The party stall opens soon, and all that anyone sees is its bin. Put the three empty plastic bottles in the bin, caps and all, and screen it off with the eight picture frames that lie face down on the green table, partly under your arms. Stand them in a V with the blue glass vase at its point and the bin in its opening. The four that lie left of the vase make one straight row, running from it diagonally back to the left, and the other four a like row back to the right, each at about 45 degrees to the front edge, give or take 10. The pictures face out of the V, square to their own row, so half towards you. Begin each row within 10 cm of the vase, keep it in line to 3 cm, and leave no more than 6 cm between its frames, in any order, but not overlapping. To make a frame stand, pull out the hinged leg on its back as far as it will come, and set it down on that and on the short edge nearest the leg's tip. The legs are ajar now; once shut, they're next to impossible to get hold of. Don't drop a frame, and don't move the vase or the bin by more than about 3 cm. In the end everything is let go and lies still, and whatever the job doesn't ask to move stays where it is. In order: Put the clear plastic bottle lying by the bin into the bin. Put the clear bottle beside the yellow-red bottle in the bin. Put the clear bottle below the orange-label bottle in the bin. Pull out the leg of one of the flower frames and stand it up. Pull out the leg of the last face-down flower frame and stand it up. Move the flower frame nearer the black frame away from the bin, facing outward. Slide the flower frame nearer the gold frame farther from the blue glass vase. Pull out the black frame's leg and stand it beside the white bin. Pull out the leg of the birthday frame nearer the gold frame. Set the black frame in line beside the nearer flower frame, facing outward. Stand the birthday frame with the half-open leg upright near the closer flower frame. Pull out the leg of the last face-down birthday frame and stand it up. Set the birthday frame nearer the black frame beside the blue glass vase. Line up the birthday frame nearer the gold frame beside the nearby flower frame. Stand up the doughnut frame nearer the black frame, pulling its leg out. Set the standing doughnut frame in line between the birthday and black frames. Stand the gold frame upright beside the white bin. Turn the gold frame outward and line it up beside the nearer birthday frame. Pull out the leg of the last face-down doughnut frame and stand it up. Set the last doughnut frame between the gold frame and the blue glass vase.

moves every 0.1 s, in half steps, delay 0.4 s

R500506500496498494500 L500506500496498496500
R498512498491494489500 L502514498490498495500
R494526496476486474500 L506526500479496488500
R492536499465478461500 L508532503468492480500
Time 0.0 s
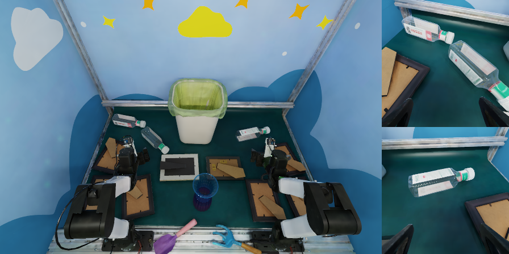C551 R595696374505545589600500495090 L432696372488549586597489519091

R483528511455464445500 L512520519462488473500
R478520520448452432500 L514512529455482467500
R474510526448442426500 L515500541459482467500
R472508526446436424500 L516494547462482471500
R474512522444430426500 L515500537464482475500
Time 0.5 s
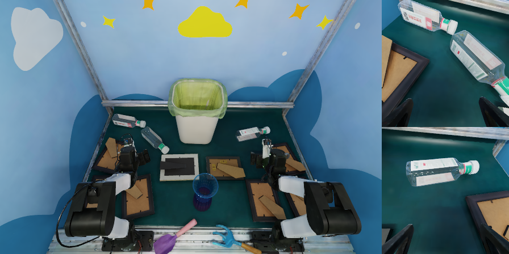C551 R594701373504554584599488502090 L432701372489559580596486523091

R474512520442428428500 L517502531464484477500
R475512518442426432494 L516508521464484479493
R475510516443424434494 L514510519464482479493
R475510512445426440500 L513510517464482481500
R477508510448430446500 L515508517464482481500
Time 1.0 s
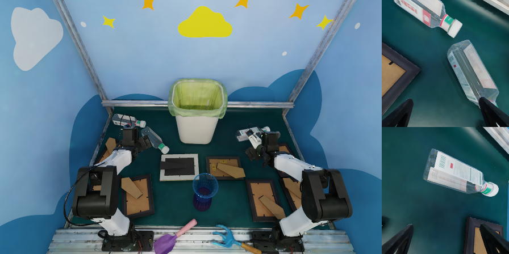C551 R588699383503573568579457543090 L434697384493574567590475537091

R480510504450434454500 L515506515465482483500
R484510503452438458500 L515506513465482485500
R488510499455442463500 L515506509465482487500
R488510497457446467500 L513508507465482487500
R487512493460452471500 L512510503467484489500
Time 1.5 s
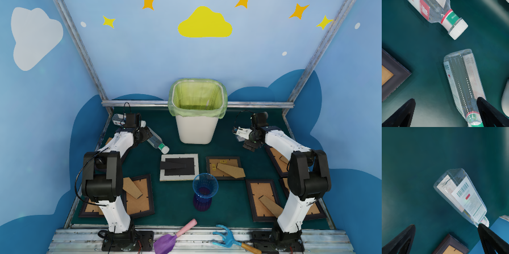C551 R581697394506588547530454583085 L435697393497586551581472552085

R489512493464458475500 L510512501467484491500
R491512489468464478500 L510514497469486492500
R495512486470470480500 L510514497471486494500
R497512484473474484500 L509514493473488494500
R497510484475476486500 L509512491476490496500
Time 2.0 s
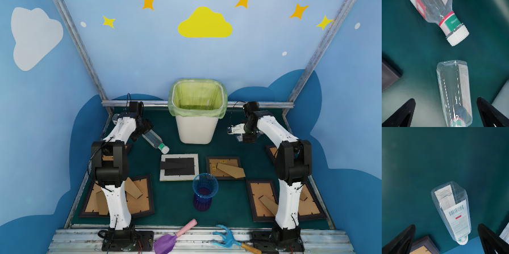C551 R578697401508594534498466594085 L436697400499592540574474562085

R497510484479480488500 L507510493480492496500
R497510486481484489500 L508508495484494497500
R497506488485490491500 L506504496488496499500
R499504488489494493500 L504502494492498501500
R501504484490496495500 L503502490492498501500
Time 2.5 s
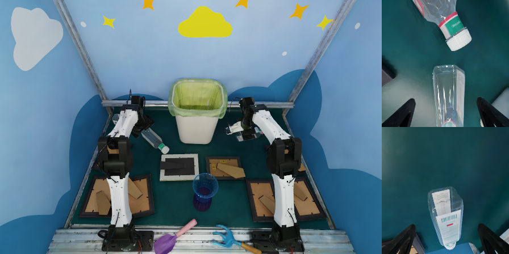C551 R577698404510596527481475595085 L436698405499595530568478570085

R501506482490498495500 L503502490492500501500
R501506482490498495500 L503502490492500501500
R501506484492498495500 L503504490492500501500
R501508484492498495500 L503506488492500501500
R501508484492498495500 L503508488492500501500
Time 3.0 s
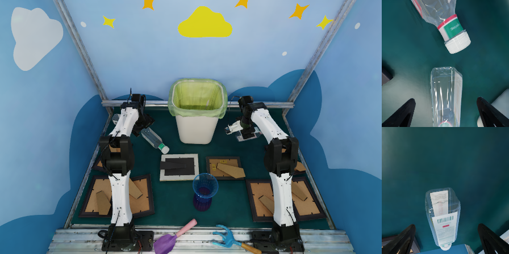C551 R576698405511596525477478595085 L436698406500596528566479572085

R501508484492498497500 L503506490494500500500
R501506488494498496500 L504504494
R502502494
hold
hold
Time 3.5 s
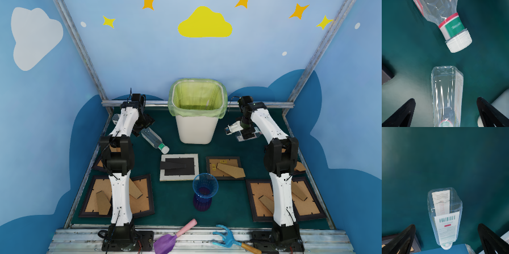C551 R576698404512596524476479595085 L436698406500596527566480572085

hold
hold
R499506508502500502500 L499506508502500502500
R499516516504498502500 L499514516506502502500
R502534522 L500534520506504502500
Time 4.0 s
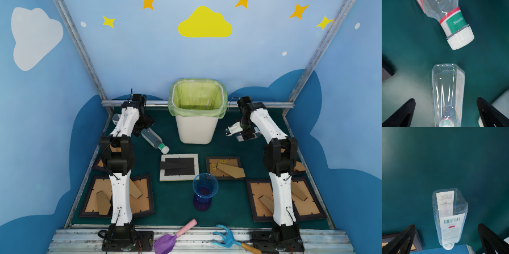C551 R576698403513597522475482595085 L437698405500597525566481572085

R504550526 L500550524506506502500
R508560523 L501566518500506502500
R511566517 L503572512498508502500
R511558511498500502500 L502560506496508500500
R513546507498502502500 L502546500496506500500
R510526505 L500522504
R508512503 L500508504
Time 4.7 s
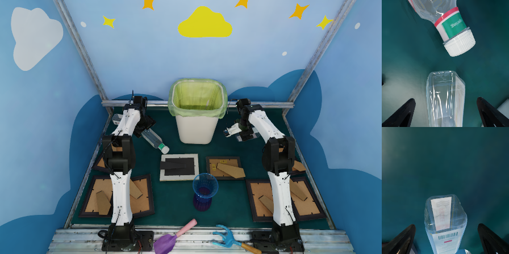C551 R576704406512597523473481595085 L437704408500596527567480572085

R508506501
R508506501 L500498504
R508506501500502502460 L500496504504504500460
R508506501500502502460 L500498502502504500460
R508506501500502502476 L500498502502504500476
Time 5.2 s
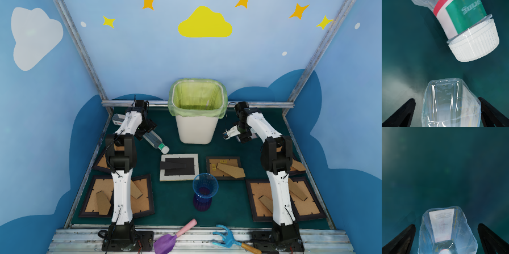C551 R576710407513597522473482595085 L437711408500597524568482572085

R508506501500502502493 L500498502502504500492
R508506501500502502493 L500498502502502500493
R506506502500502502493 L500498502502502500493
R504506500
R502506498
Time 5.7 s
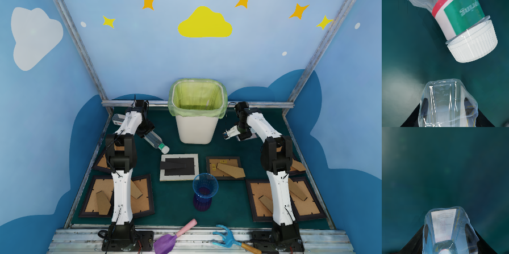C551 R576710407513597522473482595050 L437711408500597524568482571050

R502506496 L500500496
R503504492496500500490 L500500494498500500490
R505482482 L501478484
R508458473494502500490 L500456472494500500490
R509434465494502500490 L501430466
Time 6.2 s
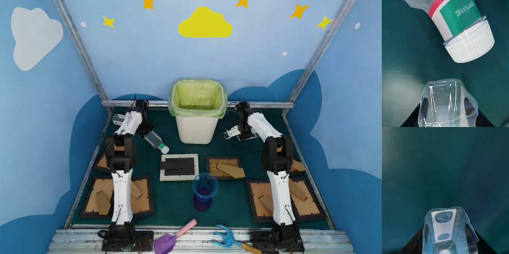C551 R577710407513597523473481595050 L437711409500597525569482570050

R507408463496502500504 L501404462498500500490
R502408474 L500404480
R492410495508498501490 L500414498510498501490
R490420505512498503490 L498436506510498499490
R490434501512498501490 L498458500506498500490
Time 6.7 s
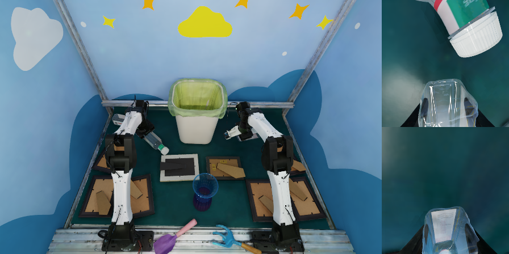C551 R578710405513597519474484595050 L437710406500598522569484571050

R492438501510498501504 L500462498
R492438503512498501500 L500462500
R490438503512498501490 L500462500
R490438503510498501490 L498462500
R492444503510498501504 L498462500
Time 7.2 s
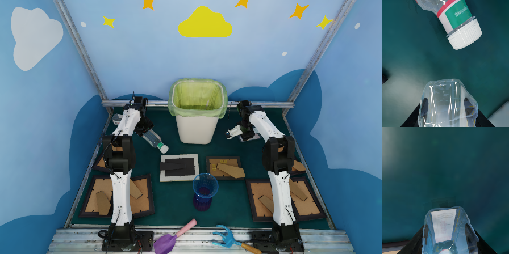C551 R578706403514598517474487596050 L438703405500597523569483570050

R496460502508500501500 L500466502506498500490
R496482500504500502490 L500476502
L500492502
R498512498498500500504 L500506500
R498512498 L500510498
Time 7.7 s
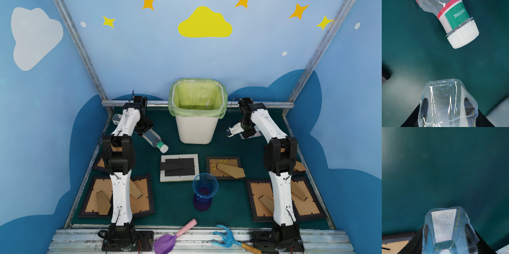C551 R578700404513597521474483595049 L438701405500597524569483570050

R498512500498500500490 L500510500
R498512500 L500510500
R498512498498500500504 L500510500
R498512500 L500510500
R498512500 L500510500
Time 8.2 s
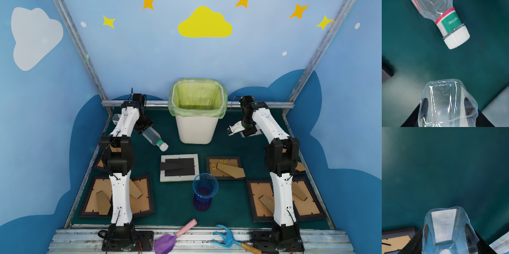C551 R578697404513597523474481595049 L438697405500597526569481570050

R498508502498500500490 L500510500
R500508502 L500510500
R500508502498500500504 L500510500
R498508502 L500508500
R498508502 L500508500
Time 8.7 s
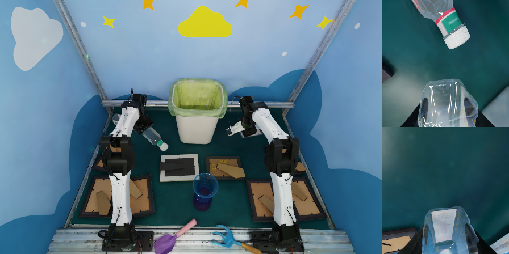C551 R578697403513597522474482595049 L438697405500597526569481570049

R500506502498500500490 L500508500
L500508500
R500500498500500500504 L500508500
L500508500
L500508500
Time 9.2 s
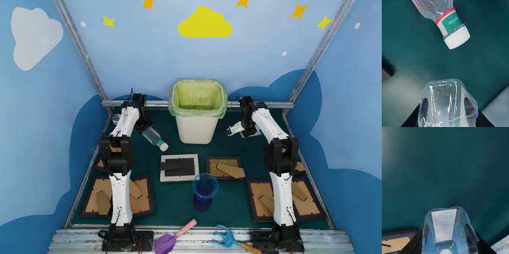C551 R578698404513597522474482595049 L438697405500597526569481570049

L500506500
hold
hold
hold
R500494500
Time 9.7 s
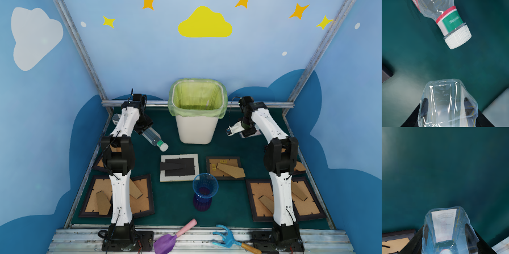C551 R578698404513597522474482595049 L438698405500597525569481570049

R500492502
R500490504
R500492502
R500492502
R500492502
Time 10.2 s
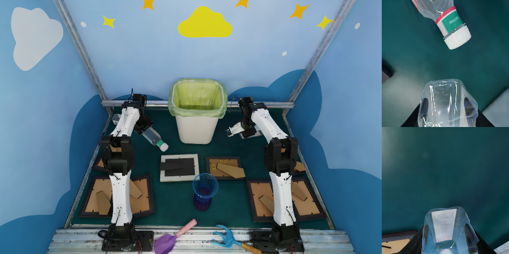C551 R578699403513597521474483595049 L438698405500597526569481570049

R500490502
R500490502
R500490502
R500492502
R500492502
R500492502 L500498498
R500492502 L502498496
R500492502 L505480492506498502490
R500492502 L507460491514496501490
R500494502 L514410477524494502490
R500496500 L524352472536494503490
L533304467546496502490
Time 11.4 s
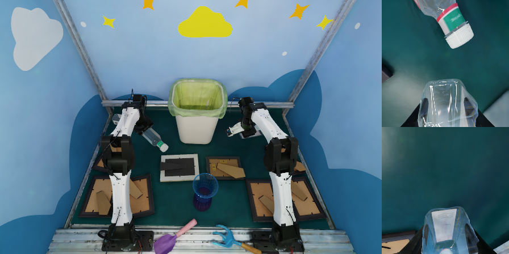C551 R578699403513597521474483595049 L438700405500597524569482571049

L537288463550498504490
L539300461550500502490
L537316459546500502490
L538320469548502502490
L538312479552504502490
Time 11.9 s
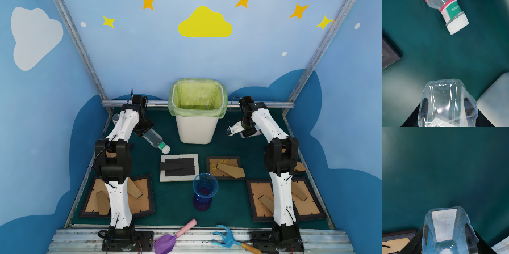C551 R578698404513597522474482595049 L442687397501594533567475570049

L539304489556506499490
L540290499562506497490
R500504498 L541286511566506497490
L544288519568504497490
L547294534572506496490
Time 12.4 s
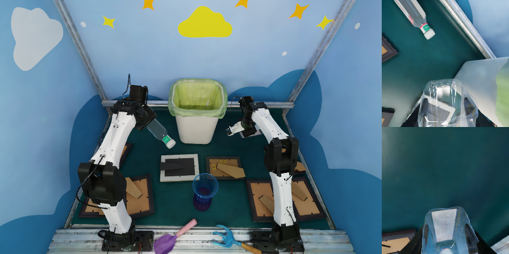C551 R578698404513597522474482595049 L451656390503582557570458558049

L548296546576506496490
L553308560578506496490
L558318570578506498490
L564340575574506502490
L566348573573508504490
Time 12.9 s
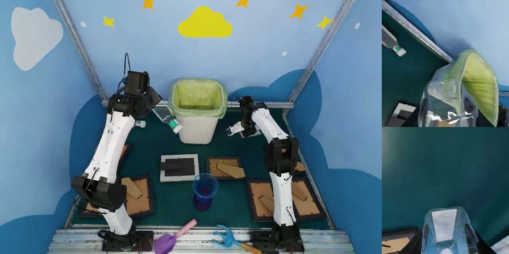C551 R578698404513597522474482595049 L462624393510559580571440536049

L566366567569508507490
L565376561567508509490
L567396555561508515490
L568410551558510519490
L574436546552512526490
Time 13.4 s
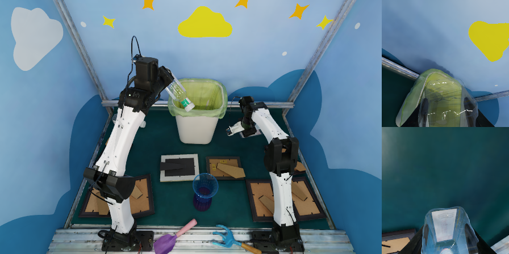C551 R578698404513597522474482595049 L475604407517530594572432509049

L578456544549516532490
L573480536539518537490
L571494528533522539490
L560510517525522540504
L553518510521524538500
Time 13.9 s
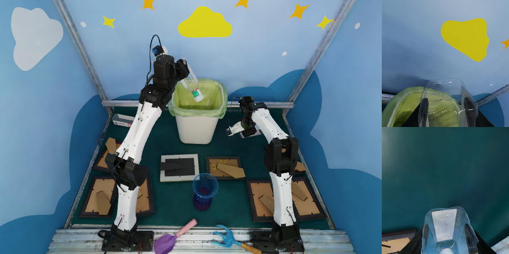C551 R578698404513597522474482595049 L491602421524512596580441488049

L546520504517524537490
L543532505511524535490
L538540503509524533490
L536548501505524532504
L534550499502524530500
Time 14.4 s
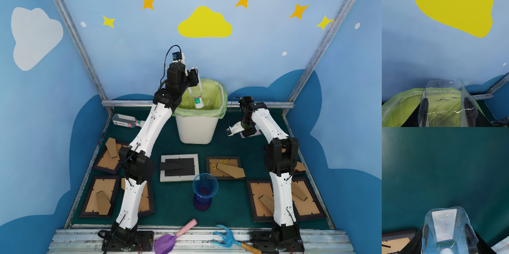C551 R578698404513597522474482595049 L502616428532516593590464475049

L530542498502524528490
L526536498502522524490
L524532498502520522490
L518516501505516516504
L514498503509514511500
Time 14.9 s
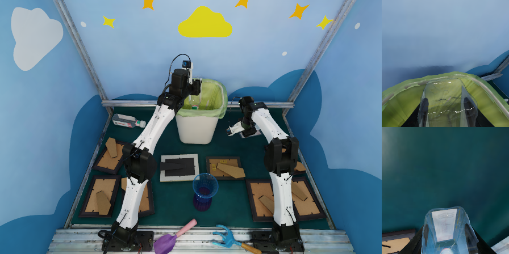C551 R578698404513597522474482595049 L507630429540528587591481464049

L510466499514510505490
L506442498518506499490
L506430498520504496490
L504426496520504494490
L504426496520504494535
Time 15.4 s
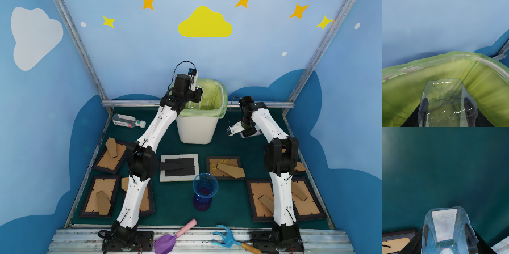C551 R578698404513597522474482595049 L510643429544539581590489457049

L504434498520504494535
L502434498520504494524
L502434498520502494500
L502434498520502494500
L502436498518502495500
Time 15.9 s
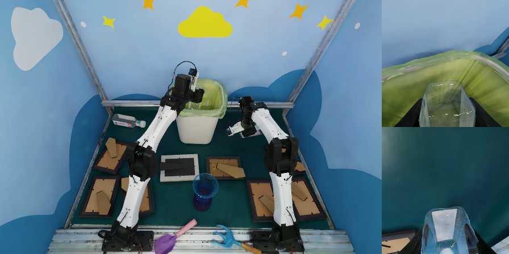C551 R578698404513597522474482595049 L510643429544539581589490456071

L500444498516500495500
L498452498512498495500
L492442499511488489500
L488430499509478483500
L477408486506474475500
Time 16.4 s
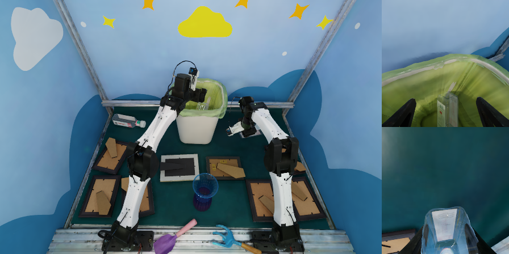C551 R578698404513597522474482595049 L511640430545535582589491455083

L470392470502472470500
L437436461481470469500
L408472457466468473500
L376510450450466474500
L350546452436464475500
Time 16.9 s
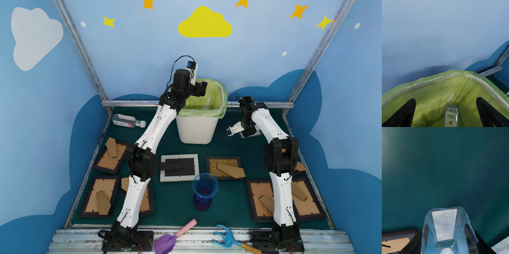C551 R578698404513597522474482595049 L510627429542525587591485460083

L334576455428460474500
L340592455426458472500
L356618457423456470500
L366630461423454468500
L375634466427450466500
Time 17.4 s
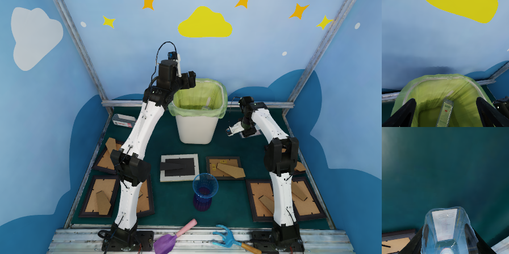C551 R578698404513597522474482595049 L491616421532531589592466479083

L379634472431446465500
L392664483431442471500
L403700490428440476500
L413722489426440482500
L413726487427440488500
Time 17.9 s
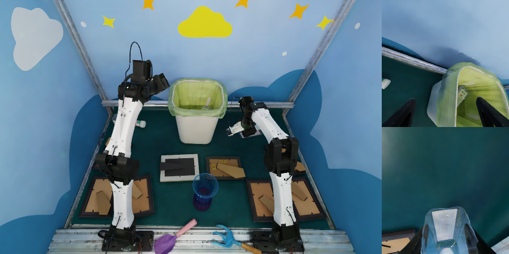C551 R578698404513597522474482595049 L459629416515558580582447523083

L407714489435440493500
L401698492442440499500
L394682501456440502505
L389670511466438503500
L383664519478438504500
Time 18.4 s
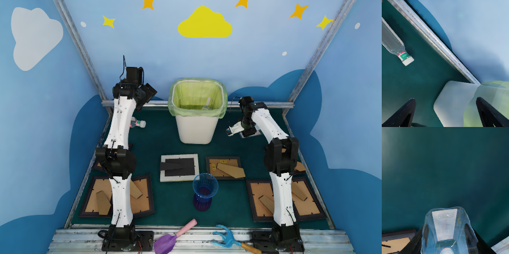C551 R578698404513597522474482595049 L445652417503577564563449558083

L380664532488436505500
L391660521489444507500
L406656508486452505500
L441620491482468503500
L466584481482482503500
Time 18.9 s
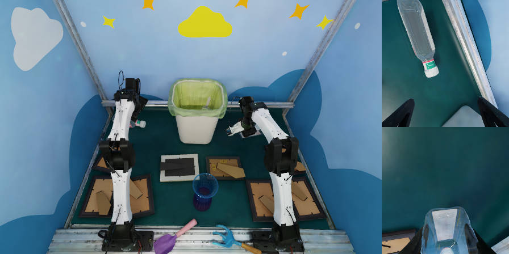C551 R578698404513597522474482595049 L427678422487586550539458582087

L482560475482488503500
L488554473482490503500
L487556469480490504500
L487558467478492504500
L487554467478492504500
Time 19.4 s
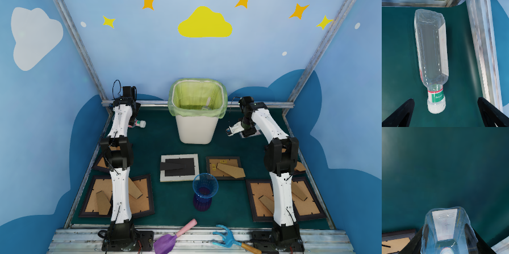C551 R578698404513597522474482595049 L415692427477585548523456587087

L487552467478492504500
L489552469480492502500
L494548472482494501500
L496542480486496499500
L497526488490498499500
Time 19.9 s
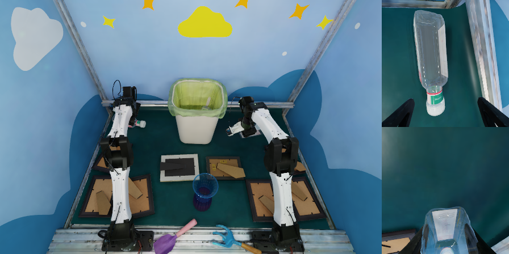C551 R578698404513597522474482595048 L415692427476584548523457587087

L500510496
L500496502
L499482508
L499478510508500501500
L498484506
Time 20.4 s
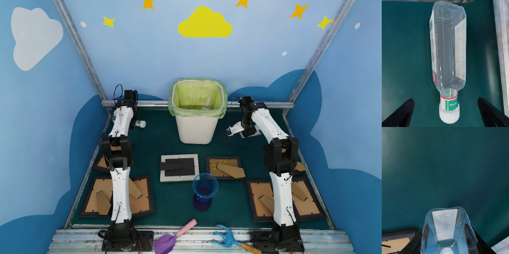C551 R578698404513597522474482595048 L414700422474589539520466592087

L498490504
L500490502
L500490502
L500490500
L500486502
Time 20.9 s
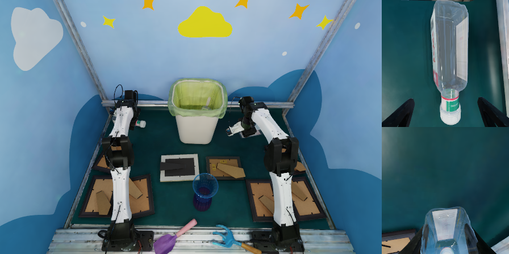C551 R578698404513597522474482595048 L414700423474589539520466592087

L500484500
L500480502
L500480502
L500486502
L500492502
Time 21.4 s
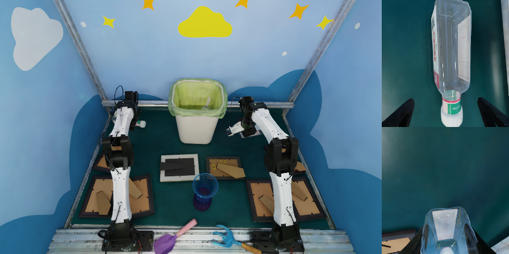C551 R578698404513597522474482595048 L414701423474589538520466592087

hold
hold
hold
R496494494498502504500 L496498504502498504500
R493486487497506510500 L495498508503496508500
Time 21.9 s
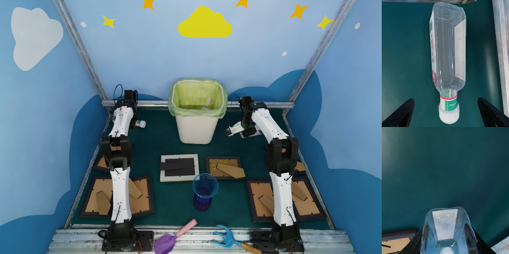C551 R578698403513597522474482595048 L414699423474588540520465591087

R486448471498514524500 L493504517505492514500
R479410460499520536500 L494510525508488519500
R479356460510524543500 L498530528505492516500
R479310466522526546500 L508554529501498510500
R478288480534524545500 L504578528496502504500
R475292484538520545500 L494596521490502501500
R463310487538514543500 L489594515490502501500
R455326492537510541500 L489584513490502501500
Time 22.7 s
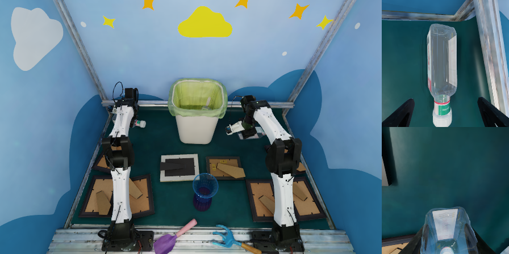C551 R574691398501598517483483597048 L411694426465583544518460590087

R444324497545506540500 L491570507490502501500
R434314497552504542500 L491562507492502501500
R421302492558500544500 L492564497488502501500
R409288493566496545500 L495568490486500499500
R401294488564494545500 L495568490486502499460
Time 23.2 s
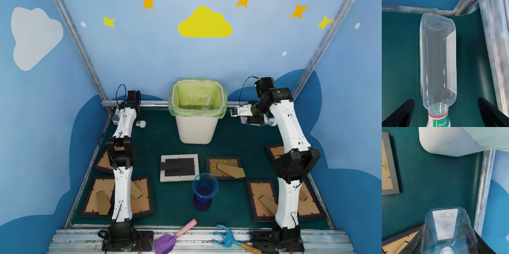C551 R569658397481590539500460592048 L411701430464582544519460590087

R398298484564494545500 L497566492486502501460
R393306487562492547500 L497564492488502501472
R391310489560490547500 L497564492488502501493
R390320499558490551500 L497564492486502499500
R388328509557490556500 L498556494488502499500
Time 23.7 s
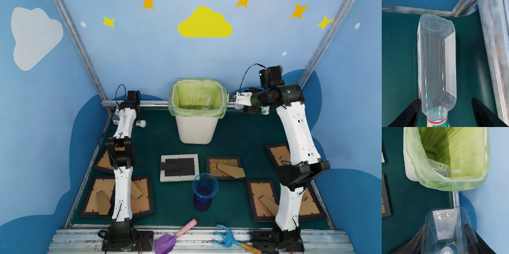C551 R554631394465572560510439579048 L410701431464582545518459589059

R388348525551494560500 L498548494490502501500
R388358533547496564500 L499544488490502499500
R395382545538498567500 L499538488490500499500
R400408554526502568500 L501538482488500499500
R417442565510506571500 L502520478486500499500
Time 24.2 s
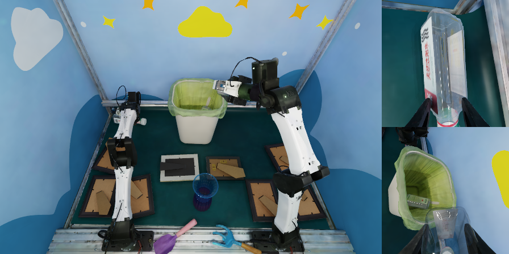C551 R532608391446545572521425562048 L410704431464582544519460590043

R429458566498510574500 L504504474488502499500
R449476562484516578500 L505488463484502497500
R461494563474522578500 L509474457484502497500
R477520558466524571500 L509450457488502497500
R488538555463524563500 L511428461492502499500
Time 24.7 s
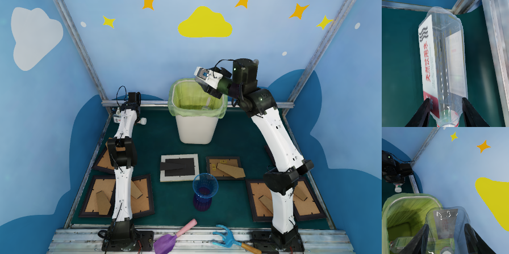C551 R511602398435521573543431558048 L410705432463581545519459589043

R500540548464526555500 L510438469
R508534544468526551500 L507448485500500498500
R511524541472528546500 L505450492
R513526539473526542500 L506450496
R517526539475528540500 L506458500508500499500
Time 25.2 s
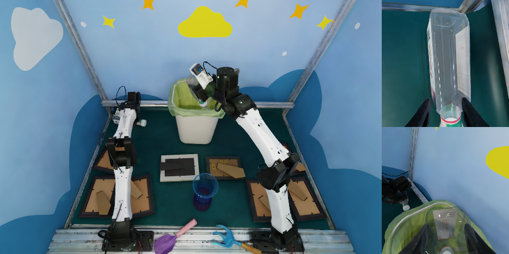C551 R504617408440524577570470564048 L410704427464585539519466592043

R521536536475526536500 L504456504510500499500
R519532535480524530500 L504454506510500499500
R517526535486520523500 L504448506510500499500
R515504531495516516500 L504448504510500499500
R514492527503512512500 L504454506510500499500
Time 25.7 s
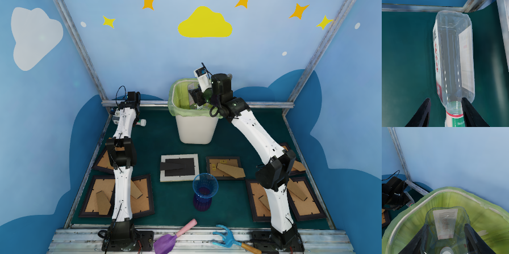C551 R505628411446531578581496558048 L410704425464586537519468593043

R514462521511508511500 L505460508510500499500
R513436515519506513500 L504476506506500500500
R513436513519504513500 L504496504
R513436515519506513500 L504506504
R513438515519504513500 L502508504
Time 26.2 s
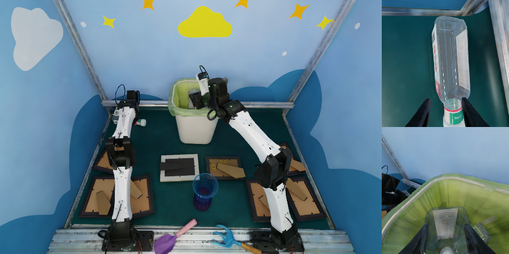C551 R506636413450538578586509551048 L410698425464584539519465592043

R513436515519506513500 L502508502
R513436515519506513500 L502510502
R513436513519504513500 L502518500
R511438513517504513500 L500518500
R509442509517504511500 L500518500
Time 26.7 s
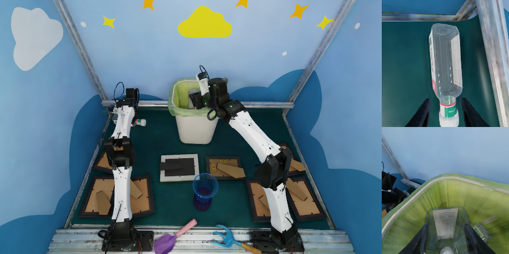C551 R506636413450538578586509551048 L410695426464583541519463591043

R502448504515502509500 L500516500
R500458500511500507500 L500516500
R498468496506500505500 L500516500
R500480496 L500516498
R500494496 L502510498
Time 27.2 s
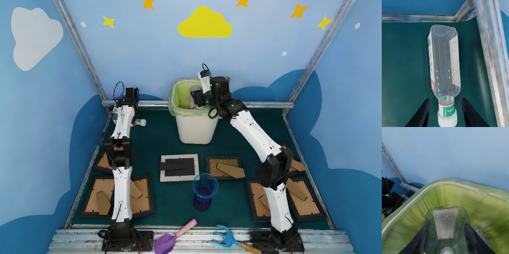C551 R507633415451533580587509549048 L410695426464583541519463591043

R500502496 L500504498
R500502496 L500504498
R500502496 L500504498
R500502496 L502504498
R500502496
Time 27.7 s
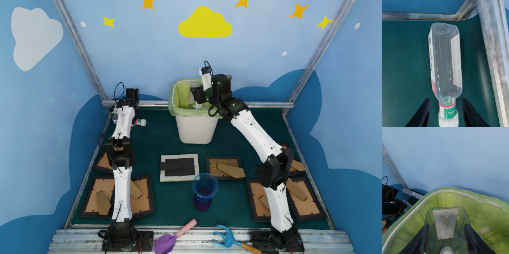C551 R507629415450529582586509549048 L410697426464584541519464591043

R502502496
R502504498 L498494502
R500506498 L498492504
R500510500 L500492504
R500514502 L500492504
R500514502 L500492504
R498512500 L498492502
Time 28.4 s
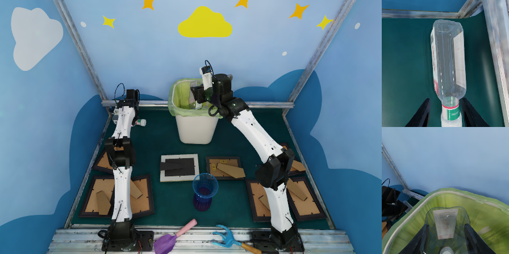C551 R507627415450528582586510550048 L411698425464585539519466592043

R498512500 L500492502
R500512502 L500492502
R500510502 L500492502
R500508502500500498537 L500494502
R498506502500500498537 L500494502
R498504502500500498522 L500494502
L498494502
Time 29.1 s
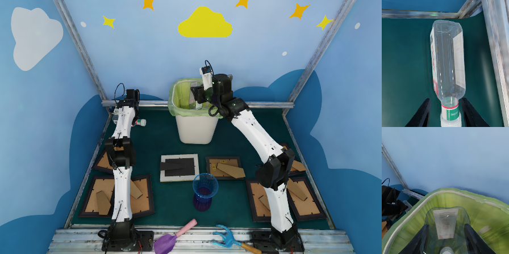C551 R507628415450529582586509549048 L411698425464585539519465592043

L498494502
hold
R500508502498500498500
R500516502 L502508496
R504516498494500495500 L502508496
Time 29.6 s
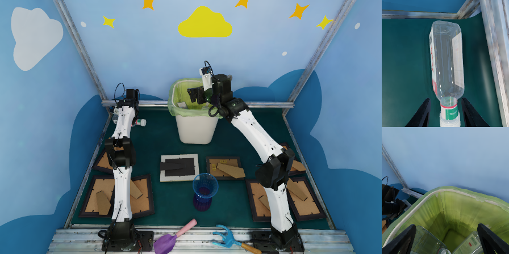C551 R508629415450530582587509549084 L411697426464584541519464591043

R505516494493500493500 L500508496
R511508483491500489500 L500508496
R516498475491500487500 L500508496
R523492460489500483500 L500508496
R530494449484500477500 L500508496
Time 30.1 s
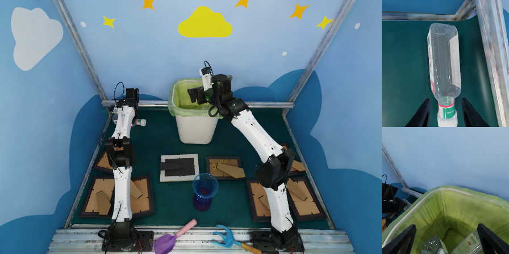C551 R508630414451532581587509549084 L410696426464584541519463591043

R539488435482498473500 L502508496
R542474420482498473500 L502508496
R542472418486496475500 L500504498
R540472419488496477500 L498494502
R544490418486496475500 L498492504
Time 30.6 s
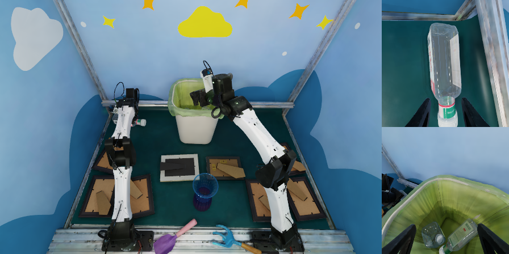C551 R511631410455542579588505547084 L411697426464584541519464591043

R544504420486496475500 L500492504
R555524411482496471500 L500492504
R561542405477496468500 L500492504
R570560398473494466500 L500492504
R578572393469494464500 L500492504
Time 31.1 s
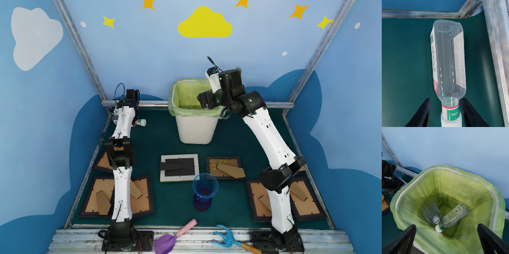C551 R519625398460553575588498548084 L411698425464585539519465592043

R587590387463494461500 L500494502
R593596384461496459500
R597604382456496457500
R601610380452496456500
R605608381450496456500
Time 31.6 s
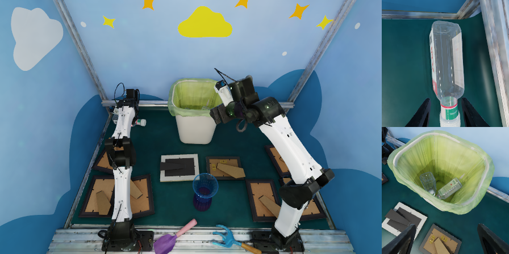C551 R533631379470569566586489550084 L411697426464584540519465592043

R605608381446496454500
R603606385446496456500
R601606388444494456500
R599610388445496460500
R597608390445496462500
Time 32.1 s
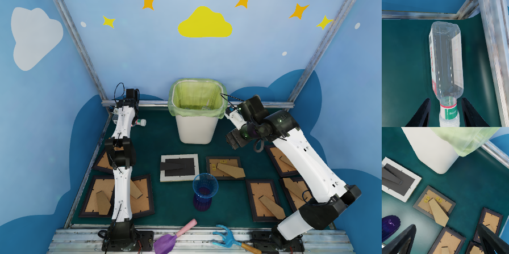C551 R550647357487588546581483556084 L411697426464584540519464591043

R597610390445498466500
R597610390445500468500 L498496500
R595612390445504470500 L498494500
R594612392444506472500 L500494500
R594612392440510475500 L500494500
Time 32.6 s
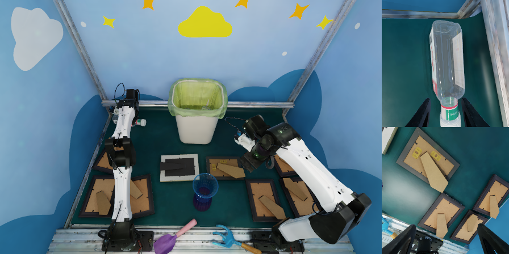C551 R568665338507598519577482561084 L411698426464584540519465592043

R592612394438514477500 L500494500
R584602397438518481500 L500494500
R578592399439520485500 L500494500
R557576415451514490500 L500494500
R540560429463508495500 L500496500
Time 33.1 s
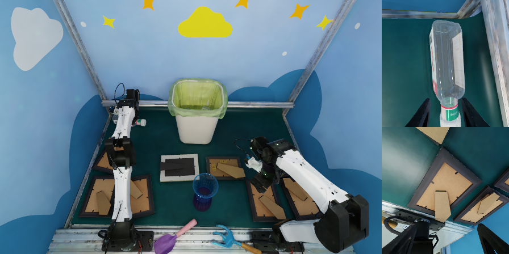C551 R585686321522597489580488559084 L411698426464584540519465592043

R523542440472502496500 L500496500
R517532440474500498500 L500494500
R514516445474498498500 L500494500
R510504447474498498500 L500496500
R508498453476498498500 L500496500
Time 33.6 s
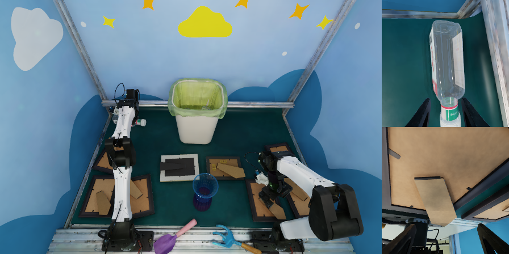C551 R597703309525591466587495550084 L411698426464584540519465592043

R508496451476498498500 L500496500
R508496451476498498500 L500496500
R508496451474498498500 L500496500
R508496451474498498500 L500496500
R506496453476500498500
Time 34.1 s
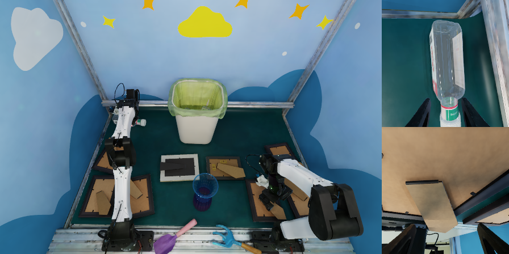C551 R598705308525591466587495550084 L411698426464584540519465592043

R505494459478500498500
R504494470484500499500
R503496482490500499500
R501498490
R500498496
hold
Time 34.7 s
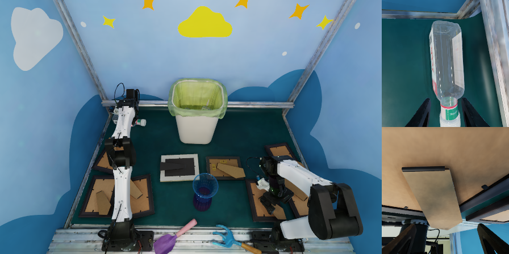C551 R599705304525588460586498550084 L411698426464584540519465592043

hold
hold
hold
R500508506 L498500502500500504500
R503514508502498500500 L496502506501502508500
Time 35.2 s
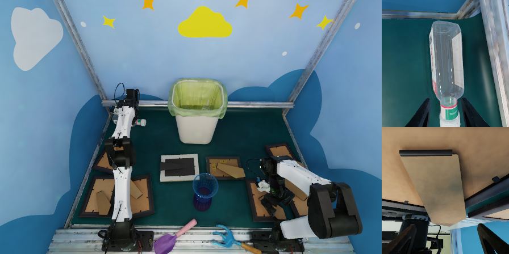C551 R599705302526586457586500550084 L411698426464584540519465592043

R508526505 L497498510501506518500
R512538503502496500500 L495496516502510528500
R512536497500498500500 L501500514499514538540
R510530495498498500500 L507502515497516542540
R506518502 L511506511496518544530
R504512506 L509508511495516543509
R502512506 L504520506495514533505
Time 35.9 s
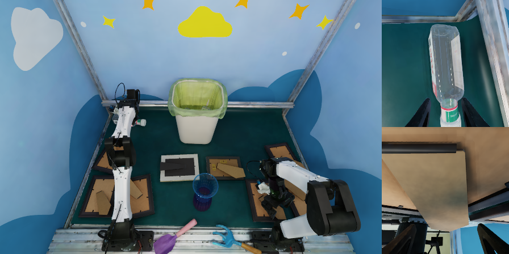C551 R600708300526585454586501551084 L410697426460582541523466591051

R502512506506500500500 L500526506494510525500
R502510506506500500460 L485536511495506516500
R502510506506500500460 L472542520497502510500
R502512506506500500473 L466552523497502508500
R502512506504500500485 L464568525495500506500
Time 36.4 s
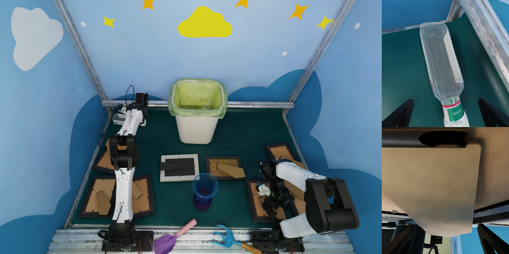C551 R601709299526584453586502551084 L414700427450575543539475589089

R502510506504500500486 L461588517491500507500
R502510504504500500486 L461600513488500505500
R502510504 L467596509486500505500
R502510506 L471584512490500503500
R502510506 L477570510492500503500
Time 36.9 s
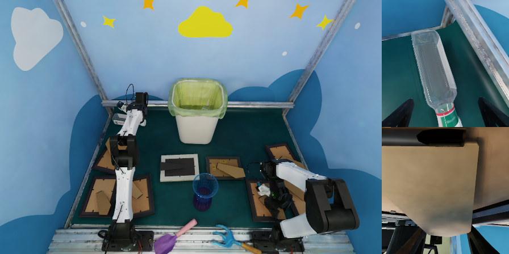C551 R601709299527584453586502551054 L412699431449572546542474587089

R502510506 L482568501490500503500
R502510506 L488556499490500503500
R502510504 L492546499492500503500
R502510506 L492548497492500503460
R502510506 L492554495490500503460
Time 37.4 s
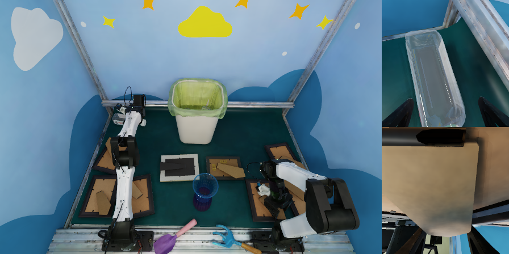C551 R601709299527584453586502551054 L408705433447572545541475588089

R502510504 L492554495490500503466
R502510504 L492554495490500503487
R502510506 L493556493488502501492
R502510506 L495560490486502501500
R502510506 L497560490486502499500
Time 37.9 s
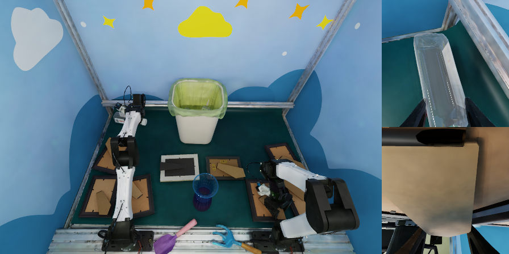C551 R601709299527584453586501551054 L407704434447571546541473587048

R502510506 L497558490488502499500
R502510506 L497558490488502499500
R502510506 L497556488488500499500
R502510506 L497556488488500497500
R502510506 L499556488488500497500
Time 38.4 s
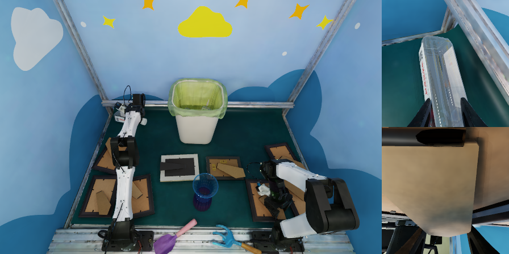C551 R601709299527584453586501551054 L407703435446570547541473587039

R502510506 L499556488488500497500
R502510506 L499556486488500497500
R502510506 L499556486488500497500
R502510506 L499556486488500497500
R502510506 L499556486488500497500
R502510506 L499556486488500497500
R502510506 L499556486488500497500
R502510506 L499556486488500497500
R502510506 L499556486488500497500
R502510506 L499554486486500497500
R502510506 L499556486486500497500
R502504506502502498490 L501548484488500497500
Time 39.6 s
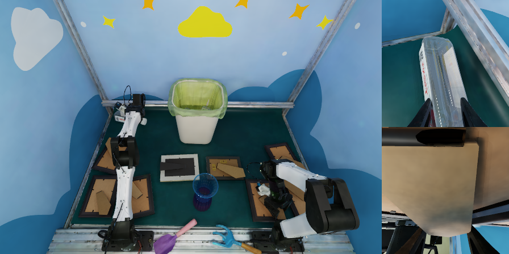C551 R601709299527584453586501551054 L406703435446569548541473587039

R500498506 L501540482486500497500
R500492506496502494490 L501524482488500497500
R500486506491502491490 L503508484490500497500
R498486524493502493490 L503492488492502499500
R497492538500502496490 L504474494496502500500
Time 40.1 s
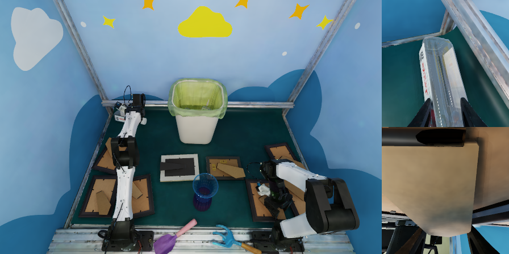C551 R601709299527584453586501551054 L406703436445568548541472587039

R496500548 L512476497498506500500
R496506554508502499490 L516478499498508502500
R497508542508502499490 L524478494498510502540
R496512530508502499490 L531478487494512502540
R498512520508502499490 L535474481492514503534
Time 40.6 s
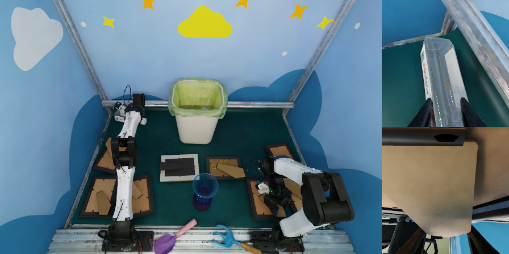C551 R601708302528581449586502551054 L406703435445569547542474587039

R497512516508502499490 L540468479490516505512
R499510516508502499490 L546466476488518505507
R497510516508502499490 L552466476488520505500
R497510516508502499519 L552468476486520505500
R497510514508502499519 L546466478488518505500
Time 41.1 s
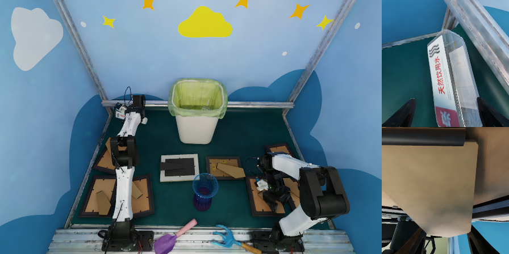C551 R601707305529581448586502551054 L406705434445569547544476587089

R497506516506502500514 L541462481492514503500
R495500516 L539462481494512502500
R489484519502504500500 L531454487498510500500
R484468519500506500500 L518426505510506499500
R480458530502504500500 L509410515518502499500
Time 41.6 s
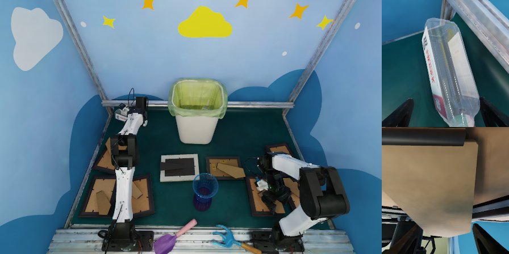C551 R601707305529581448586502551071 L411706431446570546551483585089

R476452530 L507408517518502499500
R480464522502502502500 L507406517520500500500
R487476515502502502500 L508406519520500500500
R490486503 L508404519520500500500
R490488503 L508404519520500500500
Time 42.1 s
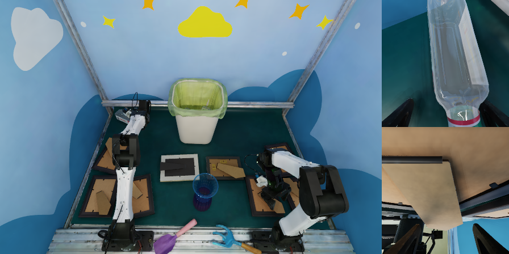C551 R600703310530582451586500551071 L414712426448575541554492584089

R490490505 L506406520520500500500
R490490505 L503418518520500500500
R490490505 L503444512514500501500
R490492505 L502478506506500500500
R492494501 L502510504
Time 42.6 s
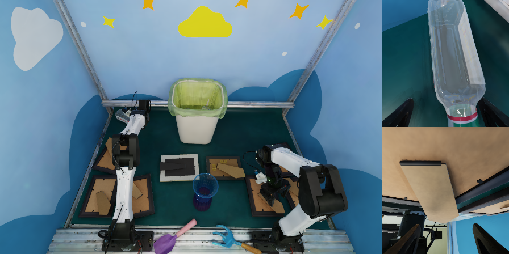C551 R599702311530582451586499551071 L414709427448575542554491583089

R496496500 L502522500
L502524500
L502524500
L502524500
L500522500
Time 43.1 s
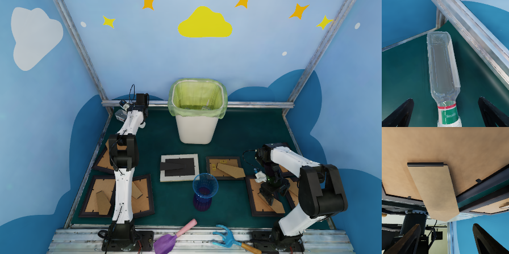C551 R598701311529582451586500550071 L414697429448571548555484582089

L500522498
L500520498
L500512498
L500506498
hold
hold
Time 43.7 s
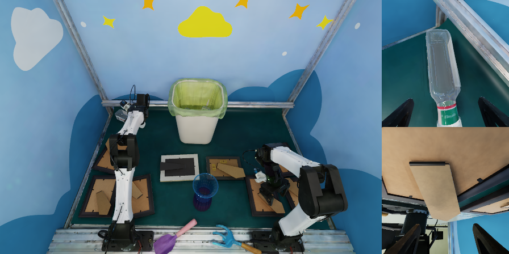C551 R598701311528582451587500550071 L415699429449571548555485582089

R502498502500500504500 L498508502498502502500
R504496502498498506500 L494516504496506504500
R511490513499500516500 L487526509493510507500
R518482523498500526500 L479534512489514507500
R543480555509502535500 L475538514490512505500
R563482581519498541500 L473530516494508502500
R589492603527492538500 L467518519
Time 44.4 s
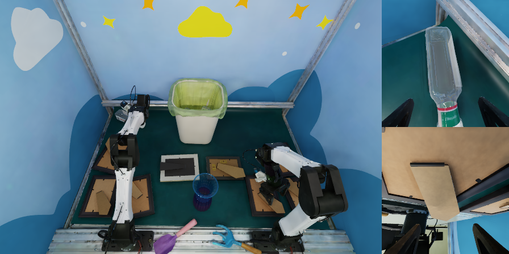C551 R598700312527583451587501550071 L415701429449571548555485582089

R604504616531486532500 L466512521
R612516625536474525514 L470510521
R617518631540468519514 L473514518
R619520631541460511508 L475514516500502502500
R619522631541458507500 L477512514
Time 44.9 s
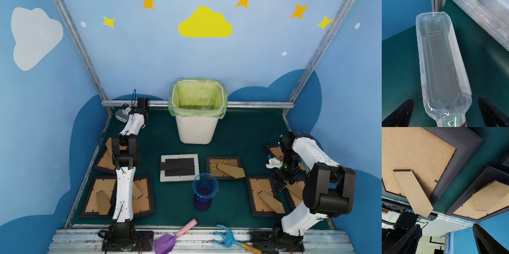C551 R611694326509592462589510544071 L413709431449573546559491580089

R607524614534462501500 L481498512
R594524599530470498500 L483486509502500502500
R566536569520480496500 L484486505
R544548547514490497500 L486492499
R524556526508494499500 L486498495
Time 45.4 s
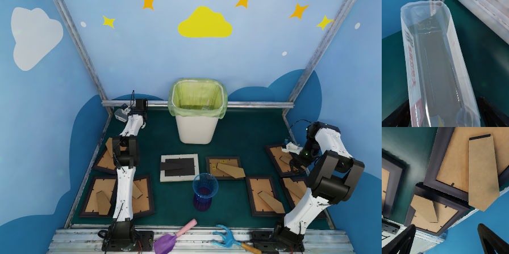C551 R636695350504599487580505560084 L410713435449572547560490580089

R515560515504498502500 L485502493
R507550509 L485502493
R505540510 L485502493
R505532512 L488502495
R505530510 L492500497
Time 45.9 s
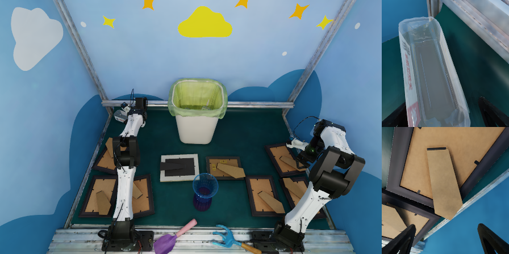C551 R644698357506600494576499565084 L410711436449571549560488579089

R505530508 L496500498
R505528508
R505526510
R505524508
R504518506
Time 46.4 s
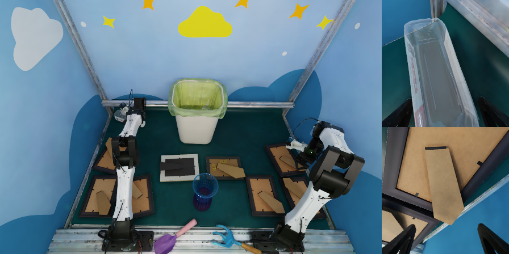C551 R644701357506600494576500565085 L408711435448572547559490580089

R504510502
hold
hold
hold
hold
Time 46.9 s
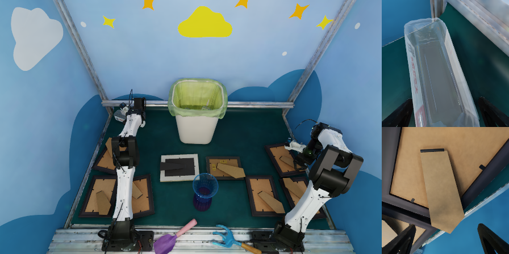C551 R644704358505600494576500565085 L408711435448572547560491580089

hold
R500502502
R502506506502500498500
R504518506
R506528505
R504536504 L502498500502500500460
R504538500500498498500 L500498500500500500460
R502528498498498500500 L500498500500500500468
R502518498 L500500500500500500488
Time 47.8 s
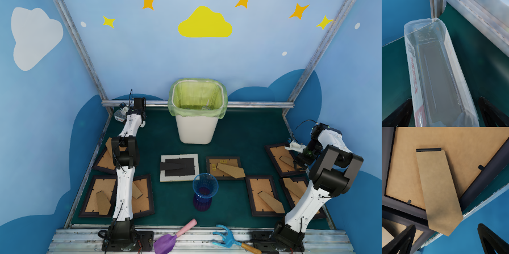C551 R644706358506600495576499565085 L408711435449572547560490580089

R502508500 L502496500500500500490
L502494498500500500490
R502502500500500500460 L502482494502500500490
R500502498498500500460 L503468490
R502502500500502498471 L506452477
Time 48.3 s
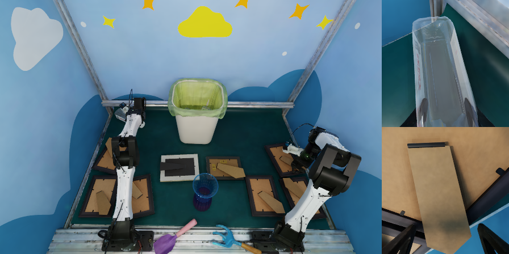C551 R644711357505600494575500566085 L408711435449572547560490580050

R498500498498500500485 L509436465
R498500498498500500485 L511420459
R498500498498500500485 L509402463
L506410479510500499490
L503426492510500499490
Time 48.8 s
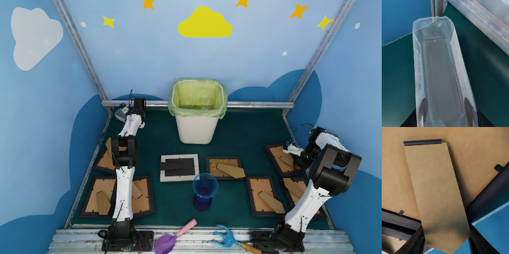C551 R644711357505600494575500566054 L408711432449573546560492580050

L502448498508500499490
L502466496
L502468496
L502468496
L502468496
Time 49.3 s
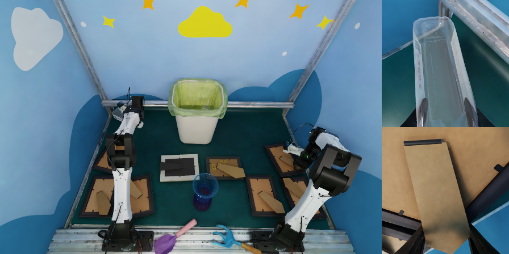C551 R644711357505600494575500566054 L408703428449573546560492580050

L502468498
L500478500
L500492500
L500506498
L500512498
L498510500
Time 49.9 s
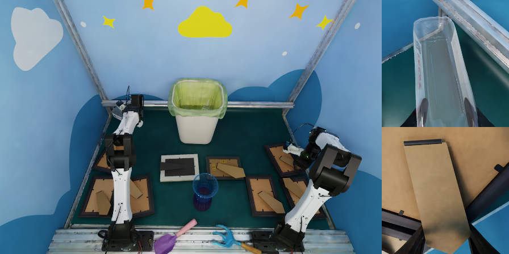C551 R644711357505600494575500566054 L409699428449572547560490579050

L500510500
L500508500
L500508500
L500508500
L500508500
L498508500
L500508500
L500508500
L500508500
L498508500
L500508500
L500508500
L500508500
L500506500
R498492496 L506500502496506502490
R498482494 L514492501494512504490
R496462498500494500490 L541452507497526508490
R496444504502488500490 L565410511497538512490
R492440527508472497490 L592360517507548511490
R490442555515456493490 L606310520519552513490
R480450570519444492490 L608270523531552510490
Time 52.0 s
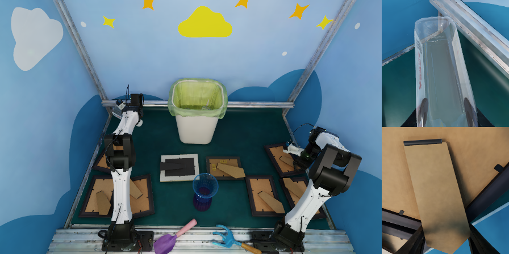C551 R644711357504600493575501566054 L409698428449572548561491579049

R470456575522436494490 L608256523539550509490
R470466571518436497490 L606268518539548505490
R469472569516438497490 L603290508536548503490
R470476571514440497490 L600304498536546499490
R467480569512440497490 L595306488536544497490
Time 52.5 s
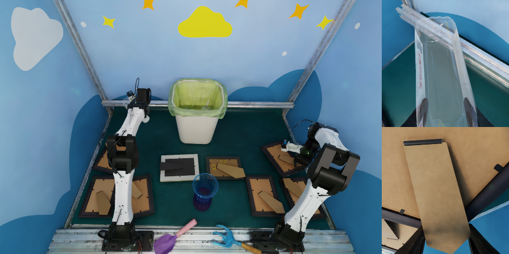C551 R641705359505600491562504579054 L425682431459568561580494560049

R465486569510436497490 L595296482540544493490
R463490569510432497490 L594284476543546490490
R470494571512444497490 L598282468547548490490
R476498572516456497490 L601284464549550488490
R493508559515476493490 L613296463552552492490
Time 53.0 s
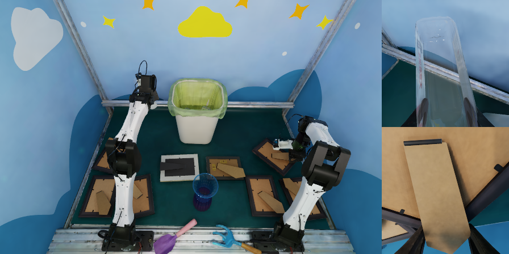C551 R633704368506600494530504595054 L444654434477556579592486537049

R504520546517488491490 L624302466555554492490
R519498535516498475490 L636336469552556498490
R526478524515502461490 L642358474552558500490
R524450520513504443490 L645388478549558506490
R523432516514506427490 L645410482547558508490
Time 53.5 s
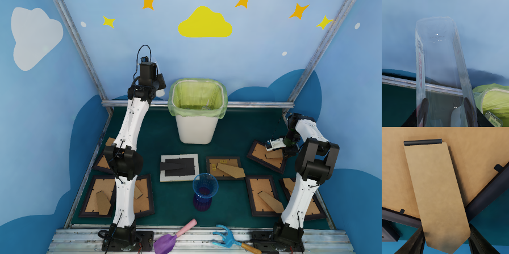C551 R627708375507600494503506600054 L461628432502540592596475509049

R517420515516506418490 L641438483543558515490
R511418511515506416490 L639462487542558519490
R505420508513506417490 L630496492536558525490
R500422504512506419490 L622520492532558527490
R494426504512506419490 L601536488528556530490
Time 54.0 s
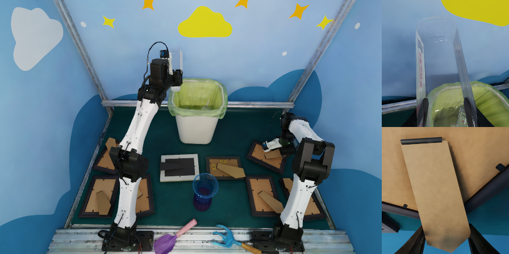C551 R627706376528596494502505600054 L487617430531524592594477474049

R490428503514506421490 L585536483526554530490
R486438505512502425490 L559530479524548526490
R483446507510500431490 L545534482522544524490
R483452507506498447490 L529532486518536519490
R483462509501496462490 L515522493513528513490
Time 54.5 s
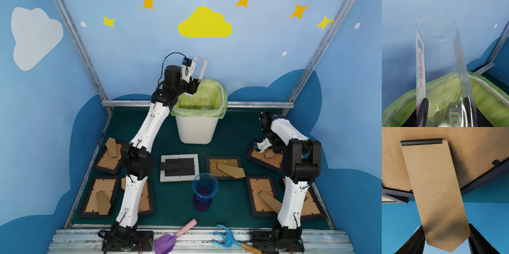C551 R623696377567574496502503600054 L508627429555524580583494445049

R491446509508498477490 L512500495512518505490
R495426508515500489490 L506482496512512501490
R493412519542512499490 L502470494514508499490
R490402531571522504490 L499462492514508497490
R485400543591528509490 L499460492514508497538
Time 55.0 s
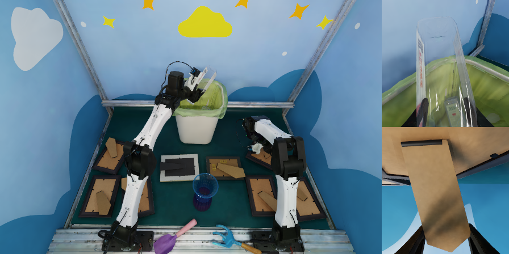C551 R617691377587550496503503600054 L514639427566531568570506429049

R484404547601532512490 L499446492516508495538
R480406556608532515490 L500444494518506497525
R479408562614534517490 L498446494518506497500
R477418566618534519490 L498438500520502496500
R476422572622534520490 L496430506524498498500
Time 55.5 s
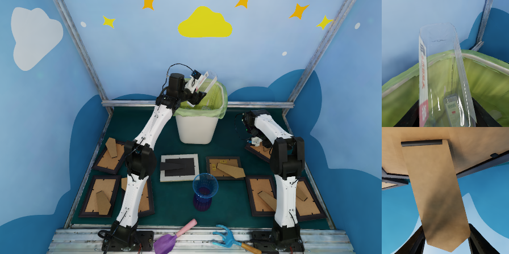C551 R615683380585552499513481597054 L515642427567533567569506428073

R476434576622534522490 L491408509528492498500
R474438580624534524490 L485396507530488496500
R475444586628536526490 L466404499520486496500
R475450590630538526490 L447412488512484495500
R473466592631538528490 L420416472500480494500
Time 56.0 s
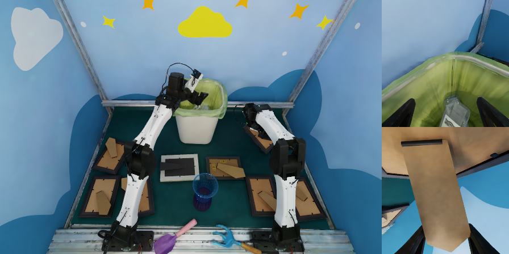C551 R613679388582556509533440573054 L514639427566530568570508429085

R473480594629538530490 L388414459491474493500
R474492596629538530490 L357412441485470491500
R474496600629538532490 L344416432481466491500
R474504600625536530490 L342440428479466492500
R474510598619536531490 L348466430475466492500
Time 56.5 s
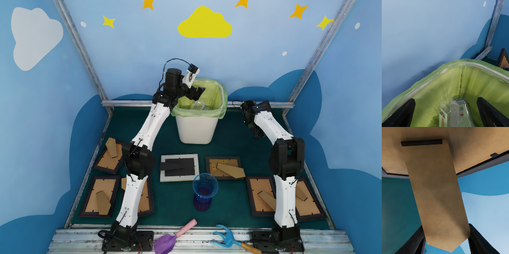C551 R609682398579557522552418526054 L507633428559530575576509436085

R475512594615534529490 L354498433473466494500
R477506592613534529490 L360512437474466496500
R480506580598528524490 L369526440476466500500
R482506572586524519490 L373530442480468504500
R484504551565516511490 L385540447485470507500
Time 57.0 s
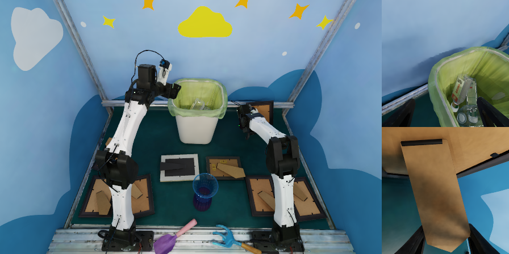C551 R606693408577554534563426476054 L476628419541543580590497456085

R487506535549510506490 L392548451489474511500
R488506521534506501490 L402560454489476511500
R489512513524504500490 L406566459489478513500
R489524507512500503490 L407566463489480513500
R486534501502496504490 L407564465489480513500
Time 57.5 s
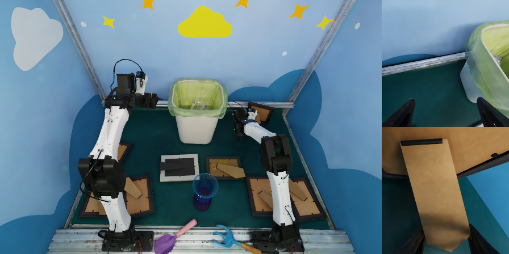C551 R603705416576550542565447445054 L450643409521561576597492479085

R486544497496494504490 L399570466487480509500
R483554493491492507490 L395574466485478507500
R483566489485490507490 L389574467482476505500
R483576483479488508490 L387580469480476504500
R480574474475492510490 L385590471476476502500
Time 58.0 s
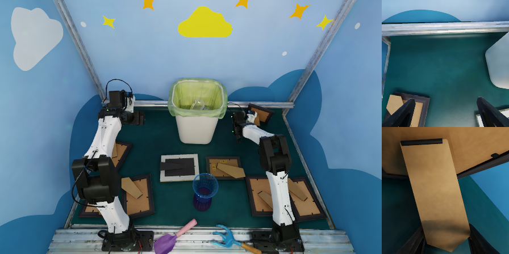C551 R602707417576548544565453440054 L431667399506577563600495497085

R477570466471494512490 L383596469474474502500
R473556466471496510490 L385590471478476502500
R469544468473496510490 L390582475480478502500
R474520478480496506490 L415560495490486503500
R479500488490496501490 L439542517500492504500
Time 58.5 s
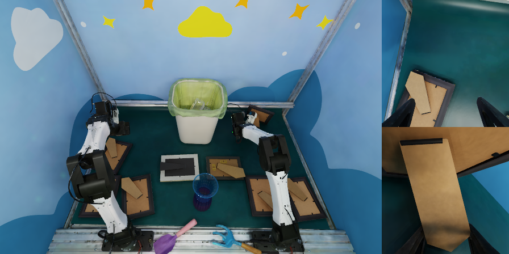C551 R601709417575549544565456438054 L408685392494586550598497517085

R484490495496496500490 L468522529506500504500
R486478499500496498490 L483510534508502503500
R490488499 L492498527508504501500
R492498499496496498490 L499494518506504502500
R492498499496496498490 L499488514506504502500
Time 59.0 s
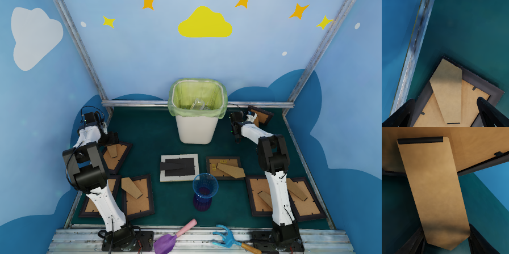C551 R600709415575552540564456437054 L390703386488593536595500532085

R492498499496496498490 L501486512506504500500
R492496501496494498490 L501488510504504500500
R492498501496494498490 L501488510
R492498501496494498490 L501488510504504500500
R492496501496496498490 L501488510
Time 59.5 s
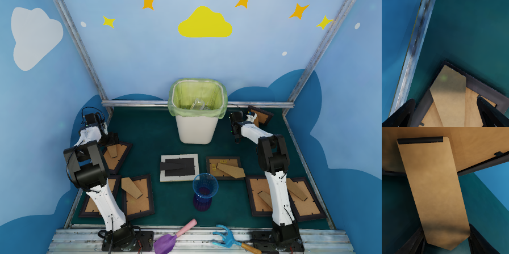C551 R600709414576552540564456437054 L389706388488592537595500532085

R494498500 L501488510
R494498500 L501488510
R494498500 L500492506
R494500500 L502496502
R494500500
R494500500
R494500500
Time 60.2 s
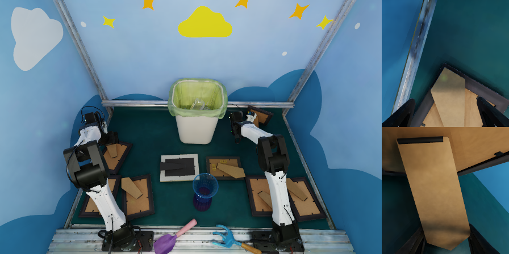C551 R600708414576551540564454438054 L389704389487591538595500531085

R496502500
R496502500
hold
hold
R499512492494500502490 L498502504502500502500
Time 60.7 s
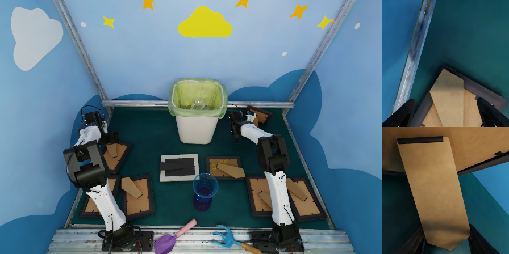C551 R599708414576551540564453439054 L389704389488591539595499530085

R501522482488502505490 L497504510
R503522482485506507490 L495514516504500502500
R505522482483508507490 L494524525506502502500
R507522483485510507490 L494532529506502502500
R511524485488512505490 L496536530
R514522497500514504490 L498526524
R515516509510514501490 L500518520502502502500
R514522505514514499490 L499510516
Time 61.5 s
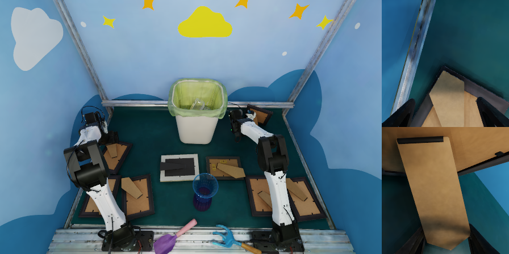C551 R598707414574556537566453441054 L389706390488591539595499530085

R514528501516512495490 L499508510
R514524499514512495490 L500510506500500502460
R514518501512510495490 L500508506500500502460
R514512503510508497490 L500510506500500502470
R514508505510508499490 L500510504500500502484
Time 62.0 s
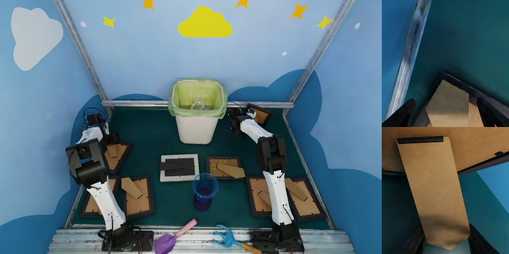C551 R597706413573559535565453440054 L388710392489591539595499530085

R514508503510508499518 L500510504500500502484
R516510503510508497518 L500510504500500502484
R516508505512510497514 L500508504
R519494515520512496500 L500508504
R521492516522514498500 L500508504
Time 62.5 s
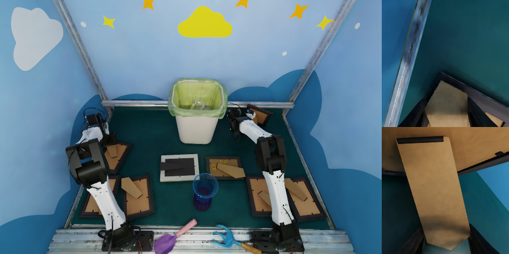C551 R597707413574558535565453440056 L388710392489591539596499529054

R521492516522512496500 L500508504
R517492517520512496500 L500508502
R513492515518508497500 L500508500
R513492509512506499500 L498508500
R511490507508504499500 L498508498
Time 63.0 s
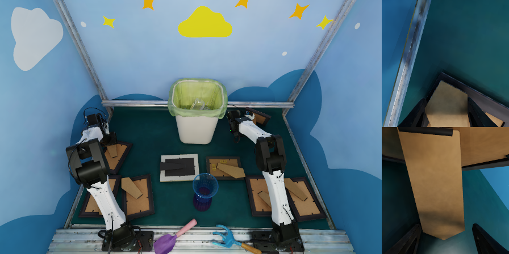C551 R596709412573559534566452442070 L388710392489591540596499529054

R508490503 L498508498
R506492502 L498508498
R504490502 L498508498
R500492502 L498508498
R500492500 L498506498
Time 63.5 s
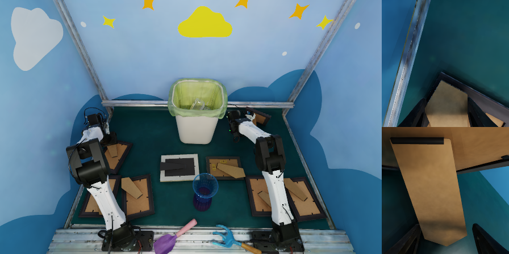C551 R597709414575556535563456436070 L389710393489591540596499529054

R500492500 L498506498
R500494500 L498506498
R500494502 L498506498
R500494500 L498506498
R500494500 L498506498
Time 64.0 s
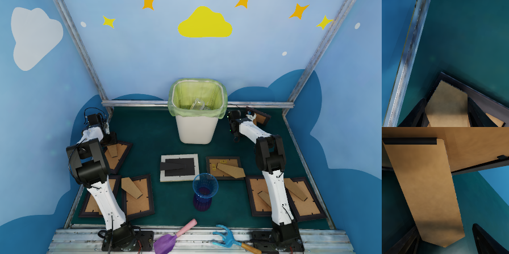C551 R598709414576555535562456436070 L389710393489591540596499529054

R500494500 L498506498
R500494500 L498506498
R500494500 L498506498
R500494500 L498506498
R500496500 L498506498
R498494500 L498506498
R500496500 L498506498
R500496500 L498506498
R500496500 L498506498
R500496500 L498506498
R500496500 L498506498
R498496494 L498494500504500502490
R495498488498502500500 L496484504508500503490
R484492477 L493468515521500508490
R473488468496504500500 L488450525535500511490
R461484463496500500500 L484422531554500518490
R447480464496496502500 L481398536570500522490
R448478474496490506500 L482374528584500527490
R457478487497486510500 L484356519593500529490
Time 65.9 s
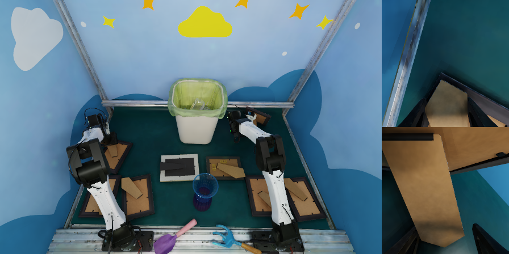C551 R598709412576555534561455435070 L389711393488589544596499529054

R471482488495484512500 L488350505595500530490
R475488488493480517500 L491350493595500530490
R475492486490476521500 L495354482595502530490
R473490488488470523500 L498356474593502531490
R471484488486462527500 L499380468582502525490
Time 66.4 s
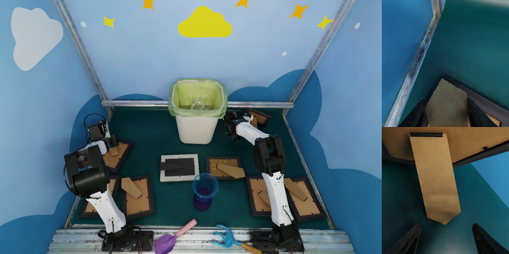C551 R592706408575556535564454438070 L390704393480568570596499528054

R471480484482454530500 L503402462572502522490
R476474480480448532500 L501432468553502516490
R478470480478444532500 L500458472539502509490
R482470481478442532500 L498474478518502503490
R485470487478438530500 L498486480504502496490
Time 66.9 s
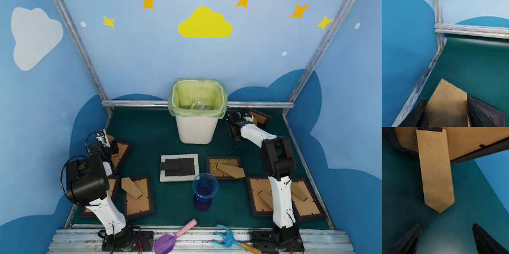C551 R591703402564565541576455454070 L392694385473528592596500529054

R485472491478430532500 L495474486494500496490
R485470493478422532500 L491458491490498499490
R490458505487408533500 L496456496484496501490
R495446510493398535500 L498452502483496507490
R505446518503396534500 L497448510481498514490
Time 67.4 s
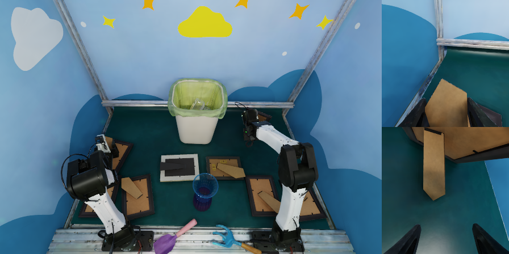C551 R595694397541579547591463482070 L393692382472517595596500528054

R512444525513396531500 L501444514479498516490
R506440530524400528480 L501440516479500518490
R499442532532402526480 L503436514477500518490
R487450533540402523489 L501434514476502520490
R483462535544402521500 L503432512474502522490
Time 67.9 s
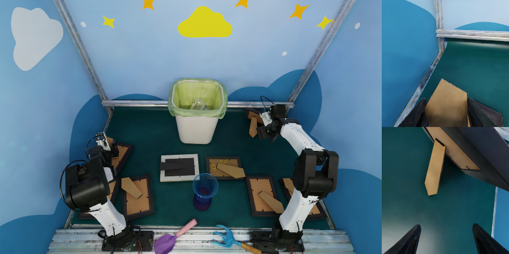C551 R605687397510585552595476522070 L394692382472531591596503529054

R477472534548404518500 L503432512472502524490
R475468534555406516500 L505430510472504526490
R468468529557412515500 L503436508468506527490
R468468527561418515500 L500442506464506529490
R470478523551434516500 L500442506462508531490
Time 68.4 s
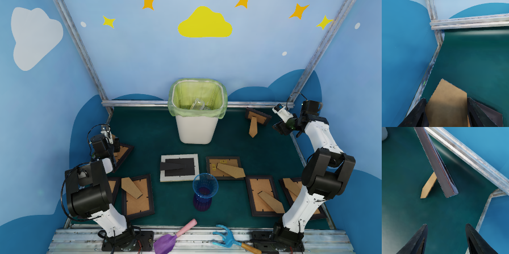C551 R616676403477573564577474558051 L396690386471546584596516525054

R476488520539448517500 L500444506462510531490
R475490514525464516500 L500458504456512532490
R473486508515476515500 L500468500451512534490
R472488502509482515500 L500474498445516539490
R474490502507484517500 L502474498441518541490
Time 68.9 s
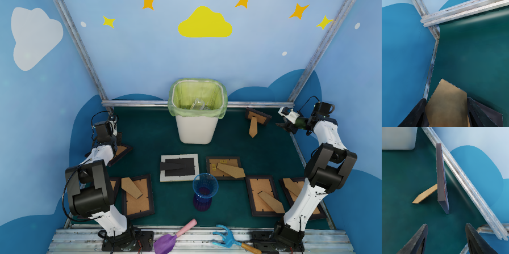C551 R619673408450555567550456574051 L399685390468560573593534513054

R474490502505486518500 L500476498437522545490
R474490502505486518500 L500480498434524549490
R474492502505486516500 L500490498428530554490
R476492502505488516500 L498496498424532556490
R480496502503490514500 L498506502422534558490
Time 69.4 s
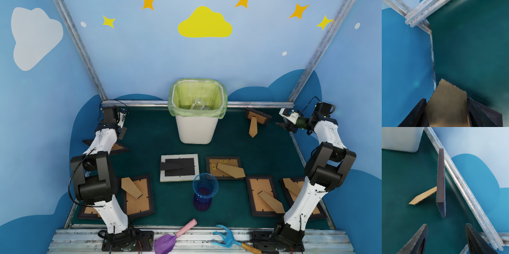C551 R619673409445551567545451574051 L402684396463574557585552488054

R484500499501492510500 L498512504422536558490
R488500499501494508500 L498516504426534556490
R492498499 L498518504430532554490
R496498498 L496510502443526545490
L494502500455520538490
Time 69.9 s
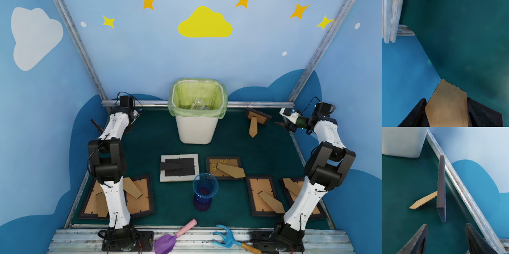C551 R617672409441547566545451575051 L407690405451580535561560448054

L488486501472512528490
L486476503486506523490
L486484499495500518490
L488498495497498514490
L493510489497498508490
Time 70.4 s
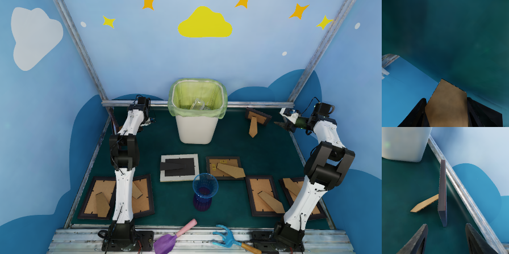C551 R616672409438544565544452576051 L413704413438576521532548419054

L499522482492498503490
L502530478488498495490
L508540475489496485490
L514552473486498479490
L522562472484498475490
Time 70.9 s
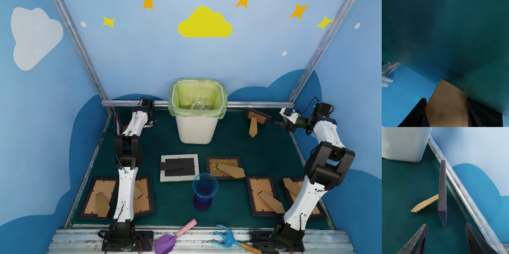C551 R616672409438544565544452576051 L414708415435573521527548417054

L524538478490500477490
L525514486494500478490
L515494489499498484490
L501474492503496492490
L497480492503494492490
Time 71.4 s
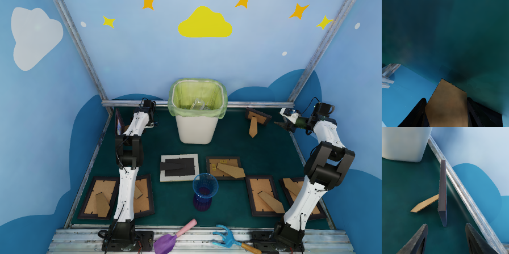C551 R616672409438544565544452576051 L415708415435573522525548416054

L495486490501494492490
L495486490501494492490
L497486490501494492490
L497486490501494492490
L497486490501494492490
L495486490501494492490
L495486490501494492490
L497486490501494492490
L499486492502496494490
L498486494
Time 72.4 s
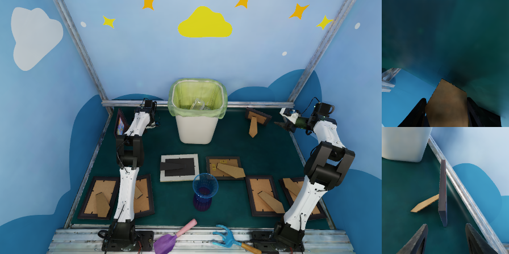C551 R616672409438544565544452576051 L417709415437575522525546415054

L498488494
L498488494
L498488494
L498490496
L498492496
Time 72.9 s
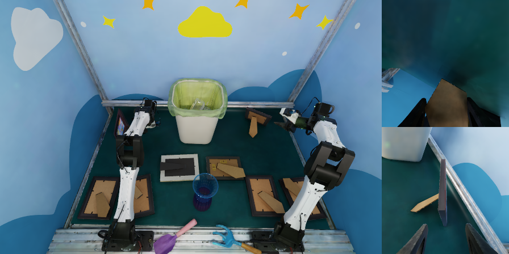C551 R616672409438545565545452576051 L417709415439576522527546415054

L500494496
L500494498
L500496498
L498496498
L498496498
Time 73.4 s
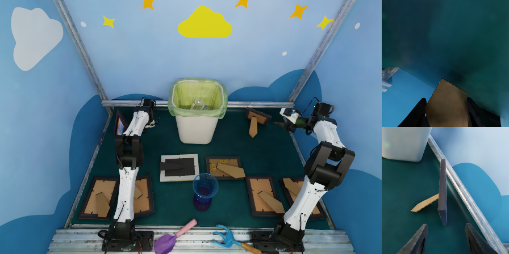C551 R616672409438545565545452576051 L417708415440577522529546416054

L498496498
L498496500
L498496502
L498496502
L498496502
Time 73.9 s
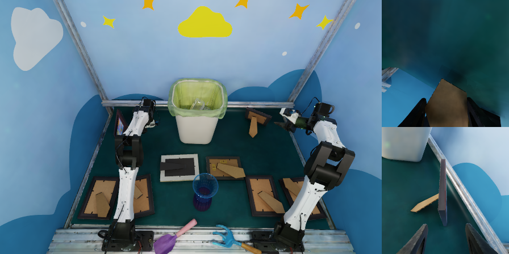C551 R616672409438545565545452576051 L417708414441578521529545416054

L498496504
R492500505 L500500506502502500490
R487502509 L501504510504504496490
R475510518 L499502510505506494490
R462518529 L499500510507506489490
R455528536 L499498512509508487509
R455538536 L499496514511508485500
R464540527498500502500 L504500522511514481500
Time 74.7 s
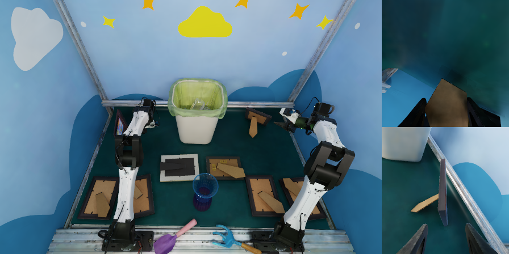C551 R615672409438545565545453576051 L417708414441578521528544415054

R474534520498498502500 L510504529510520479500
R487518511 L512516525508522477500
R496506506504498498500 L513524517504522478500
R498496506506498498500 L513524511503514482500
R500492506506498498500 L507518509503508486500
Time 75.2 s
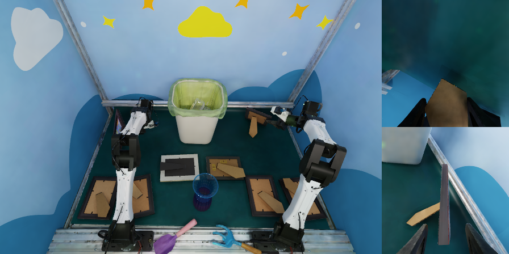C551 R607676415437545563544453577051 L417707413445580525526544414055

R500492506506498498460 L507508513505504490500
R498492504506498498460 L507500517507502491500
R498496502506498498468 L507498515507502493500
R498496500504498498486 L507498515507502493500
R498498500504498498487 L507498515507502493516
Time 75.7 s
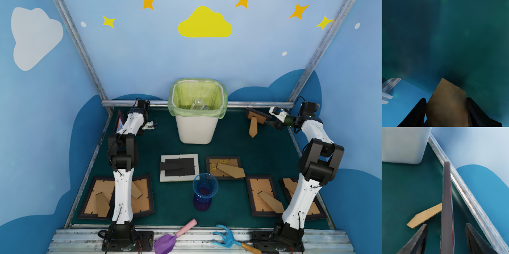C551 R606677416436545563544454577033 L417710413452583528521542412055

R496498498502500500487 L507498515507502493516
R495490492498500500490 L507500513507500493510
R493482487494500502490 L505500512505500494500
R499466488488510499490 L510496499502498496500
R505450490480520498490 L515494489498496496500
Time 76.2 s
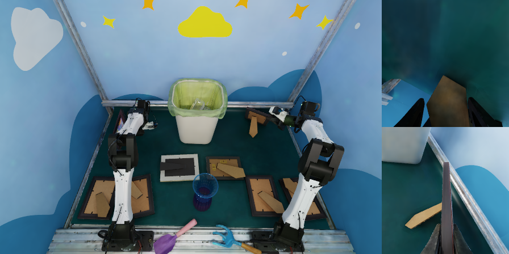C551 R607677416437545563543453577014 L418710414453583529521542412069

R507440491471534494490 L525478484498494498500
R509436491465546493490 L535462483
R515432489461558489490 L543454490508492497500
R523432486459566485490 L548452500516490495500
R537434485460582481490 L548452500527482490500
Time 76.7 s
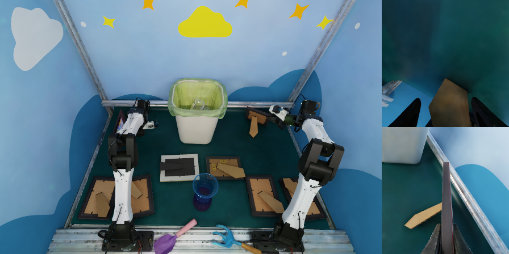C551 R607675417440549563547457577014 L418710414455585529523542412070

R547436480462594477490 L544458494533474487500
R555442480468608474490 L553456482544460476500
R563448483476616472490 L565444479554452470500
R565446487492622471490 L566428471563446463500
R567442491506624469490 L560414469569442458500
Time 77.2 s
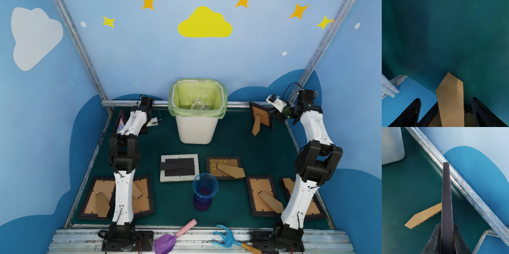C551 R607669418464566565566468569014 L426702413457584534528548417070

R566448499524624470490 L539408463575438458500
R563454505538622471490 L525408462577436460500
R559476507544614472490 L507414457578434468500
R555490510550606472490 L496416456578434474500
R551498510552592472490 L477430460575436480500
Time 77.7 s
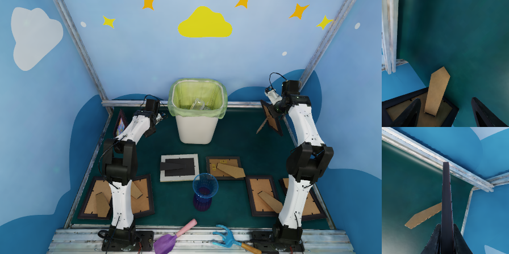C551 R611664417516578560589462525014 L437689404461579548557561445070

R547500506552580474490 L459440463573436482500
R543496505550568474490 L440456479569436484480
R540492503548560476490 L429468490567436485480
R534488503542550477490 L434496499553446490488
R530490500536544477490 L438522501538454493500
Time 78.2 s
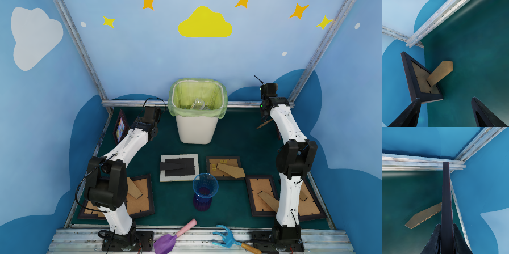C551 R614671418560564548580449467014 L438673392454561565580560501070

R526486500527532482490 L456514502524470498500
R522482500519522486490 L474500506516480501500
R518476499515514489490 L487502507508488503500
R518474499513512491490 L490506505504490504500
R518474499511512491490 L490508503502492504500
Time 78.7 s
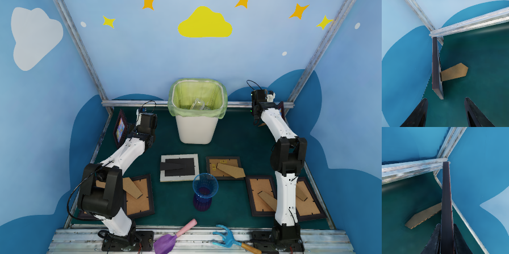C551 R617676420576550541564450442014 L428671389441547565579548537050

R518476499511512491490 L490508503502492504500
R516474499511512491490 L490508503502492504500
R514474499511510491490 L490508503502492504500
R512474499509508491490 L492510503500492504500
R510476497507506493490 L494514502498494504500
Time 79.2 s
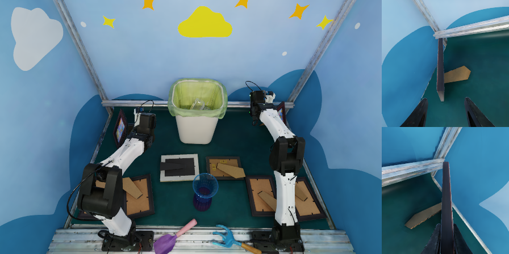C551 R617676420577549541563451440014 L428670390440546566579547540050

R506480498506504496490 L496514502
R504484498 L500508502
R502488500
R500490500
R498490500
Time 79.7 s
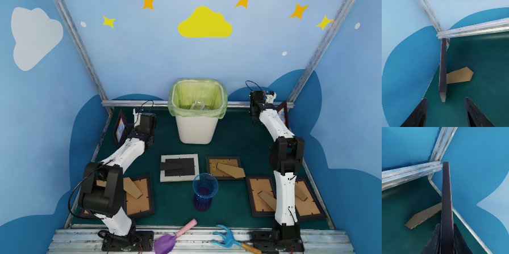C551 R618675420580546539559451436014 L427671390437544564577547543050

R498492500
R500494498
R500496498
R500496498
R500496498
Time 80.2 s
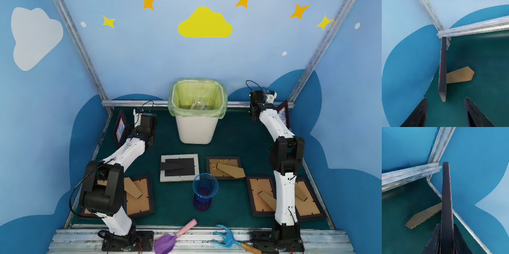C551 R619674420581544539558451435014 L426671390436544563576548544050

R500496498
R498496498
R498496498
R500496498
R500496498
hold
R498496498
R500498498 L500498506502506500500
R498500498 L501496514502508500500
R498502498502500500490 L492502521502512502500
R498506498 L480512524500514502500
R498512498 L466520531500512502500
R500514498 L463528533498508500500
R500514500 L470534530496506500500
R500510500 L478532526496506498500
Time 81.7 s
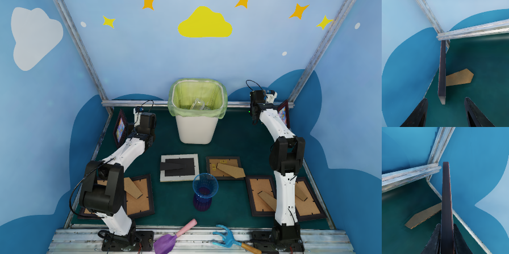C551 R619673419581544539558451435014 L426670392437542565577547543050

R500506502500500500490 L487516519
R500504502 L493504513502504498500
R500502502500500500537 L499498508
R500502502500500500537 L500500504
R500504502500500500528 L502500504500504500460
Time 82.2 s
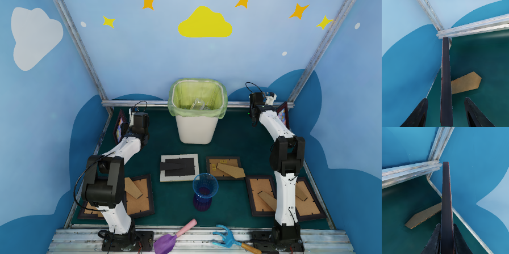C551 R619676419581544539558451435014 L418676396437544564576549542050

R498510502 L500502504500504500460
R498516502 L500502502500504500468
R498516502 L502502502500504500485
R500516502 L502502502500504498486
R498516502 L500502502500504500486
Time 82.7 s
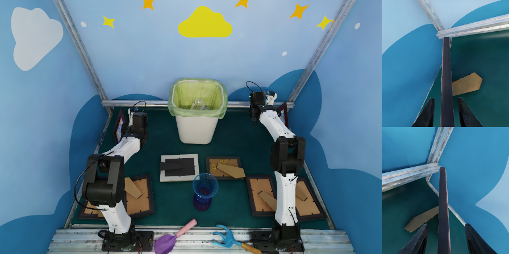C551 R619675419581543540558452434050 L417677396437543564576549542023

R498514500
R498514500
R497508492
R493502487494502500500
R482496479 L502496498498500498490
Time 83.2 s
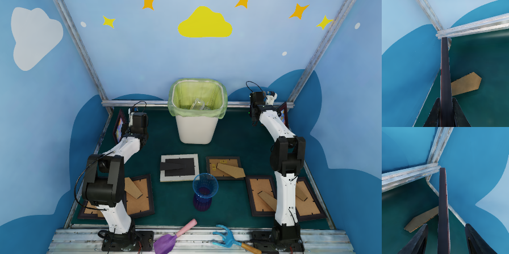C551 R619674419581543540558452434050 L417677396437543565577549541015

R472486472 L504488496
R460484477496496502500 L503470492
R454478482498492502500 L505452488
R458482479492484505500 L504452496498494498490
R464488473485478509500 L500456504498490498490
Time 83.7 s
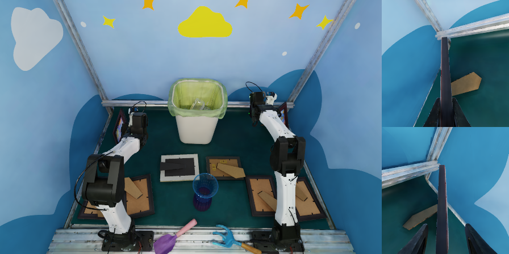C551 R618675418581544538558450435050 L417677397438543565577549540015

R458504457469464513500 L499456514502486498490
R448518450459454515500 L494458521506482498490
R432530431447442516500 L490466525504478500490
R419534420443434519500 L488470523504474502490
R415538411441430521500 L486468525504472504490
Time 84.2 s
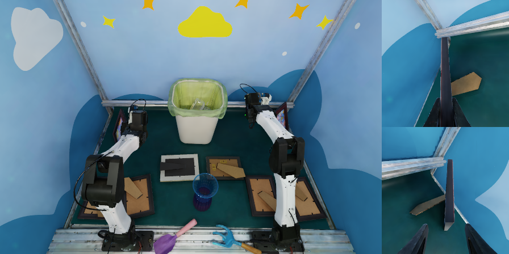C551 R612675414578548541563447443050 L418675397438547563578549539015

R416540404441428521500 L486466525506472504490
R416542402442424523500 L488466525506474505490
R415546396442422523500 L488470525505474508490
R411546395446420524540 L490474525503476508490
R409546391448420524540 L490476523503476508490
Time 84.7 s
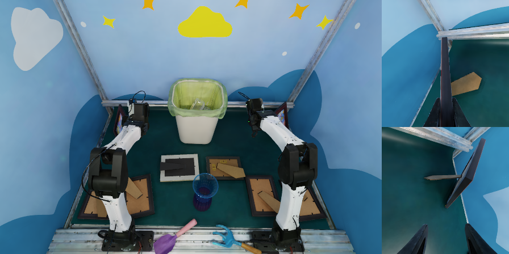C551 R602679400559568545580442484050 L417673404435549558576546546015

R407544389450418528522 L491478519503478508490
R407544387452418530500 L493476515501480510490
R408544385456416532500 L493476511501480510490
R406544381459414535500 L495476508501482510490
R404542379463414537500 L495476506501482512490
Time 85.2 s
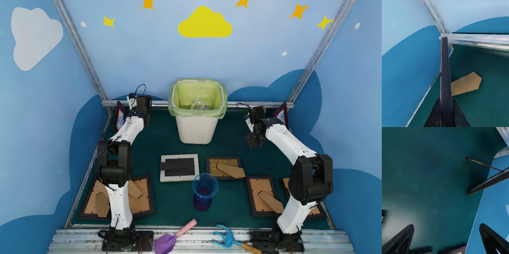C551 R589684383531586540582454535089 L415673412430549552571545554015

R404538379467414541500 L496476504501484512490
R408538381471420540500 L496476504501484512490
R414536382473426542500 L496474502501484512490
R431534411481446534500 L496474502501486512490
R447534436486462525500 L496476498501486512490
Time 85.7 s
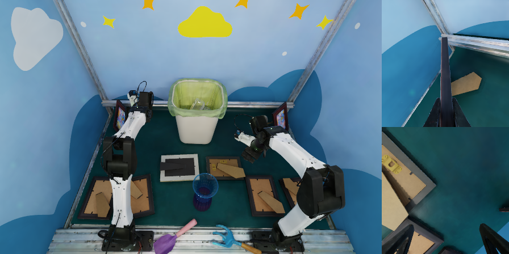C551 R576690365501596527560478577090 L414674418427549548568545558015

R461540459489478517500 L496476496501486512490
R468548471489488513500 L498476496501486510490
R472546474489492511500 L498476498501488510490
R476544474487494511500 L498476496501488510490
R480538474487496509500 L495480492501488510490
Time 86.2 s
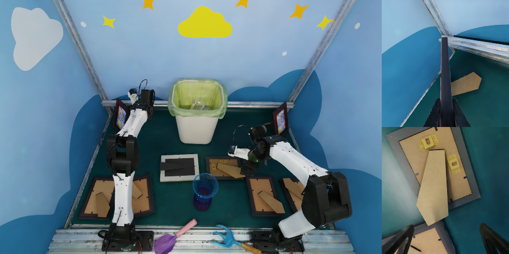C551 R566696351480597514535494594090 L414675421425548545566545560015

R482532473485496507500 L493482489501490512490
R482526473485496507500 L493482487501490512490
R484526473485496507500 L495482486499490510490
R484522473487496507500 L495482486499490510490
R486522473487496507500 L495482486499490510490
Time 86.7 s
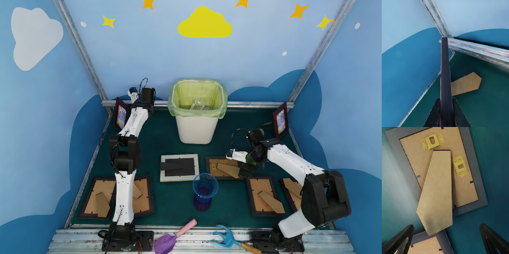C551 R565700351478597514532493594090 L413675423424548544564545562015

R488520475487496507500 L495482486499492510490
R490514481490498505500 L495482486499492510490
R495508488494498504500 L497482490501494508490
R497502492 L500482494502496506490
R500500496 L500486498
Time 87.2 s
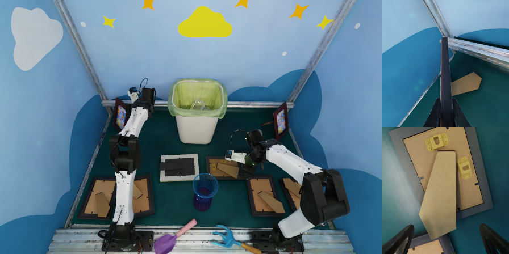C551 R563702349477597511531497595090 L413675423423547543563545563015

L500492500
L498494500
L500494500
L500496502
L500496502
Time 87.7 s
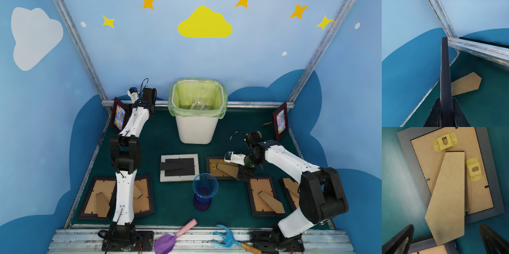C551 R562703347474596508530501595090 L413673422420545540559548565015

L500496502
L500496502
L500496500
L500496500
hold
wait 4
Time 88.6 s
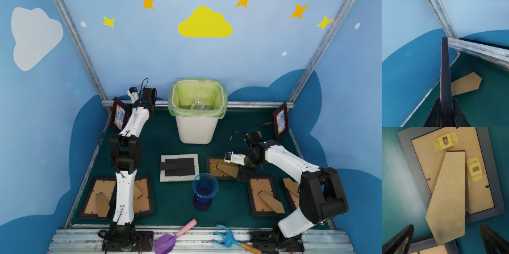C551 R562703347474596507530501595090 L413673422420544541559547565015

hold
L500496498
L500494500
L500492500
L500492500
L500492500
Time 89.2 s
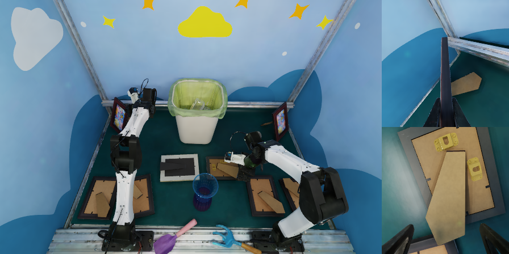C551 R562703347474596507530501595090 L413674422420544540559548565015

R498502506502502500500 L498492504
R497504510504502500500 L497496508
R495516512506502500500 L495504508
R491526517506504500500 L495514510
R489534513504502498500 L497520508
R487538513 L498526506498502500490
R489536507500502496500 L498522502
R492530503 L500510504
R494518504 L500504506
R496512506 L500504506500500498490
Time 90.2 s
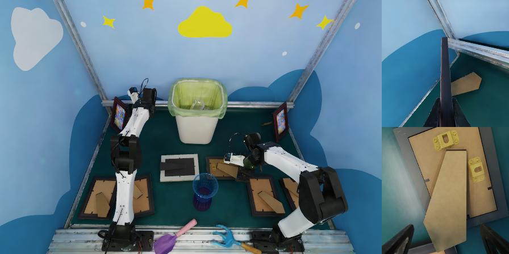C551 R561706347474596508530500595090 L413674422420544541559547565015

R497508508500504498460 L500504506500500498536
R497508508500504500460 L500504506500500498536
R497508508500504498476 L500506504500500500528
R497508508500504500487 L500514502
R497508508500502500487 L500516502
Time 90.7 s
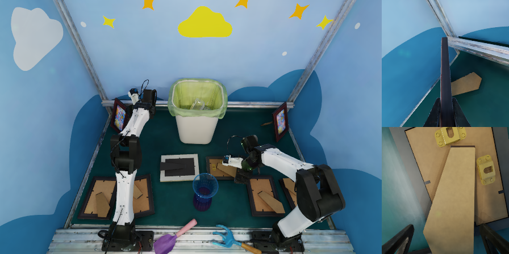C551 R561709347475597508529500596072 L413675422420544541559548565021

R498506506500502498487 L500516500
R500506504 L500516500
R502504502 L500516500
R504502500 L500516500
R504502500 L500516500
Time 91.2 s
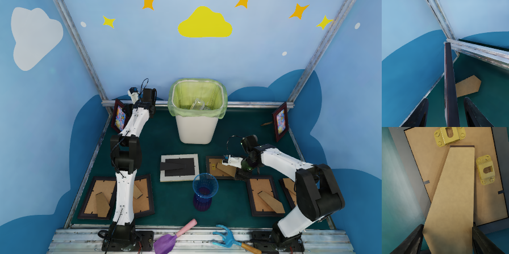C551 R560710347475596508530500595061 L413674423420543542559547565049

R504502498 L500516500
R504502498 L500514500
R504502496 L500514500
R504502496 L500514500
R504502496 L500514500
R504502496 L500514500
R504502498 L500514500
R504502498 L500510500
R504502498 L500506500
R504502496
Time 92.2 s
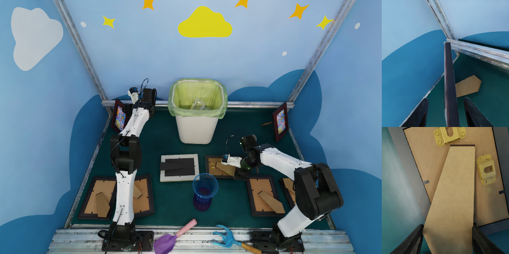C551 R560710348474596508530500595061 L413674423420543542559547565049

R504500498
hold
R506494498498500496490 L502498494
R510488495495502492490 L505496490498498498500
R519484486490504481490 L517484483
R528480478486506471490 L524466476
R532470469479508458490 L534460477506500498500
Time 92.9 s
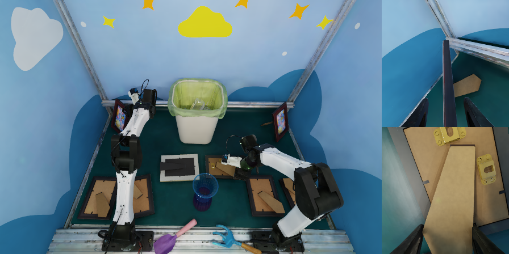C551 R560710348475596508530500595061 L413676423420544541559548565049

R535460463473508444490 L543454481508502497500
R527446466471508434490 L539454481511504493500
R523438466470506428490 L526452478513506489500
R512440477473504434490 L519454466513506483500
R501444484477502444490 L519458462514508477500
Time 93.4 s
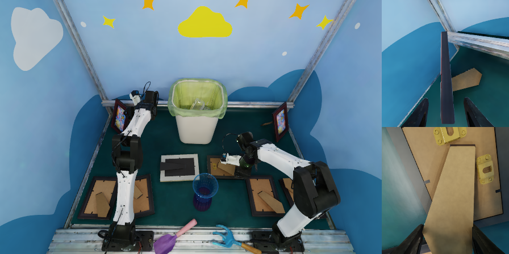C551 R561706348489599504532500595061 L415678420420545539559550563049

R497454488481500457490 L526468448514510469500
R493460489485500469490 L531480435511514463500
R495454490491502483490 L531490417507512459500
R496442494498502494490 L533494409504512456500
R503438512516514503490 L530498399502508454500
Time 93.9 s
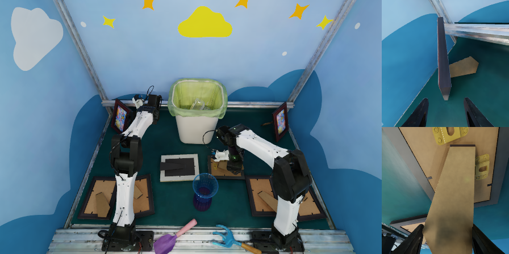C551 R558697349526596492531500595061 L419681414423550539562549561049

R506440530535524509490 L527502391500506452500
R518440547555538514490 L527506385498504452500
R525428564576548518490 L524510380496500450500
R534424574586554523490 L524514378492498450536
R535428581590556525490 L526518376490496451536
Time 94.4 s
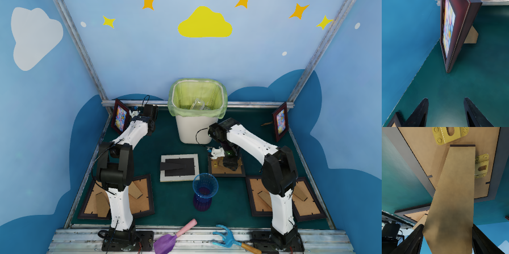C551 R557691351538592491533495594061 L423686391437567539575538555049

R527440592594556527490 L526520374490492451520
R520448603599556530490 L528522369488490451500
R516452603597552530490 L528520369488486451500
R516450601597550532490 L528520369488484451500
R512442605599550536490 L526520372488480451500
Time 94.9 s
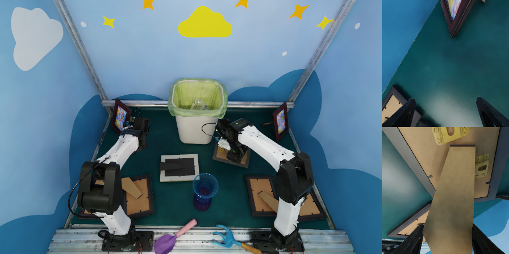C551 R563685359536592516555466576061 L424690369453582533580524555084

R511434607603550538490 L526522372488478453500
R508424620614554543490 L523518392491480461500
R508418626622556548490 L521514408493482466500
R512418623624558550490 L516510449500486474500
R514418619623558552490 L510510477507492481500
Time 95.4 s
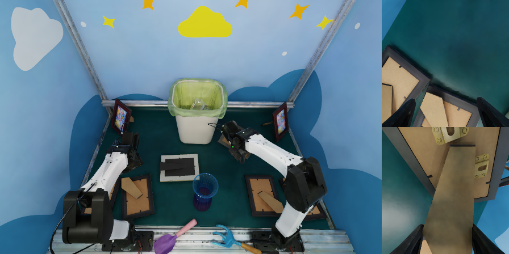C551 R568689369538583541574446539061 L425696344470593523578510562084

R513422615619554553490 L509520493505496486500
R515434609615552553490 L508530501503500488500
R516446597606548550490 L508526501501500490500
R517446591604546550490 L510524501499502490500
R515436589602542550490 L510512499499502492500
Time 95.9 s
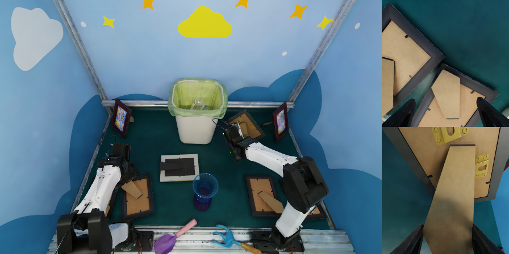C551 R571690383543561566587452488061 L425700332479596518571502570084

R515432585600540548490 L510504499499502492500
R516432579596538546490 L510500499501502492500
R514428579594536547490 L510498497499502492500
R512430575590532545490 L512498497499502492500
R514434569586530543490 L512498497499502492500
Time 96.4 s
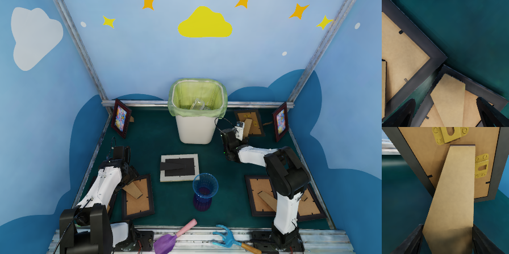C551 R573697397553538576584483449061 L424704331480597517570502571084

R509446557571522534490 L510498497499502492500
R504452548561516529490 L508498495
R498468530544508521490 L506498496
R493484519533504515490 L504496498
R493502509517498509490 L502496500
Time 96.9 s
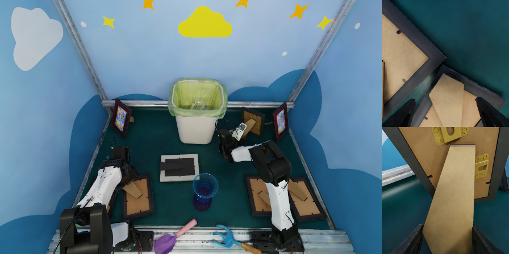C551 R574702406562523575575511435061 L425705332481597517570501571084

R490520505504494504490 L500496502
R492534503492490499490 L498496504
R492548499484488495490 L498496504
R494562495475486494490 L498496504
R493576491469486494490 L498496504
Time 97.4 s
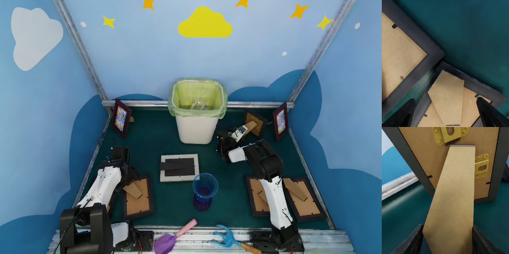C551 R575704409566516574569526433061 L426705331484597516571500571084

R487568483468484499490 L498498502
R480560476466482503490 L498498502
R478540478470484502490 L500498502
R481518484478484504490 L500498502
R481498491488486505490
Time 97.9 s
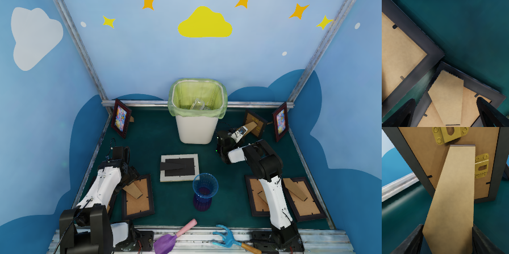C551 R575704409566515573568529433061 L426705331484597516571500571084

R482480497496488506490
R484486501496488504490
R484490501494488502490
R484490501494486502490
R484490501494486502490
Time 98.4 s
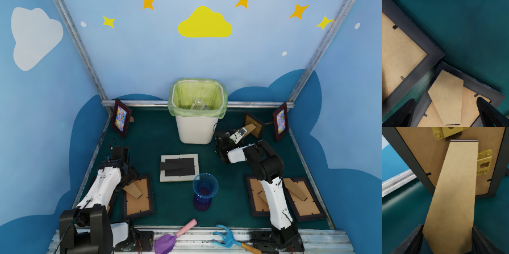C551 R573705406566520573567529432061 L426704331484597517571500571084

R484490501494486502490
R484490501494486502490
R484490503494488502490
R484490503496488502490
R485492507498490502490
R487494507500492502490
R489494507502494502490
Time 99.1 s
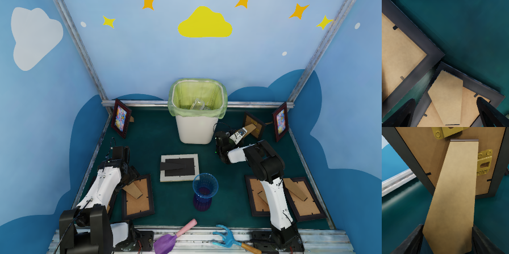C551 R573705405565521573568528432061 L425704331484597517571499571084

R491494507502496502490
R493494507
R496494504
R498494504
R498494504
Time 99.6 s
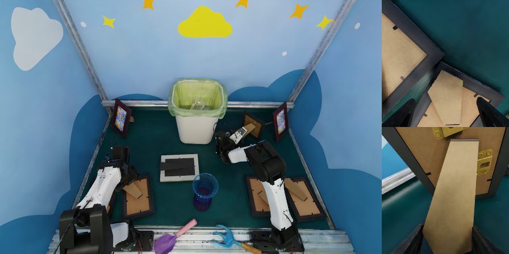C551 R572705405563522574570526433061 L425704331484597517571499571084

R500494502
R500494502
R500496502
R500494502
R502494502
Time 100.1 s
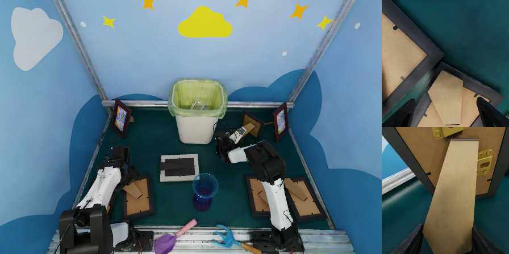C551 R571705406562523575571527434061 L425704331484597517571499571084

R500496502
R500496502
R500496502
R500496502
R500496502
R502496502
R502496502
R502496500
R504496500
R504496500
R504496500
R502504500496500504490 L496502506504500502500
R500510498493498507490 L493504515506500504500
R500508500491496511490 L492514521508500505500
R502504500487494513490 L490524521509500507500
R500508498481490516509 L491538511504500506500
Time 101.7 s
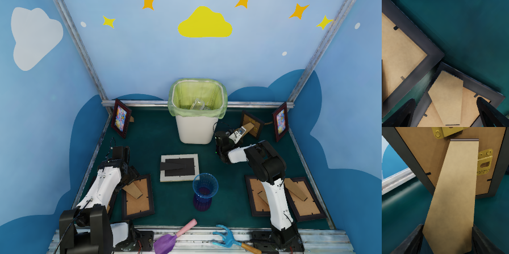C551 R571705406561523576571527435061 L425704331484597517571500571084

R498514498477486518500 L492550497496500504500
R493532489470480521500 L497546486492500503500
R492548481460474525500 L499536484492502501500
R501542482468480521500 L501526486494502500500
R507534483475486514500 L503524486494502498500
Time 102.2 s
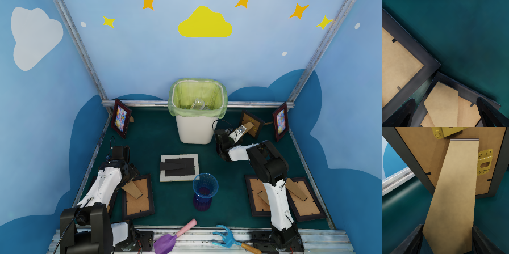C551 R569704407557529577571529436061 L424705335481595523570497571084

R509526485485494509500 L503522486494502498460
R509520487491498507500 L503522486494502498460
R511516487494500504500 L503522484494502498471
R511512489 L505522484492502499487
R511510489496502502519 L505520486492502499488
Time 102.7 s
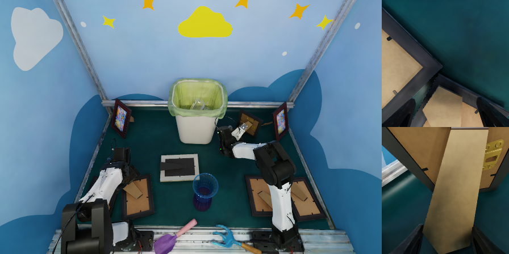C551 R568705406545544578575529440062 L423708335480596522570498571076

R513510489496502502519 L505518486494500496488
R513508491498502502511 L505512488
R515508491 L505506492
R513504493 L506502498
R510496497
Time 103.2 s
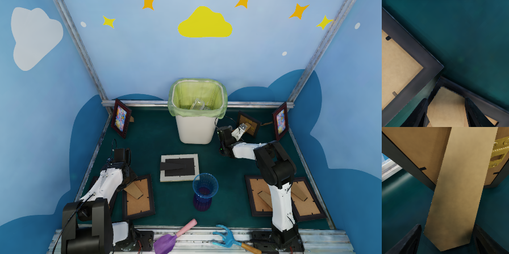C551 R567706406544546577575528441074 L423710334479596521571500571050

R506490504
R504490504
R502494502
hold
hold
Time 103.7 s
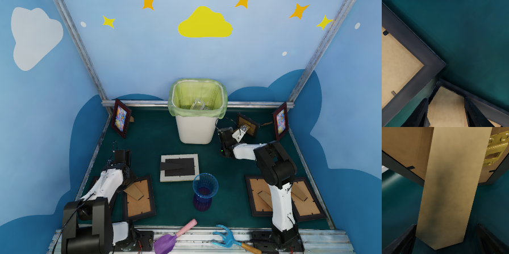C551 R568708404544548576575527440080 L423711333480596519571501571049

L500496504
L500496504
L500496504
L498496504
L498496504
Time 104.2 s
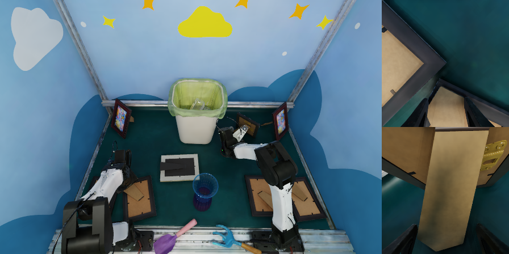C551 R569707405544547576574528440080 L424711332481596519571501571049

L498496504
L500496504
L500496504
L500496504
L500496504
L500496504
L498496504
L498496504
L498498504
L500496504
L500498504
L500498504
L498498504
L498498504
L498498504
R500502494 L498492502502500504490
R497504490498502500500 L498486500504498506490
R490502477498504500500 L492476505511496513490
R483496467 L487470507516494519490
R474496456496502496500 L478462504525490534490
R464496449491496493500 L470456496532486546490
R468496454479482486500 L472450482541484557490
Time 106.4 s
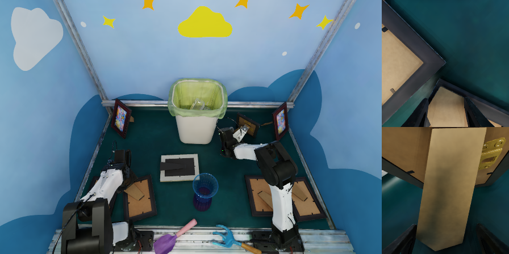C551 R569707404544547576574529439080 L424710333481596520570499572049

R481494459468468478500 L472446474547480562490
R497484458455454469500 L479448470549480562490
R498478454447438466500 L481450469549478560490
R506464447443430462500 L483458469547480554490
R509454443441422461500 L483462467544480551490
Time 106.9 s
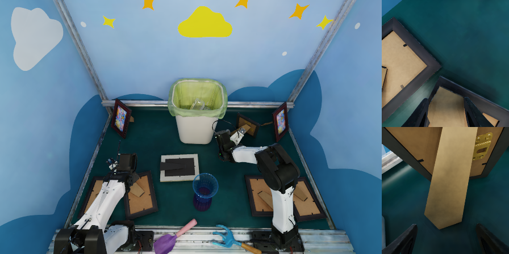C551 R564705398542549576577526441080 L425701334464585539569495572048

R506440445445418460500 L483470467542482547490
R502434446449414462500 L485478467538484543490
R500432452455412465500 L487482469535486537490
R499424460463410469500 L490486473533488531490
R503426468472412472500 L492492477524494528490
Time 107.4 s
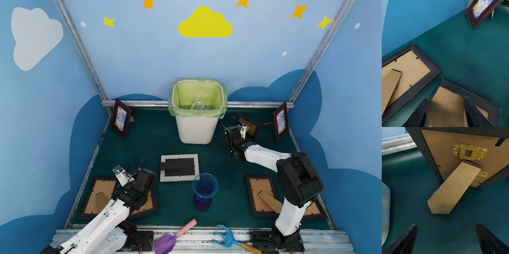C551 R567691390524563574596496472080 L430692329443555561571494571048

R504430474476414476500 L494496478514498523490
R511446487482416479471 L492486481503500518490
R514456499486416481471 L486474481495500516490
R523470512493418485484 L487464489493500515490
R526478524499420488500 L492454499493502517490
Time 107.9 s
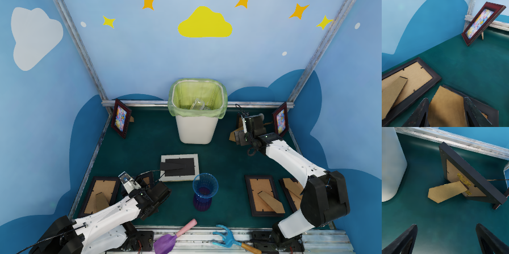C551 R572675384506572569597479514080 L432690327435536567571496571048

R529498532501428492500 L495458512478500528490
R531522536502436496500 L494464521463500539490
R524536530498450498500 L489460535438500551490
R518534525498462502500 L487460543416502559500
R503520516498476504500 L482458554399506560500
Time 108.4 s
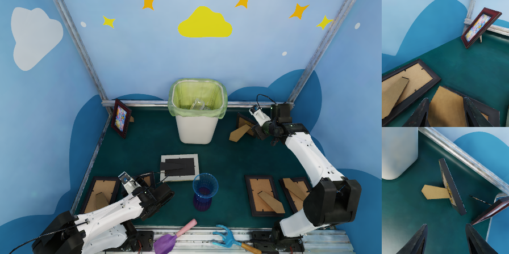C551 R583663387488573567581468549051 L433686327435536567570494571047

R495510508498484506500 L481460560386510557500
R500500500500500500500 L500500500500500500500
R500500500 L500500500500500500500
L497508482506500500500
R496500500 L491490509495496508500
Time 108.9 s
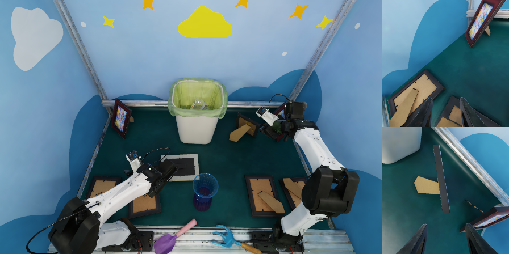C551 R593668391478574564569465563051 L434676339426542552565529570037

R494500500 L490502503491500513500
R494500500 L490506495491500513500
R494500500 L488504495491500513500
R494500500 L487504493491500513500
R494500500 L487504493491500513500
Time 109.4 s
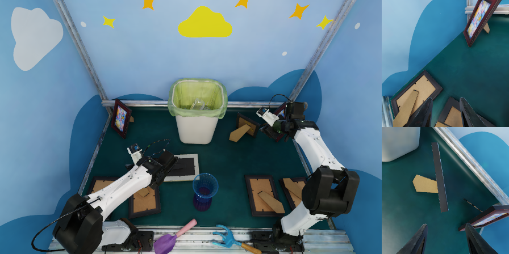C551 R593668391480574564569464563051 L436674341427546551566527570037

R494500500 L489502493491500513500
R494500500 L492500495495500510500
R494500500 L492498495497500508500
R496500500 L494496496500500506500
L496496498
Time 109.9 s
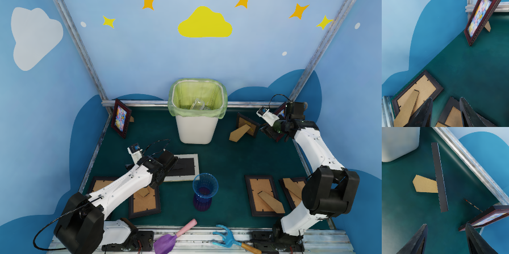C551 R593668391480574564570464562051 L435675341427546550566530569037

L498496498
L498498500
hold
hold
hold
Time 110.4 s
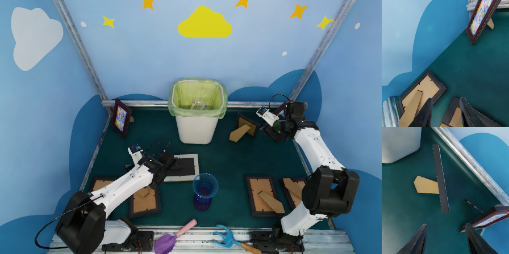C551 R593668391479574564570465563051 L434675340425544549565534568037

hold
R492502499498496504500 L504506494502500494500
R482504499499492508500 L505514486501498488500
R478506502499488508500 L515530459500496472500
R478510504497488508500 L525544436499494458500
R491512507496490504500 L541560414497494442500
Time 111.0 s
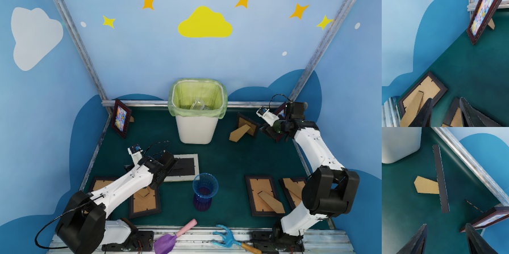C551 R593668391478573564570465563051 L434675340424544549564535568037

R501514508498494500500 L552570403499494432500
R502514506 L550566420495498442540
R502514504 L543558438494502454540
R502514504 L528548476492506471530
R502514504 L518542501493508483509
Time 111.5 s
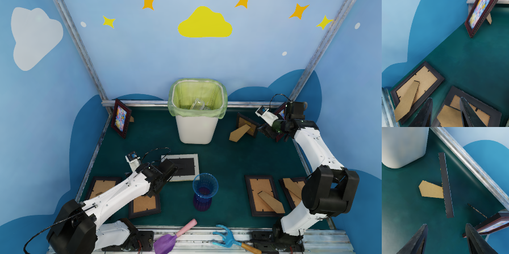C551 R590667391472572564568468566051 L437679332433554551569521569037

R502512504 L505538512495504486505
R504510504 L497538512493502491500
R504504502 L498528506493500493500
R502498502 L502518502493502493500
L510512501493502493500
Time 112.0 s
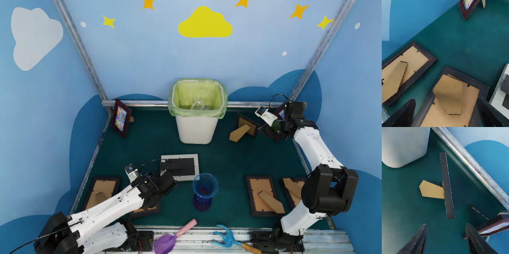C551 R590668392472572563567468567051 L441687325446565554574506567084

L510512497493502493500
L512512497493502493500
L512512497493502493500
L512512497493502493500
L512512497493502493500
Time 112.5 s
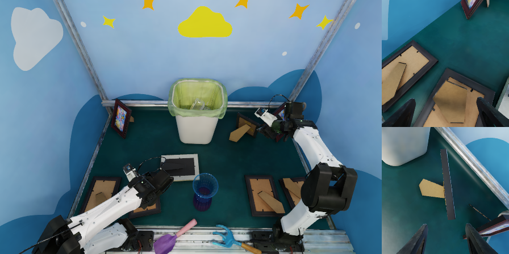C551 R590669392472573562567469567051 L439689327445565553573506568084

L510510497494502495500
L508508497496502496500
L504506500
L504502500
hold
hold
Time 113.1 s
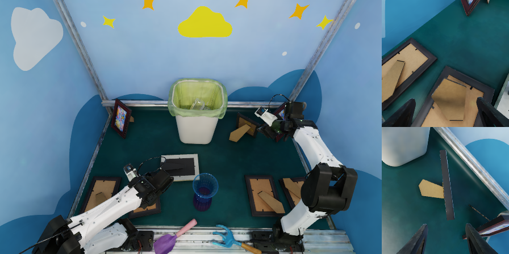C551 R590669392472573562567468567051 L439691326447567552574506568084

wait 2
R498502500498496500500 L498496498502496500500
R494504502498492502500 L496494494504494500500
R491512513498488502500 L499486492508494497500
R489520519496484502500 L505476490512492497500
R489528533498490502500 L513472491514496495500
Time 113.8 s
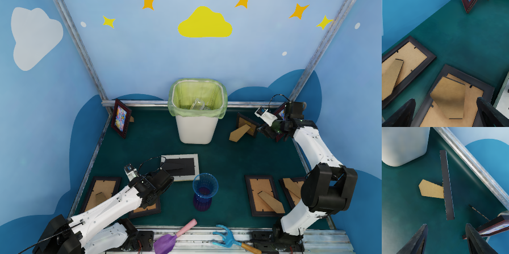C551 R590669392472573562567468567051 L440691326447568551574506567084

R485532543502496502500 L518468495518498495500
R483536535502498502500 L514478505514504497500
R481532534502500500500 L509486513512506499500
R480522524 L497492516510504501500
R481516516500500500500 L489498515508502503500
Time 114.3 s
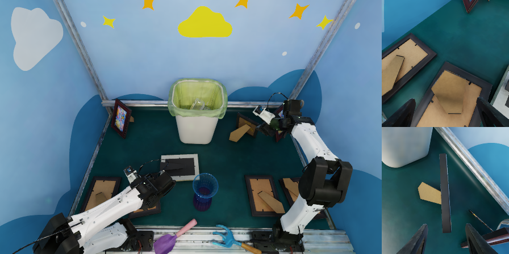C551 R589671397467573560563469571051 L442690324448568552573503568084

R493508509 L483500509504500506500
R498504506 L482500505504498506500
R498502504500502500460 L488496505504498506500
R498502504500502500460 L490494505504500506500
R498500504500502500468 L490494505504500506500
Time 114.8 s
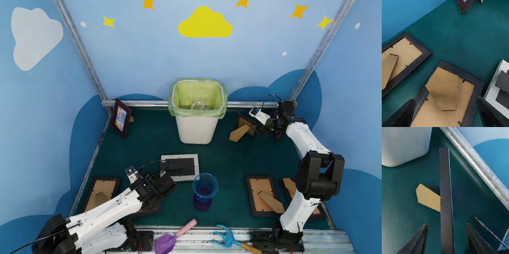C551 R587677401466573559562470573051 L443690325452568555574499567084

R498502504500502500487 L490494505504500506500
R498502504500502500488 L492494505504500506500
R498502502500502500488 L492492503504500504500
R498502502 L494494502
R498502502 L496496502
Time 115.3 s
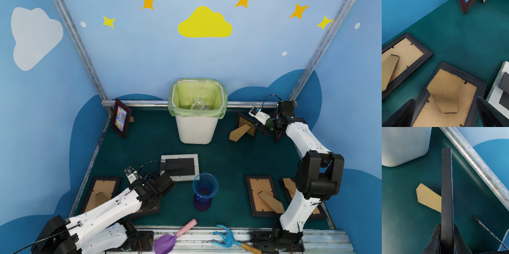C551 R587677401466573559562470573013 L442691325451568555574499567084

hold
hold
R498502498
R496504494496500500490
R499490486492502501490
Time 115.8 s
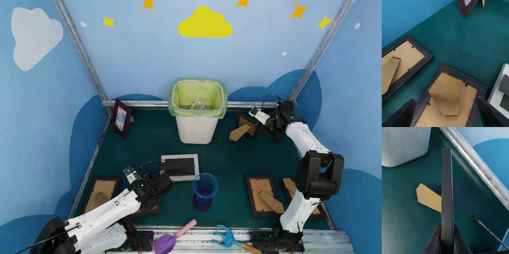C551 R587677401466573559562470572013 L441690325450566556574499567084

R502474478490506501490
R516462471480534504490
R527452466474560506490
R532446453470584506490
R535440437466600505490
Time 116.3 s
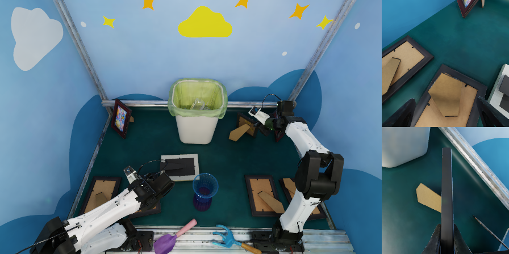C551 R587677401467574559563471572013 L441690325450566556574499567084

R538444429468610501490
R542450426469614494490
R545450432479616490490
R547448440489616483490
R546460450500616478490
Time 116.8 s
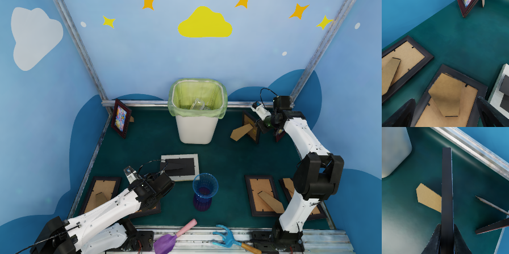C551 R588673398486583554587484547013 L441690325450566556574499567084

R548478452506618475490
R547496456512612471490
R545500464517606466490
R540506477519584466490
R535510487515566467490
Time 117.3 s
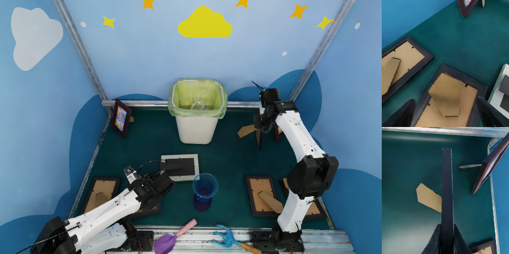C551 R589666390522588543598482487013 L441690325450566556574499567084

R535506489512548469490
R534498495510536471490
R533490491508526473490
R531484491506520475490
R529484490500514478490
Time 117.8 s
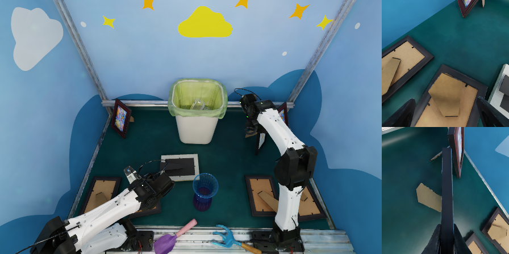C551 R589673389550582529576474441013 L441690325450566556574499567084

R529484490498508480490
R527484486495504482490
R527482484495502482490
R527482484495502482490
R527482484495502482490
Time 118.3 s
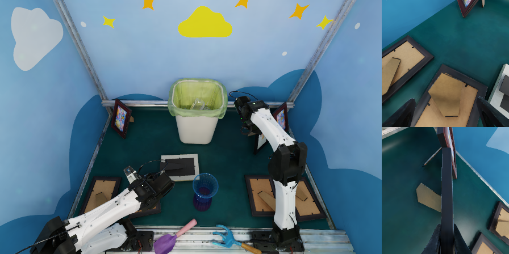C551 R590676391558577526566474430013 L441690325450566556574499567084

R527482484495502482490
R527482484495502482490
R525482484495502482490
R521484488497502486490
R515488493497500490490
R510490497
R506494498
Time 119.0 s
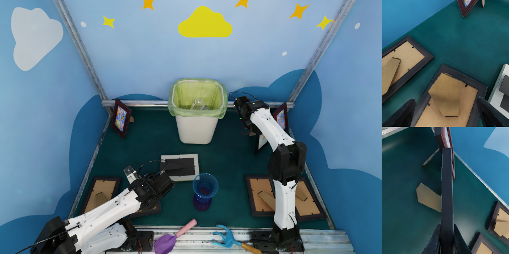C551 R591675390560576525565472429013 L441690325450566556574499567084

R502496500
hold
hold
hold
hold
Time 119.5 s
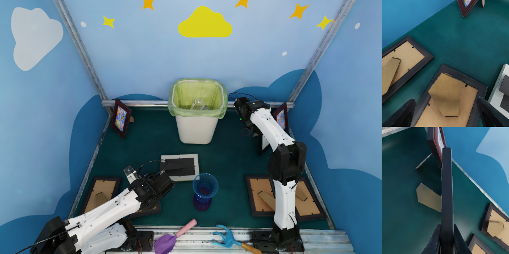C551 R593674389564573523563467429013 L441690325450566556574499567084

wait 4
R498500500 L502500506502502500500
R496504502504502502490 L505502512502504500500
R496508500506502504490 L504508520502506498500
R496510500506500504490 L500516528502508498500
R498510496 L490524525500506500500
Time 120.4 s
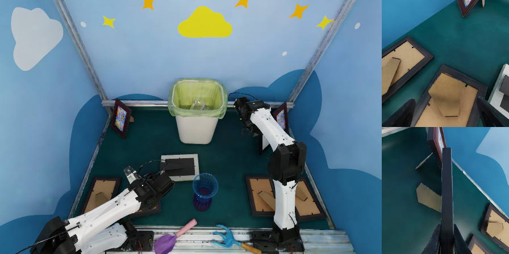C551 R593674389564573523563467430013 L441690326450566556574499567084

R498500496506500502490 L486528523
R498498498502500502490 L487522513500504500500
R498500500 L489518507500502500500
L496510504
L498506502500500500500
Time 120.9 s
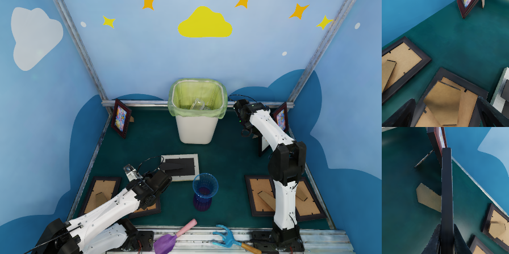C551 R593677389565573523563467430013 L440692329450565556574499567084

R498500500500500502538
R498500500500500502538
R496500500500500502528 L502502500500502500460
L502502500500502500460
L502502500500502500471
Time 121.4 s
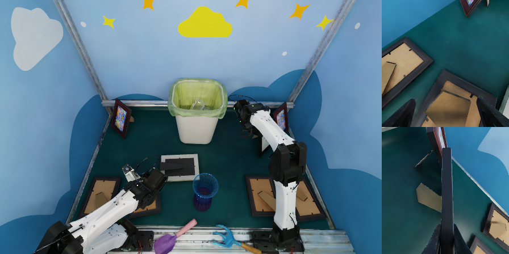C551 R593677388565573524563467430017 L437695330448565556573500568084

L500502500500502500484
L500502500500502500484
L500502500500500500484
hold
hold
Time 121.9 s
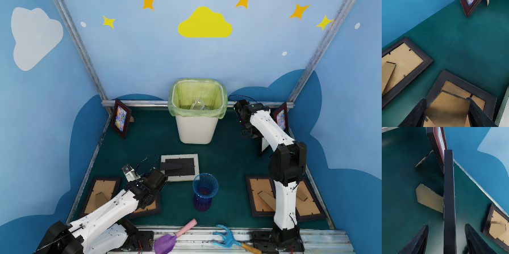C551 R593677388565572524563467430049 L437695330449565556573500568054

R498502498
R498504498
R498504498
R498504498
R498504498
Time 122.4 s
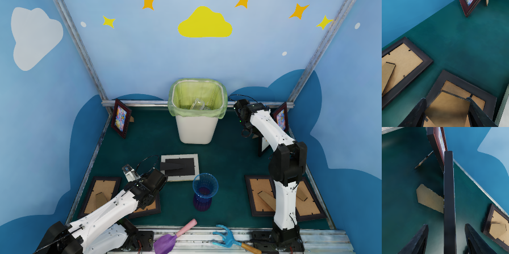C551 R593677389564573524563468430049 L437695330449565556574500567054

R498504498
R498504498
hold
R498500494498502500500 L498496496502498500490
R497498490496502498500 L497492492504496502490
R493490485494504498500 L493484489513490509490
R486484481494504498500 L489476487521486514490
R481482484 L495472482530488520490
R477490488494500498500 L498470480534490521490
R479502492492496501500 L505474482526496520490
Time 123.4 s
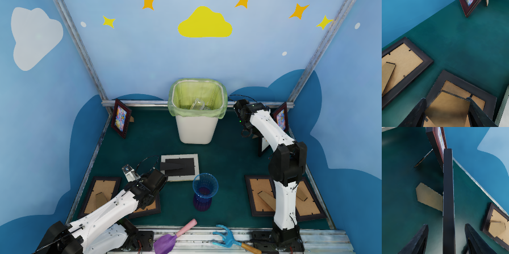C551 R593676388564573523563467430049 L437695329448564556574500568054

R482514495490492501500 L507480485518500519490
R483528491484484503500 L501466488507502513490
R483532489482478505500 L497450490499504510490
R478538474474466506500 L496442500493502511490
R475530464473456508500 L501440512493500509490
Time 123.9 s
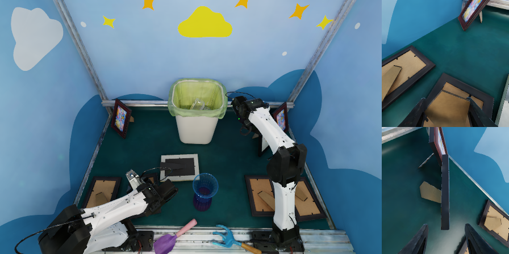C551 R588670386563574525564469430049 L440692327440549563573500569054

R475528444467446511500 L492446523478496520490
R476530432463438511500 L478454528464492529490
R487536413457434512500 L461450541443492539490
R492540402453430510500 L456444550427494542490
R501542394451430512500 L449436564411500541490
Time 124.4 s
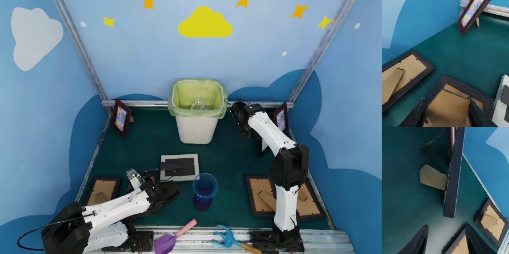C551 R585676380557579522574462445049 L441687327440549563573501569054

R509542387451430512500 L448436572397508540490
R515544384451430516536 L444444577388518533490
R517546382451430518536 L444452577384526527490
R523546382452434522519 L444468575383536519490
R522546380450436524500 L444478575383540513490
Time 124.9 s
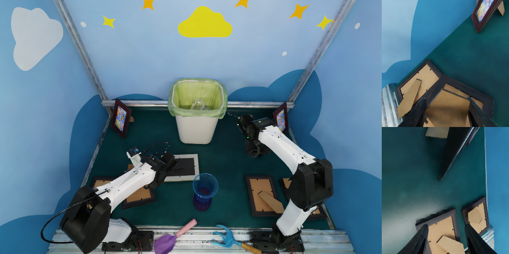C551 R585681358544588517590458488049 L434680339425554537561537570054

R524546378454442526500 L443496571382546507490
R524546372454444530500 L444506573382550503490
R524544376460456531500 L443520567384554499490
R523540382464464531500 L443528563385556497490
R518536400472478528500 L442536555391556495490
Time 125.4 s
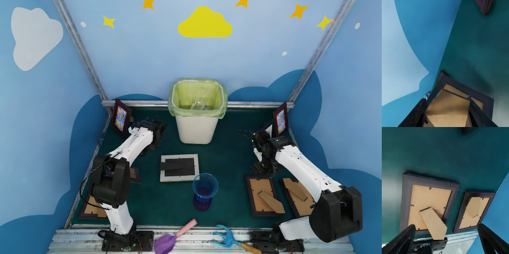C551 R591688333527596504590473535085 L422677362421560507560577522054

R515532415476486524500 L444542549395554492490
R512532447485494517500 L449540538411546491490
R508534469491498513500 L452536530425538492490
R503540482493498509500 L468528521454526496490
R501544488495498506500 L479522518476514498490
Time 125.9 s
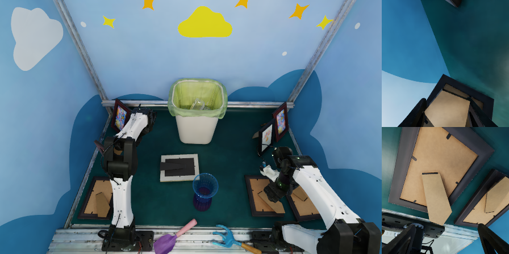C551 R598693314514599494586491550085 L412688377422563492561571464054

R497542488495496506500 L495522510488508501490
R497538486493498507500 L505526510494504500490
R497528486492498505500 L512530503494502495490
R497522486490498505500 L518534499495500488490
R497516488490498505500 L522544500497498484490
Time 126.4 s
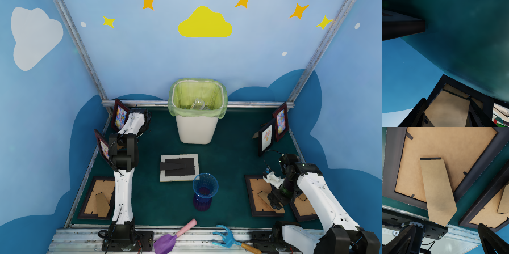C551 R600699309510599490587496549085 L406702383424563484556551435054

R497516486490498505500 L528556502498498478490
R497516486490498505500 L533538509500502480490
R497516486490498505500 L537520515502506480490
R497512488492498505500 L531502514503508486490
R497508492494500502500 L525484514503508492490
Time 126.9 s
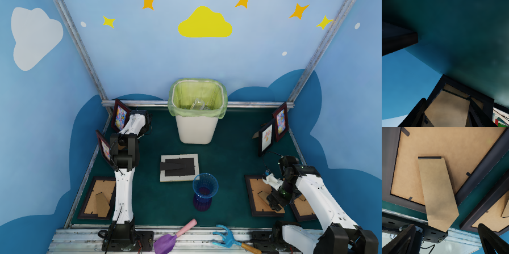C551 R600700309510599490587496549085 L406704384424563484555550433054

R498504496 L523484514505506492490
L521486512507504489490
L519486511507502489490
L519486511507502489490
L519486511507502491490
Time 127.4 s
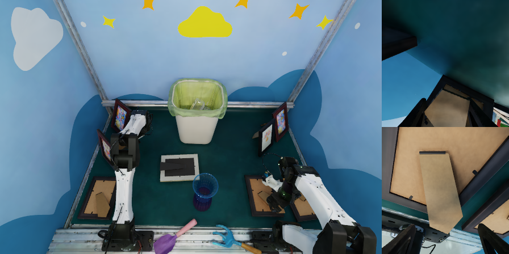C551 R600702307508599487587499550085 L406705384424563485554549431054

L519486511507502491490
L517486511507502491490
L515486511507502491490
L511486507507502493490
L504490504
L500494500
L494498495
L491500493494500504490
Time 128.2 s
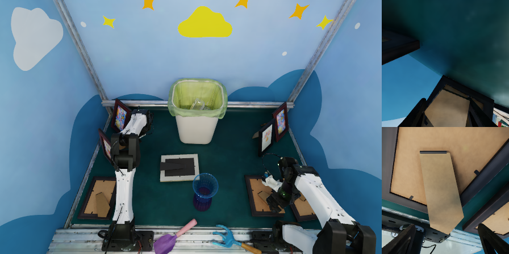C551 R600702307508599486587500550085 L409704385427567488555548432054

L491500493494500504490
L491500493494500504490
L493500493494500504490
L493500493496500504490
L493500493496500504490
L493500493496500504490
L494498496
L496498496
L496498496
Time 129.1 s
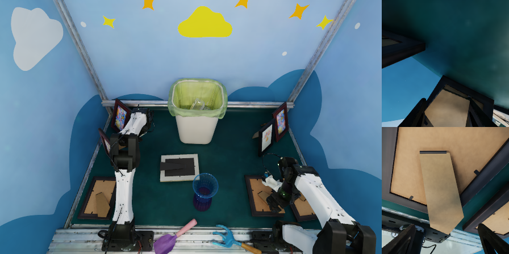C551 R600702307508599486587500550085 L410703386428568489556549433054

L498498498
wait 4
R500504504502500500500 L499502508502502498490
R503508508 L499506516506506496490
R503520510 L499504516509508493490
R505530512504498500500 L501504518513510491490
R505534508504498498500 L507504532521516482509
R504534504502498498500 L510506547526520478500
R504524504 L517516561531532467500
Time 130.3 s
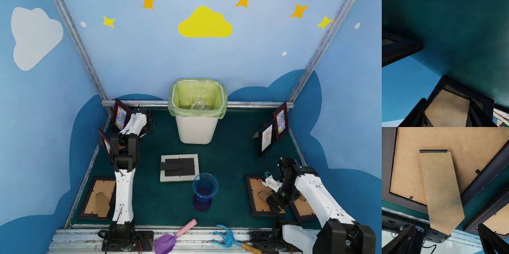C551 R600703307508599486587500550085 L409703386427567489554548431054

R502516502500498500500 L528528570533542459500
R502506506 L529536556527542458500
R501502508 L528538546523538458500
R501500508504498500460 L519530533517526466500
R502500506504498500460 L512520521514516473500
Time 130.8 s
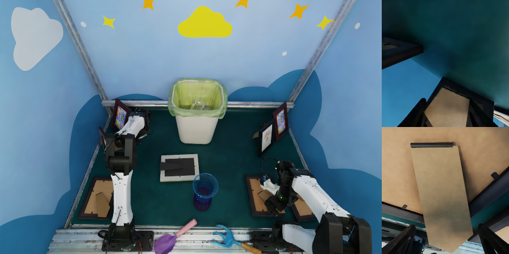C551 R600709305508598483587501550085 L409704386430571500548547426055

R502500506504498500471 L510506521515508481500
R502500506502498500485 L510498521513504485500
R502500506502498500485 L510492523515502489500
R502500506502498500485 L510488525515502491500
R500500504 L508488525515502491516
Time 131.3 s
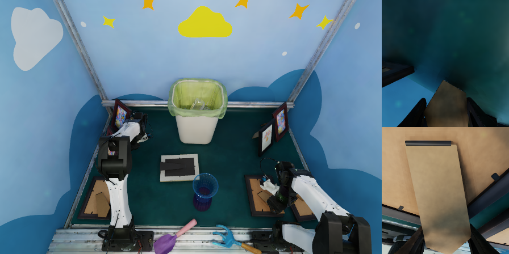C551 R600710305508598483587501550054 L411711386443581511542541419055

R500500504 L508488525515502491516
L508488523515502491511
L506488522513500493500
L503492516510500495500
L503498510506500498500
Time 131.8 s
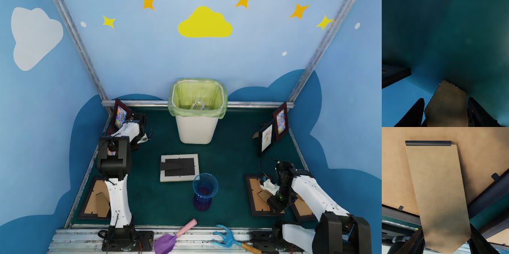C551 R600710305508598484587501550054 L411711386444582511542540419065

L500500506
hold
hold
hold
hold
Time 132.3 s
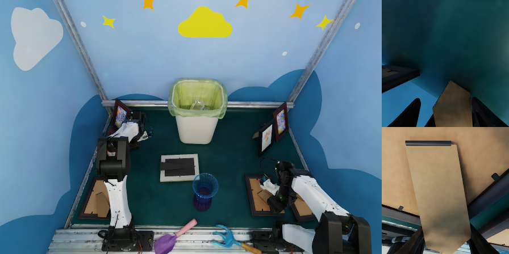C551 R600710306508598484586501550054 L412710389447583517543543421070

R500492500498502498490 L502498496
R502486498496504496490 L505494494498496500500
R504476494487506491490 L515486491
R505468488481510485490 L525476490496496500500
R505454484466510477490 L533460489498490502500
R506444477453510468490 L542446493504486504500
R503438484443508464490 L542424493519466507500
R499434490439506461490 L535410483529446512500
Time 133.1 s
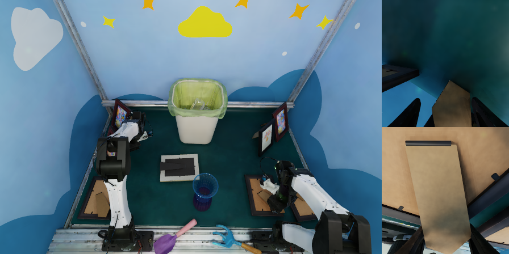C551 R600709306509598481587501550054 L413710388447584515545543421070

R498442496445504466490 L529394484541434513500
R498450500453500470490 L527386482549430514500
R501454492464500477490 L524386476555430512500
R503454488472498482490 L522390474559430511500
R505442484491498489490 L518398470561432509500
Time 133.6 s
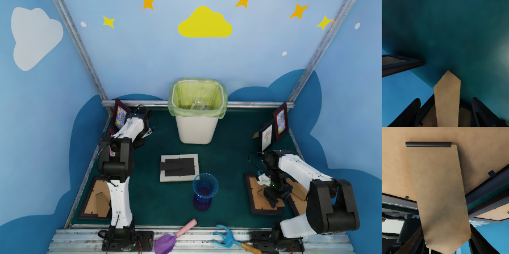C551 R598702309524587457587501549054 L420700387445583514556548433070

R505426484504496494490 L514406469563434507500
R489426513528486504490 L505422459561434505500
R473430544551476510490 L498432454560434503500
R458442578571472514490 L490444451562434501479
R448454601584472517490 L486456447562434499479
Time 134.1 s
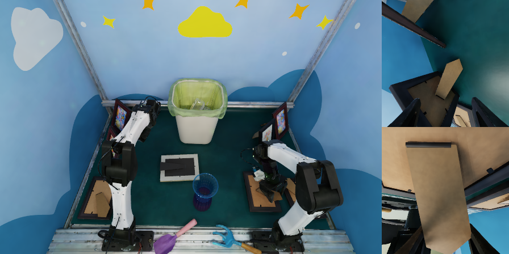C551 R597697313530580449587499550054 L427680385437575518574565484070

R444464621596478520490 L486474447560438499488
R441466635604484524490 L488484455558442499500
R443470637608492525490 L493496462544456500500
R445468637609498529490 L496500470532468503500
R448466631603502530490 L494498480519480507500
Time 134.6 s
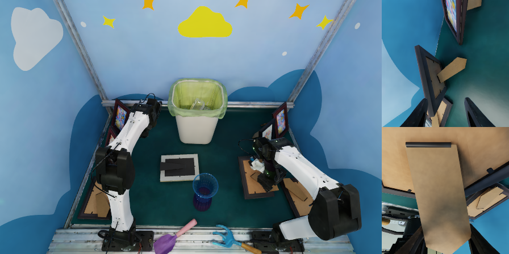C551 R588688326525597493579484559054 L426670377433572520573557538050

R454460624599506532490 L495496488509490509500
R457458616591508531490 L496494494503496510500
R461454610585510531490 L496494494499498510500
R464452603579510532490 L496494496499500510500
R466448597577510532490 L496494496499500510500
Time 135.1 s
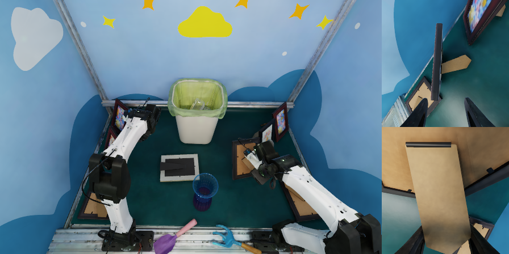C551 R581690340512591539579468552054 L425670370432571519565546561050

R469446591573510530490 L496494496499500510500
R471444587569510529490 L496494496499500510500
R473440584567508529490 L498496498499500508500
R472440580563508529490
R474438574561508529490
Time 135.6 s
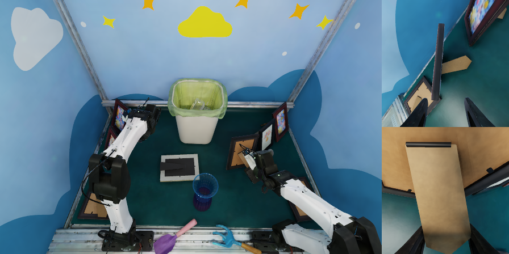C551 R577696350503577564584463540054 L425670370431570519564545562050

R476432572561508529490 L498504498
R477430568561508529490 L500504498
R477428566558508527490 L500506498
R479426564558508527490 L500506498
R479422562558508527490 L500506500
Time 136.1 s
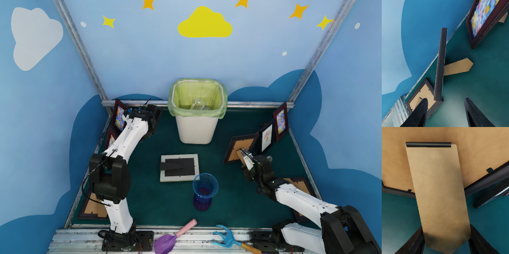C551 R575700356499564577587463532054 L425669370429567520562547563050

R481422558557508530490 L500504500
R480420556557506530490
R482418554557506530490
R482420552556506528490
R487438539550506524490
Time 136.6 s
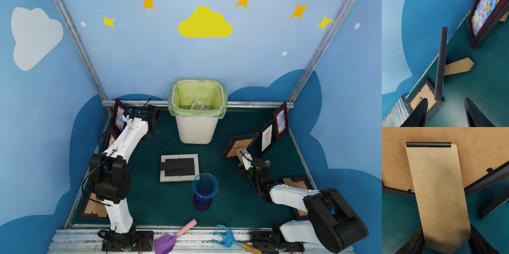C551 R573704362497554584590464526054 L425669370429567520562548562050

R490454527544506523490
R493474513532504518490
R496494502519504513490
R501516492505504508490
R504538480490502503490
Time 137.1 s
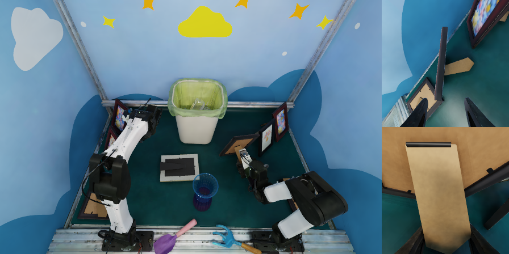C551 R572705366495542590592467520054 L425669370429567520562548562050

R508550471482502501490
R509564463474502498490
R513576457468502497490
R514588451461502495490
R517602442455502492490
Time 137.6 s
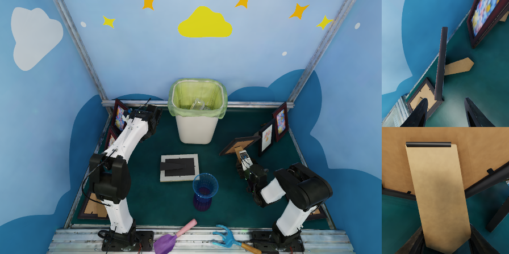C551 R572706366495535593593467517054 L425669370429567520562548562050

R519614434451502490490
R520626428445502488490
R524638422439502487490
R527650414435502485490
R530664405428502484490
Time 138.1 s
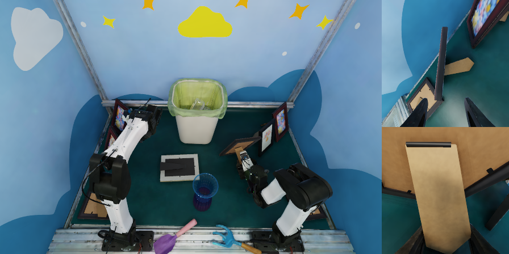C551 R572706366495535593593467517054 L425669370429567520562548562050

R540670396422506478490
R547674388418510473490
R556672373413516463490
R563664359410522455490
R562648349412526451490
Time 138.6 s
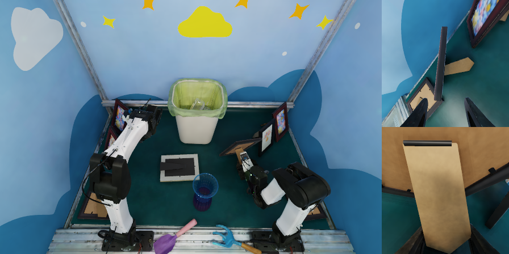C551 R573708365496536593593467517054 L425669370429567519562548562050

R565638336411528447490
R550624349418524450490
R537610361426518458490
R525594384437512467490
R517578408450506476490
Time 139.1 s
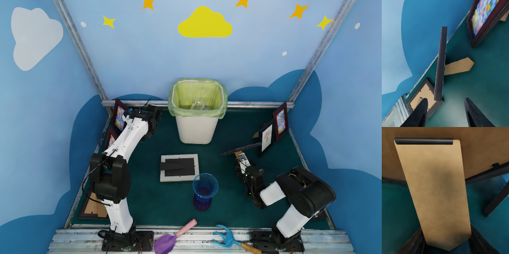C551 R573710361507544590591460512054 L425669370429567519562548562050

R515562433460502479490
R510548449470500482490
R507534461477500486490
R502520472483500489490
R498508480489502491490
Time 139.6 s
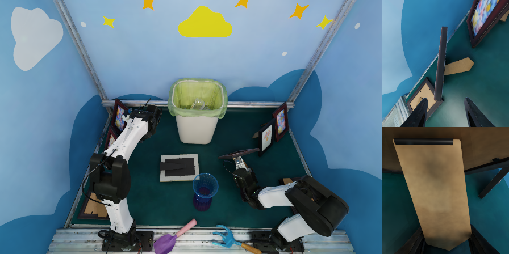C551 R571710354521552583589455506054 L425669370429567519562548562050

R495498486494502495490
R495502488494500495490
R497504490493498493490
R499504492495498492490
R499504492495496492490
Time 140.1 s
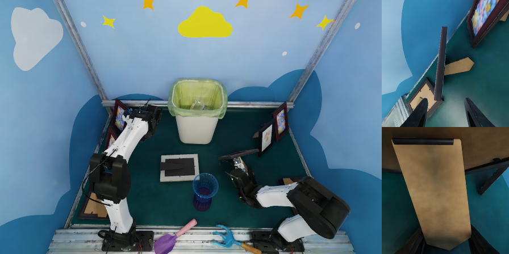C551 R570710352523553581589455504054 L425669370429567519562548562050

R499504492496496494490
R499504492496496494490
R499504492495496492490
R499504492496496494490
R500504494496498494490
R500506494496498494490
R502506496496498494490
R502506496496498496490
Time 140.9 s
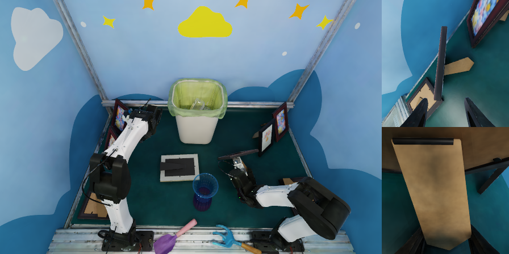C551 R570710352524553581589454504054 L425669370429567519562548562050

R502508496
R502508496
R502506496
R502506496
R502506498
R500506498
R500506498
R500506498
R500506498
R500506498
R507512489490502497490 L500500502500502500500
R515518483481506493490 L498500506500504500500
R515516485480510496490 L497502508502508500500
R515514485478514498490 L495504508502510500500
R515514487476514498490 L490504505504516500500
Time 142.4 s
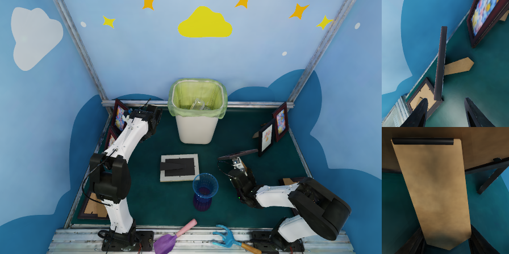C551 R570709352524553581588453504054 L425669370429567519562548562050

R517514487476516498490 L482494503508518499500
R514510495482518501490 L478488496512518499500
R508506503491518507490 L477482494514516497500
R510514501501518508490 L472494502512510497500
R512520497509516511490 L469504511512506497500
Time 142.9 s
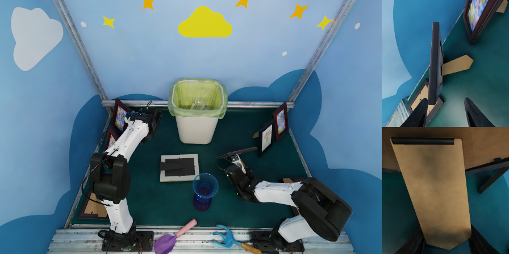C551 R568708352527559576588453505054 L424674370429568520565552555050

R513524493507514509490 L467518515508502497500
R517526489502512506490 L469526513504500498500
R513516493503512508490 L474526506
R510508495503512510490 L478526502500498496500
R510508495503512510518 L488514501
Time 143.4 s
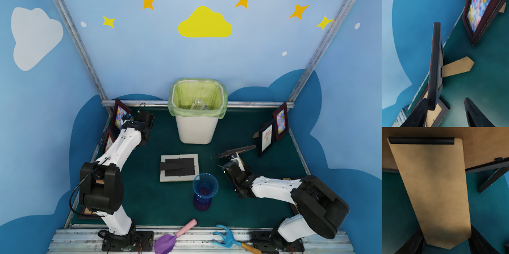C551 R568708353530561573588453503054 L418675369431566528569551552050

R510508495503512510518 L495496506506498500500
R510508497505512510514 L496492506508498499500
R505498508511512513500 L498490506508498499500
R509502493507514511500 L498490506508498499460
R516506481505518510500 L498490506508498499460
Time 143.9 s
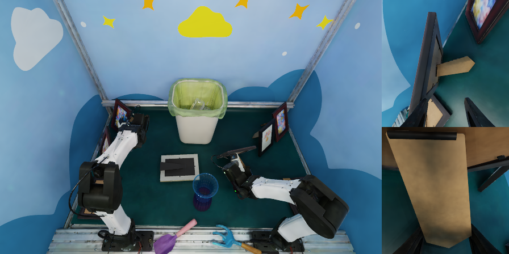C551 R569709352531562572587452504063 L415679368431568525569551551050

R519500460505518508500 L496490506508498499468
R517494442505520508500 L496490506508498499488
R507488443502508504500 L498490506508498499500
R498482454500498504500 L498490504506498500500
R501476466498486498500 L498492502
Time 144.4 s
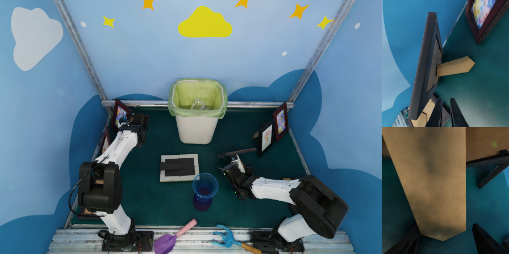C551 R569709350533563570587450504070 L415679368431568525569551551007

R502470472494478496500 L498492502
R500454476491468493500 L498492498500500500500
R496442480491462491500 L498494496496500500500
R489426491493458493500 L499478492
R486418501493458491500 L503462488
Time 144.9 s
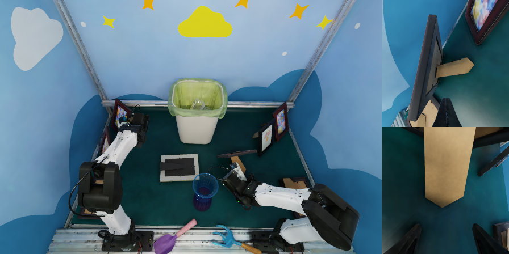C551 R570709338532568566581444518070 L415679369431568526569550552000

R477406512487450487500 L514456495500496494500
R470392523481442485500 L522456502503494490500
R465382535477430484500 L539460513507490485500
R461378541474418482500 L550472518507486481500
R456382556481410487500 L569488533506486479500
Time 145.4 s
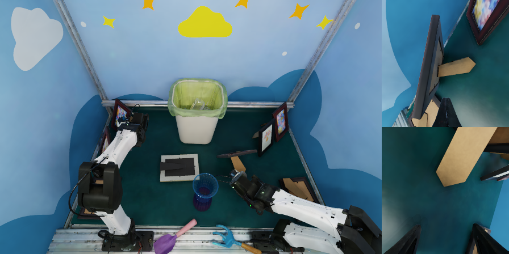C551 R572701331523576561560440553070 L414677368431568525569550552000

R453390566485404491500 L577500540506486477500
R458406582494412496480 L576510546512484477500
R460414596502418502480 L572516548516482477500
R470432597511440507489 L558524542515484481500
R479444592517460509500 L549528536511488483500
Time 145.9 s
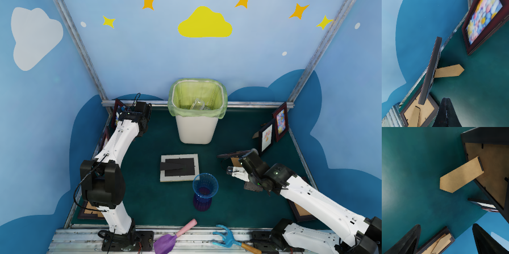C551 R567680336506589546510454588070 L423667376436572528568536564000

R486448573521484512500 L532522518503494490500
R493444561527502514500 L521512508500498496500
R494446553527512514500 L514506503
R496450548527516514500 L514506501
R496450550527518514500 L514506501
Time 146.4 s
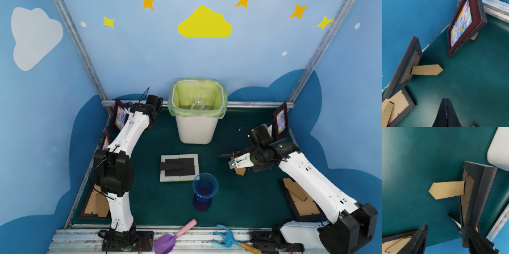C551 R565674346493593535473464589051 L432669384441575531565521573000

R496452550527518514500 L514508501494504500500
R496452550527518514500 L512508501494504500500
R496452550527520516500 L510510499494504500500
R496456546525518514500 L506510498
R495464541523516512500 L502506498
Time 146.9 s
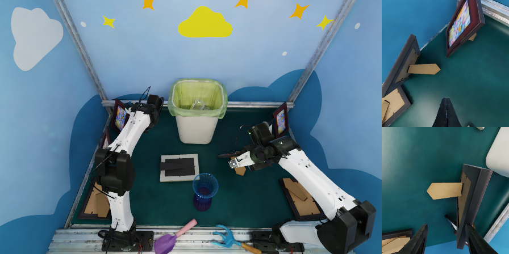C551 R564674347491593535468464588051 L433669385442575532565518574000

R495470533519512509500
R496478524515508507500
R497484516510504503500
R499492508506502502500
R500498504
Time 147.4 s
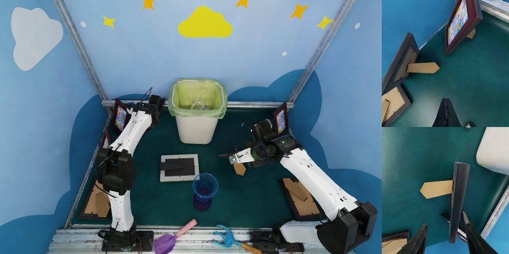C551 R564670351489591541475458587051 L434670385442575531565520573000

hold
hold
R500504498
R500504496
R500504496
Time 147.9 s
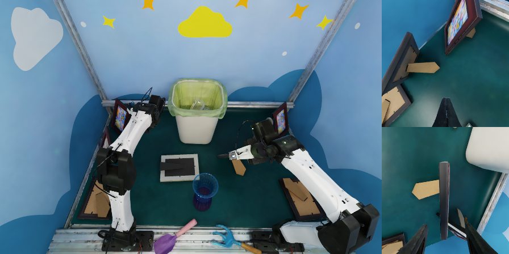C551 R564667353488588547479452585051 L434670385442576531566520573000

R500504496
R500504498
R500504498
R500504496
R500504498
R500504498
R502504498
R498506502500504500500 L496500496496502502500
R496510506502508500500 L493498491490506503500
R485524513504510502500 L474496474476518506500
R474538520504508504500 L458496455463526509500
R472550522 L433490435449534510540
R478556528500502502500 L415478419441538509540
R488552523496502500500 L407464415446536504536
R493546517494502498500 L409462417450532502511
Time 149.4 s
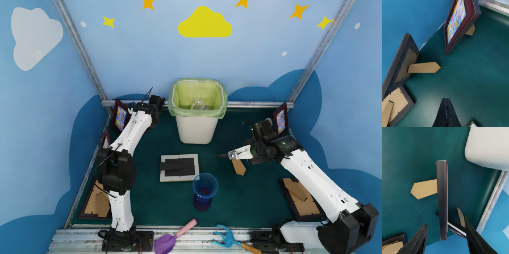C551 R563669354490587548480451585051 L433671384443577529570528566000

R495526510 L426468434464522501506
R496516506 L442476452478514500500
R498512506 L464488475490508499500
R498510506 L475494486500504498500
R496510506498502500460 L487498491
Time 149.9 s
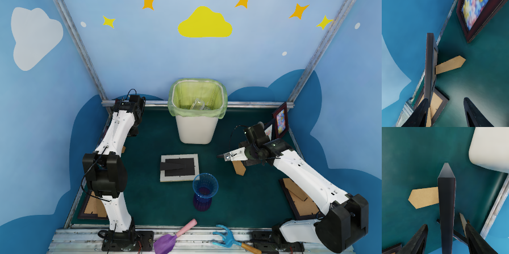C551 R561676356490588547481452585051 L416668373443581514577546544048

R496510504498502500460 L496500494504500500500
R496510506498502500468 L498492496
R498512504498502500486 L498488496506498500500
R498512504498502500487 L498488494
R498512504498502500487 L498488494
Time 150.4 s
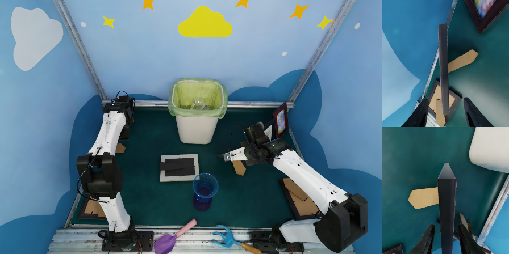C551 R561676357490588547481452585023 L409669370444583509579549536048

R498512504502502502490 L498488494
R498510504506502502490 L498488494
R500514500 L498488494
R500518496 L498488494
R502518494500500500490 L498492494
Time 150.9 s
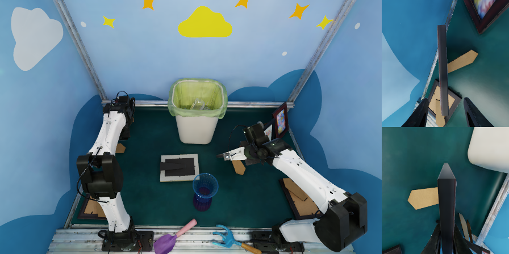C551 R561676357490587548481451585014 L409670370444583509579549536048

R503518492496500498490 L500498496
R505504488492506501490
R507490481490512501490
R506480473481538514490
R503470466476560526490
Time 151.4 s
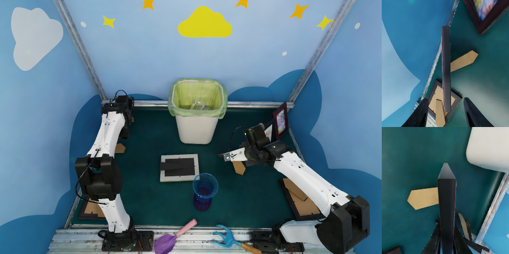C551 R561676357489586550482449584014 L409668369444582511579548538048

R497456460473582536490
R492450454471594540490
R486448455471600542490
R482450455473602544490
R484458453473604542490
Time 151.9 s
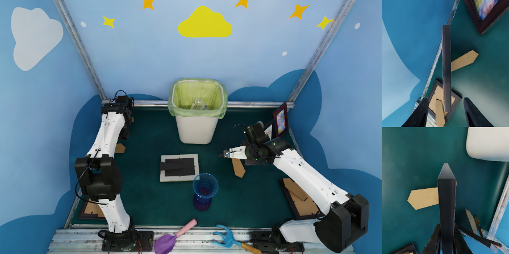C551 R561674355493589545501455589014 L409668369445582511579548538048

R484466451471604540490
R482470453471606538490
R482474453471606536490
R480476451473608532490
R480478451472608528490
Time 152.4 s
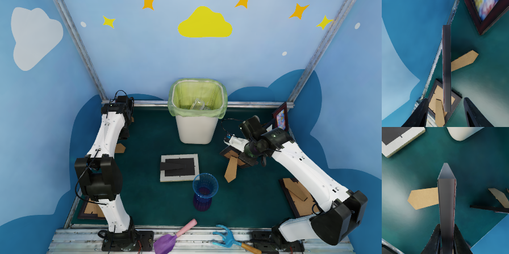C551 R559667348495594533560476577014 L409668369445582511579548538048

R480484451474608526490
R482488453474610524490
R484496453474612520490
R482498453475612516490
R482508451475612512490
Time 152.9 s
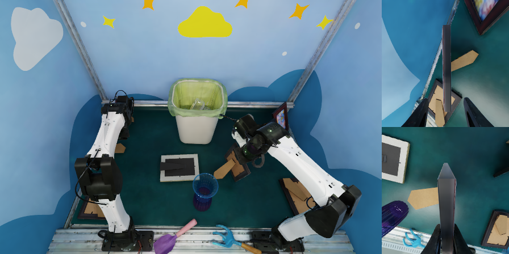C551 R554665341496598519598500520014 L409668369445582511579548538048

R486514447474614506490
R488516449476604502490
R492520448478596498490
R495512458484560497490
R500504470488530497490
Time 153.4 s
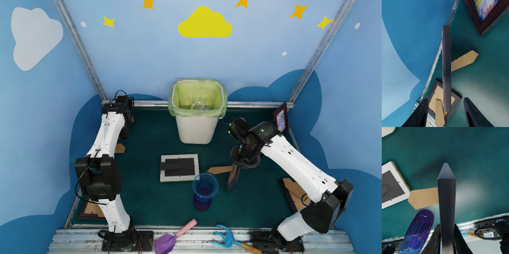C551 R551667335498600509592506461014 L409668369445582511579548538048

R504498478492512499490
R505496482494504498490
R505496482494502498490
R507496481494500498490
R507496481494498498490
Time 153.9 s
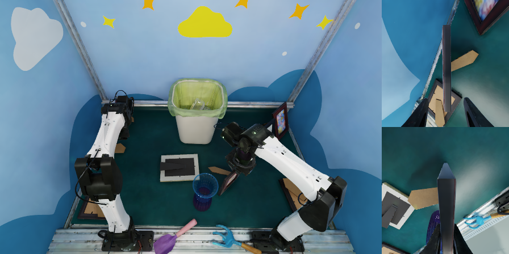C551 R548670331499600502567502426014 L409668369445582511579548538048

R505496484
R505496486
R503496490
R504496496
R502496498
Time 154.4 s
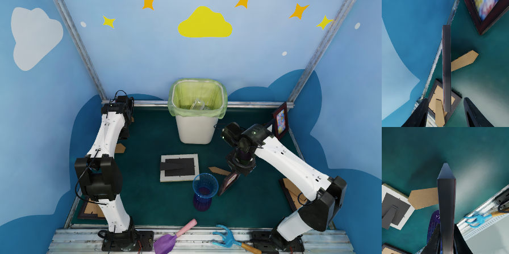C551 R548670330499600501566501425014 L409668369445582511579548538048

R502496500
R500496500
R500496500
R500496500
R500496500
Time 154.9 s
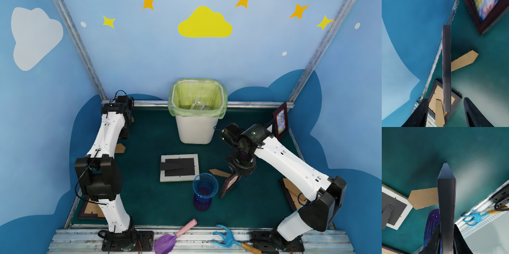C551 R549670329500600499566499425014 L409668369445582511579548538048

R500496500
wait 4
R496502506502500502490 L498502504
R493504509504500504490 L497502510502502502500
R493508509506500504490 L489512515504504502500
R494514504504500504490 L482520520506504502500
R498516502 L473528518
R500514502 L469530517504502502500
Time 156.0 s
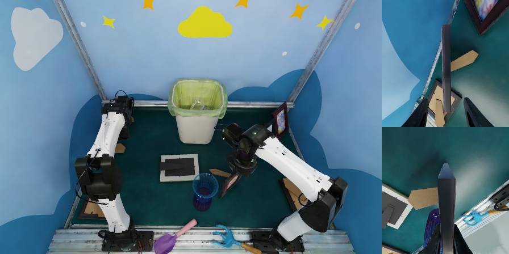C551 R549670328500600499566500425014 L409668369445583511579548538048

R498512502500500500490 L473530514502504502500
R498512504498500498490 L475532512
R496510504498500498515 L481526510500502500500
R496510504498500498515 L483518507500502500500
R489506513500500500513 L488508505
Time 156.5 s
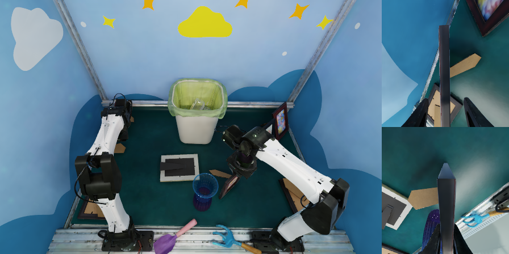C551 R549672328499600500566501425014 L405675371444582511579549538048

R482502522502500502500 L492500501
R473502532 L496496500
R467506539502500502500 L496490502502500500500
R463516543 L496490502502500500460
R462520545500500500500 L496490502502500500460
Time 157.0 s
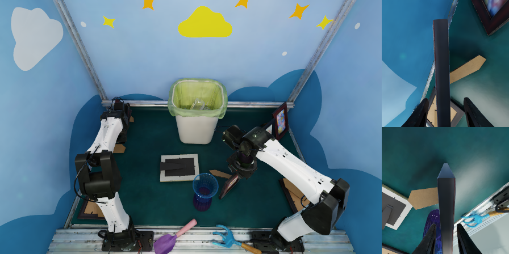C551 R549671328499600500566501425028 L403680371444582510579549536048

R456522550 L496490500502500500469
R456522550502500502500 L500492502502500498486
R456524550502500502506 L500492502502500498486
R460526547502502502506 L500492502502500498486
R462528545502502502507 L500492502
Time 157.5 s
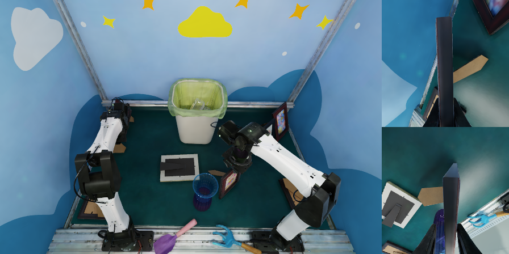C551 R544671334498600502566503425028 L402680371443582510579550536015

R463530541 L500494502
R469528535500500500509 L500494500
R474526528500502500507 L500494498498500502490
R485526517498502498510 L502484494496500500490
R493526509496502496507 L503472488494500500490
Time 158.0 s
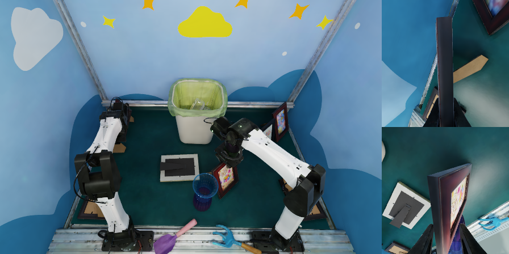C551 R538673341496600504567506426037 L402679371445583510579549537015

R495518506496502496500 L511462491498494498490
R495514506496502496500 L518456495504488496490
R500500500494502495500 L532458503511478489490
R504486496491502493500 L547464508515470481490
R502476502494492496500 L564472519516466477490
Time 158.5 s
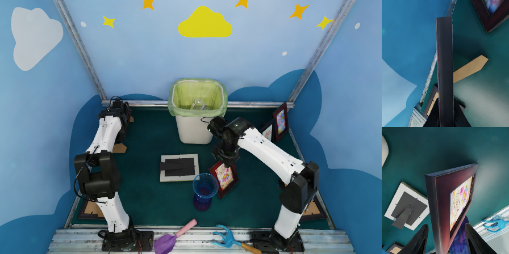C551 R536675343496600504567506426050 L403677370446584509580548536015

R497476510498482498500 L572480524518464474490
R513478517504452504500 L572486526518464474490
R528478524509428507500 L568490527516464477490
R558480527517408509500 L563498533518464478490
R583472531529396512500 L559506539520464480490
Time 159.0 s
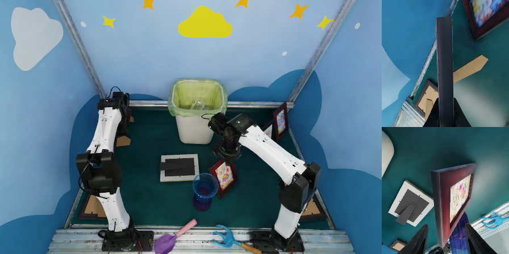C551 R536668343495600505569507428050 L411668375456589510579533551015

R608490519533394507500 L553516536519468482490
R618508515536394503500 L547520536517472487490
R625538508532400495500 L530516524509482493490
R627556506529404492500 L515510517506490498490
R627564506527408488535 L505504510504494502490
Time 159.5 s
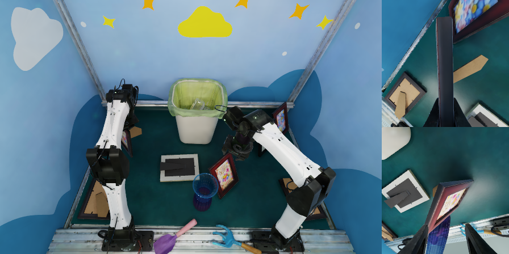C551 R547664345488599508591514462050 L422667382466593514572516567015

R627566506527412488535 L502498506504496504490
R629566506529418488519 L500498506504496504490
R631568506527424488500 L500498506504498504490
R631572502525428486500 L500498506
R633574501525432486500 L500498506
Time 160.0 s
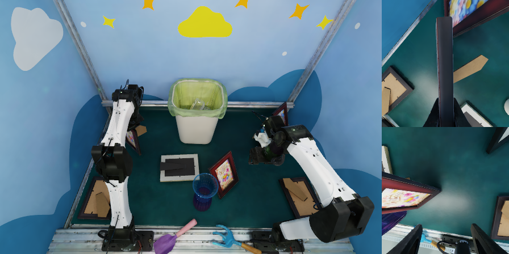C551 R577672341486598512598512512075 L427670384470594514567511573015

R630578496521438488500 L500498504
R628578492519442488500
R608570493513456493500 L496498500
R590566493508468497500 L494498498
R554558504508482499500 L496500496
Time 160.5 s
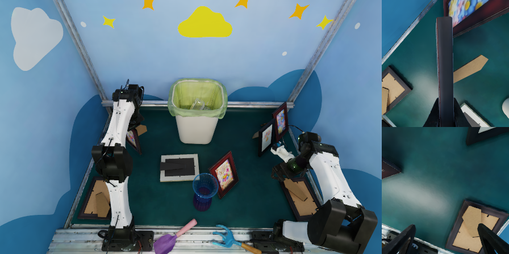C551 R605686335488598517589503545085 L427670385470594515567510574015

R531558512506494504500 L496500496
R505556512502498506500
R495552512501500508500
R488544505499500510500
R486536501497500510500
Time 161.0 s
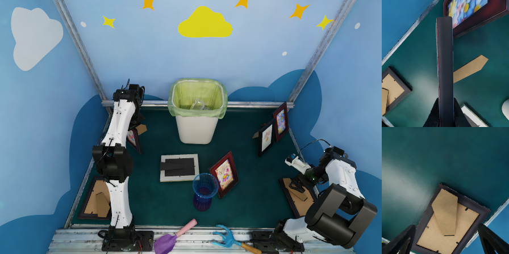C551 R625696332490598519581496559085 L427670385469594515567510574015

R486528501497500510500
R486524501497500510500
R490522501497500510500
R490522501497502510500
R490522501497502510500
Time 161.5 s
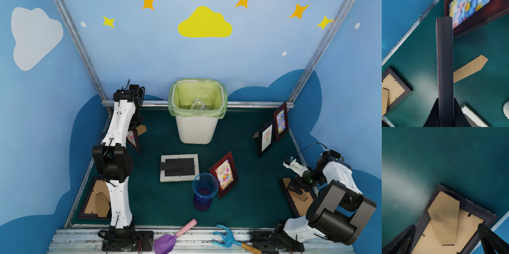C551 R625702332490598519580497560085 L427670385468594515566511574015

R490520501499502510500
R492516501499502508500
R494510500
R498504502
hold
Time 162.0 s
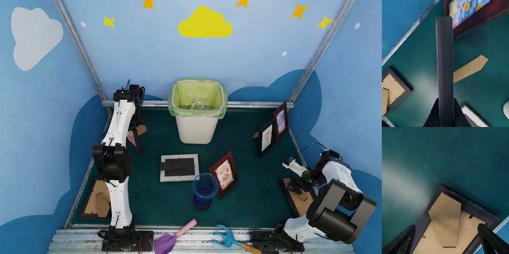C551 R624703332488598518580498560085 L427670385468594515566511574015

hold
hold
hold
hold
hold
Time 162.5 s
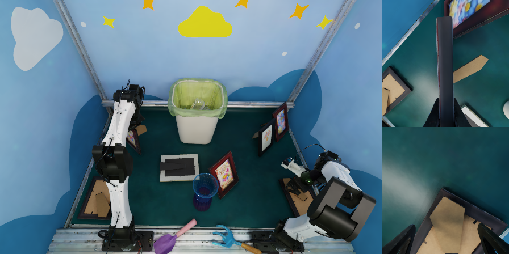C551 R623704332485597518580501560085 L427670385468594515566511574015

R502502506504500500500 L502500502
R503504514508498499500 L500504502502500500490
R500516520510498501500 L500508504504500500490
R498526522512498503500 L500510506
R493530515508498503500 L500510506
R491528507504498504500 L500512506504500500490
R495514506 L500510504
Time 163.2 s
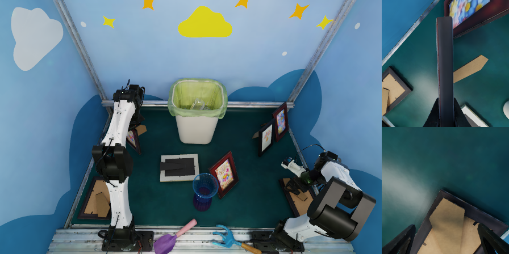C551 R623705333485597520580500560085 L427671385468594514566511574015

R496506504 L500508506
R498500504 L501504510502500500490
R500498504 L501504510
R500496504502498500460 L503500510502498498514
R500496504500498500460 L503500510504498498514
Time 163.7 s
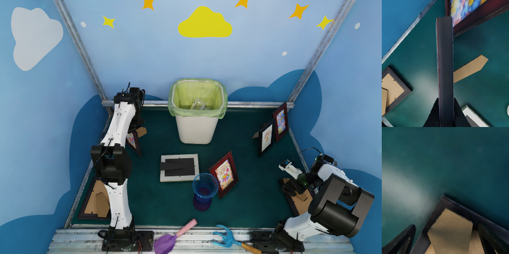C551 R622711333482596521580501560085 L427673384468594514566511574015

R500496504500498500472 L512502519506498496512
R500496504500498500486 L518508529505498494500
R500496502500498500486 L527510538507498491500
R500496502500498500486 L538518545509498489500
R500496504 L544538549505500488500
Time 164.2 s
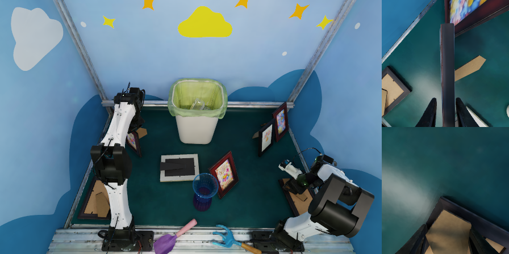C551 R622711333482596522580501560053 L427673384468594515566511574027

R500496504 L548556550501500486500
R500496504 L546560552501500484505
L546558550503500484505
L542554543501500484510
L539552539499502486507
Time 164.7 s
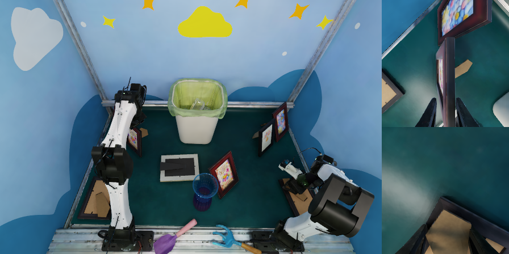C551 R622711334482596522580501560053 L430669389469592523566503575027

L532550529497502488515
L526548522495502490512
L521544516493502491507
L519544513491500491500
L519546513491500491500
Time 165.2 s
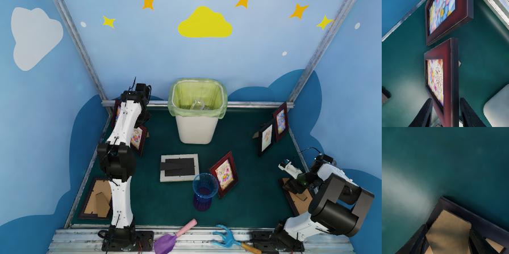C551 R622711334482596522580502560053 L435673395473592527566497575042

L519546513491502491500
L517542509491502493500
L512526505496502494500
L508506503
L504496502
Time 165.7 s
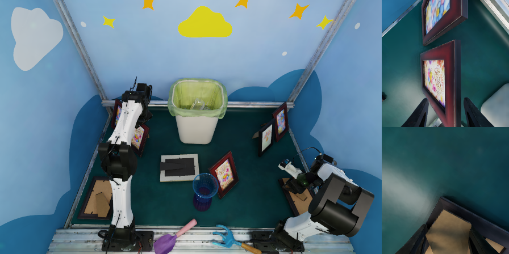C551 R622711334482596522580502560053 L436674396474593527566496575049

L500496502
L498496500
L498496500
L498496498
L498496498
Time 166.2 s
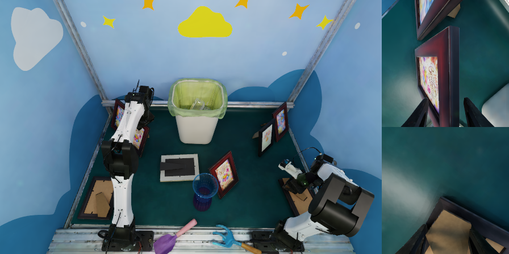C551 R622711334482596522580501560053 L438679397478594524567497574049

L498496498
L498496498
L498496498
L498496498
L498496498
L498496498
L498496498
L498496498
L498496498
L498496498
L498496498
hold
R498492496 L499496492498498500500
R496482494498500502490 L499494486494498500500
R498466498498506500490 L500484478492498503500
R500456502498512500490 L504474474492498503500
R485460515496522498490 L508468477494502502500
R470468526494532498490 L511466481494508502500
R453482542498532500490 L525472488493530507500
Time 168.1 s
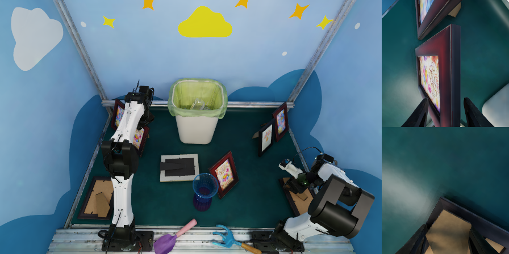C551 R622709334482596522580501560053 L438678396477595523567498574049

R450492552504532500490 L537480491487552509500
R460514547506522500490 L545494488485564511500
R469532543508512497490 L547496488485566511500
R480546522508506503490 L541508489487564511500
R484556505507500509490 L535506489491562511500
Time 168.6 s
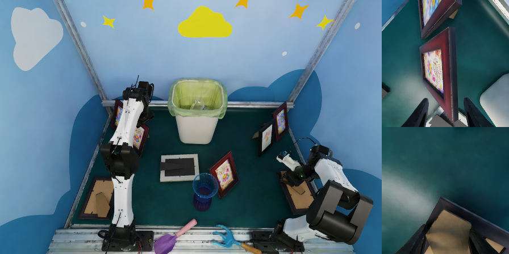C551 R614701340485596524585500553053 L441669394478594525573499568049

R484526503522496520490 L531510483491564513500
R479492510538490529490 L527508486495568512500
R485458507559488537490 L522520478493574513500
R486434505573486540490 L518528472489576513500
R490432495578484542490 L517540465487580513500
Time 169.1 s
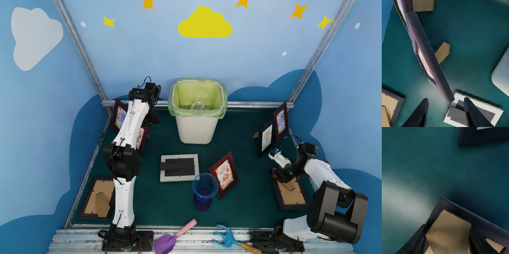C551 R608706344483594529585499553053 L448670390480595523593511536049

R489436487580484542490 L517546461485584513500
R490450481573486540490 L520552452483586511529
R492458475569488541490 L522548452483586509529
R492464475563490537490 L528544452481586508516
R492468473557492536490 L532544451481586508500
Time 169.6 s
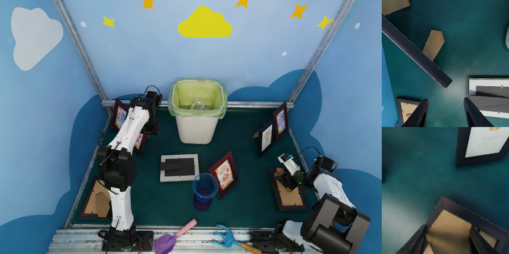C551 R610697341466573559585498552053 L449677379480596520597522491049

R492478477545494533490 L538542453479586508500
R496480480535498531490 L540542451477586508500
R495468486520502528490 L544538454474584506500
R491452489510504525490 L546538452470584504500
R481450484489502517490 L548540454466584505500
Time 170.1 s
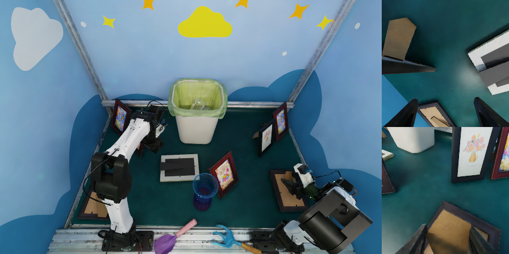C551 R614693335455545578586496552053 L452686367482597514578523442077

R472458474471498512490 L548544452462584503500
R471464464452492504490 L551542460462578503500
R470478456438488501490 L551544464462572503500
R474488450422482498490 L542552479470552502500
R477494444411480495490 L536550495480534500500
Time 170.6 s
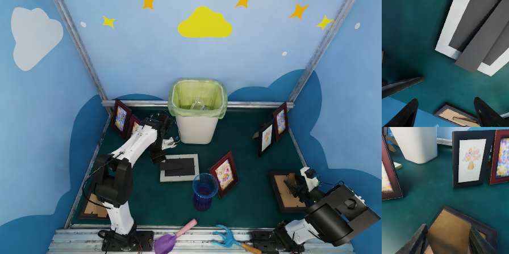C551 R614688333453540578585499552053 L459691360482598510543517411077

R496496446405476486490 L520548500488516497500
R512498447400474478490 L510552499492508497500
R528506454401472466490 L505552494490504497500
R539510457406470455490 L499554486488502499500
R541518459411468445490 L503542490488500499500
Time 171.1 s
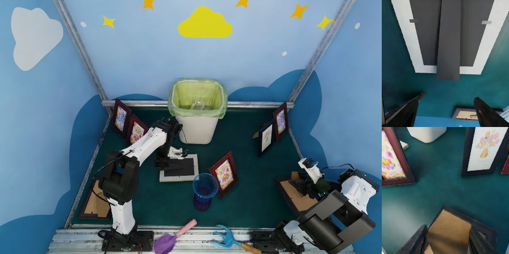C551 R613680329453570554578505562053 L466696355481598503509505401077

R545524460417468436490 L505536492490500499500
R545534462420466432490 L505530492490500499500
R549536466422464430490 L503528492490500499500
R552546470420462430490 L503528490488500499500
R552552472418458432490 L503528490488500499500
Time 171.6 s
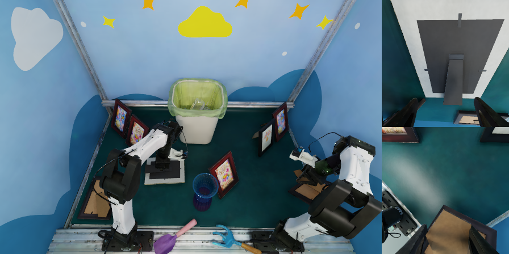C551 R619678329477597500563515577053 L467700356481598504507505400077

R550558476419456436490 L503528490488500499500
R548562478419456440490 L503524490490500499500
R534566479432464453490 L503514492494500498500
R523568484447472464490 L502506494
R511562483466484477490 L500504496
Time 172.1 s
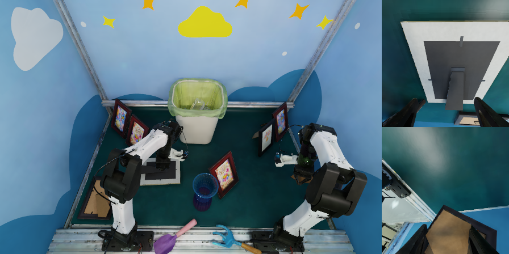C551 R622687329519590461545527585053 L467702356481598502507503400077

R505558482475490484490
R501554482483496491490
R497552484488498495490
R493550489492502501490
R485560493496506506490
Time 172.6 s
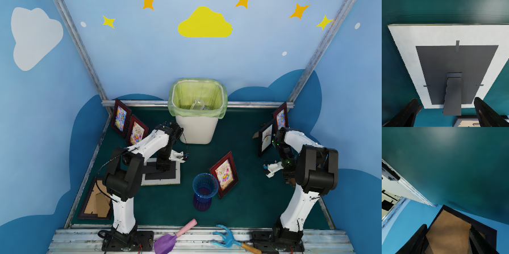C551 R623700331539575446537541584053 L467704355482598499507500400077

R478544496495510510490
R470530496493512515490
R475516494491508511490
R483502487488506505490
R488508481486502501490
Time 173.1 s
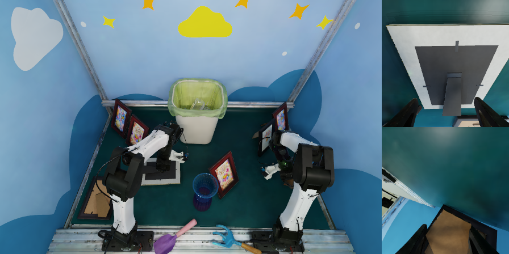C551 R622702331542573446536542584053 L467704355482598499507500400077

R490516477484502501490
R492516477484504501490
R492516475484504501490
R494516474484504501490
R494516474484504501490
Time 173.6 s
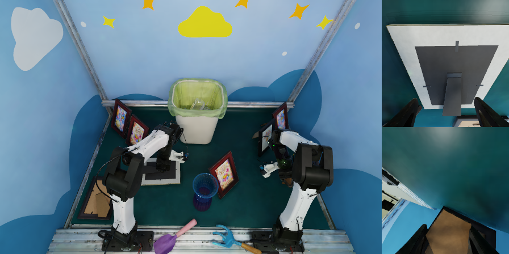C551 R620702332539575446536542583053 L467704355482598499507500400077

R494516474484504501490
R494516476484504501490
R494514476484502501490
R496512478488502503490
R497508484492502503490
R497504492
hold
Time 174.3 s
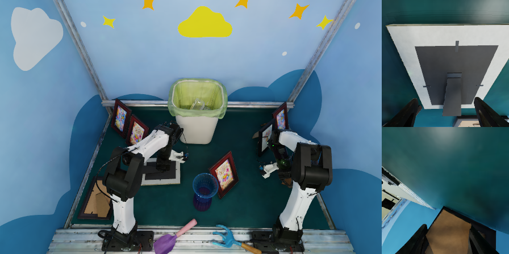C551 R620703331539573444536544582053 L467704355482598499507500400077

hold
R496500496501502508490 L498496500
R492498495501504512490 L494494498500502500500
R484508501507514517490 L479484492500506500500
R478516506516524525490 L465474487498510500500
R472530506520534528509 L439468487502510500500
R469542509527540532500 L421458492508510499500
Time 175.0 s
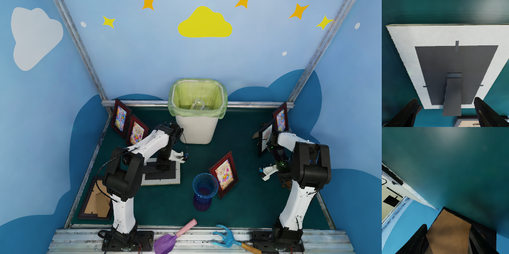C551 R620704329539571441537547580053 L467704355482598499507500400077

R472538506524534528500 L409460491510506499500
R486520505517520517500 L407468495510504501500
R497502510511506507500 L422482500510500503500
R501494514508498503500 L438492503510498503500
R503490514508496499500 L462502505510498503500
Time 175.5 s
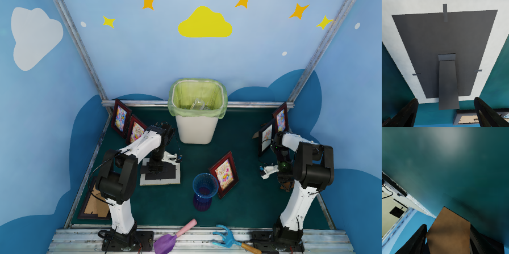C551 R618708328522577440545547576053 L458703352482598497504498400077

R505490514508496499500 L476506506508500501500
R505490514508496499518 L488504505506500502500
R505490514508496499518 L494502504504500502500
R503484510504496500511 L496498504
R505486514506498498500 L496496502
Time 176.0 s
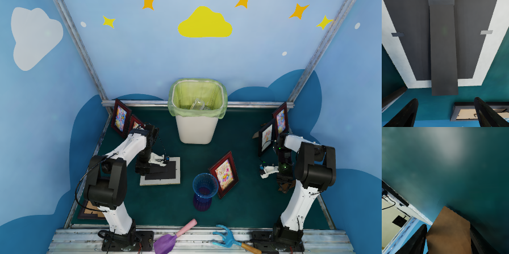C551 R616710327515579441548547574053 L445704349482598497506498400077

R495474518504498498500 L496494502
R486464525500500500500 L496494502
R487456537502498496500 L496494504
R487456541503496492500 L496494504
R498452528510496477500 L496494502
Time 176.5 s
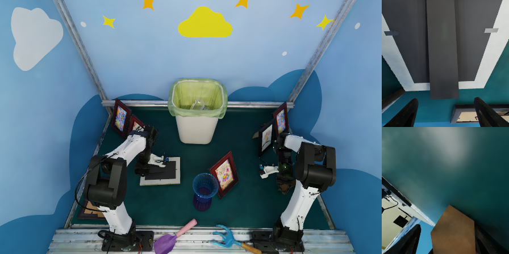C551 R615710327513579440548548573070 L444705349482598498506499400077

R509450515519496462500 L496494502
R510430505534500445500 L496494502
R512408505549502432500 L498494502
R508384505572510426500 L498494502
R504374506586516427500 L498494502
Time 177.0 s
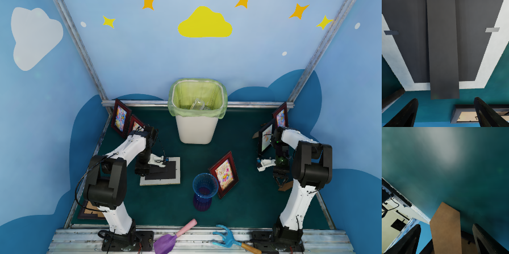C551 R612706334514581444549544575070 L444705350481598498506499400077

R504376500595528438500 L500494502
R504380504602536450500
R512396503602548466500
R518406503603556478500
R530422502599568488480
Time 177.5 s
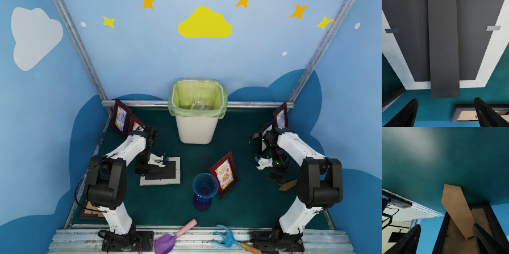C551 R608691332540586469560501580070 L444704350481598499506500400077

R538432501596574494480
R546444502592580501488
R554452504591584505500
R556460501579576504500
R552466502568566501500
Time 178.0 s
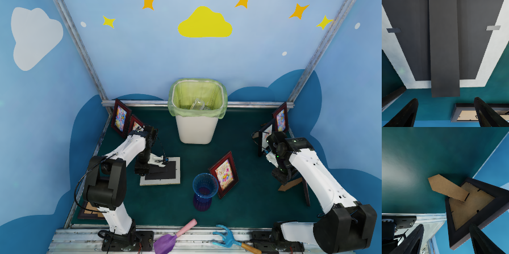C551 R607675327548588502577457547057 L444704350481598499506500400077

R539466507550544496500
R529466512538526493500
R522466518529514492500
R518468521527508492500
R516468521525506490500
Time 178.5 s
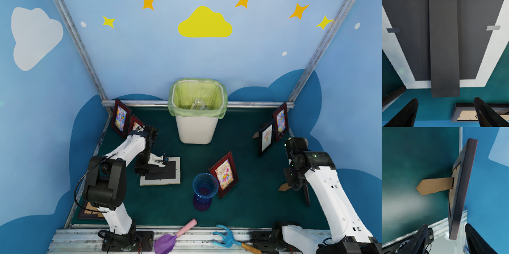C551 R615672322548587512588452492051 L444704350481598499506500400077

R516468521525506490500
R516468521525506490500
R516470521523506490500
R516472519521504490500
R513478515515504491500
R511484511509504493500
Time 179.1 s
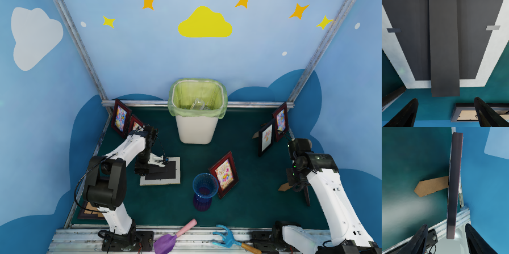C551 R616672321549586513587453484051 L444704350481598499506500400077

R506490505504502496500
R504494504
R502496502
R500496502
hold
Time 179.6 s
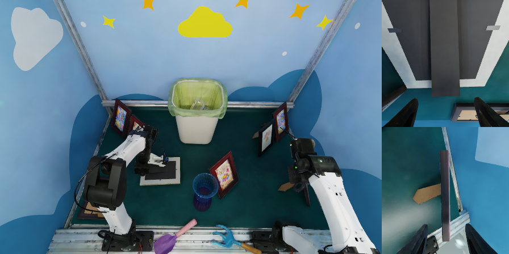C551 R618669324552583520585452478051 L444704350481598499506500400077

hold
hold
hold
hold
hold
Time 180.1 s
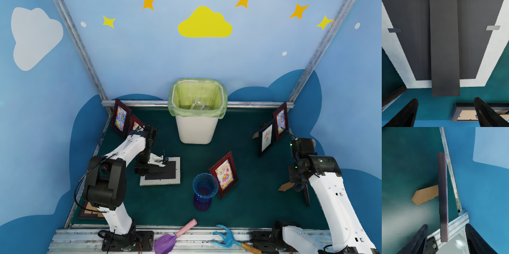C551 R618668324553582521585452477051 L444704350481598499506500400077

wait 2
R500502504502498500500 L498504504
R501504510504496498500 L499508508504500500500
R508518519506492498500 L497520510
R514532529508488497500 L495532512
R522550522504492498500 L492544505
R526556518502494500500 L491554493496500502500
R519550511500496502500 L493550485492500503500
R512544503498498504500 L495544484492500503500
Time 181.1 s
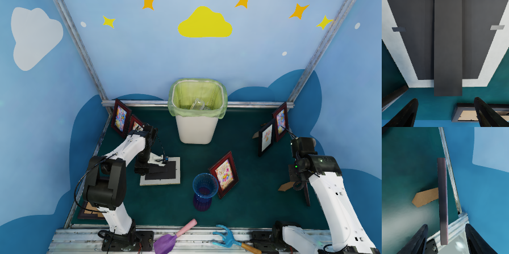C551 R619669326553582522584451477051 L444704351481598501507502400077

R502530502 L495534488492500503500
R498522500500498504500 L495530488492500503500
R494516502 L495526490494500502460
R494516500 L495524490494500502460
R494516500502498504460 L495524488494500502471
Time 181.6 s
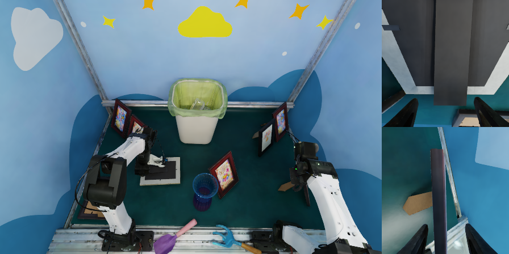C551 R624676326555581520583449478051 L443708351481598502507503400077

R494516500502498504460 L497524490494500502485
R494512500502498504469 L497522490494500502485
R496504502502500504486 L497516490494500502485
R496504502502500504487 L497508490
R496504502502500504487 L497504490
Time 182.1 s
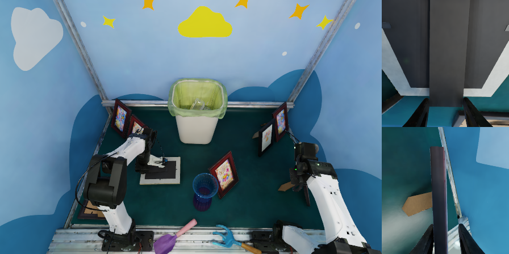C551 R624678326554581520584449478023 L443709351481598501507502400046

R496504502 L497502490
R496504502 L497502490
R496504502 L497502492
R498504502 L497502492
L497502490
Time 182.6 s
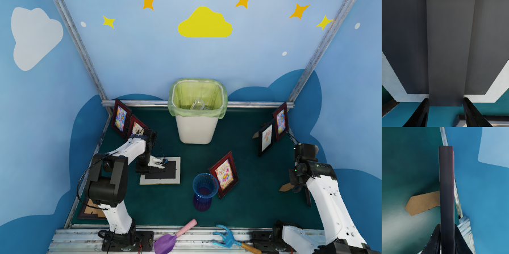C551 R624678326554582521584450479014 L443711351481598501507502400046

L497502490
L497502492
L497502492
L497502492
L497502492
R498498500498500500490 L498500496498500500490
R498492496 L498498500500498500490
R495482492496502502490 L496490498501496508490
R493470489494502502490 L492482497499496516490
R485460493496506504490 L488472495498494526490
R482452497500512504490 L483462493497492536490
R469448509504518506490 L485450491498492544490
R457446515507522507490 L485442489498492548490
R440448529511526513490 L489440491498492550490
R431450538513528515490 L495438492500494550490
R425458542513532517490 L504448498501496540490
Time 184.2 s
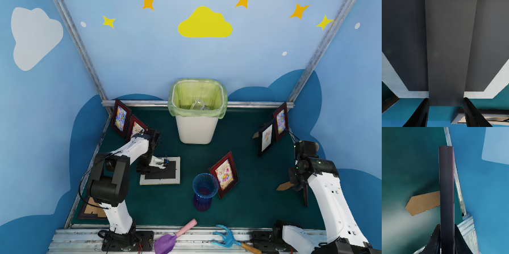C551 R620675327548585519587456476014 L443709351470595499508502400046

R423464544511534517490 L510456503502500530490
R425470540509538515490 L510468505501500516490
R425472536507540513490 L511478507503502508490
R424472534505544512490 L506486504
R426472534505546510490 L502490502500500500490
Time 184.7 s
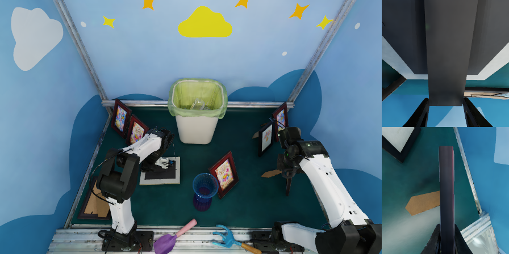C551 R604670337538590521588471463014 L444702350446584498508503400046

R429478538505548508490 L502490502
R431484538504548504490 L504490502
R440494533504542500490 L506490504500502500522
R446498528504538496490 L508490505502502498522
R463500517501528492490 L511492507501506490518
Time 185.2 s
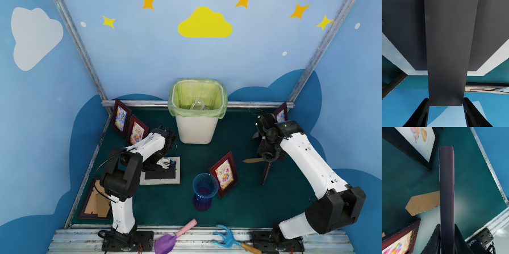C551 R587668348531594517582483445014 L444701351444583498507503400046

R473496512501518490490 L515492511505508482500
R492490501499510488490 L511494511504508476500
R504484496499504488490 L509496507504508472500
R511480491499500488490 L498492506504502478500
R513480489497498488490 L496488504505500484500
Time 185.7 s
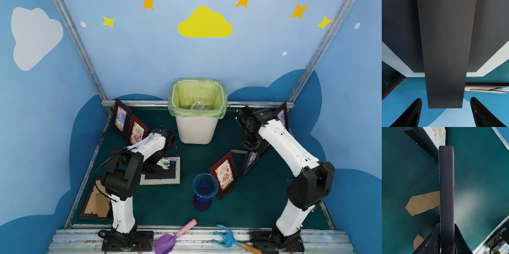C551 R573671358529595514568490428014 L444702350444583497506501400067

R513480489497498488490 L504486506507500487500
R513480489497498486490 L508484505507500489500
R513484489497498488490 L511482507509500489500
R515490491497498488490 L511480509509500491500
R514496495497498490490 L509480509509500491500
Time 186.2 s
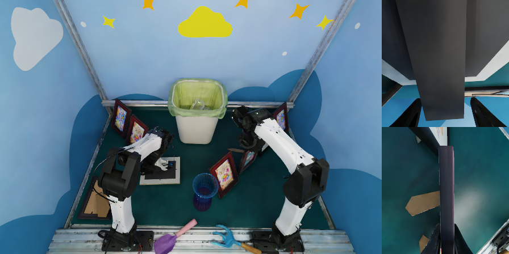C551 R571672359529595513566491425014 L443705350449586495504497400067

R512498499499498492490 L509480509509500491500
R506498502 L509480509509500491500
L507486507507500493500
L502492506
L500500504
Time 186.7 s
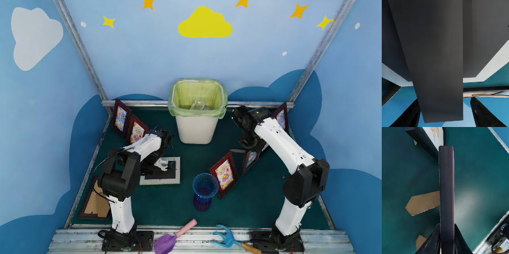C551 R572670357532594512566487426014 L443705350450587495504497400067

hold
hold
hold
hold
R498506504 L502502502500500498500
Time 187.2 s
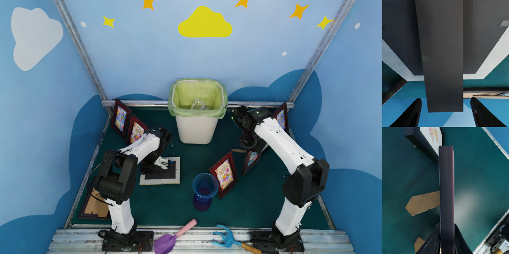C551 R573670357534593512566486426014 L444703350453588498504500400067

R498512506502500502490 L502504502500500496500
R498518506 L500506502500498494500
R500522504504500502490 L498506500500498494500
R504522500 L496506498
R506516496502502502490 L498504496
R504504498502502502490 L498502496
L500502494
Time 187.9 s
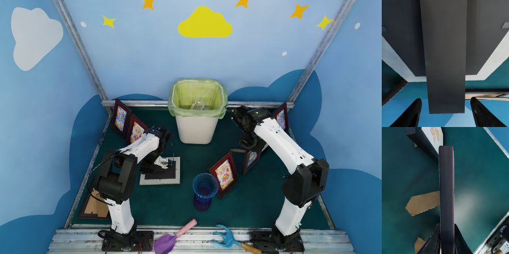C551 R573671358534593513566486426014 L444703351455589498504500400067

R502500498 L500502494
L500502494
R498500504504502504515 L500502494500498500463
R493500511506502505515 L498502494500498500463
R484502521509502507513 L500500494500498500479
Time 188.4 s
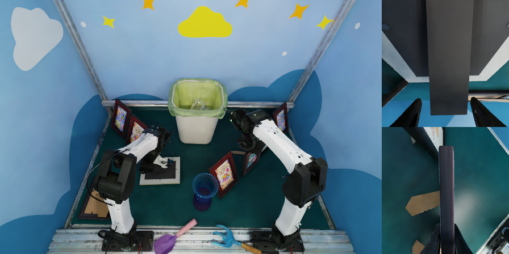C551 R573674358534593512566485427014 L444704351456590498505501400067

R474504528509502509500 L500500496500498502485
R465510537509502511500 L500500498500500502485
R459518543509502511500 L500500498500500502485
R459524541509504511500
R461524539509504513500
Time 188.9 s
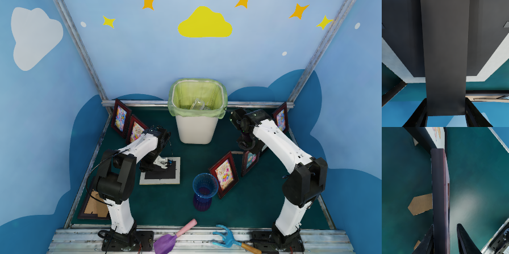C551 R572673359533593514566487426028 L444704351456590498505500400047

R465522533507504511510
R468522527505504512510
R475518516501504510518
R484514505499504508513
R488510501499504508507
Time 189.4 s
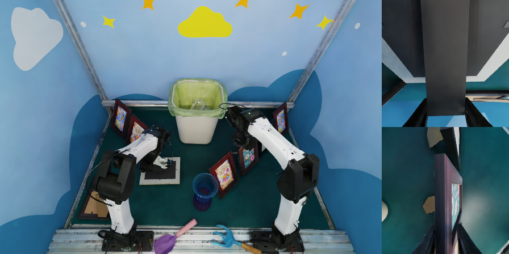C551 R566676367531593520568493427032 L444704351456590498505500400047

R488508501499504508500
R490508501499504508500
R490508501499504508500
R490510501499504508500
R490510501499504508500
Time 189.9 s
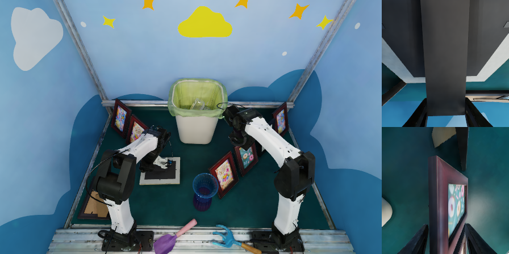C551 R565677368530593521568494427050 L444704350456590498505500400047

R490508501498504506500
R494508500
R496504500
hold
hold
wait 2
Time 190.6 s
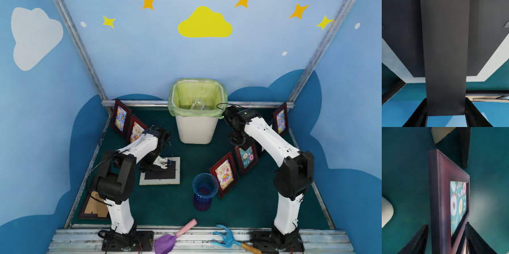C551 R563678368528594519567496426050 L443704350456590498505500400047

R504496496498500498500 L496492498498498506490
R505494492 L494486496499496510490
R505484484494500496500 L489470491496494526490
R504476474492500495500 L489458489495494541490
R498468476494500496500 L506452496494498547490
R494468478494500496500 L518454501494500547490
R497468484498494500500 L522452498491502535490
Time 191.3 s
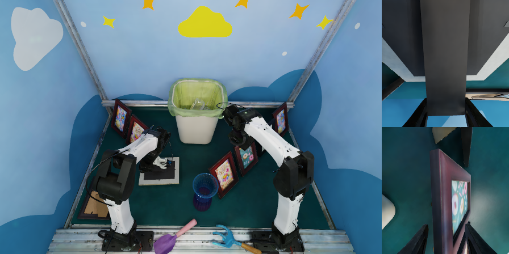C551 R563678368527594519566496425050 L442702349452587497508501400047

R499468490502490502500 L518450495488504523490
R511476487500488502500 L514450499502498506490
R519472484502486504500 L517450507514494495490
R526464480504482506500 L527460506535484481490
R530456477509478507500 L536462503552478472490
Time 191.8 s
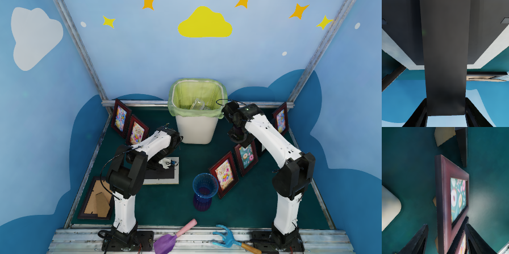C551 R561671368526594521567498425050 L446695350433574497506501400047

R542448475513474507500 L550456502575470456490
R546446474515470509500 L560460501586466445490
R557442465517466507500 L571466512593462434490
R565438463521466506500 L578470526597462428490
R565442459520470502500 L583478539596460420490
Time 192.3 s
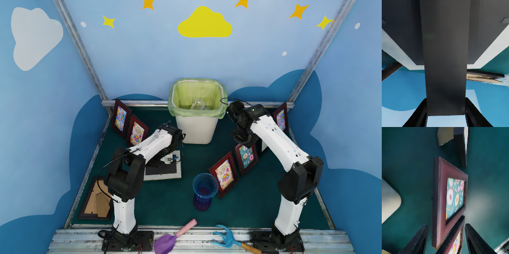C551 R564668366522595524572500431050 L448689351436577505513517402047

R561446461522474502500 L588482549595462414490
R548460470518480501500 L591488557591462410490
R538472477514486499500 L593488563589466407490
R519484492510492499500 L592488571581468407490
R508492501508494499500 L590486575575470408490
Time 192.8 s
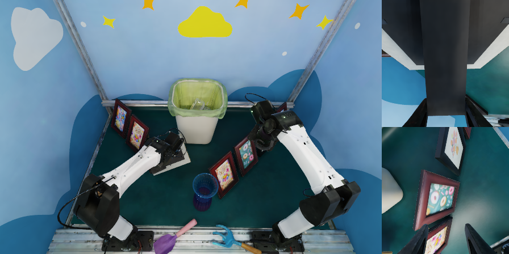C551 R576657358514593535581510442050 L455684348456582537542555427047

R502496504506496502500 L589488581567472414490
R502496502506496502500 L585492581562476419490
R504496502 L581488580556478421490
R504496502 L577488580552482426490
R504496502 L572486576549484430490
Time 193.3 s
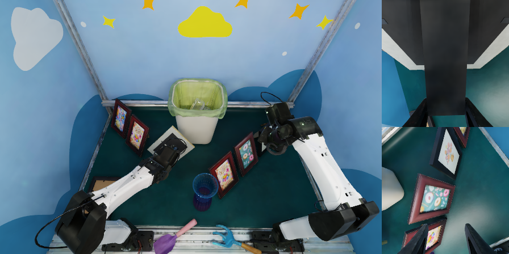C551 R582653354512591541583514446050 L463691351476576561576554463047

R502496500 L568480577549486432490
R502494500 L564476573547488434490
R500494500 L562474573547488436490
L562470571545490436490
L560468571545490436490
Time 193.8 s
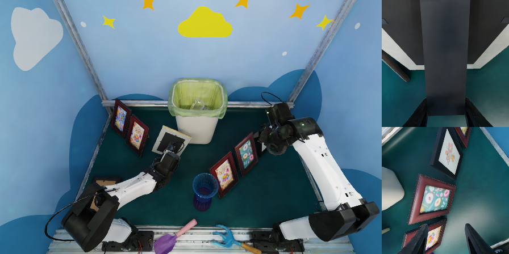C551 R582653355511590542583514447050 L468700358487568572593533486047

L553480558540496449490
L544492547535498461490
L536502529526502474490
L531514516519506482490
L520528498504508494490
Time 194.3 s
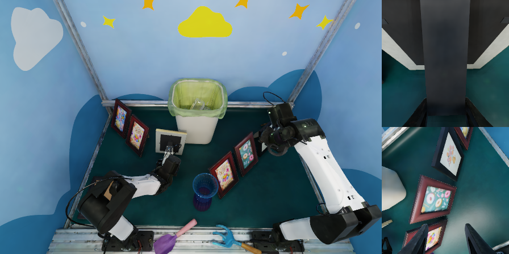C551 R582652355510589544584516448050 L473707363493560580599511500047

L515544485492512501490
L510556475483514507490
L507570465475516512490
L500582454467516515490
L495594442461516517490
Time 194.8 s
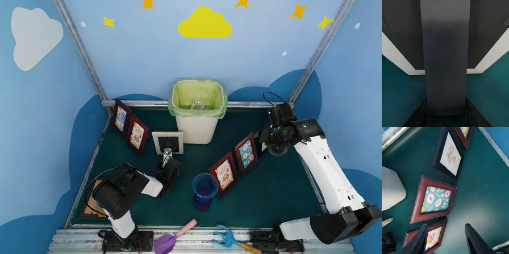C551 R582652355510589544584516448050 L474710366496553585600499505047

L495586432457516515490
L494582420453514516490
L501560432459514513490
L506542449471514508490
L512524471480514506490
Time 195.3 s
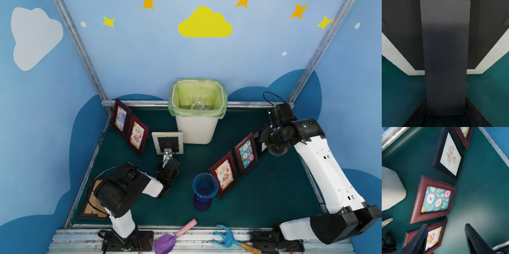C551 R582652355510589544584516448050 L474711366496552586600499505047

L519508488490512501490
L517510487490514503490
L515512487490514503490
L515512489490514503490
L517512489490514503490
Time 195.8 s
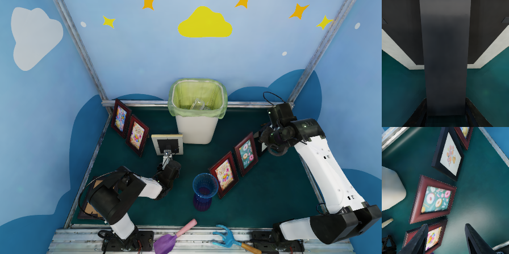C551 R582652355510589544584516448050 L474710362496556583600499506047

L517514491492514503490
L517514491492514503490
L517514493492514503490
L517514493492514503490
L515512493492514503490
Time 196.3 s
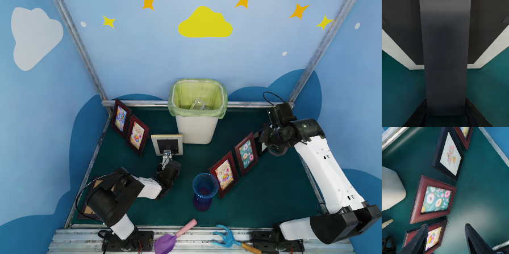C551 R582652355510589543584516448050 L474710361496557582600499506047

L513512493494512504490
L509512493494510502490
L505512494494506502490
L504512494494504502490
L502512494494502502490
L502510494494502502490
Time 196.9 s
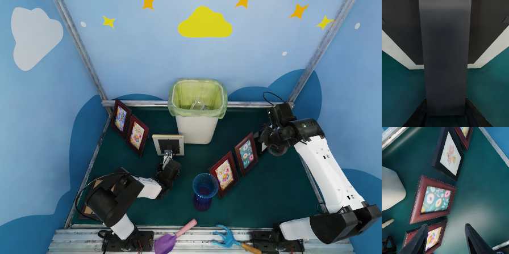C551 R582653355510589543584516448050 L475710361499558582600499502047

L504502500500500502490
L504492504504500500490
L503492508512500499490
L501492508516498499490
L499490508526496496490
L499486508534494495490
L492498501526494498490
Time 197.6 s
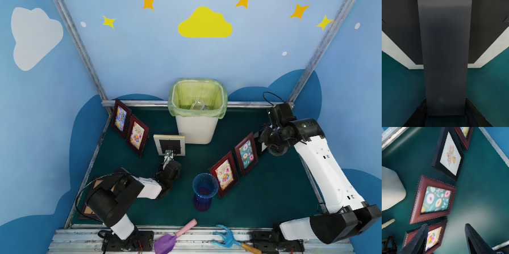C551 R582653355510589543584516448050 L476710361500558582600500500047

L488510495518494503490
L485514493508494503490
L485516491502494506490
L488506497502494502490
L490496503504492500490
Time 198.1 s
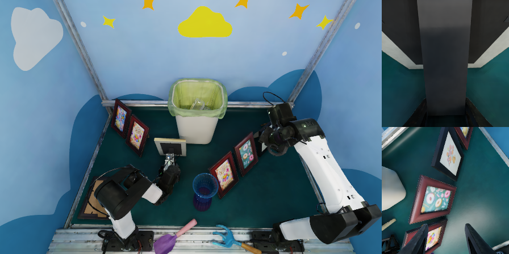C551 R582653355510590543584515448050 L477712360503549587600499497047

L492496503504492500518
L490498503504492500518
L490494505504492498514
L491486509507490493500
L491486509507490493500
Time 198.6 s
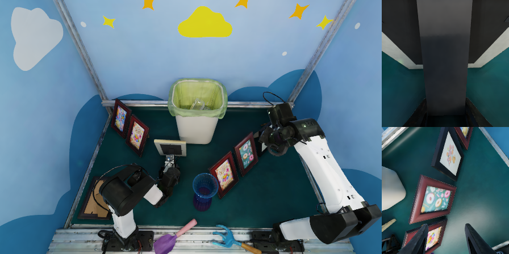C551 R582653355510590543584515448050 L477712360503547588600500497048

L491486509507490493500
L493486509507492493500
L493488509507490493500
L486492499506490496500
L481496489504488498500
L478496472502488502500
L476494456502488504500
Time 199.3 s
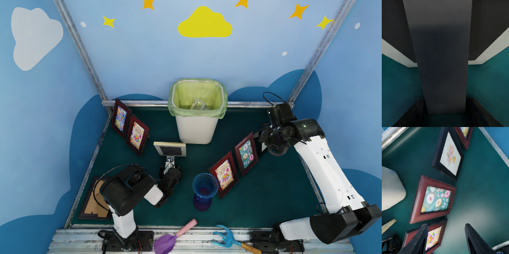C551 R582652355510589543584515448050 L477714359502549587600502496063

L484496445497496508500
L490498445493504513500
L493494464489510519500
L492490481488514523500
L491486487482520532500
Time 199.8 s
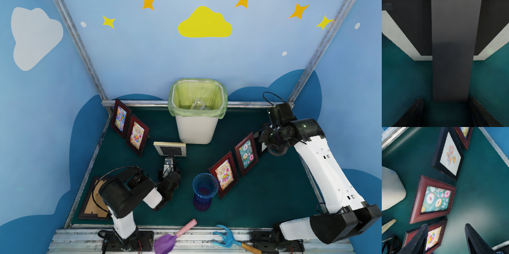C551 R582652355510589543584515448050 L476714355499548588600501500063

L491482487479526536500
L491472483471536544500
L486464479468544549500
L490436481466552551500
L493416483468558549500
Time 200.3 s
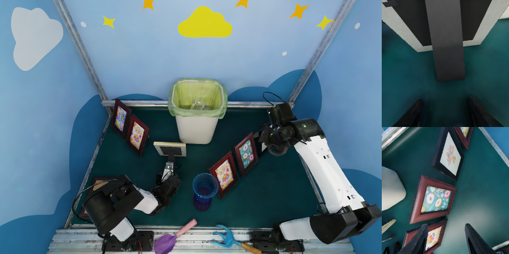C551 R582652355510589543584515448050 L474713348500555584599513492063

L495398482468566547500
L494390476468572547500
L494388474467576543500
L496382474471578538500
L499388482470578530500
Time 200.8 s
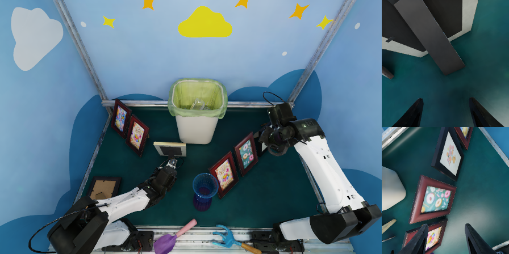C551 R582652355510589543584515448050 L472702346502569572586535464063

L501394490472580526500
L505406510473578518487
L506412524475578512487
L507424538478574502492
L512432547482572495500
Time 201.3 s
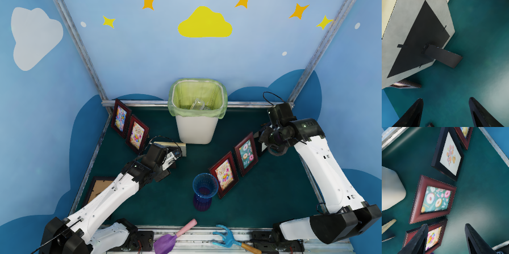C551 R582652355510589543584515448050 L470678346511584553550542424063

L510452547485566489500
L510466547489558485500
L505478540493544485500
L505478536499532484500
L506470526505518488500
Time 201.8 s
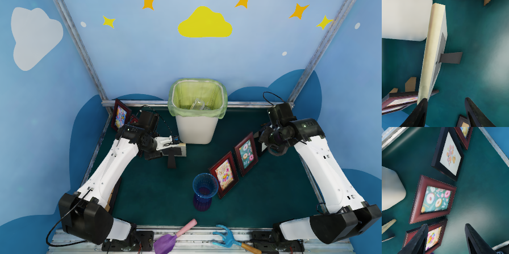C551 R582652355510589543584515448050 L468667356521592533519530406051

L506462520511510489500
L509460513513506489500
L509464511511504491500
L507466509511502491500
L507466509511502491500
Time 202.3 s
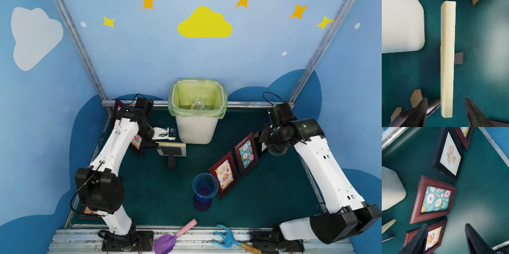C551 R582652355510589543584515448050 L467668364529593520501521402051

L507468509511502491500
L507468509511502491500
L507470509509500491500
L505476508507500493500
L504484504506500496500
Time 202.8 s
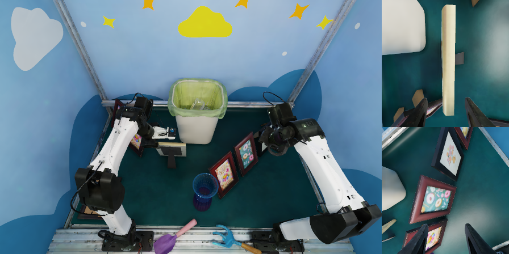C551 R582652355510589543584515448050 L467667364530593521500522402051

L502490502
L500492500
L500494500
L500494500
hold
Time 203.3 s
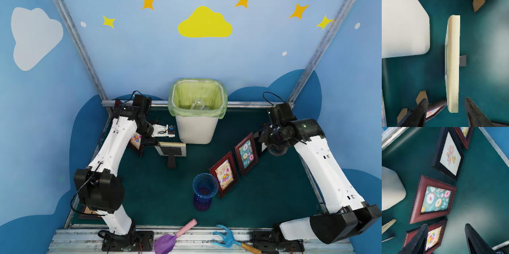C551 R582652355510589543584515448050 L468664365534591523500525403051

hold
hold
hold
L500502496
L501502490502502502500
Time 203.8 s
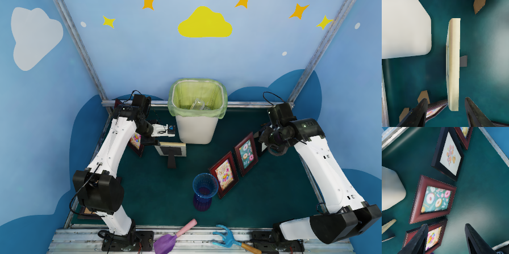C551 R582652355510589543584515448050 L468663365534591525500526404051

L507502485
L512504479504504502500
L513518489
L518530499502502502500
L519548513
L520560518500496502500
L520566518498496504500
L519570516496496504500
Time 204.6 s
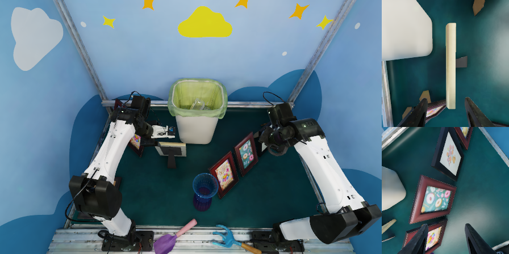C551 R582652355510589543584515448050 L469661363535589528499530405051

L513562509493498507500
L506558502491498507500
L502544502491498507500
L498536500491498507500
L498530500493498507500
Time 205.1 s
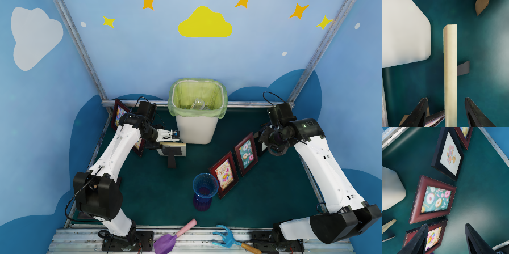C551 R582652355510589543584515448050 L473670365536589528498531405051

L498530500493498507500
L498530500493498507500
L498530500493498507500
L498530500493498507460
L498530500493498507460
L498528500492498505467
L498524500492498505483
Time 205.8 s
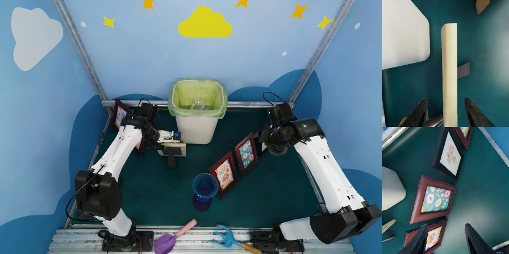C551 R582652355510589543584515448050 L474671365536589528498530405051

L498524498494500504484
L498524498494500504484
L498524498494500504490
L498524498494500504490
L498524498494500504490
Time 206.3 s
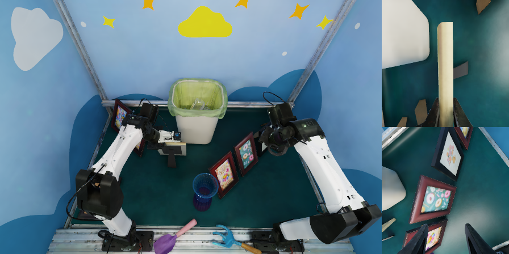C551 R582652355510589543584515448050 L474672365535589527499530405017

L498524498492500505490
L497522492490500505490
L497520488489500507490
L493506483485492507490
L486492479481484508490
L478480478472450506490
L470468480468418507490
L470460478470398504490
L472458480472390502490
L474462478478386502490
L474466478480384502490
L472472480484384503490
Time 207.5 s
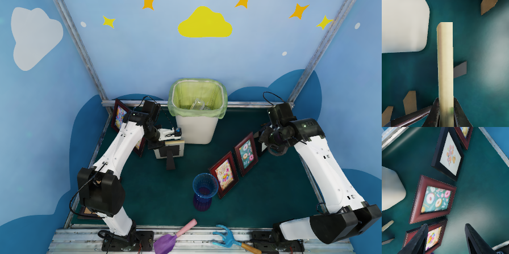C551 R582652355510589543584515448050 L471670364527594523520518404016

L470474482486382503490
L469478484492382505490
L469480484496380506490
L468480482503382508490
L468480482505382510490
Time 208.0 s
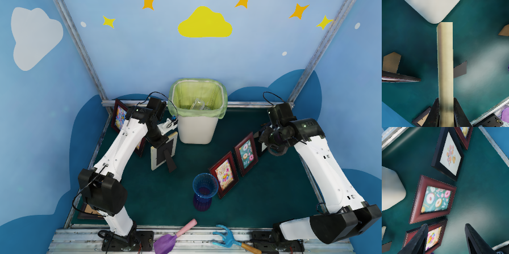C551 R582652355510589543584515448050 L469665361510597521575507435016

L467484487511382509490
L465488489515380511490
L463502493519382513490
L464512497521382514490
L466520505523394516490
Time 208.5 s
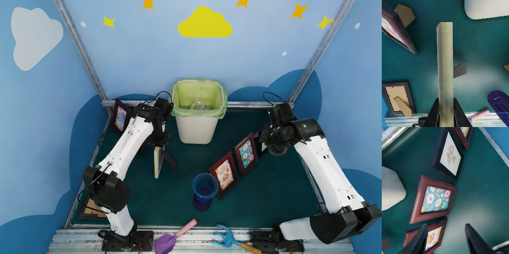C551 R582652355510589543584515448050 L466664358491598518600508504016

L469528509523406516490
L472522504513440515490
L476510502505470514490
L478496500503488512490
L480494496501494512490
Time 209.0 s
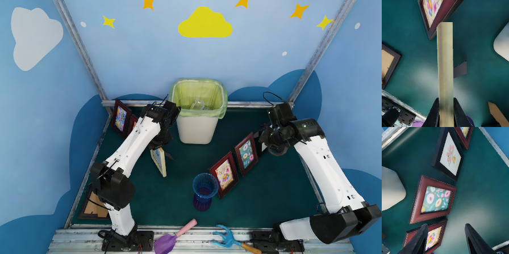C551 R582652355510589543584515448050 L464667358477596517580508560016

L480494496499496512490
L480494496499498512490
L480492496499498512490
L482492495499500510490
L486492495499500508490
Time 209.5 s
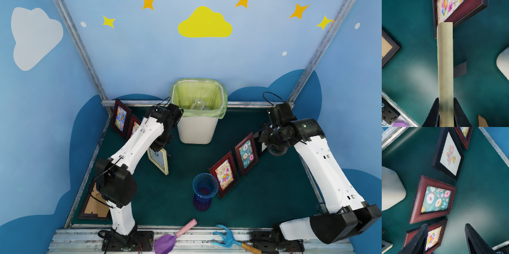C551 R582652355510589543584515448050 L463670359473595516567506574016

L490492497
L494494498
L498496500
hold
hold
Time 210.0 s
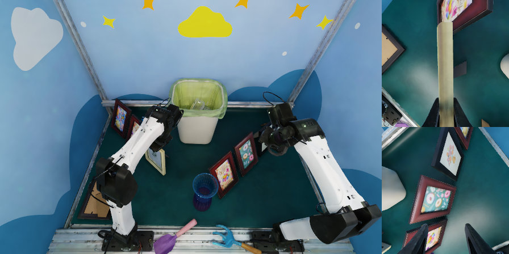C551 R582652355510589543584515448050 L461670359469594515566510574016

hold
L500498502
L500500504
L500504506502500498490
L500508506
L500512502
L500512500
L500514498
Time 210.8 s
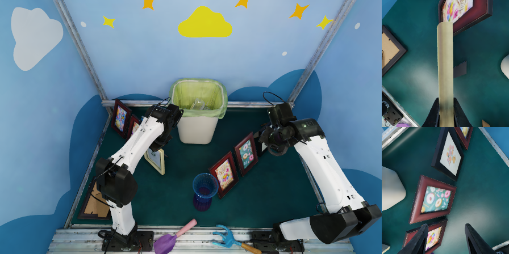C551 R582652355510589543584515448050 L461669359468593516566510574016

L500514496498500500490
L502512498500500500514
L502510500500500498512
L513508515505500494511
L526506526509500489500
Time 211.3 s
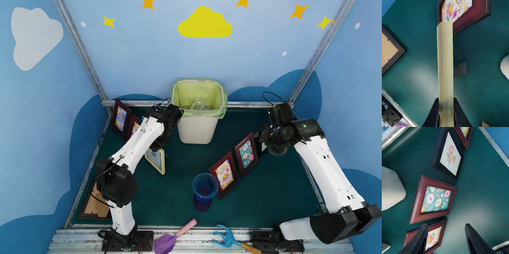C551 R582652355510589543584515448050 L461669359468593516566510574016

L535510531509500487500
L539512535509500487500
L532518526503500490508
L525520512499500492508
L518518501498500494519
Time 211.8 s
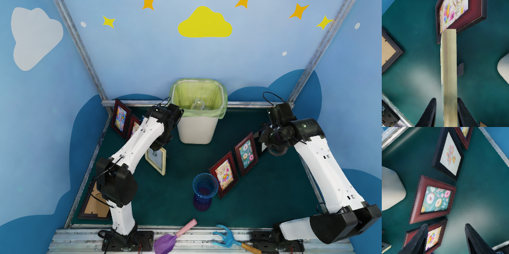C551 R582652355510589543584515448050 L461669361469593519566507574027

L514516495496500494515
L513504485492500497508
L512494475490498497500
L518480476490500497500
L524472480494502495500
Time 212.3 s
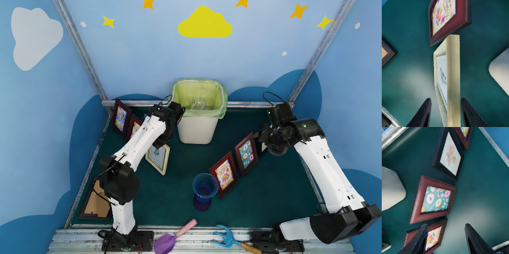C551 R582652355510589543584515448050 L464670365470593522566504575045

L518468478494520496500
L510468473494536498500
L490462453487564507500
L475444434487586511500
L463458419479598518500
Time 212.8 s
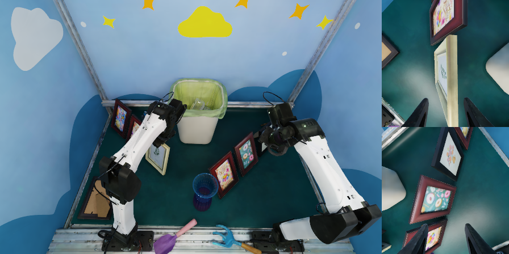C551 R582652355510589543584515448050 L465663364471593523567503574049

L459484419474602522500
L460538425460600523500
L459580433450596522500
L448604432445580510500
L446610428448564498500
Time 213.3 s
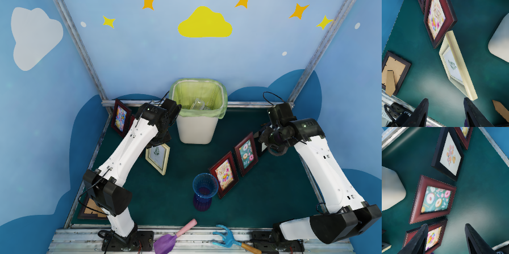C551 R582652355510589543584515448050 L461655355474592528590512542049

L433598421461538483536
L427586416470520474536
L423574418481498469520
L423570422487484467500
L432568431493474468500
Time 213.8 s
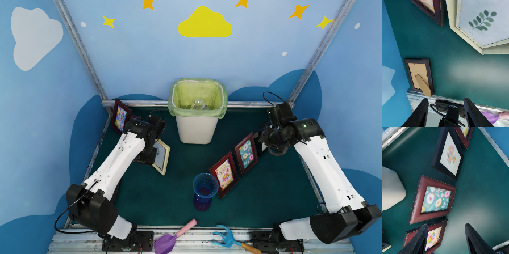C551 R582652355510589543584515448050 L447670339470595509595531492057

L437566437499468468500
L444562446506464469500
L446558452510462471500
L451556460512460473500
L453556462514460475500
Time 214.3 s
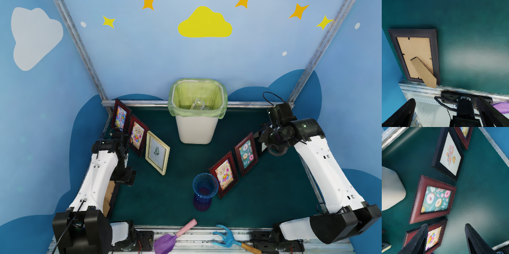C551 R582652355510589543584515448050 L425683320481598491598520502084

L461550469514464479500
L468546474515468481500
L481550491513480485500
L492554501513488489500
L509556507511496489500
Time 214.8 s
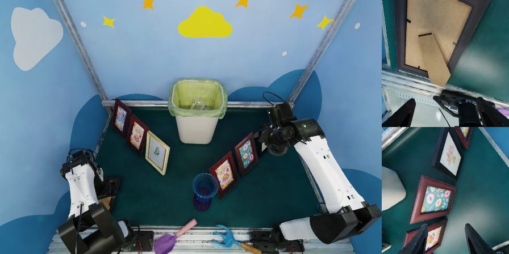C551 R582652355510589543584515448050 L409692306495599488593509536084

L517552507509498489500
L521540506507500489500
L522532504505500490500
L521522506507500489500
L519520507507498489500
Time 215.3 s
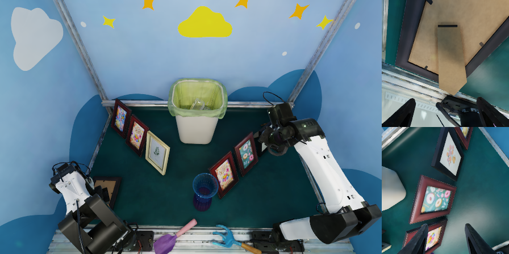C551 R582652355510589543584515448050 L404699302500599488587506548084

L519518509507498489500
L521518508507498489500
L521518508507498489500
L521518508507500489500
L517514507505500492500
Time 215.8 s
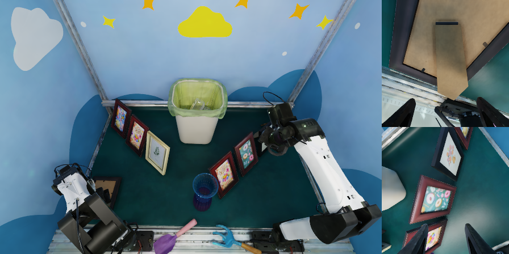C551 R582652355510589543584515448050 L404702301500599488587505548084

L511508507505500494500
L504504506
hold
hold
hold
hold
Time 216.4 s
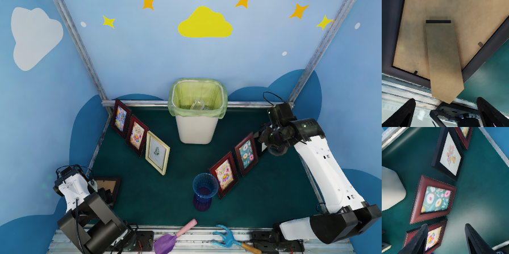C551 R582652355510589543584515448050 L406704302504599490587501549084

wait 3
L496502500500500504500
L490506505503498508500
L489516507507498511500
L487524511509498513500
L493528507509498513500
L495528506507498513500
L498522500505498508500
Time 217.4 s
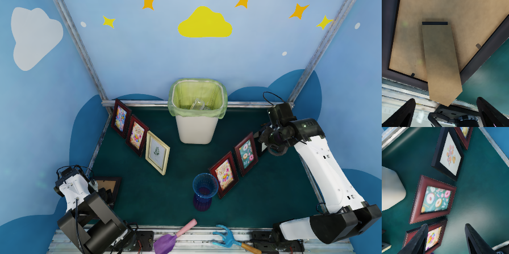C551 R582652355510589543584515448050 L407705302505600492587500549084

L502516498500498504500
L498506500
hold
hold
hold
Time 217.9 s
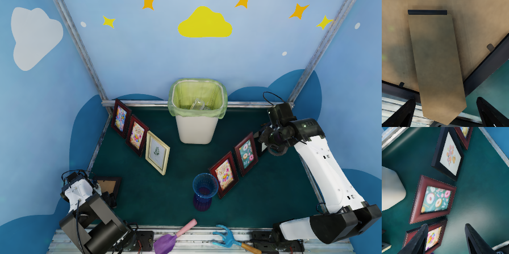C551 R582652355510589543584515448050 L408711301503600493587501549084

hold
hold
hold
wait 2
L496498502500502500500
L496496506500504498500
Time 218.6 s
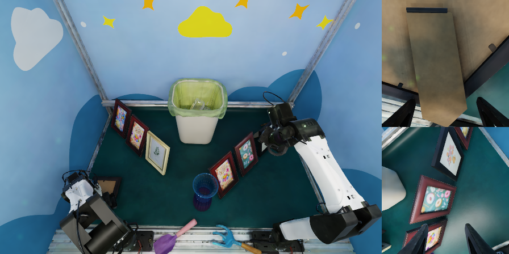C551 R582652355511589543584515448050 L408712301502600493587501549084

L495494508
L491494511
L493494509
L495496506
L495496506502502502460
L495496506502502502460
L496496504502502500471
L498498504502502500485
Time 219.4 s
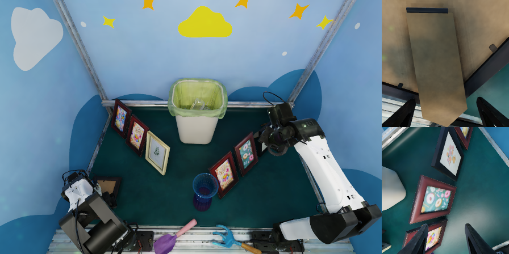C551 R582652355511589543584515448050 L408712301503600493587501549084

L498498504502502500485
L496498504502502500485
L498498504
L496498504
L496498504
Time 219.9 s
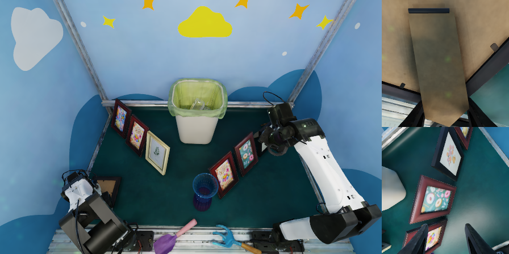C551 R582652355511589543584515448050 L408712301502600493587502549053

L496498504
L498498504
L498498504
L498498504
L496498504
L498498504
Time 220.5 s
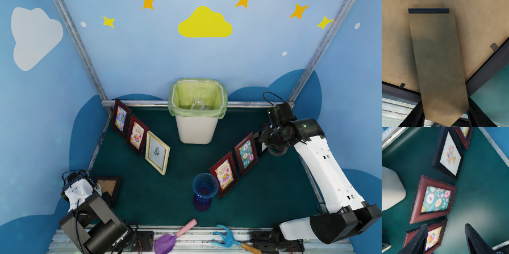C551 R582652355511589543584515448050 L408712301502600493588502548053

L498498502
L498498502
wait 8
L502490498500498500490
L506482496498498498490
L506466498498508498490
L506456498500518498490
L508456505502546502490
L513464511504572504490
L524474518502594504490
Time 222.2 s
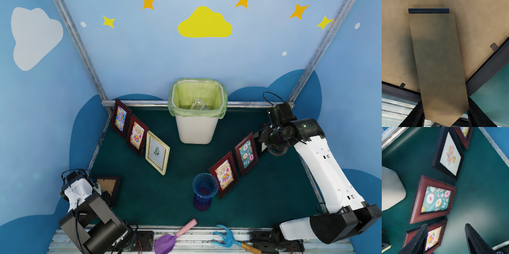C551 R582652355511589543584515448050 L407710302502600494588501548053

L526478522500604504490
L526486528496610504490
L524490528494612502490
L524494528490612505490
L522498526488612505490
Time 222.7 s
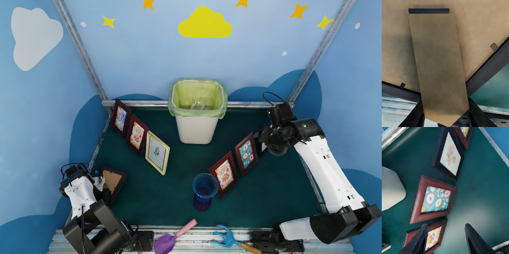C551 R582652355511589543584515448050 L408704306497600499599503516053

L522498522486612505490
L520498520489612507490
L520496526491612509490
L521496534493612509490
L526506548495608506490
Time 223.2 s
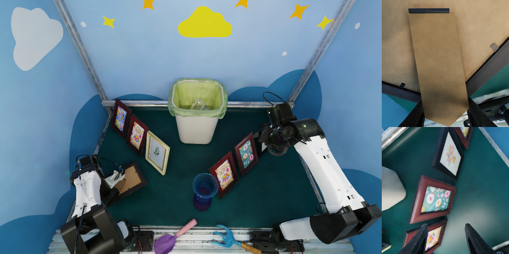C551 R582652355511589543584515448050 L414702313495600500586504449053

L531514562496604506490
L533524562498584504490
L533530560498564502490
L515540531496534504490
L502550506493514509490
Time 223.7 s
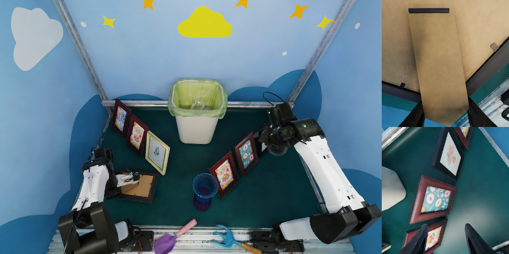C551 R582652355511589543584515448050 L420702321493600502534504406053

L488528477490498523490
L482510455483488537490
L480476455487484557490
L477450462492478573490
L483436463495480583490
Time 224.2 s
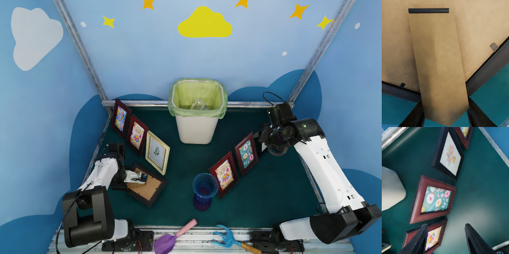C551 R582652355511589543584515448050 L425708330490599505502505400053

L485430467495482589490
L492428473497484591490
L496428472499486592490
L500434474499490590490
L504436480499494586490
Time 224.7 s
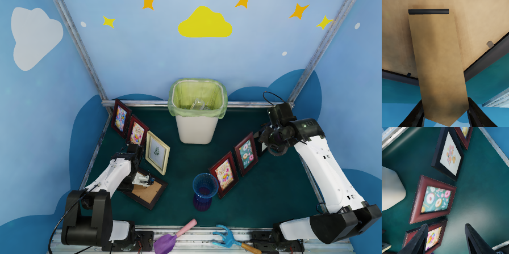C551 R582652355511589543584515448050 L427703328461592502503503400053

L505450486498498574490
L505462490497502562490
L497460486496504546490
L491456487493504537490
L481444487508498521490
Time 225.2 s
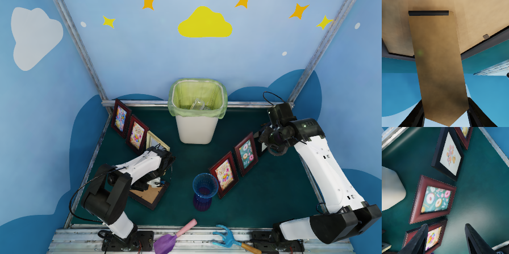C551 R582652355511589543584515448050 L435695328423563499503502400053

L475432492519492511490
L454426482538478503490
L438424473554464498490
L426436474566450497490
L424452476570442496490
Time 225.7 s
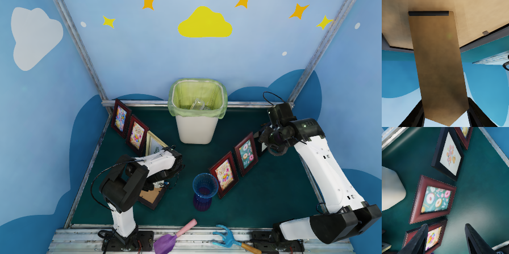C551 R582652355511589543584515448050 L438692328416555500504506400053

L431472492574436496490
L439486509580434496490
L446498526586434495490
L453508536590434495490
L455512544594434496490
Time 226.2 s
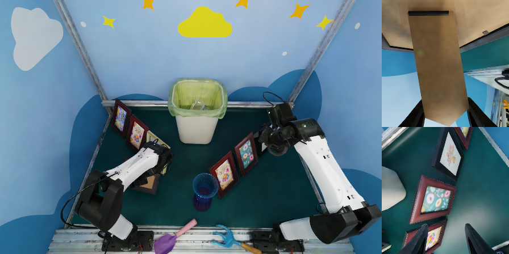C551 R582652355511589543584515448050 L429682327424565501538546420053

L456516548596434496490
L456516550598434496490
L456514552600434496490
L456510552604434496490
L456508554606434495490
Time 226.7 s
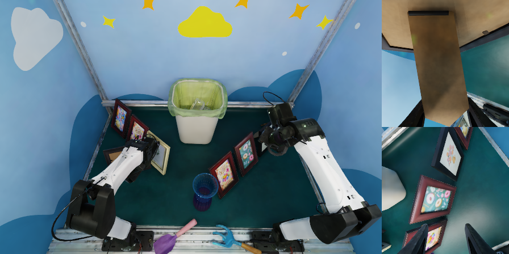C551 R582652355511589543584515448050 L421684335430571505567569474053

L456506554608434493490
L456502558612434493490
L456504558612436493490
L457504560614436493490
L456502558616438491490
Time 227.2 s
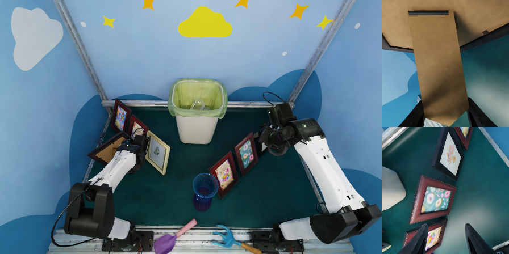C551 R582652355511589543584515448050 L415690343431571517570559539053

L454500558616438491490
L456500556616440491490
L456496554615442489490
L457494544610446491490
L455490534606448493490
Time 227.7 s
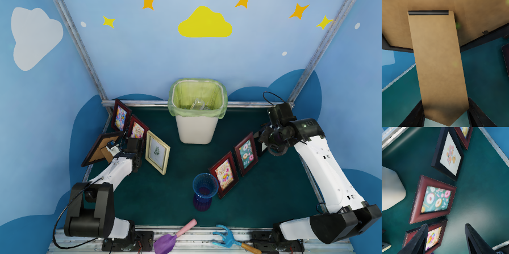C551 R582652355511589543584515448050 L409695352431564533552513584053

L465502517574458500490
L472516500547468506490
L483524489525478510490
L490534481511484513490
L496540472497490510490
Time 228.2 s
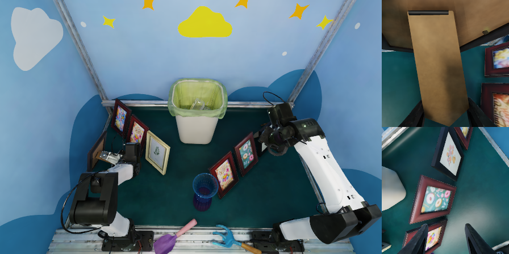C551 R582652355511589543584515448050 L406701361428552546526459587053

L501544468488496505490
L507556459480500498490
L508568451475502494490
L516570445473502488490
L523570438470502482490
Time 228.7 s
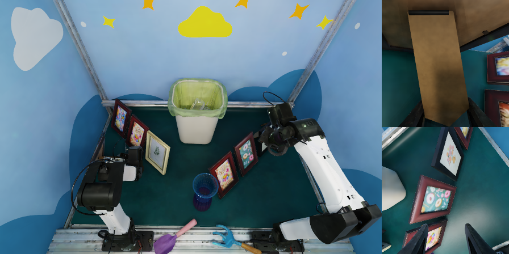C551 R582652355511589543584515448050 L405707361425548546523454586053

L526552446477500484490
L527534458485500485490
L520516470491498491490
L511500481498496496490
L507506481
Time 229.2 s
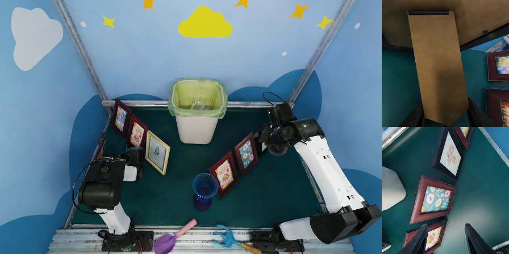C551 R582652355511589543584515448050 L406708361425548546523455586053

L504510480494498498490
L503510482
L503510482
L503510482
L503510482
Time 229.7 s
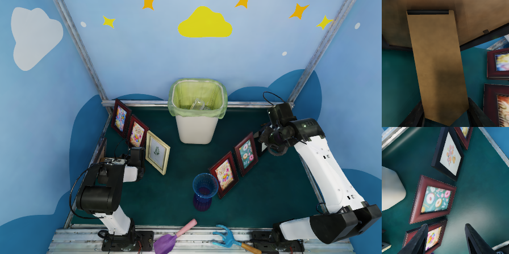C551 R582652355511589543584515448050 L408707359427551545522454586053

L503510482
L501510482
L499512484
L499512486
L499512486
L499512486
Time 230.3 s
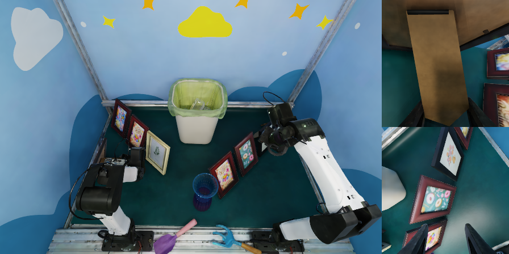C551 R582652355511589543584515448050 L408707359427551545521454586053

L497510488
L497510490
L497510492
L498508494
L500508496
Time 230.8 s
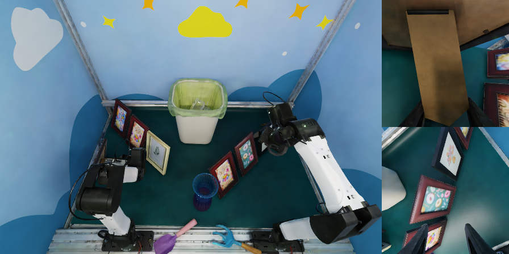C551 R582652355511589543584515448050 L409707358427551545521454586053

L502506496
L502506496
L502506496
L502508498496504496490
L504510498493506493490
L500502502498506494490
L496494506500506496490
L498506502498506502490
L502518498495506506490
L502524496492506505490
L504526494490504503490
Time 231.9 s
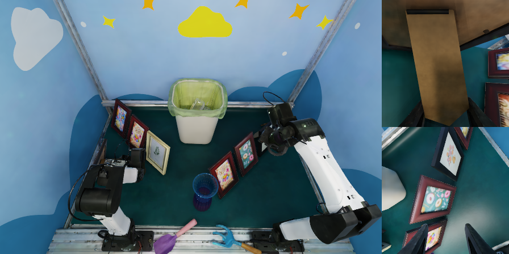C551 R582652355511589543584515448050 L409707358427552545521454586053

L504514502494504500490
L505502508498502498490
L503504508498502498518
L502504506498502498518
L503500508500502500515
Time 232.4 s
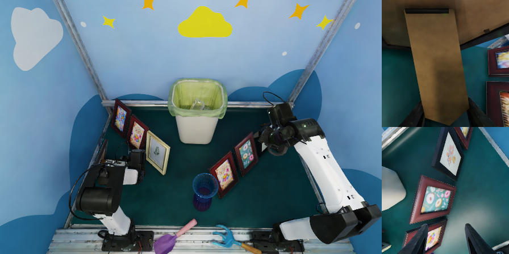C551 R582652355511589543584515448050 L409708357427550546524455586053

L499488516506500502500
L499490514
L499490514
L499490514
L499490514
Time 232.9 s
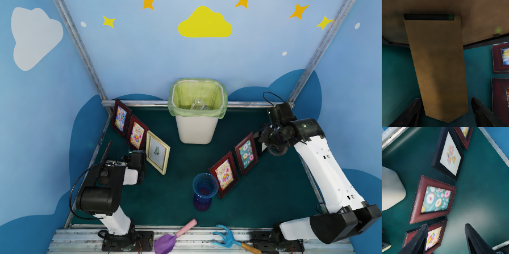C551 R582652355511589543584515448050 L409710356428553545524458587069

L502498500500498502500
L503504488496496502500
L514500475496494502500
L525494466496490504500
L542486473489504509500
L549478484485516513500
L547472486468536525500
L545464484455550534500
L537446489445560537500
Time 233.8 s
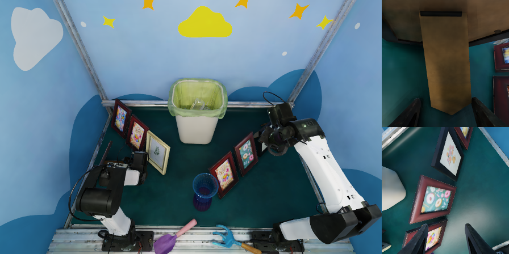C551 R582652355511589543584515448050 L413710352427553543524461589070

L534428495441564537500
L522408494433566536500
L515396493427568536500
L512376503426572534500
L508368503428576532500
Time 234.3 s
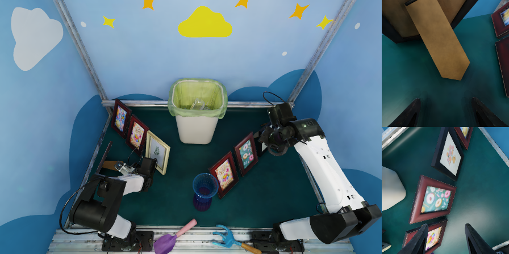C551 R582652355511589543584515448050 L421708345433559545553496585070

L500370504434574527500
L495374506438574523500
L481392510443570515479
L471406514446566508480
L453420520458556503488
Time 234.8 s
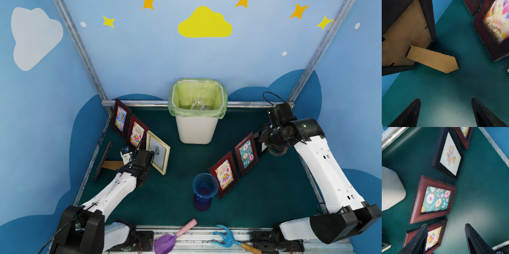C551 R582652355511589543584515448050 L424692342441568543578535552070

L442428529470548498500
L438442533486534499500
L441446535498522500500
L457444538513512507500
L467442539521504510500
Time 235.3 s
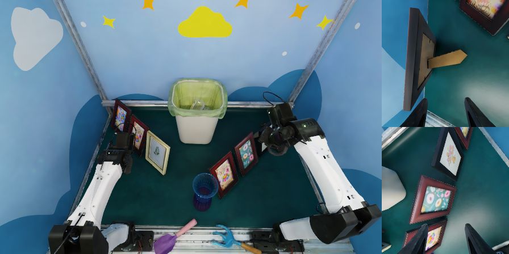C551 R582652355511589543584515448050 L418677340453583531588548507051

L477444540523502512500
L479444540525502512500
L479444540525500512500
L479444540525500512500
L479444540525500512500
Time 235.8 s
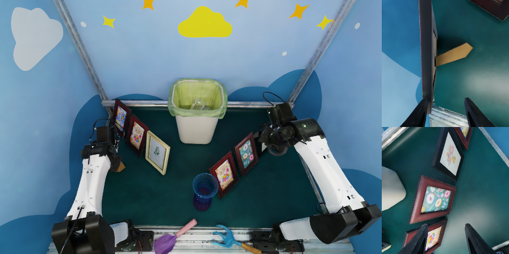C551 R582652355511589543584515448050 L410675340459588525590544495051

L479444540525500512500
L481450538523500510500
L486462531519500509500
L490476521515500507500
L493486511508500505500
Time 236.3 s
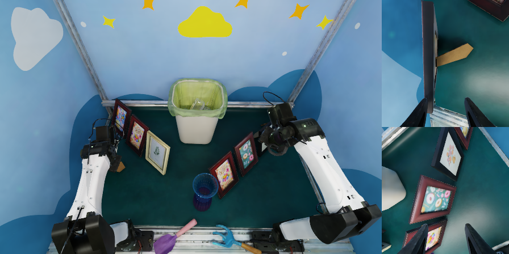C551 R582652355511589543584515448050 L410674340458587526590544496051

L494492504504498504500
L496498500
hold
hold
hold
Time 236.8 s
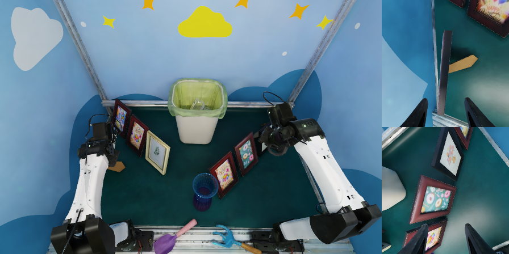C551 R582652355511589543584515448050 L408668345455583534588548499051

hold
L500504502500506500500
L500508506502512502500
L497510508504522504500
L495518510504530504500
L487534511502524502500
L481546516504516500500
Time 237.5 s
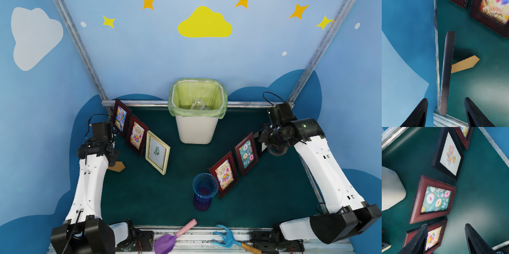C551 R582652355511589543584515448050 L407668345454582535587549499051

L483558517500510496500
L485564517498508494500
L495556516495506492500
L503550508493506493500
L508530505495506492500
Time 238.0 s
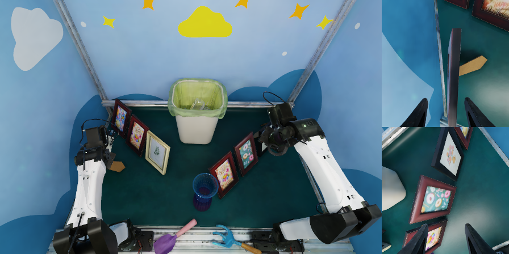C551 R582652355511589543584515448050 L402672345454579540585552494051

L508518505498506494500
L508516503498506494500
L508516503498504494500
L510516505500504494500
L510516505500504494500
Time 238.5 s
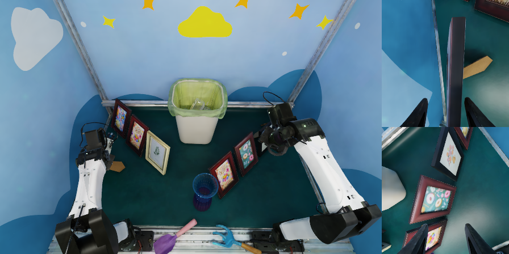C551 R582652355511589543584515448050 L400677346454580538585552492051

L510516505500504494460
L510516503497504492460
L510516503498504494467
L506512502498502496485
L506510500500502496486
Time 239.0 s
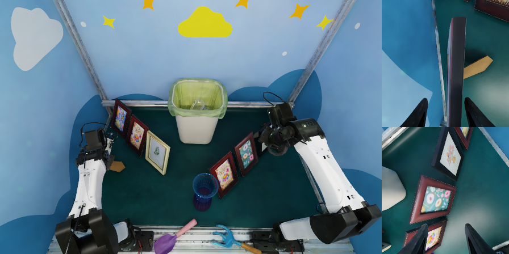C551 R582652355511589543584515448050 L400677347454580538585552492042

L504510498498502496486
L504508498
L504508498
L504508498
L506510496
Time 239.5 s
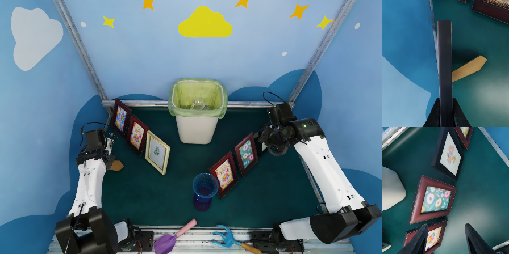C551 R582652355511589543584515448050 L400678347456581539586551491015

L507506489494502496490
L511502481492500495490
L516482473493494493490
L523464462493486491490
L549452436497470482490
L569444416498456476490
L594434402506448471490
L606426397510440469490
L611428403514440469490
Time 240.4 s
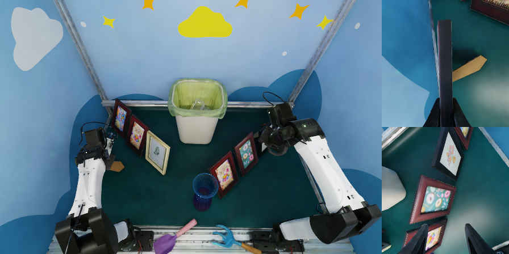C551 R582652355511589543584515448050 L402677345458583536588547493015

L611432409516440469490
L606448419512446471490
L601458430510452473490
L598466446506452475490
L597470458506448477490
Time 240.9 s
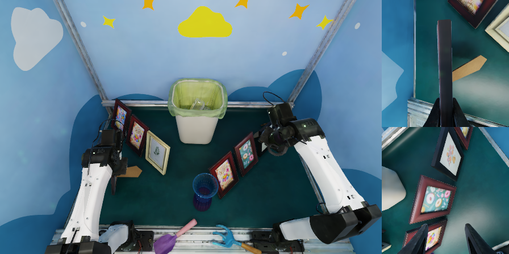C551 R582652355511589543584515448050 L425669332471591529596526512015

L604474472506440479490
L611480481508432479490
L608488495513424483490
L603492506515422487490
L590496519519424492490
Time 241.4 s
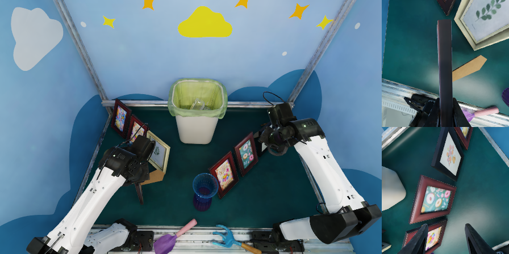C551 R582652355511589543584515448050 L454666322484596525595508531015

L582498527526428496490
L562496527526442500490
L546494526525456506490
L518486521519474509490
L505484516513488509490
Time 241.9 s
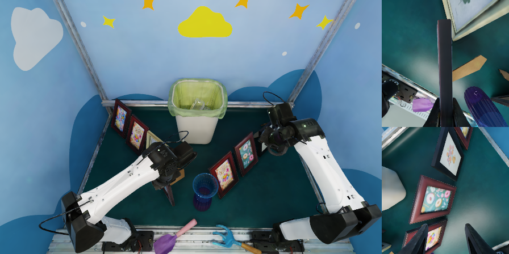C551 R582652355511589543584515448050 L477669321484597520580501559015

L493482511511494507490
L491482509509498507490
L489482507509498507490
L489482507509498507490
L489482507509498507490
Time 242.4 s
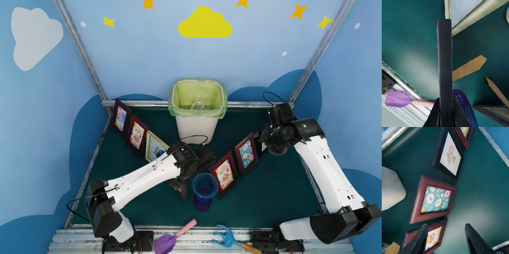C551 R582652355511589543584515448050 L487672324480596521567497574015

L489482507509500507490
L489480507509500507490
L486482505507500507490
L486486503505500508490
L486494499501500508490
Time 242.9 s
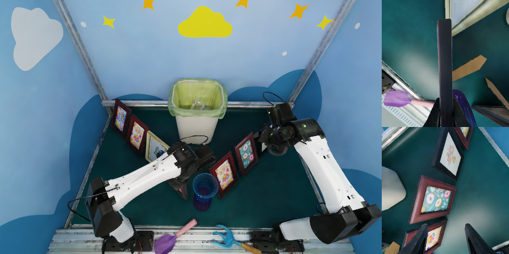C551 R582652355511589543584515448050 L487672324480595522566497575015

L490498497
L494500498
hold
hold
hold
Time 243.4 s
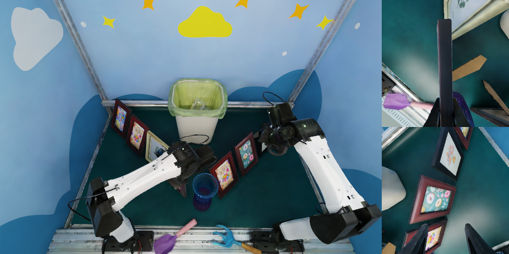C551 R582652355511589543584515448050 L486670325477594525566496575015

hold
L502506500
L504512500500500498490
L502518500
L502524500
L498524496
L496520496
L500512498
L502506500
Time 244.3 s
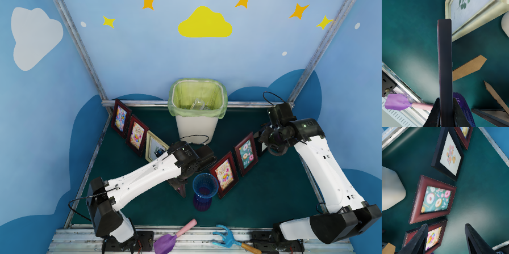C551 R582652355511589543584515448050 L485671325476594525566497575015

L504502500502500496514
L504504500502502498514
L509502507502502496512
L515502513
L524504522
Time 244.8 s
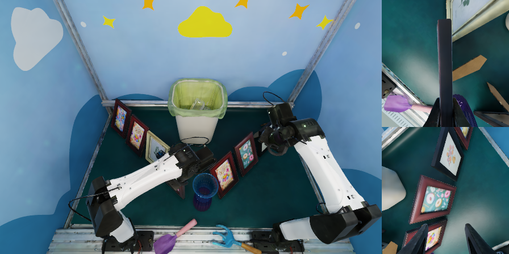C551 R582652355511589543584515448050 L485673324475594524566498575015

L530506530
L535510535500502496500
L535512539
L537514541502502494500
L540516543502502494500
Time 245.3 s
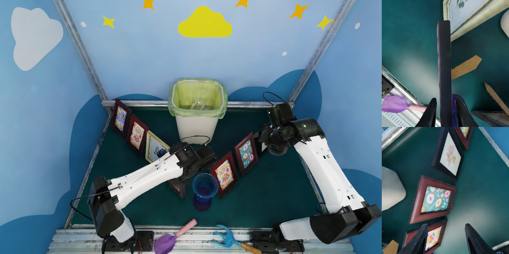C551 R582652355511589543584515448050 L487672326476594526567496574027

L537518541502502494505
L537520541502500494505
L533522537500500496508
L531522536500500496506
L524520530500500496508
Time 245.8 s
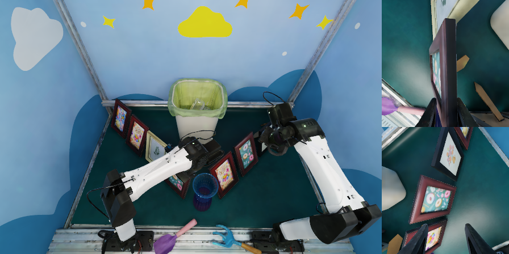C551 R582652355511589543584515448050 L494673333477594527567495574028

L520518524500500496506
L513514515500500496509
L509510509498500498507
L502508506498500498506
L498506502496500500500
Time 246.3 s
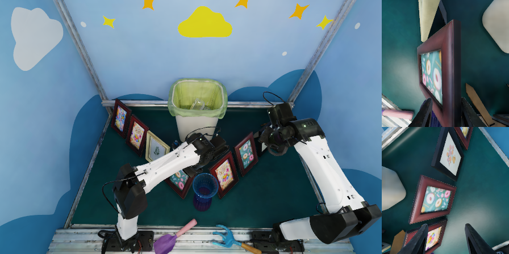C551 R582652355511589543584515448050 L500677340478593528567493574041

L493496491494500502500
L490484481493498507500
L501472482494500502500
L509468487496502500500
L504472494496512494500
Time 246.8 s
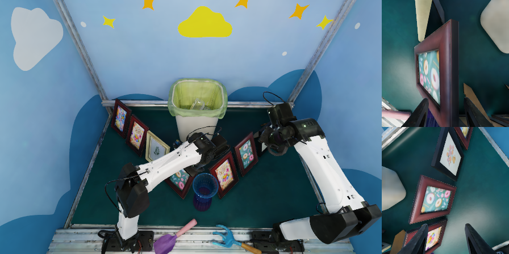C551 R582652355511589543584515448050 L500677340478593528567493574049

L492478499495518490500
L466476501497528488500
L448462502499536482500
L420444500504542478500
L404436502510546475500
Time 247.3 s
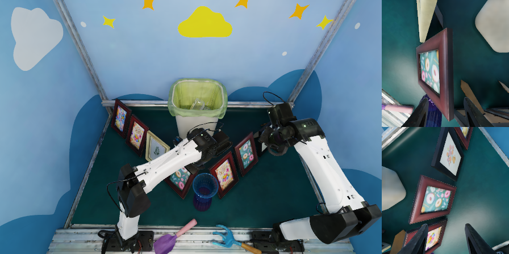C551 R582652355511589543584515448050 L501670340479593529568492573049

L394442499514542479500
L392448499516536481500
L416462501517524485500
L438474503515516487500
L477488508509512489500
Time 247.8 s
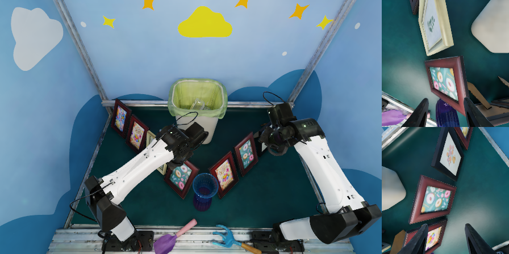C551 R582652355511589543584515448050 L480659340491593536579485559049

L501498512505508490500
L515502515503506490500
L519504513503506488500
L519504513503506488500
L519504513503506488500
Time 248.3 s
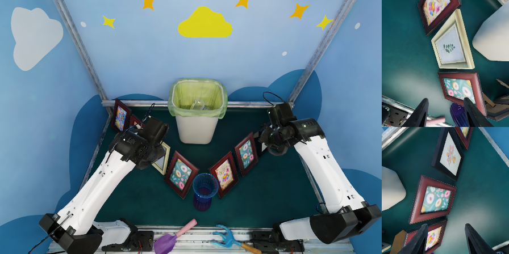C551 R582652355511589543584515448050 L464652339495590543581479554049

L519504513503506488500
L519504513503504488500
L517502511503504490500
L513502507503504492500
L508498503
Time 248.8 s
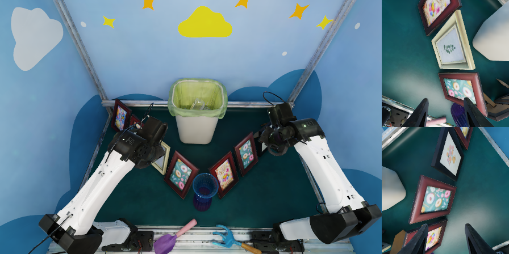C551 R582652355511589543584515448050 L463652339495590543582479554049

L502498502
L500494498
L498496498
L498498498
hold
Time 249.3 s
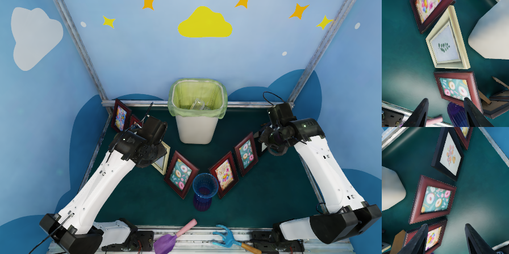C551 R582652355511589543584515448050 L466653341501590544582474552049

hold
hold
hold
hold
hold
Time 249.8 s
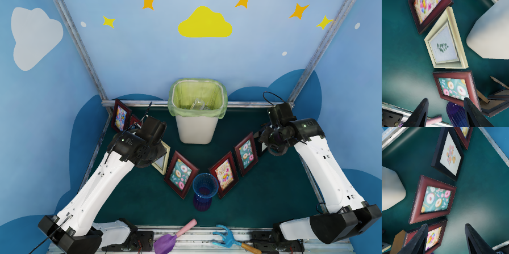C551 R582652355511589543584515448050 L466652341502589545581473551049

hold
hold
hold
hold
hold
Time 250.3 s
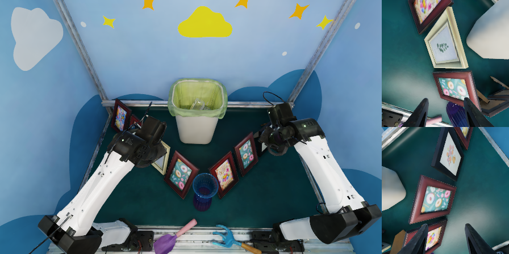C551 R582652355511589543584515448050 L466652341502589545581473551049

hold
hold
hold
hold
hold
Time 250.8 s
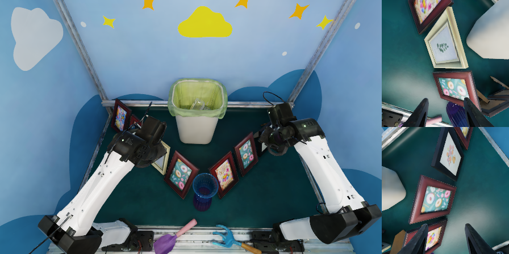C551 R582652355511589543584515448050 L466652341502589545581473551049

done
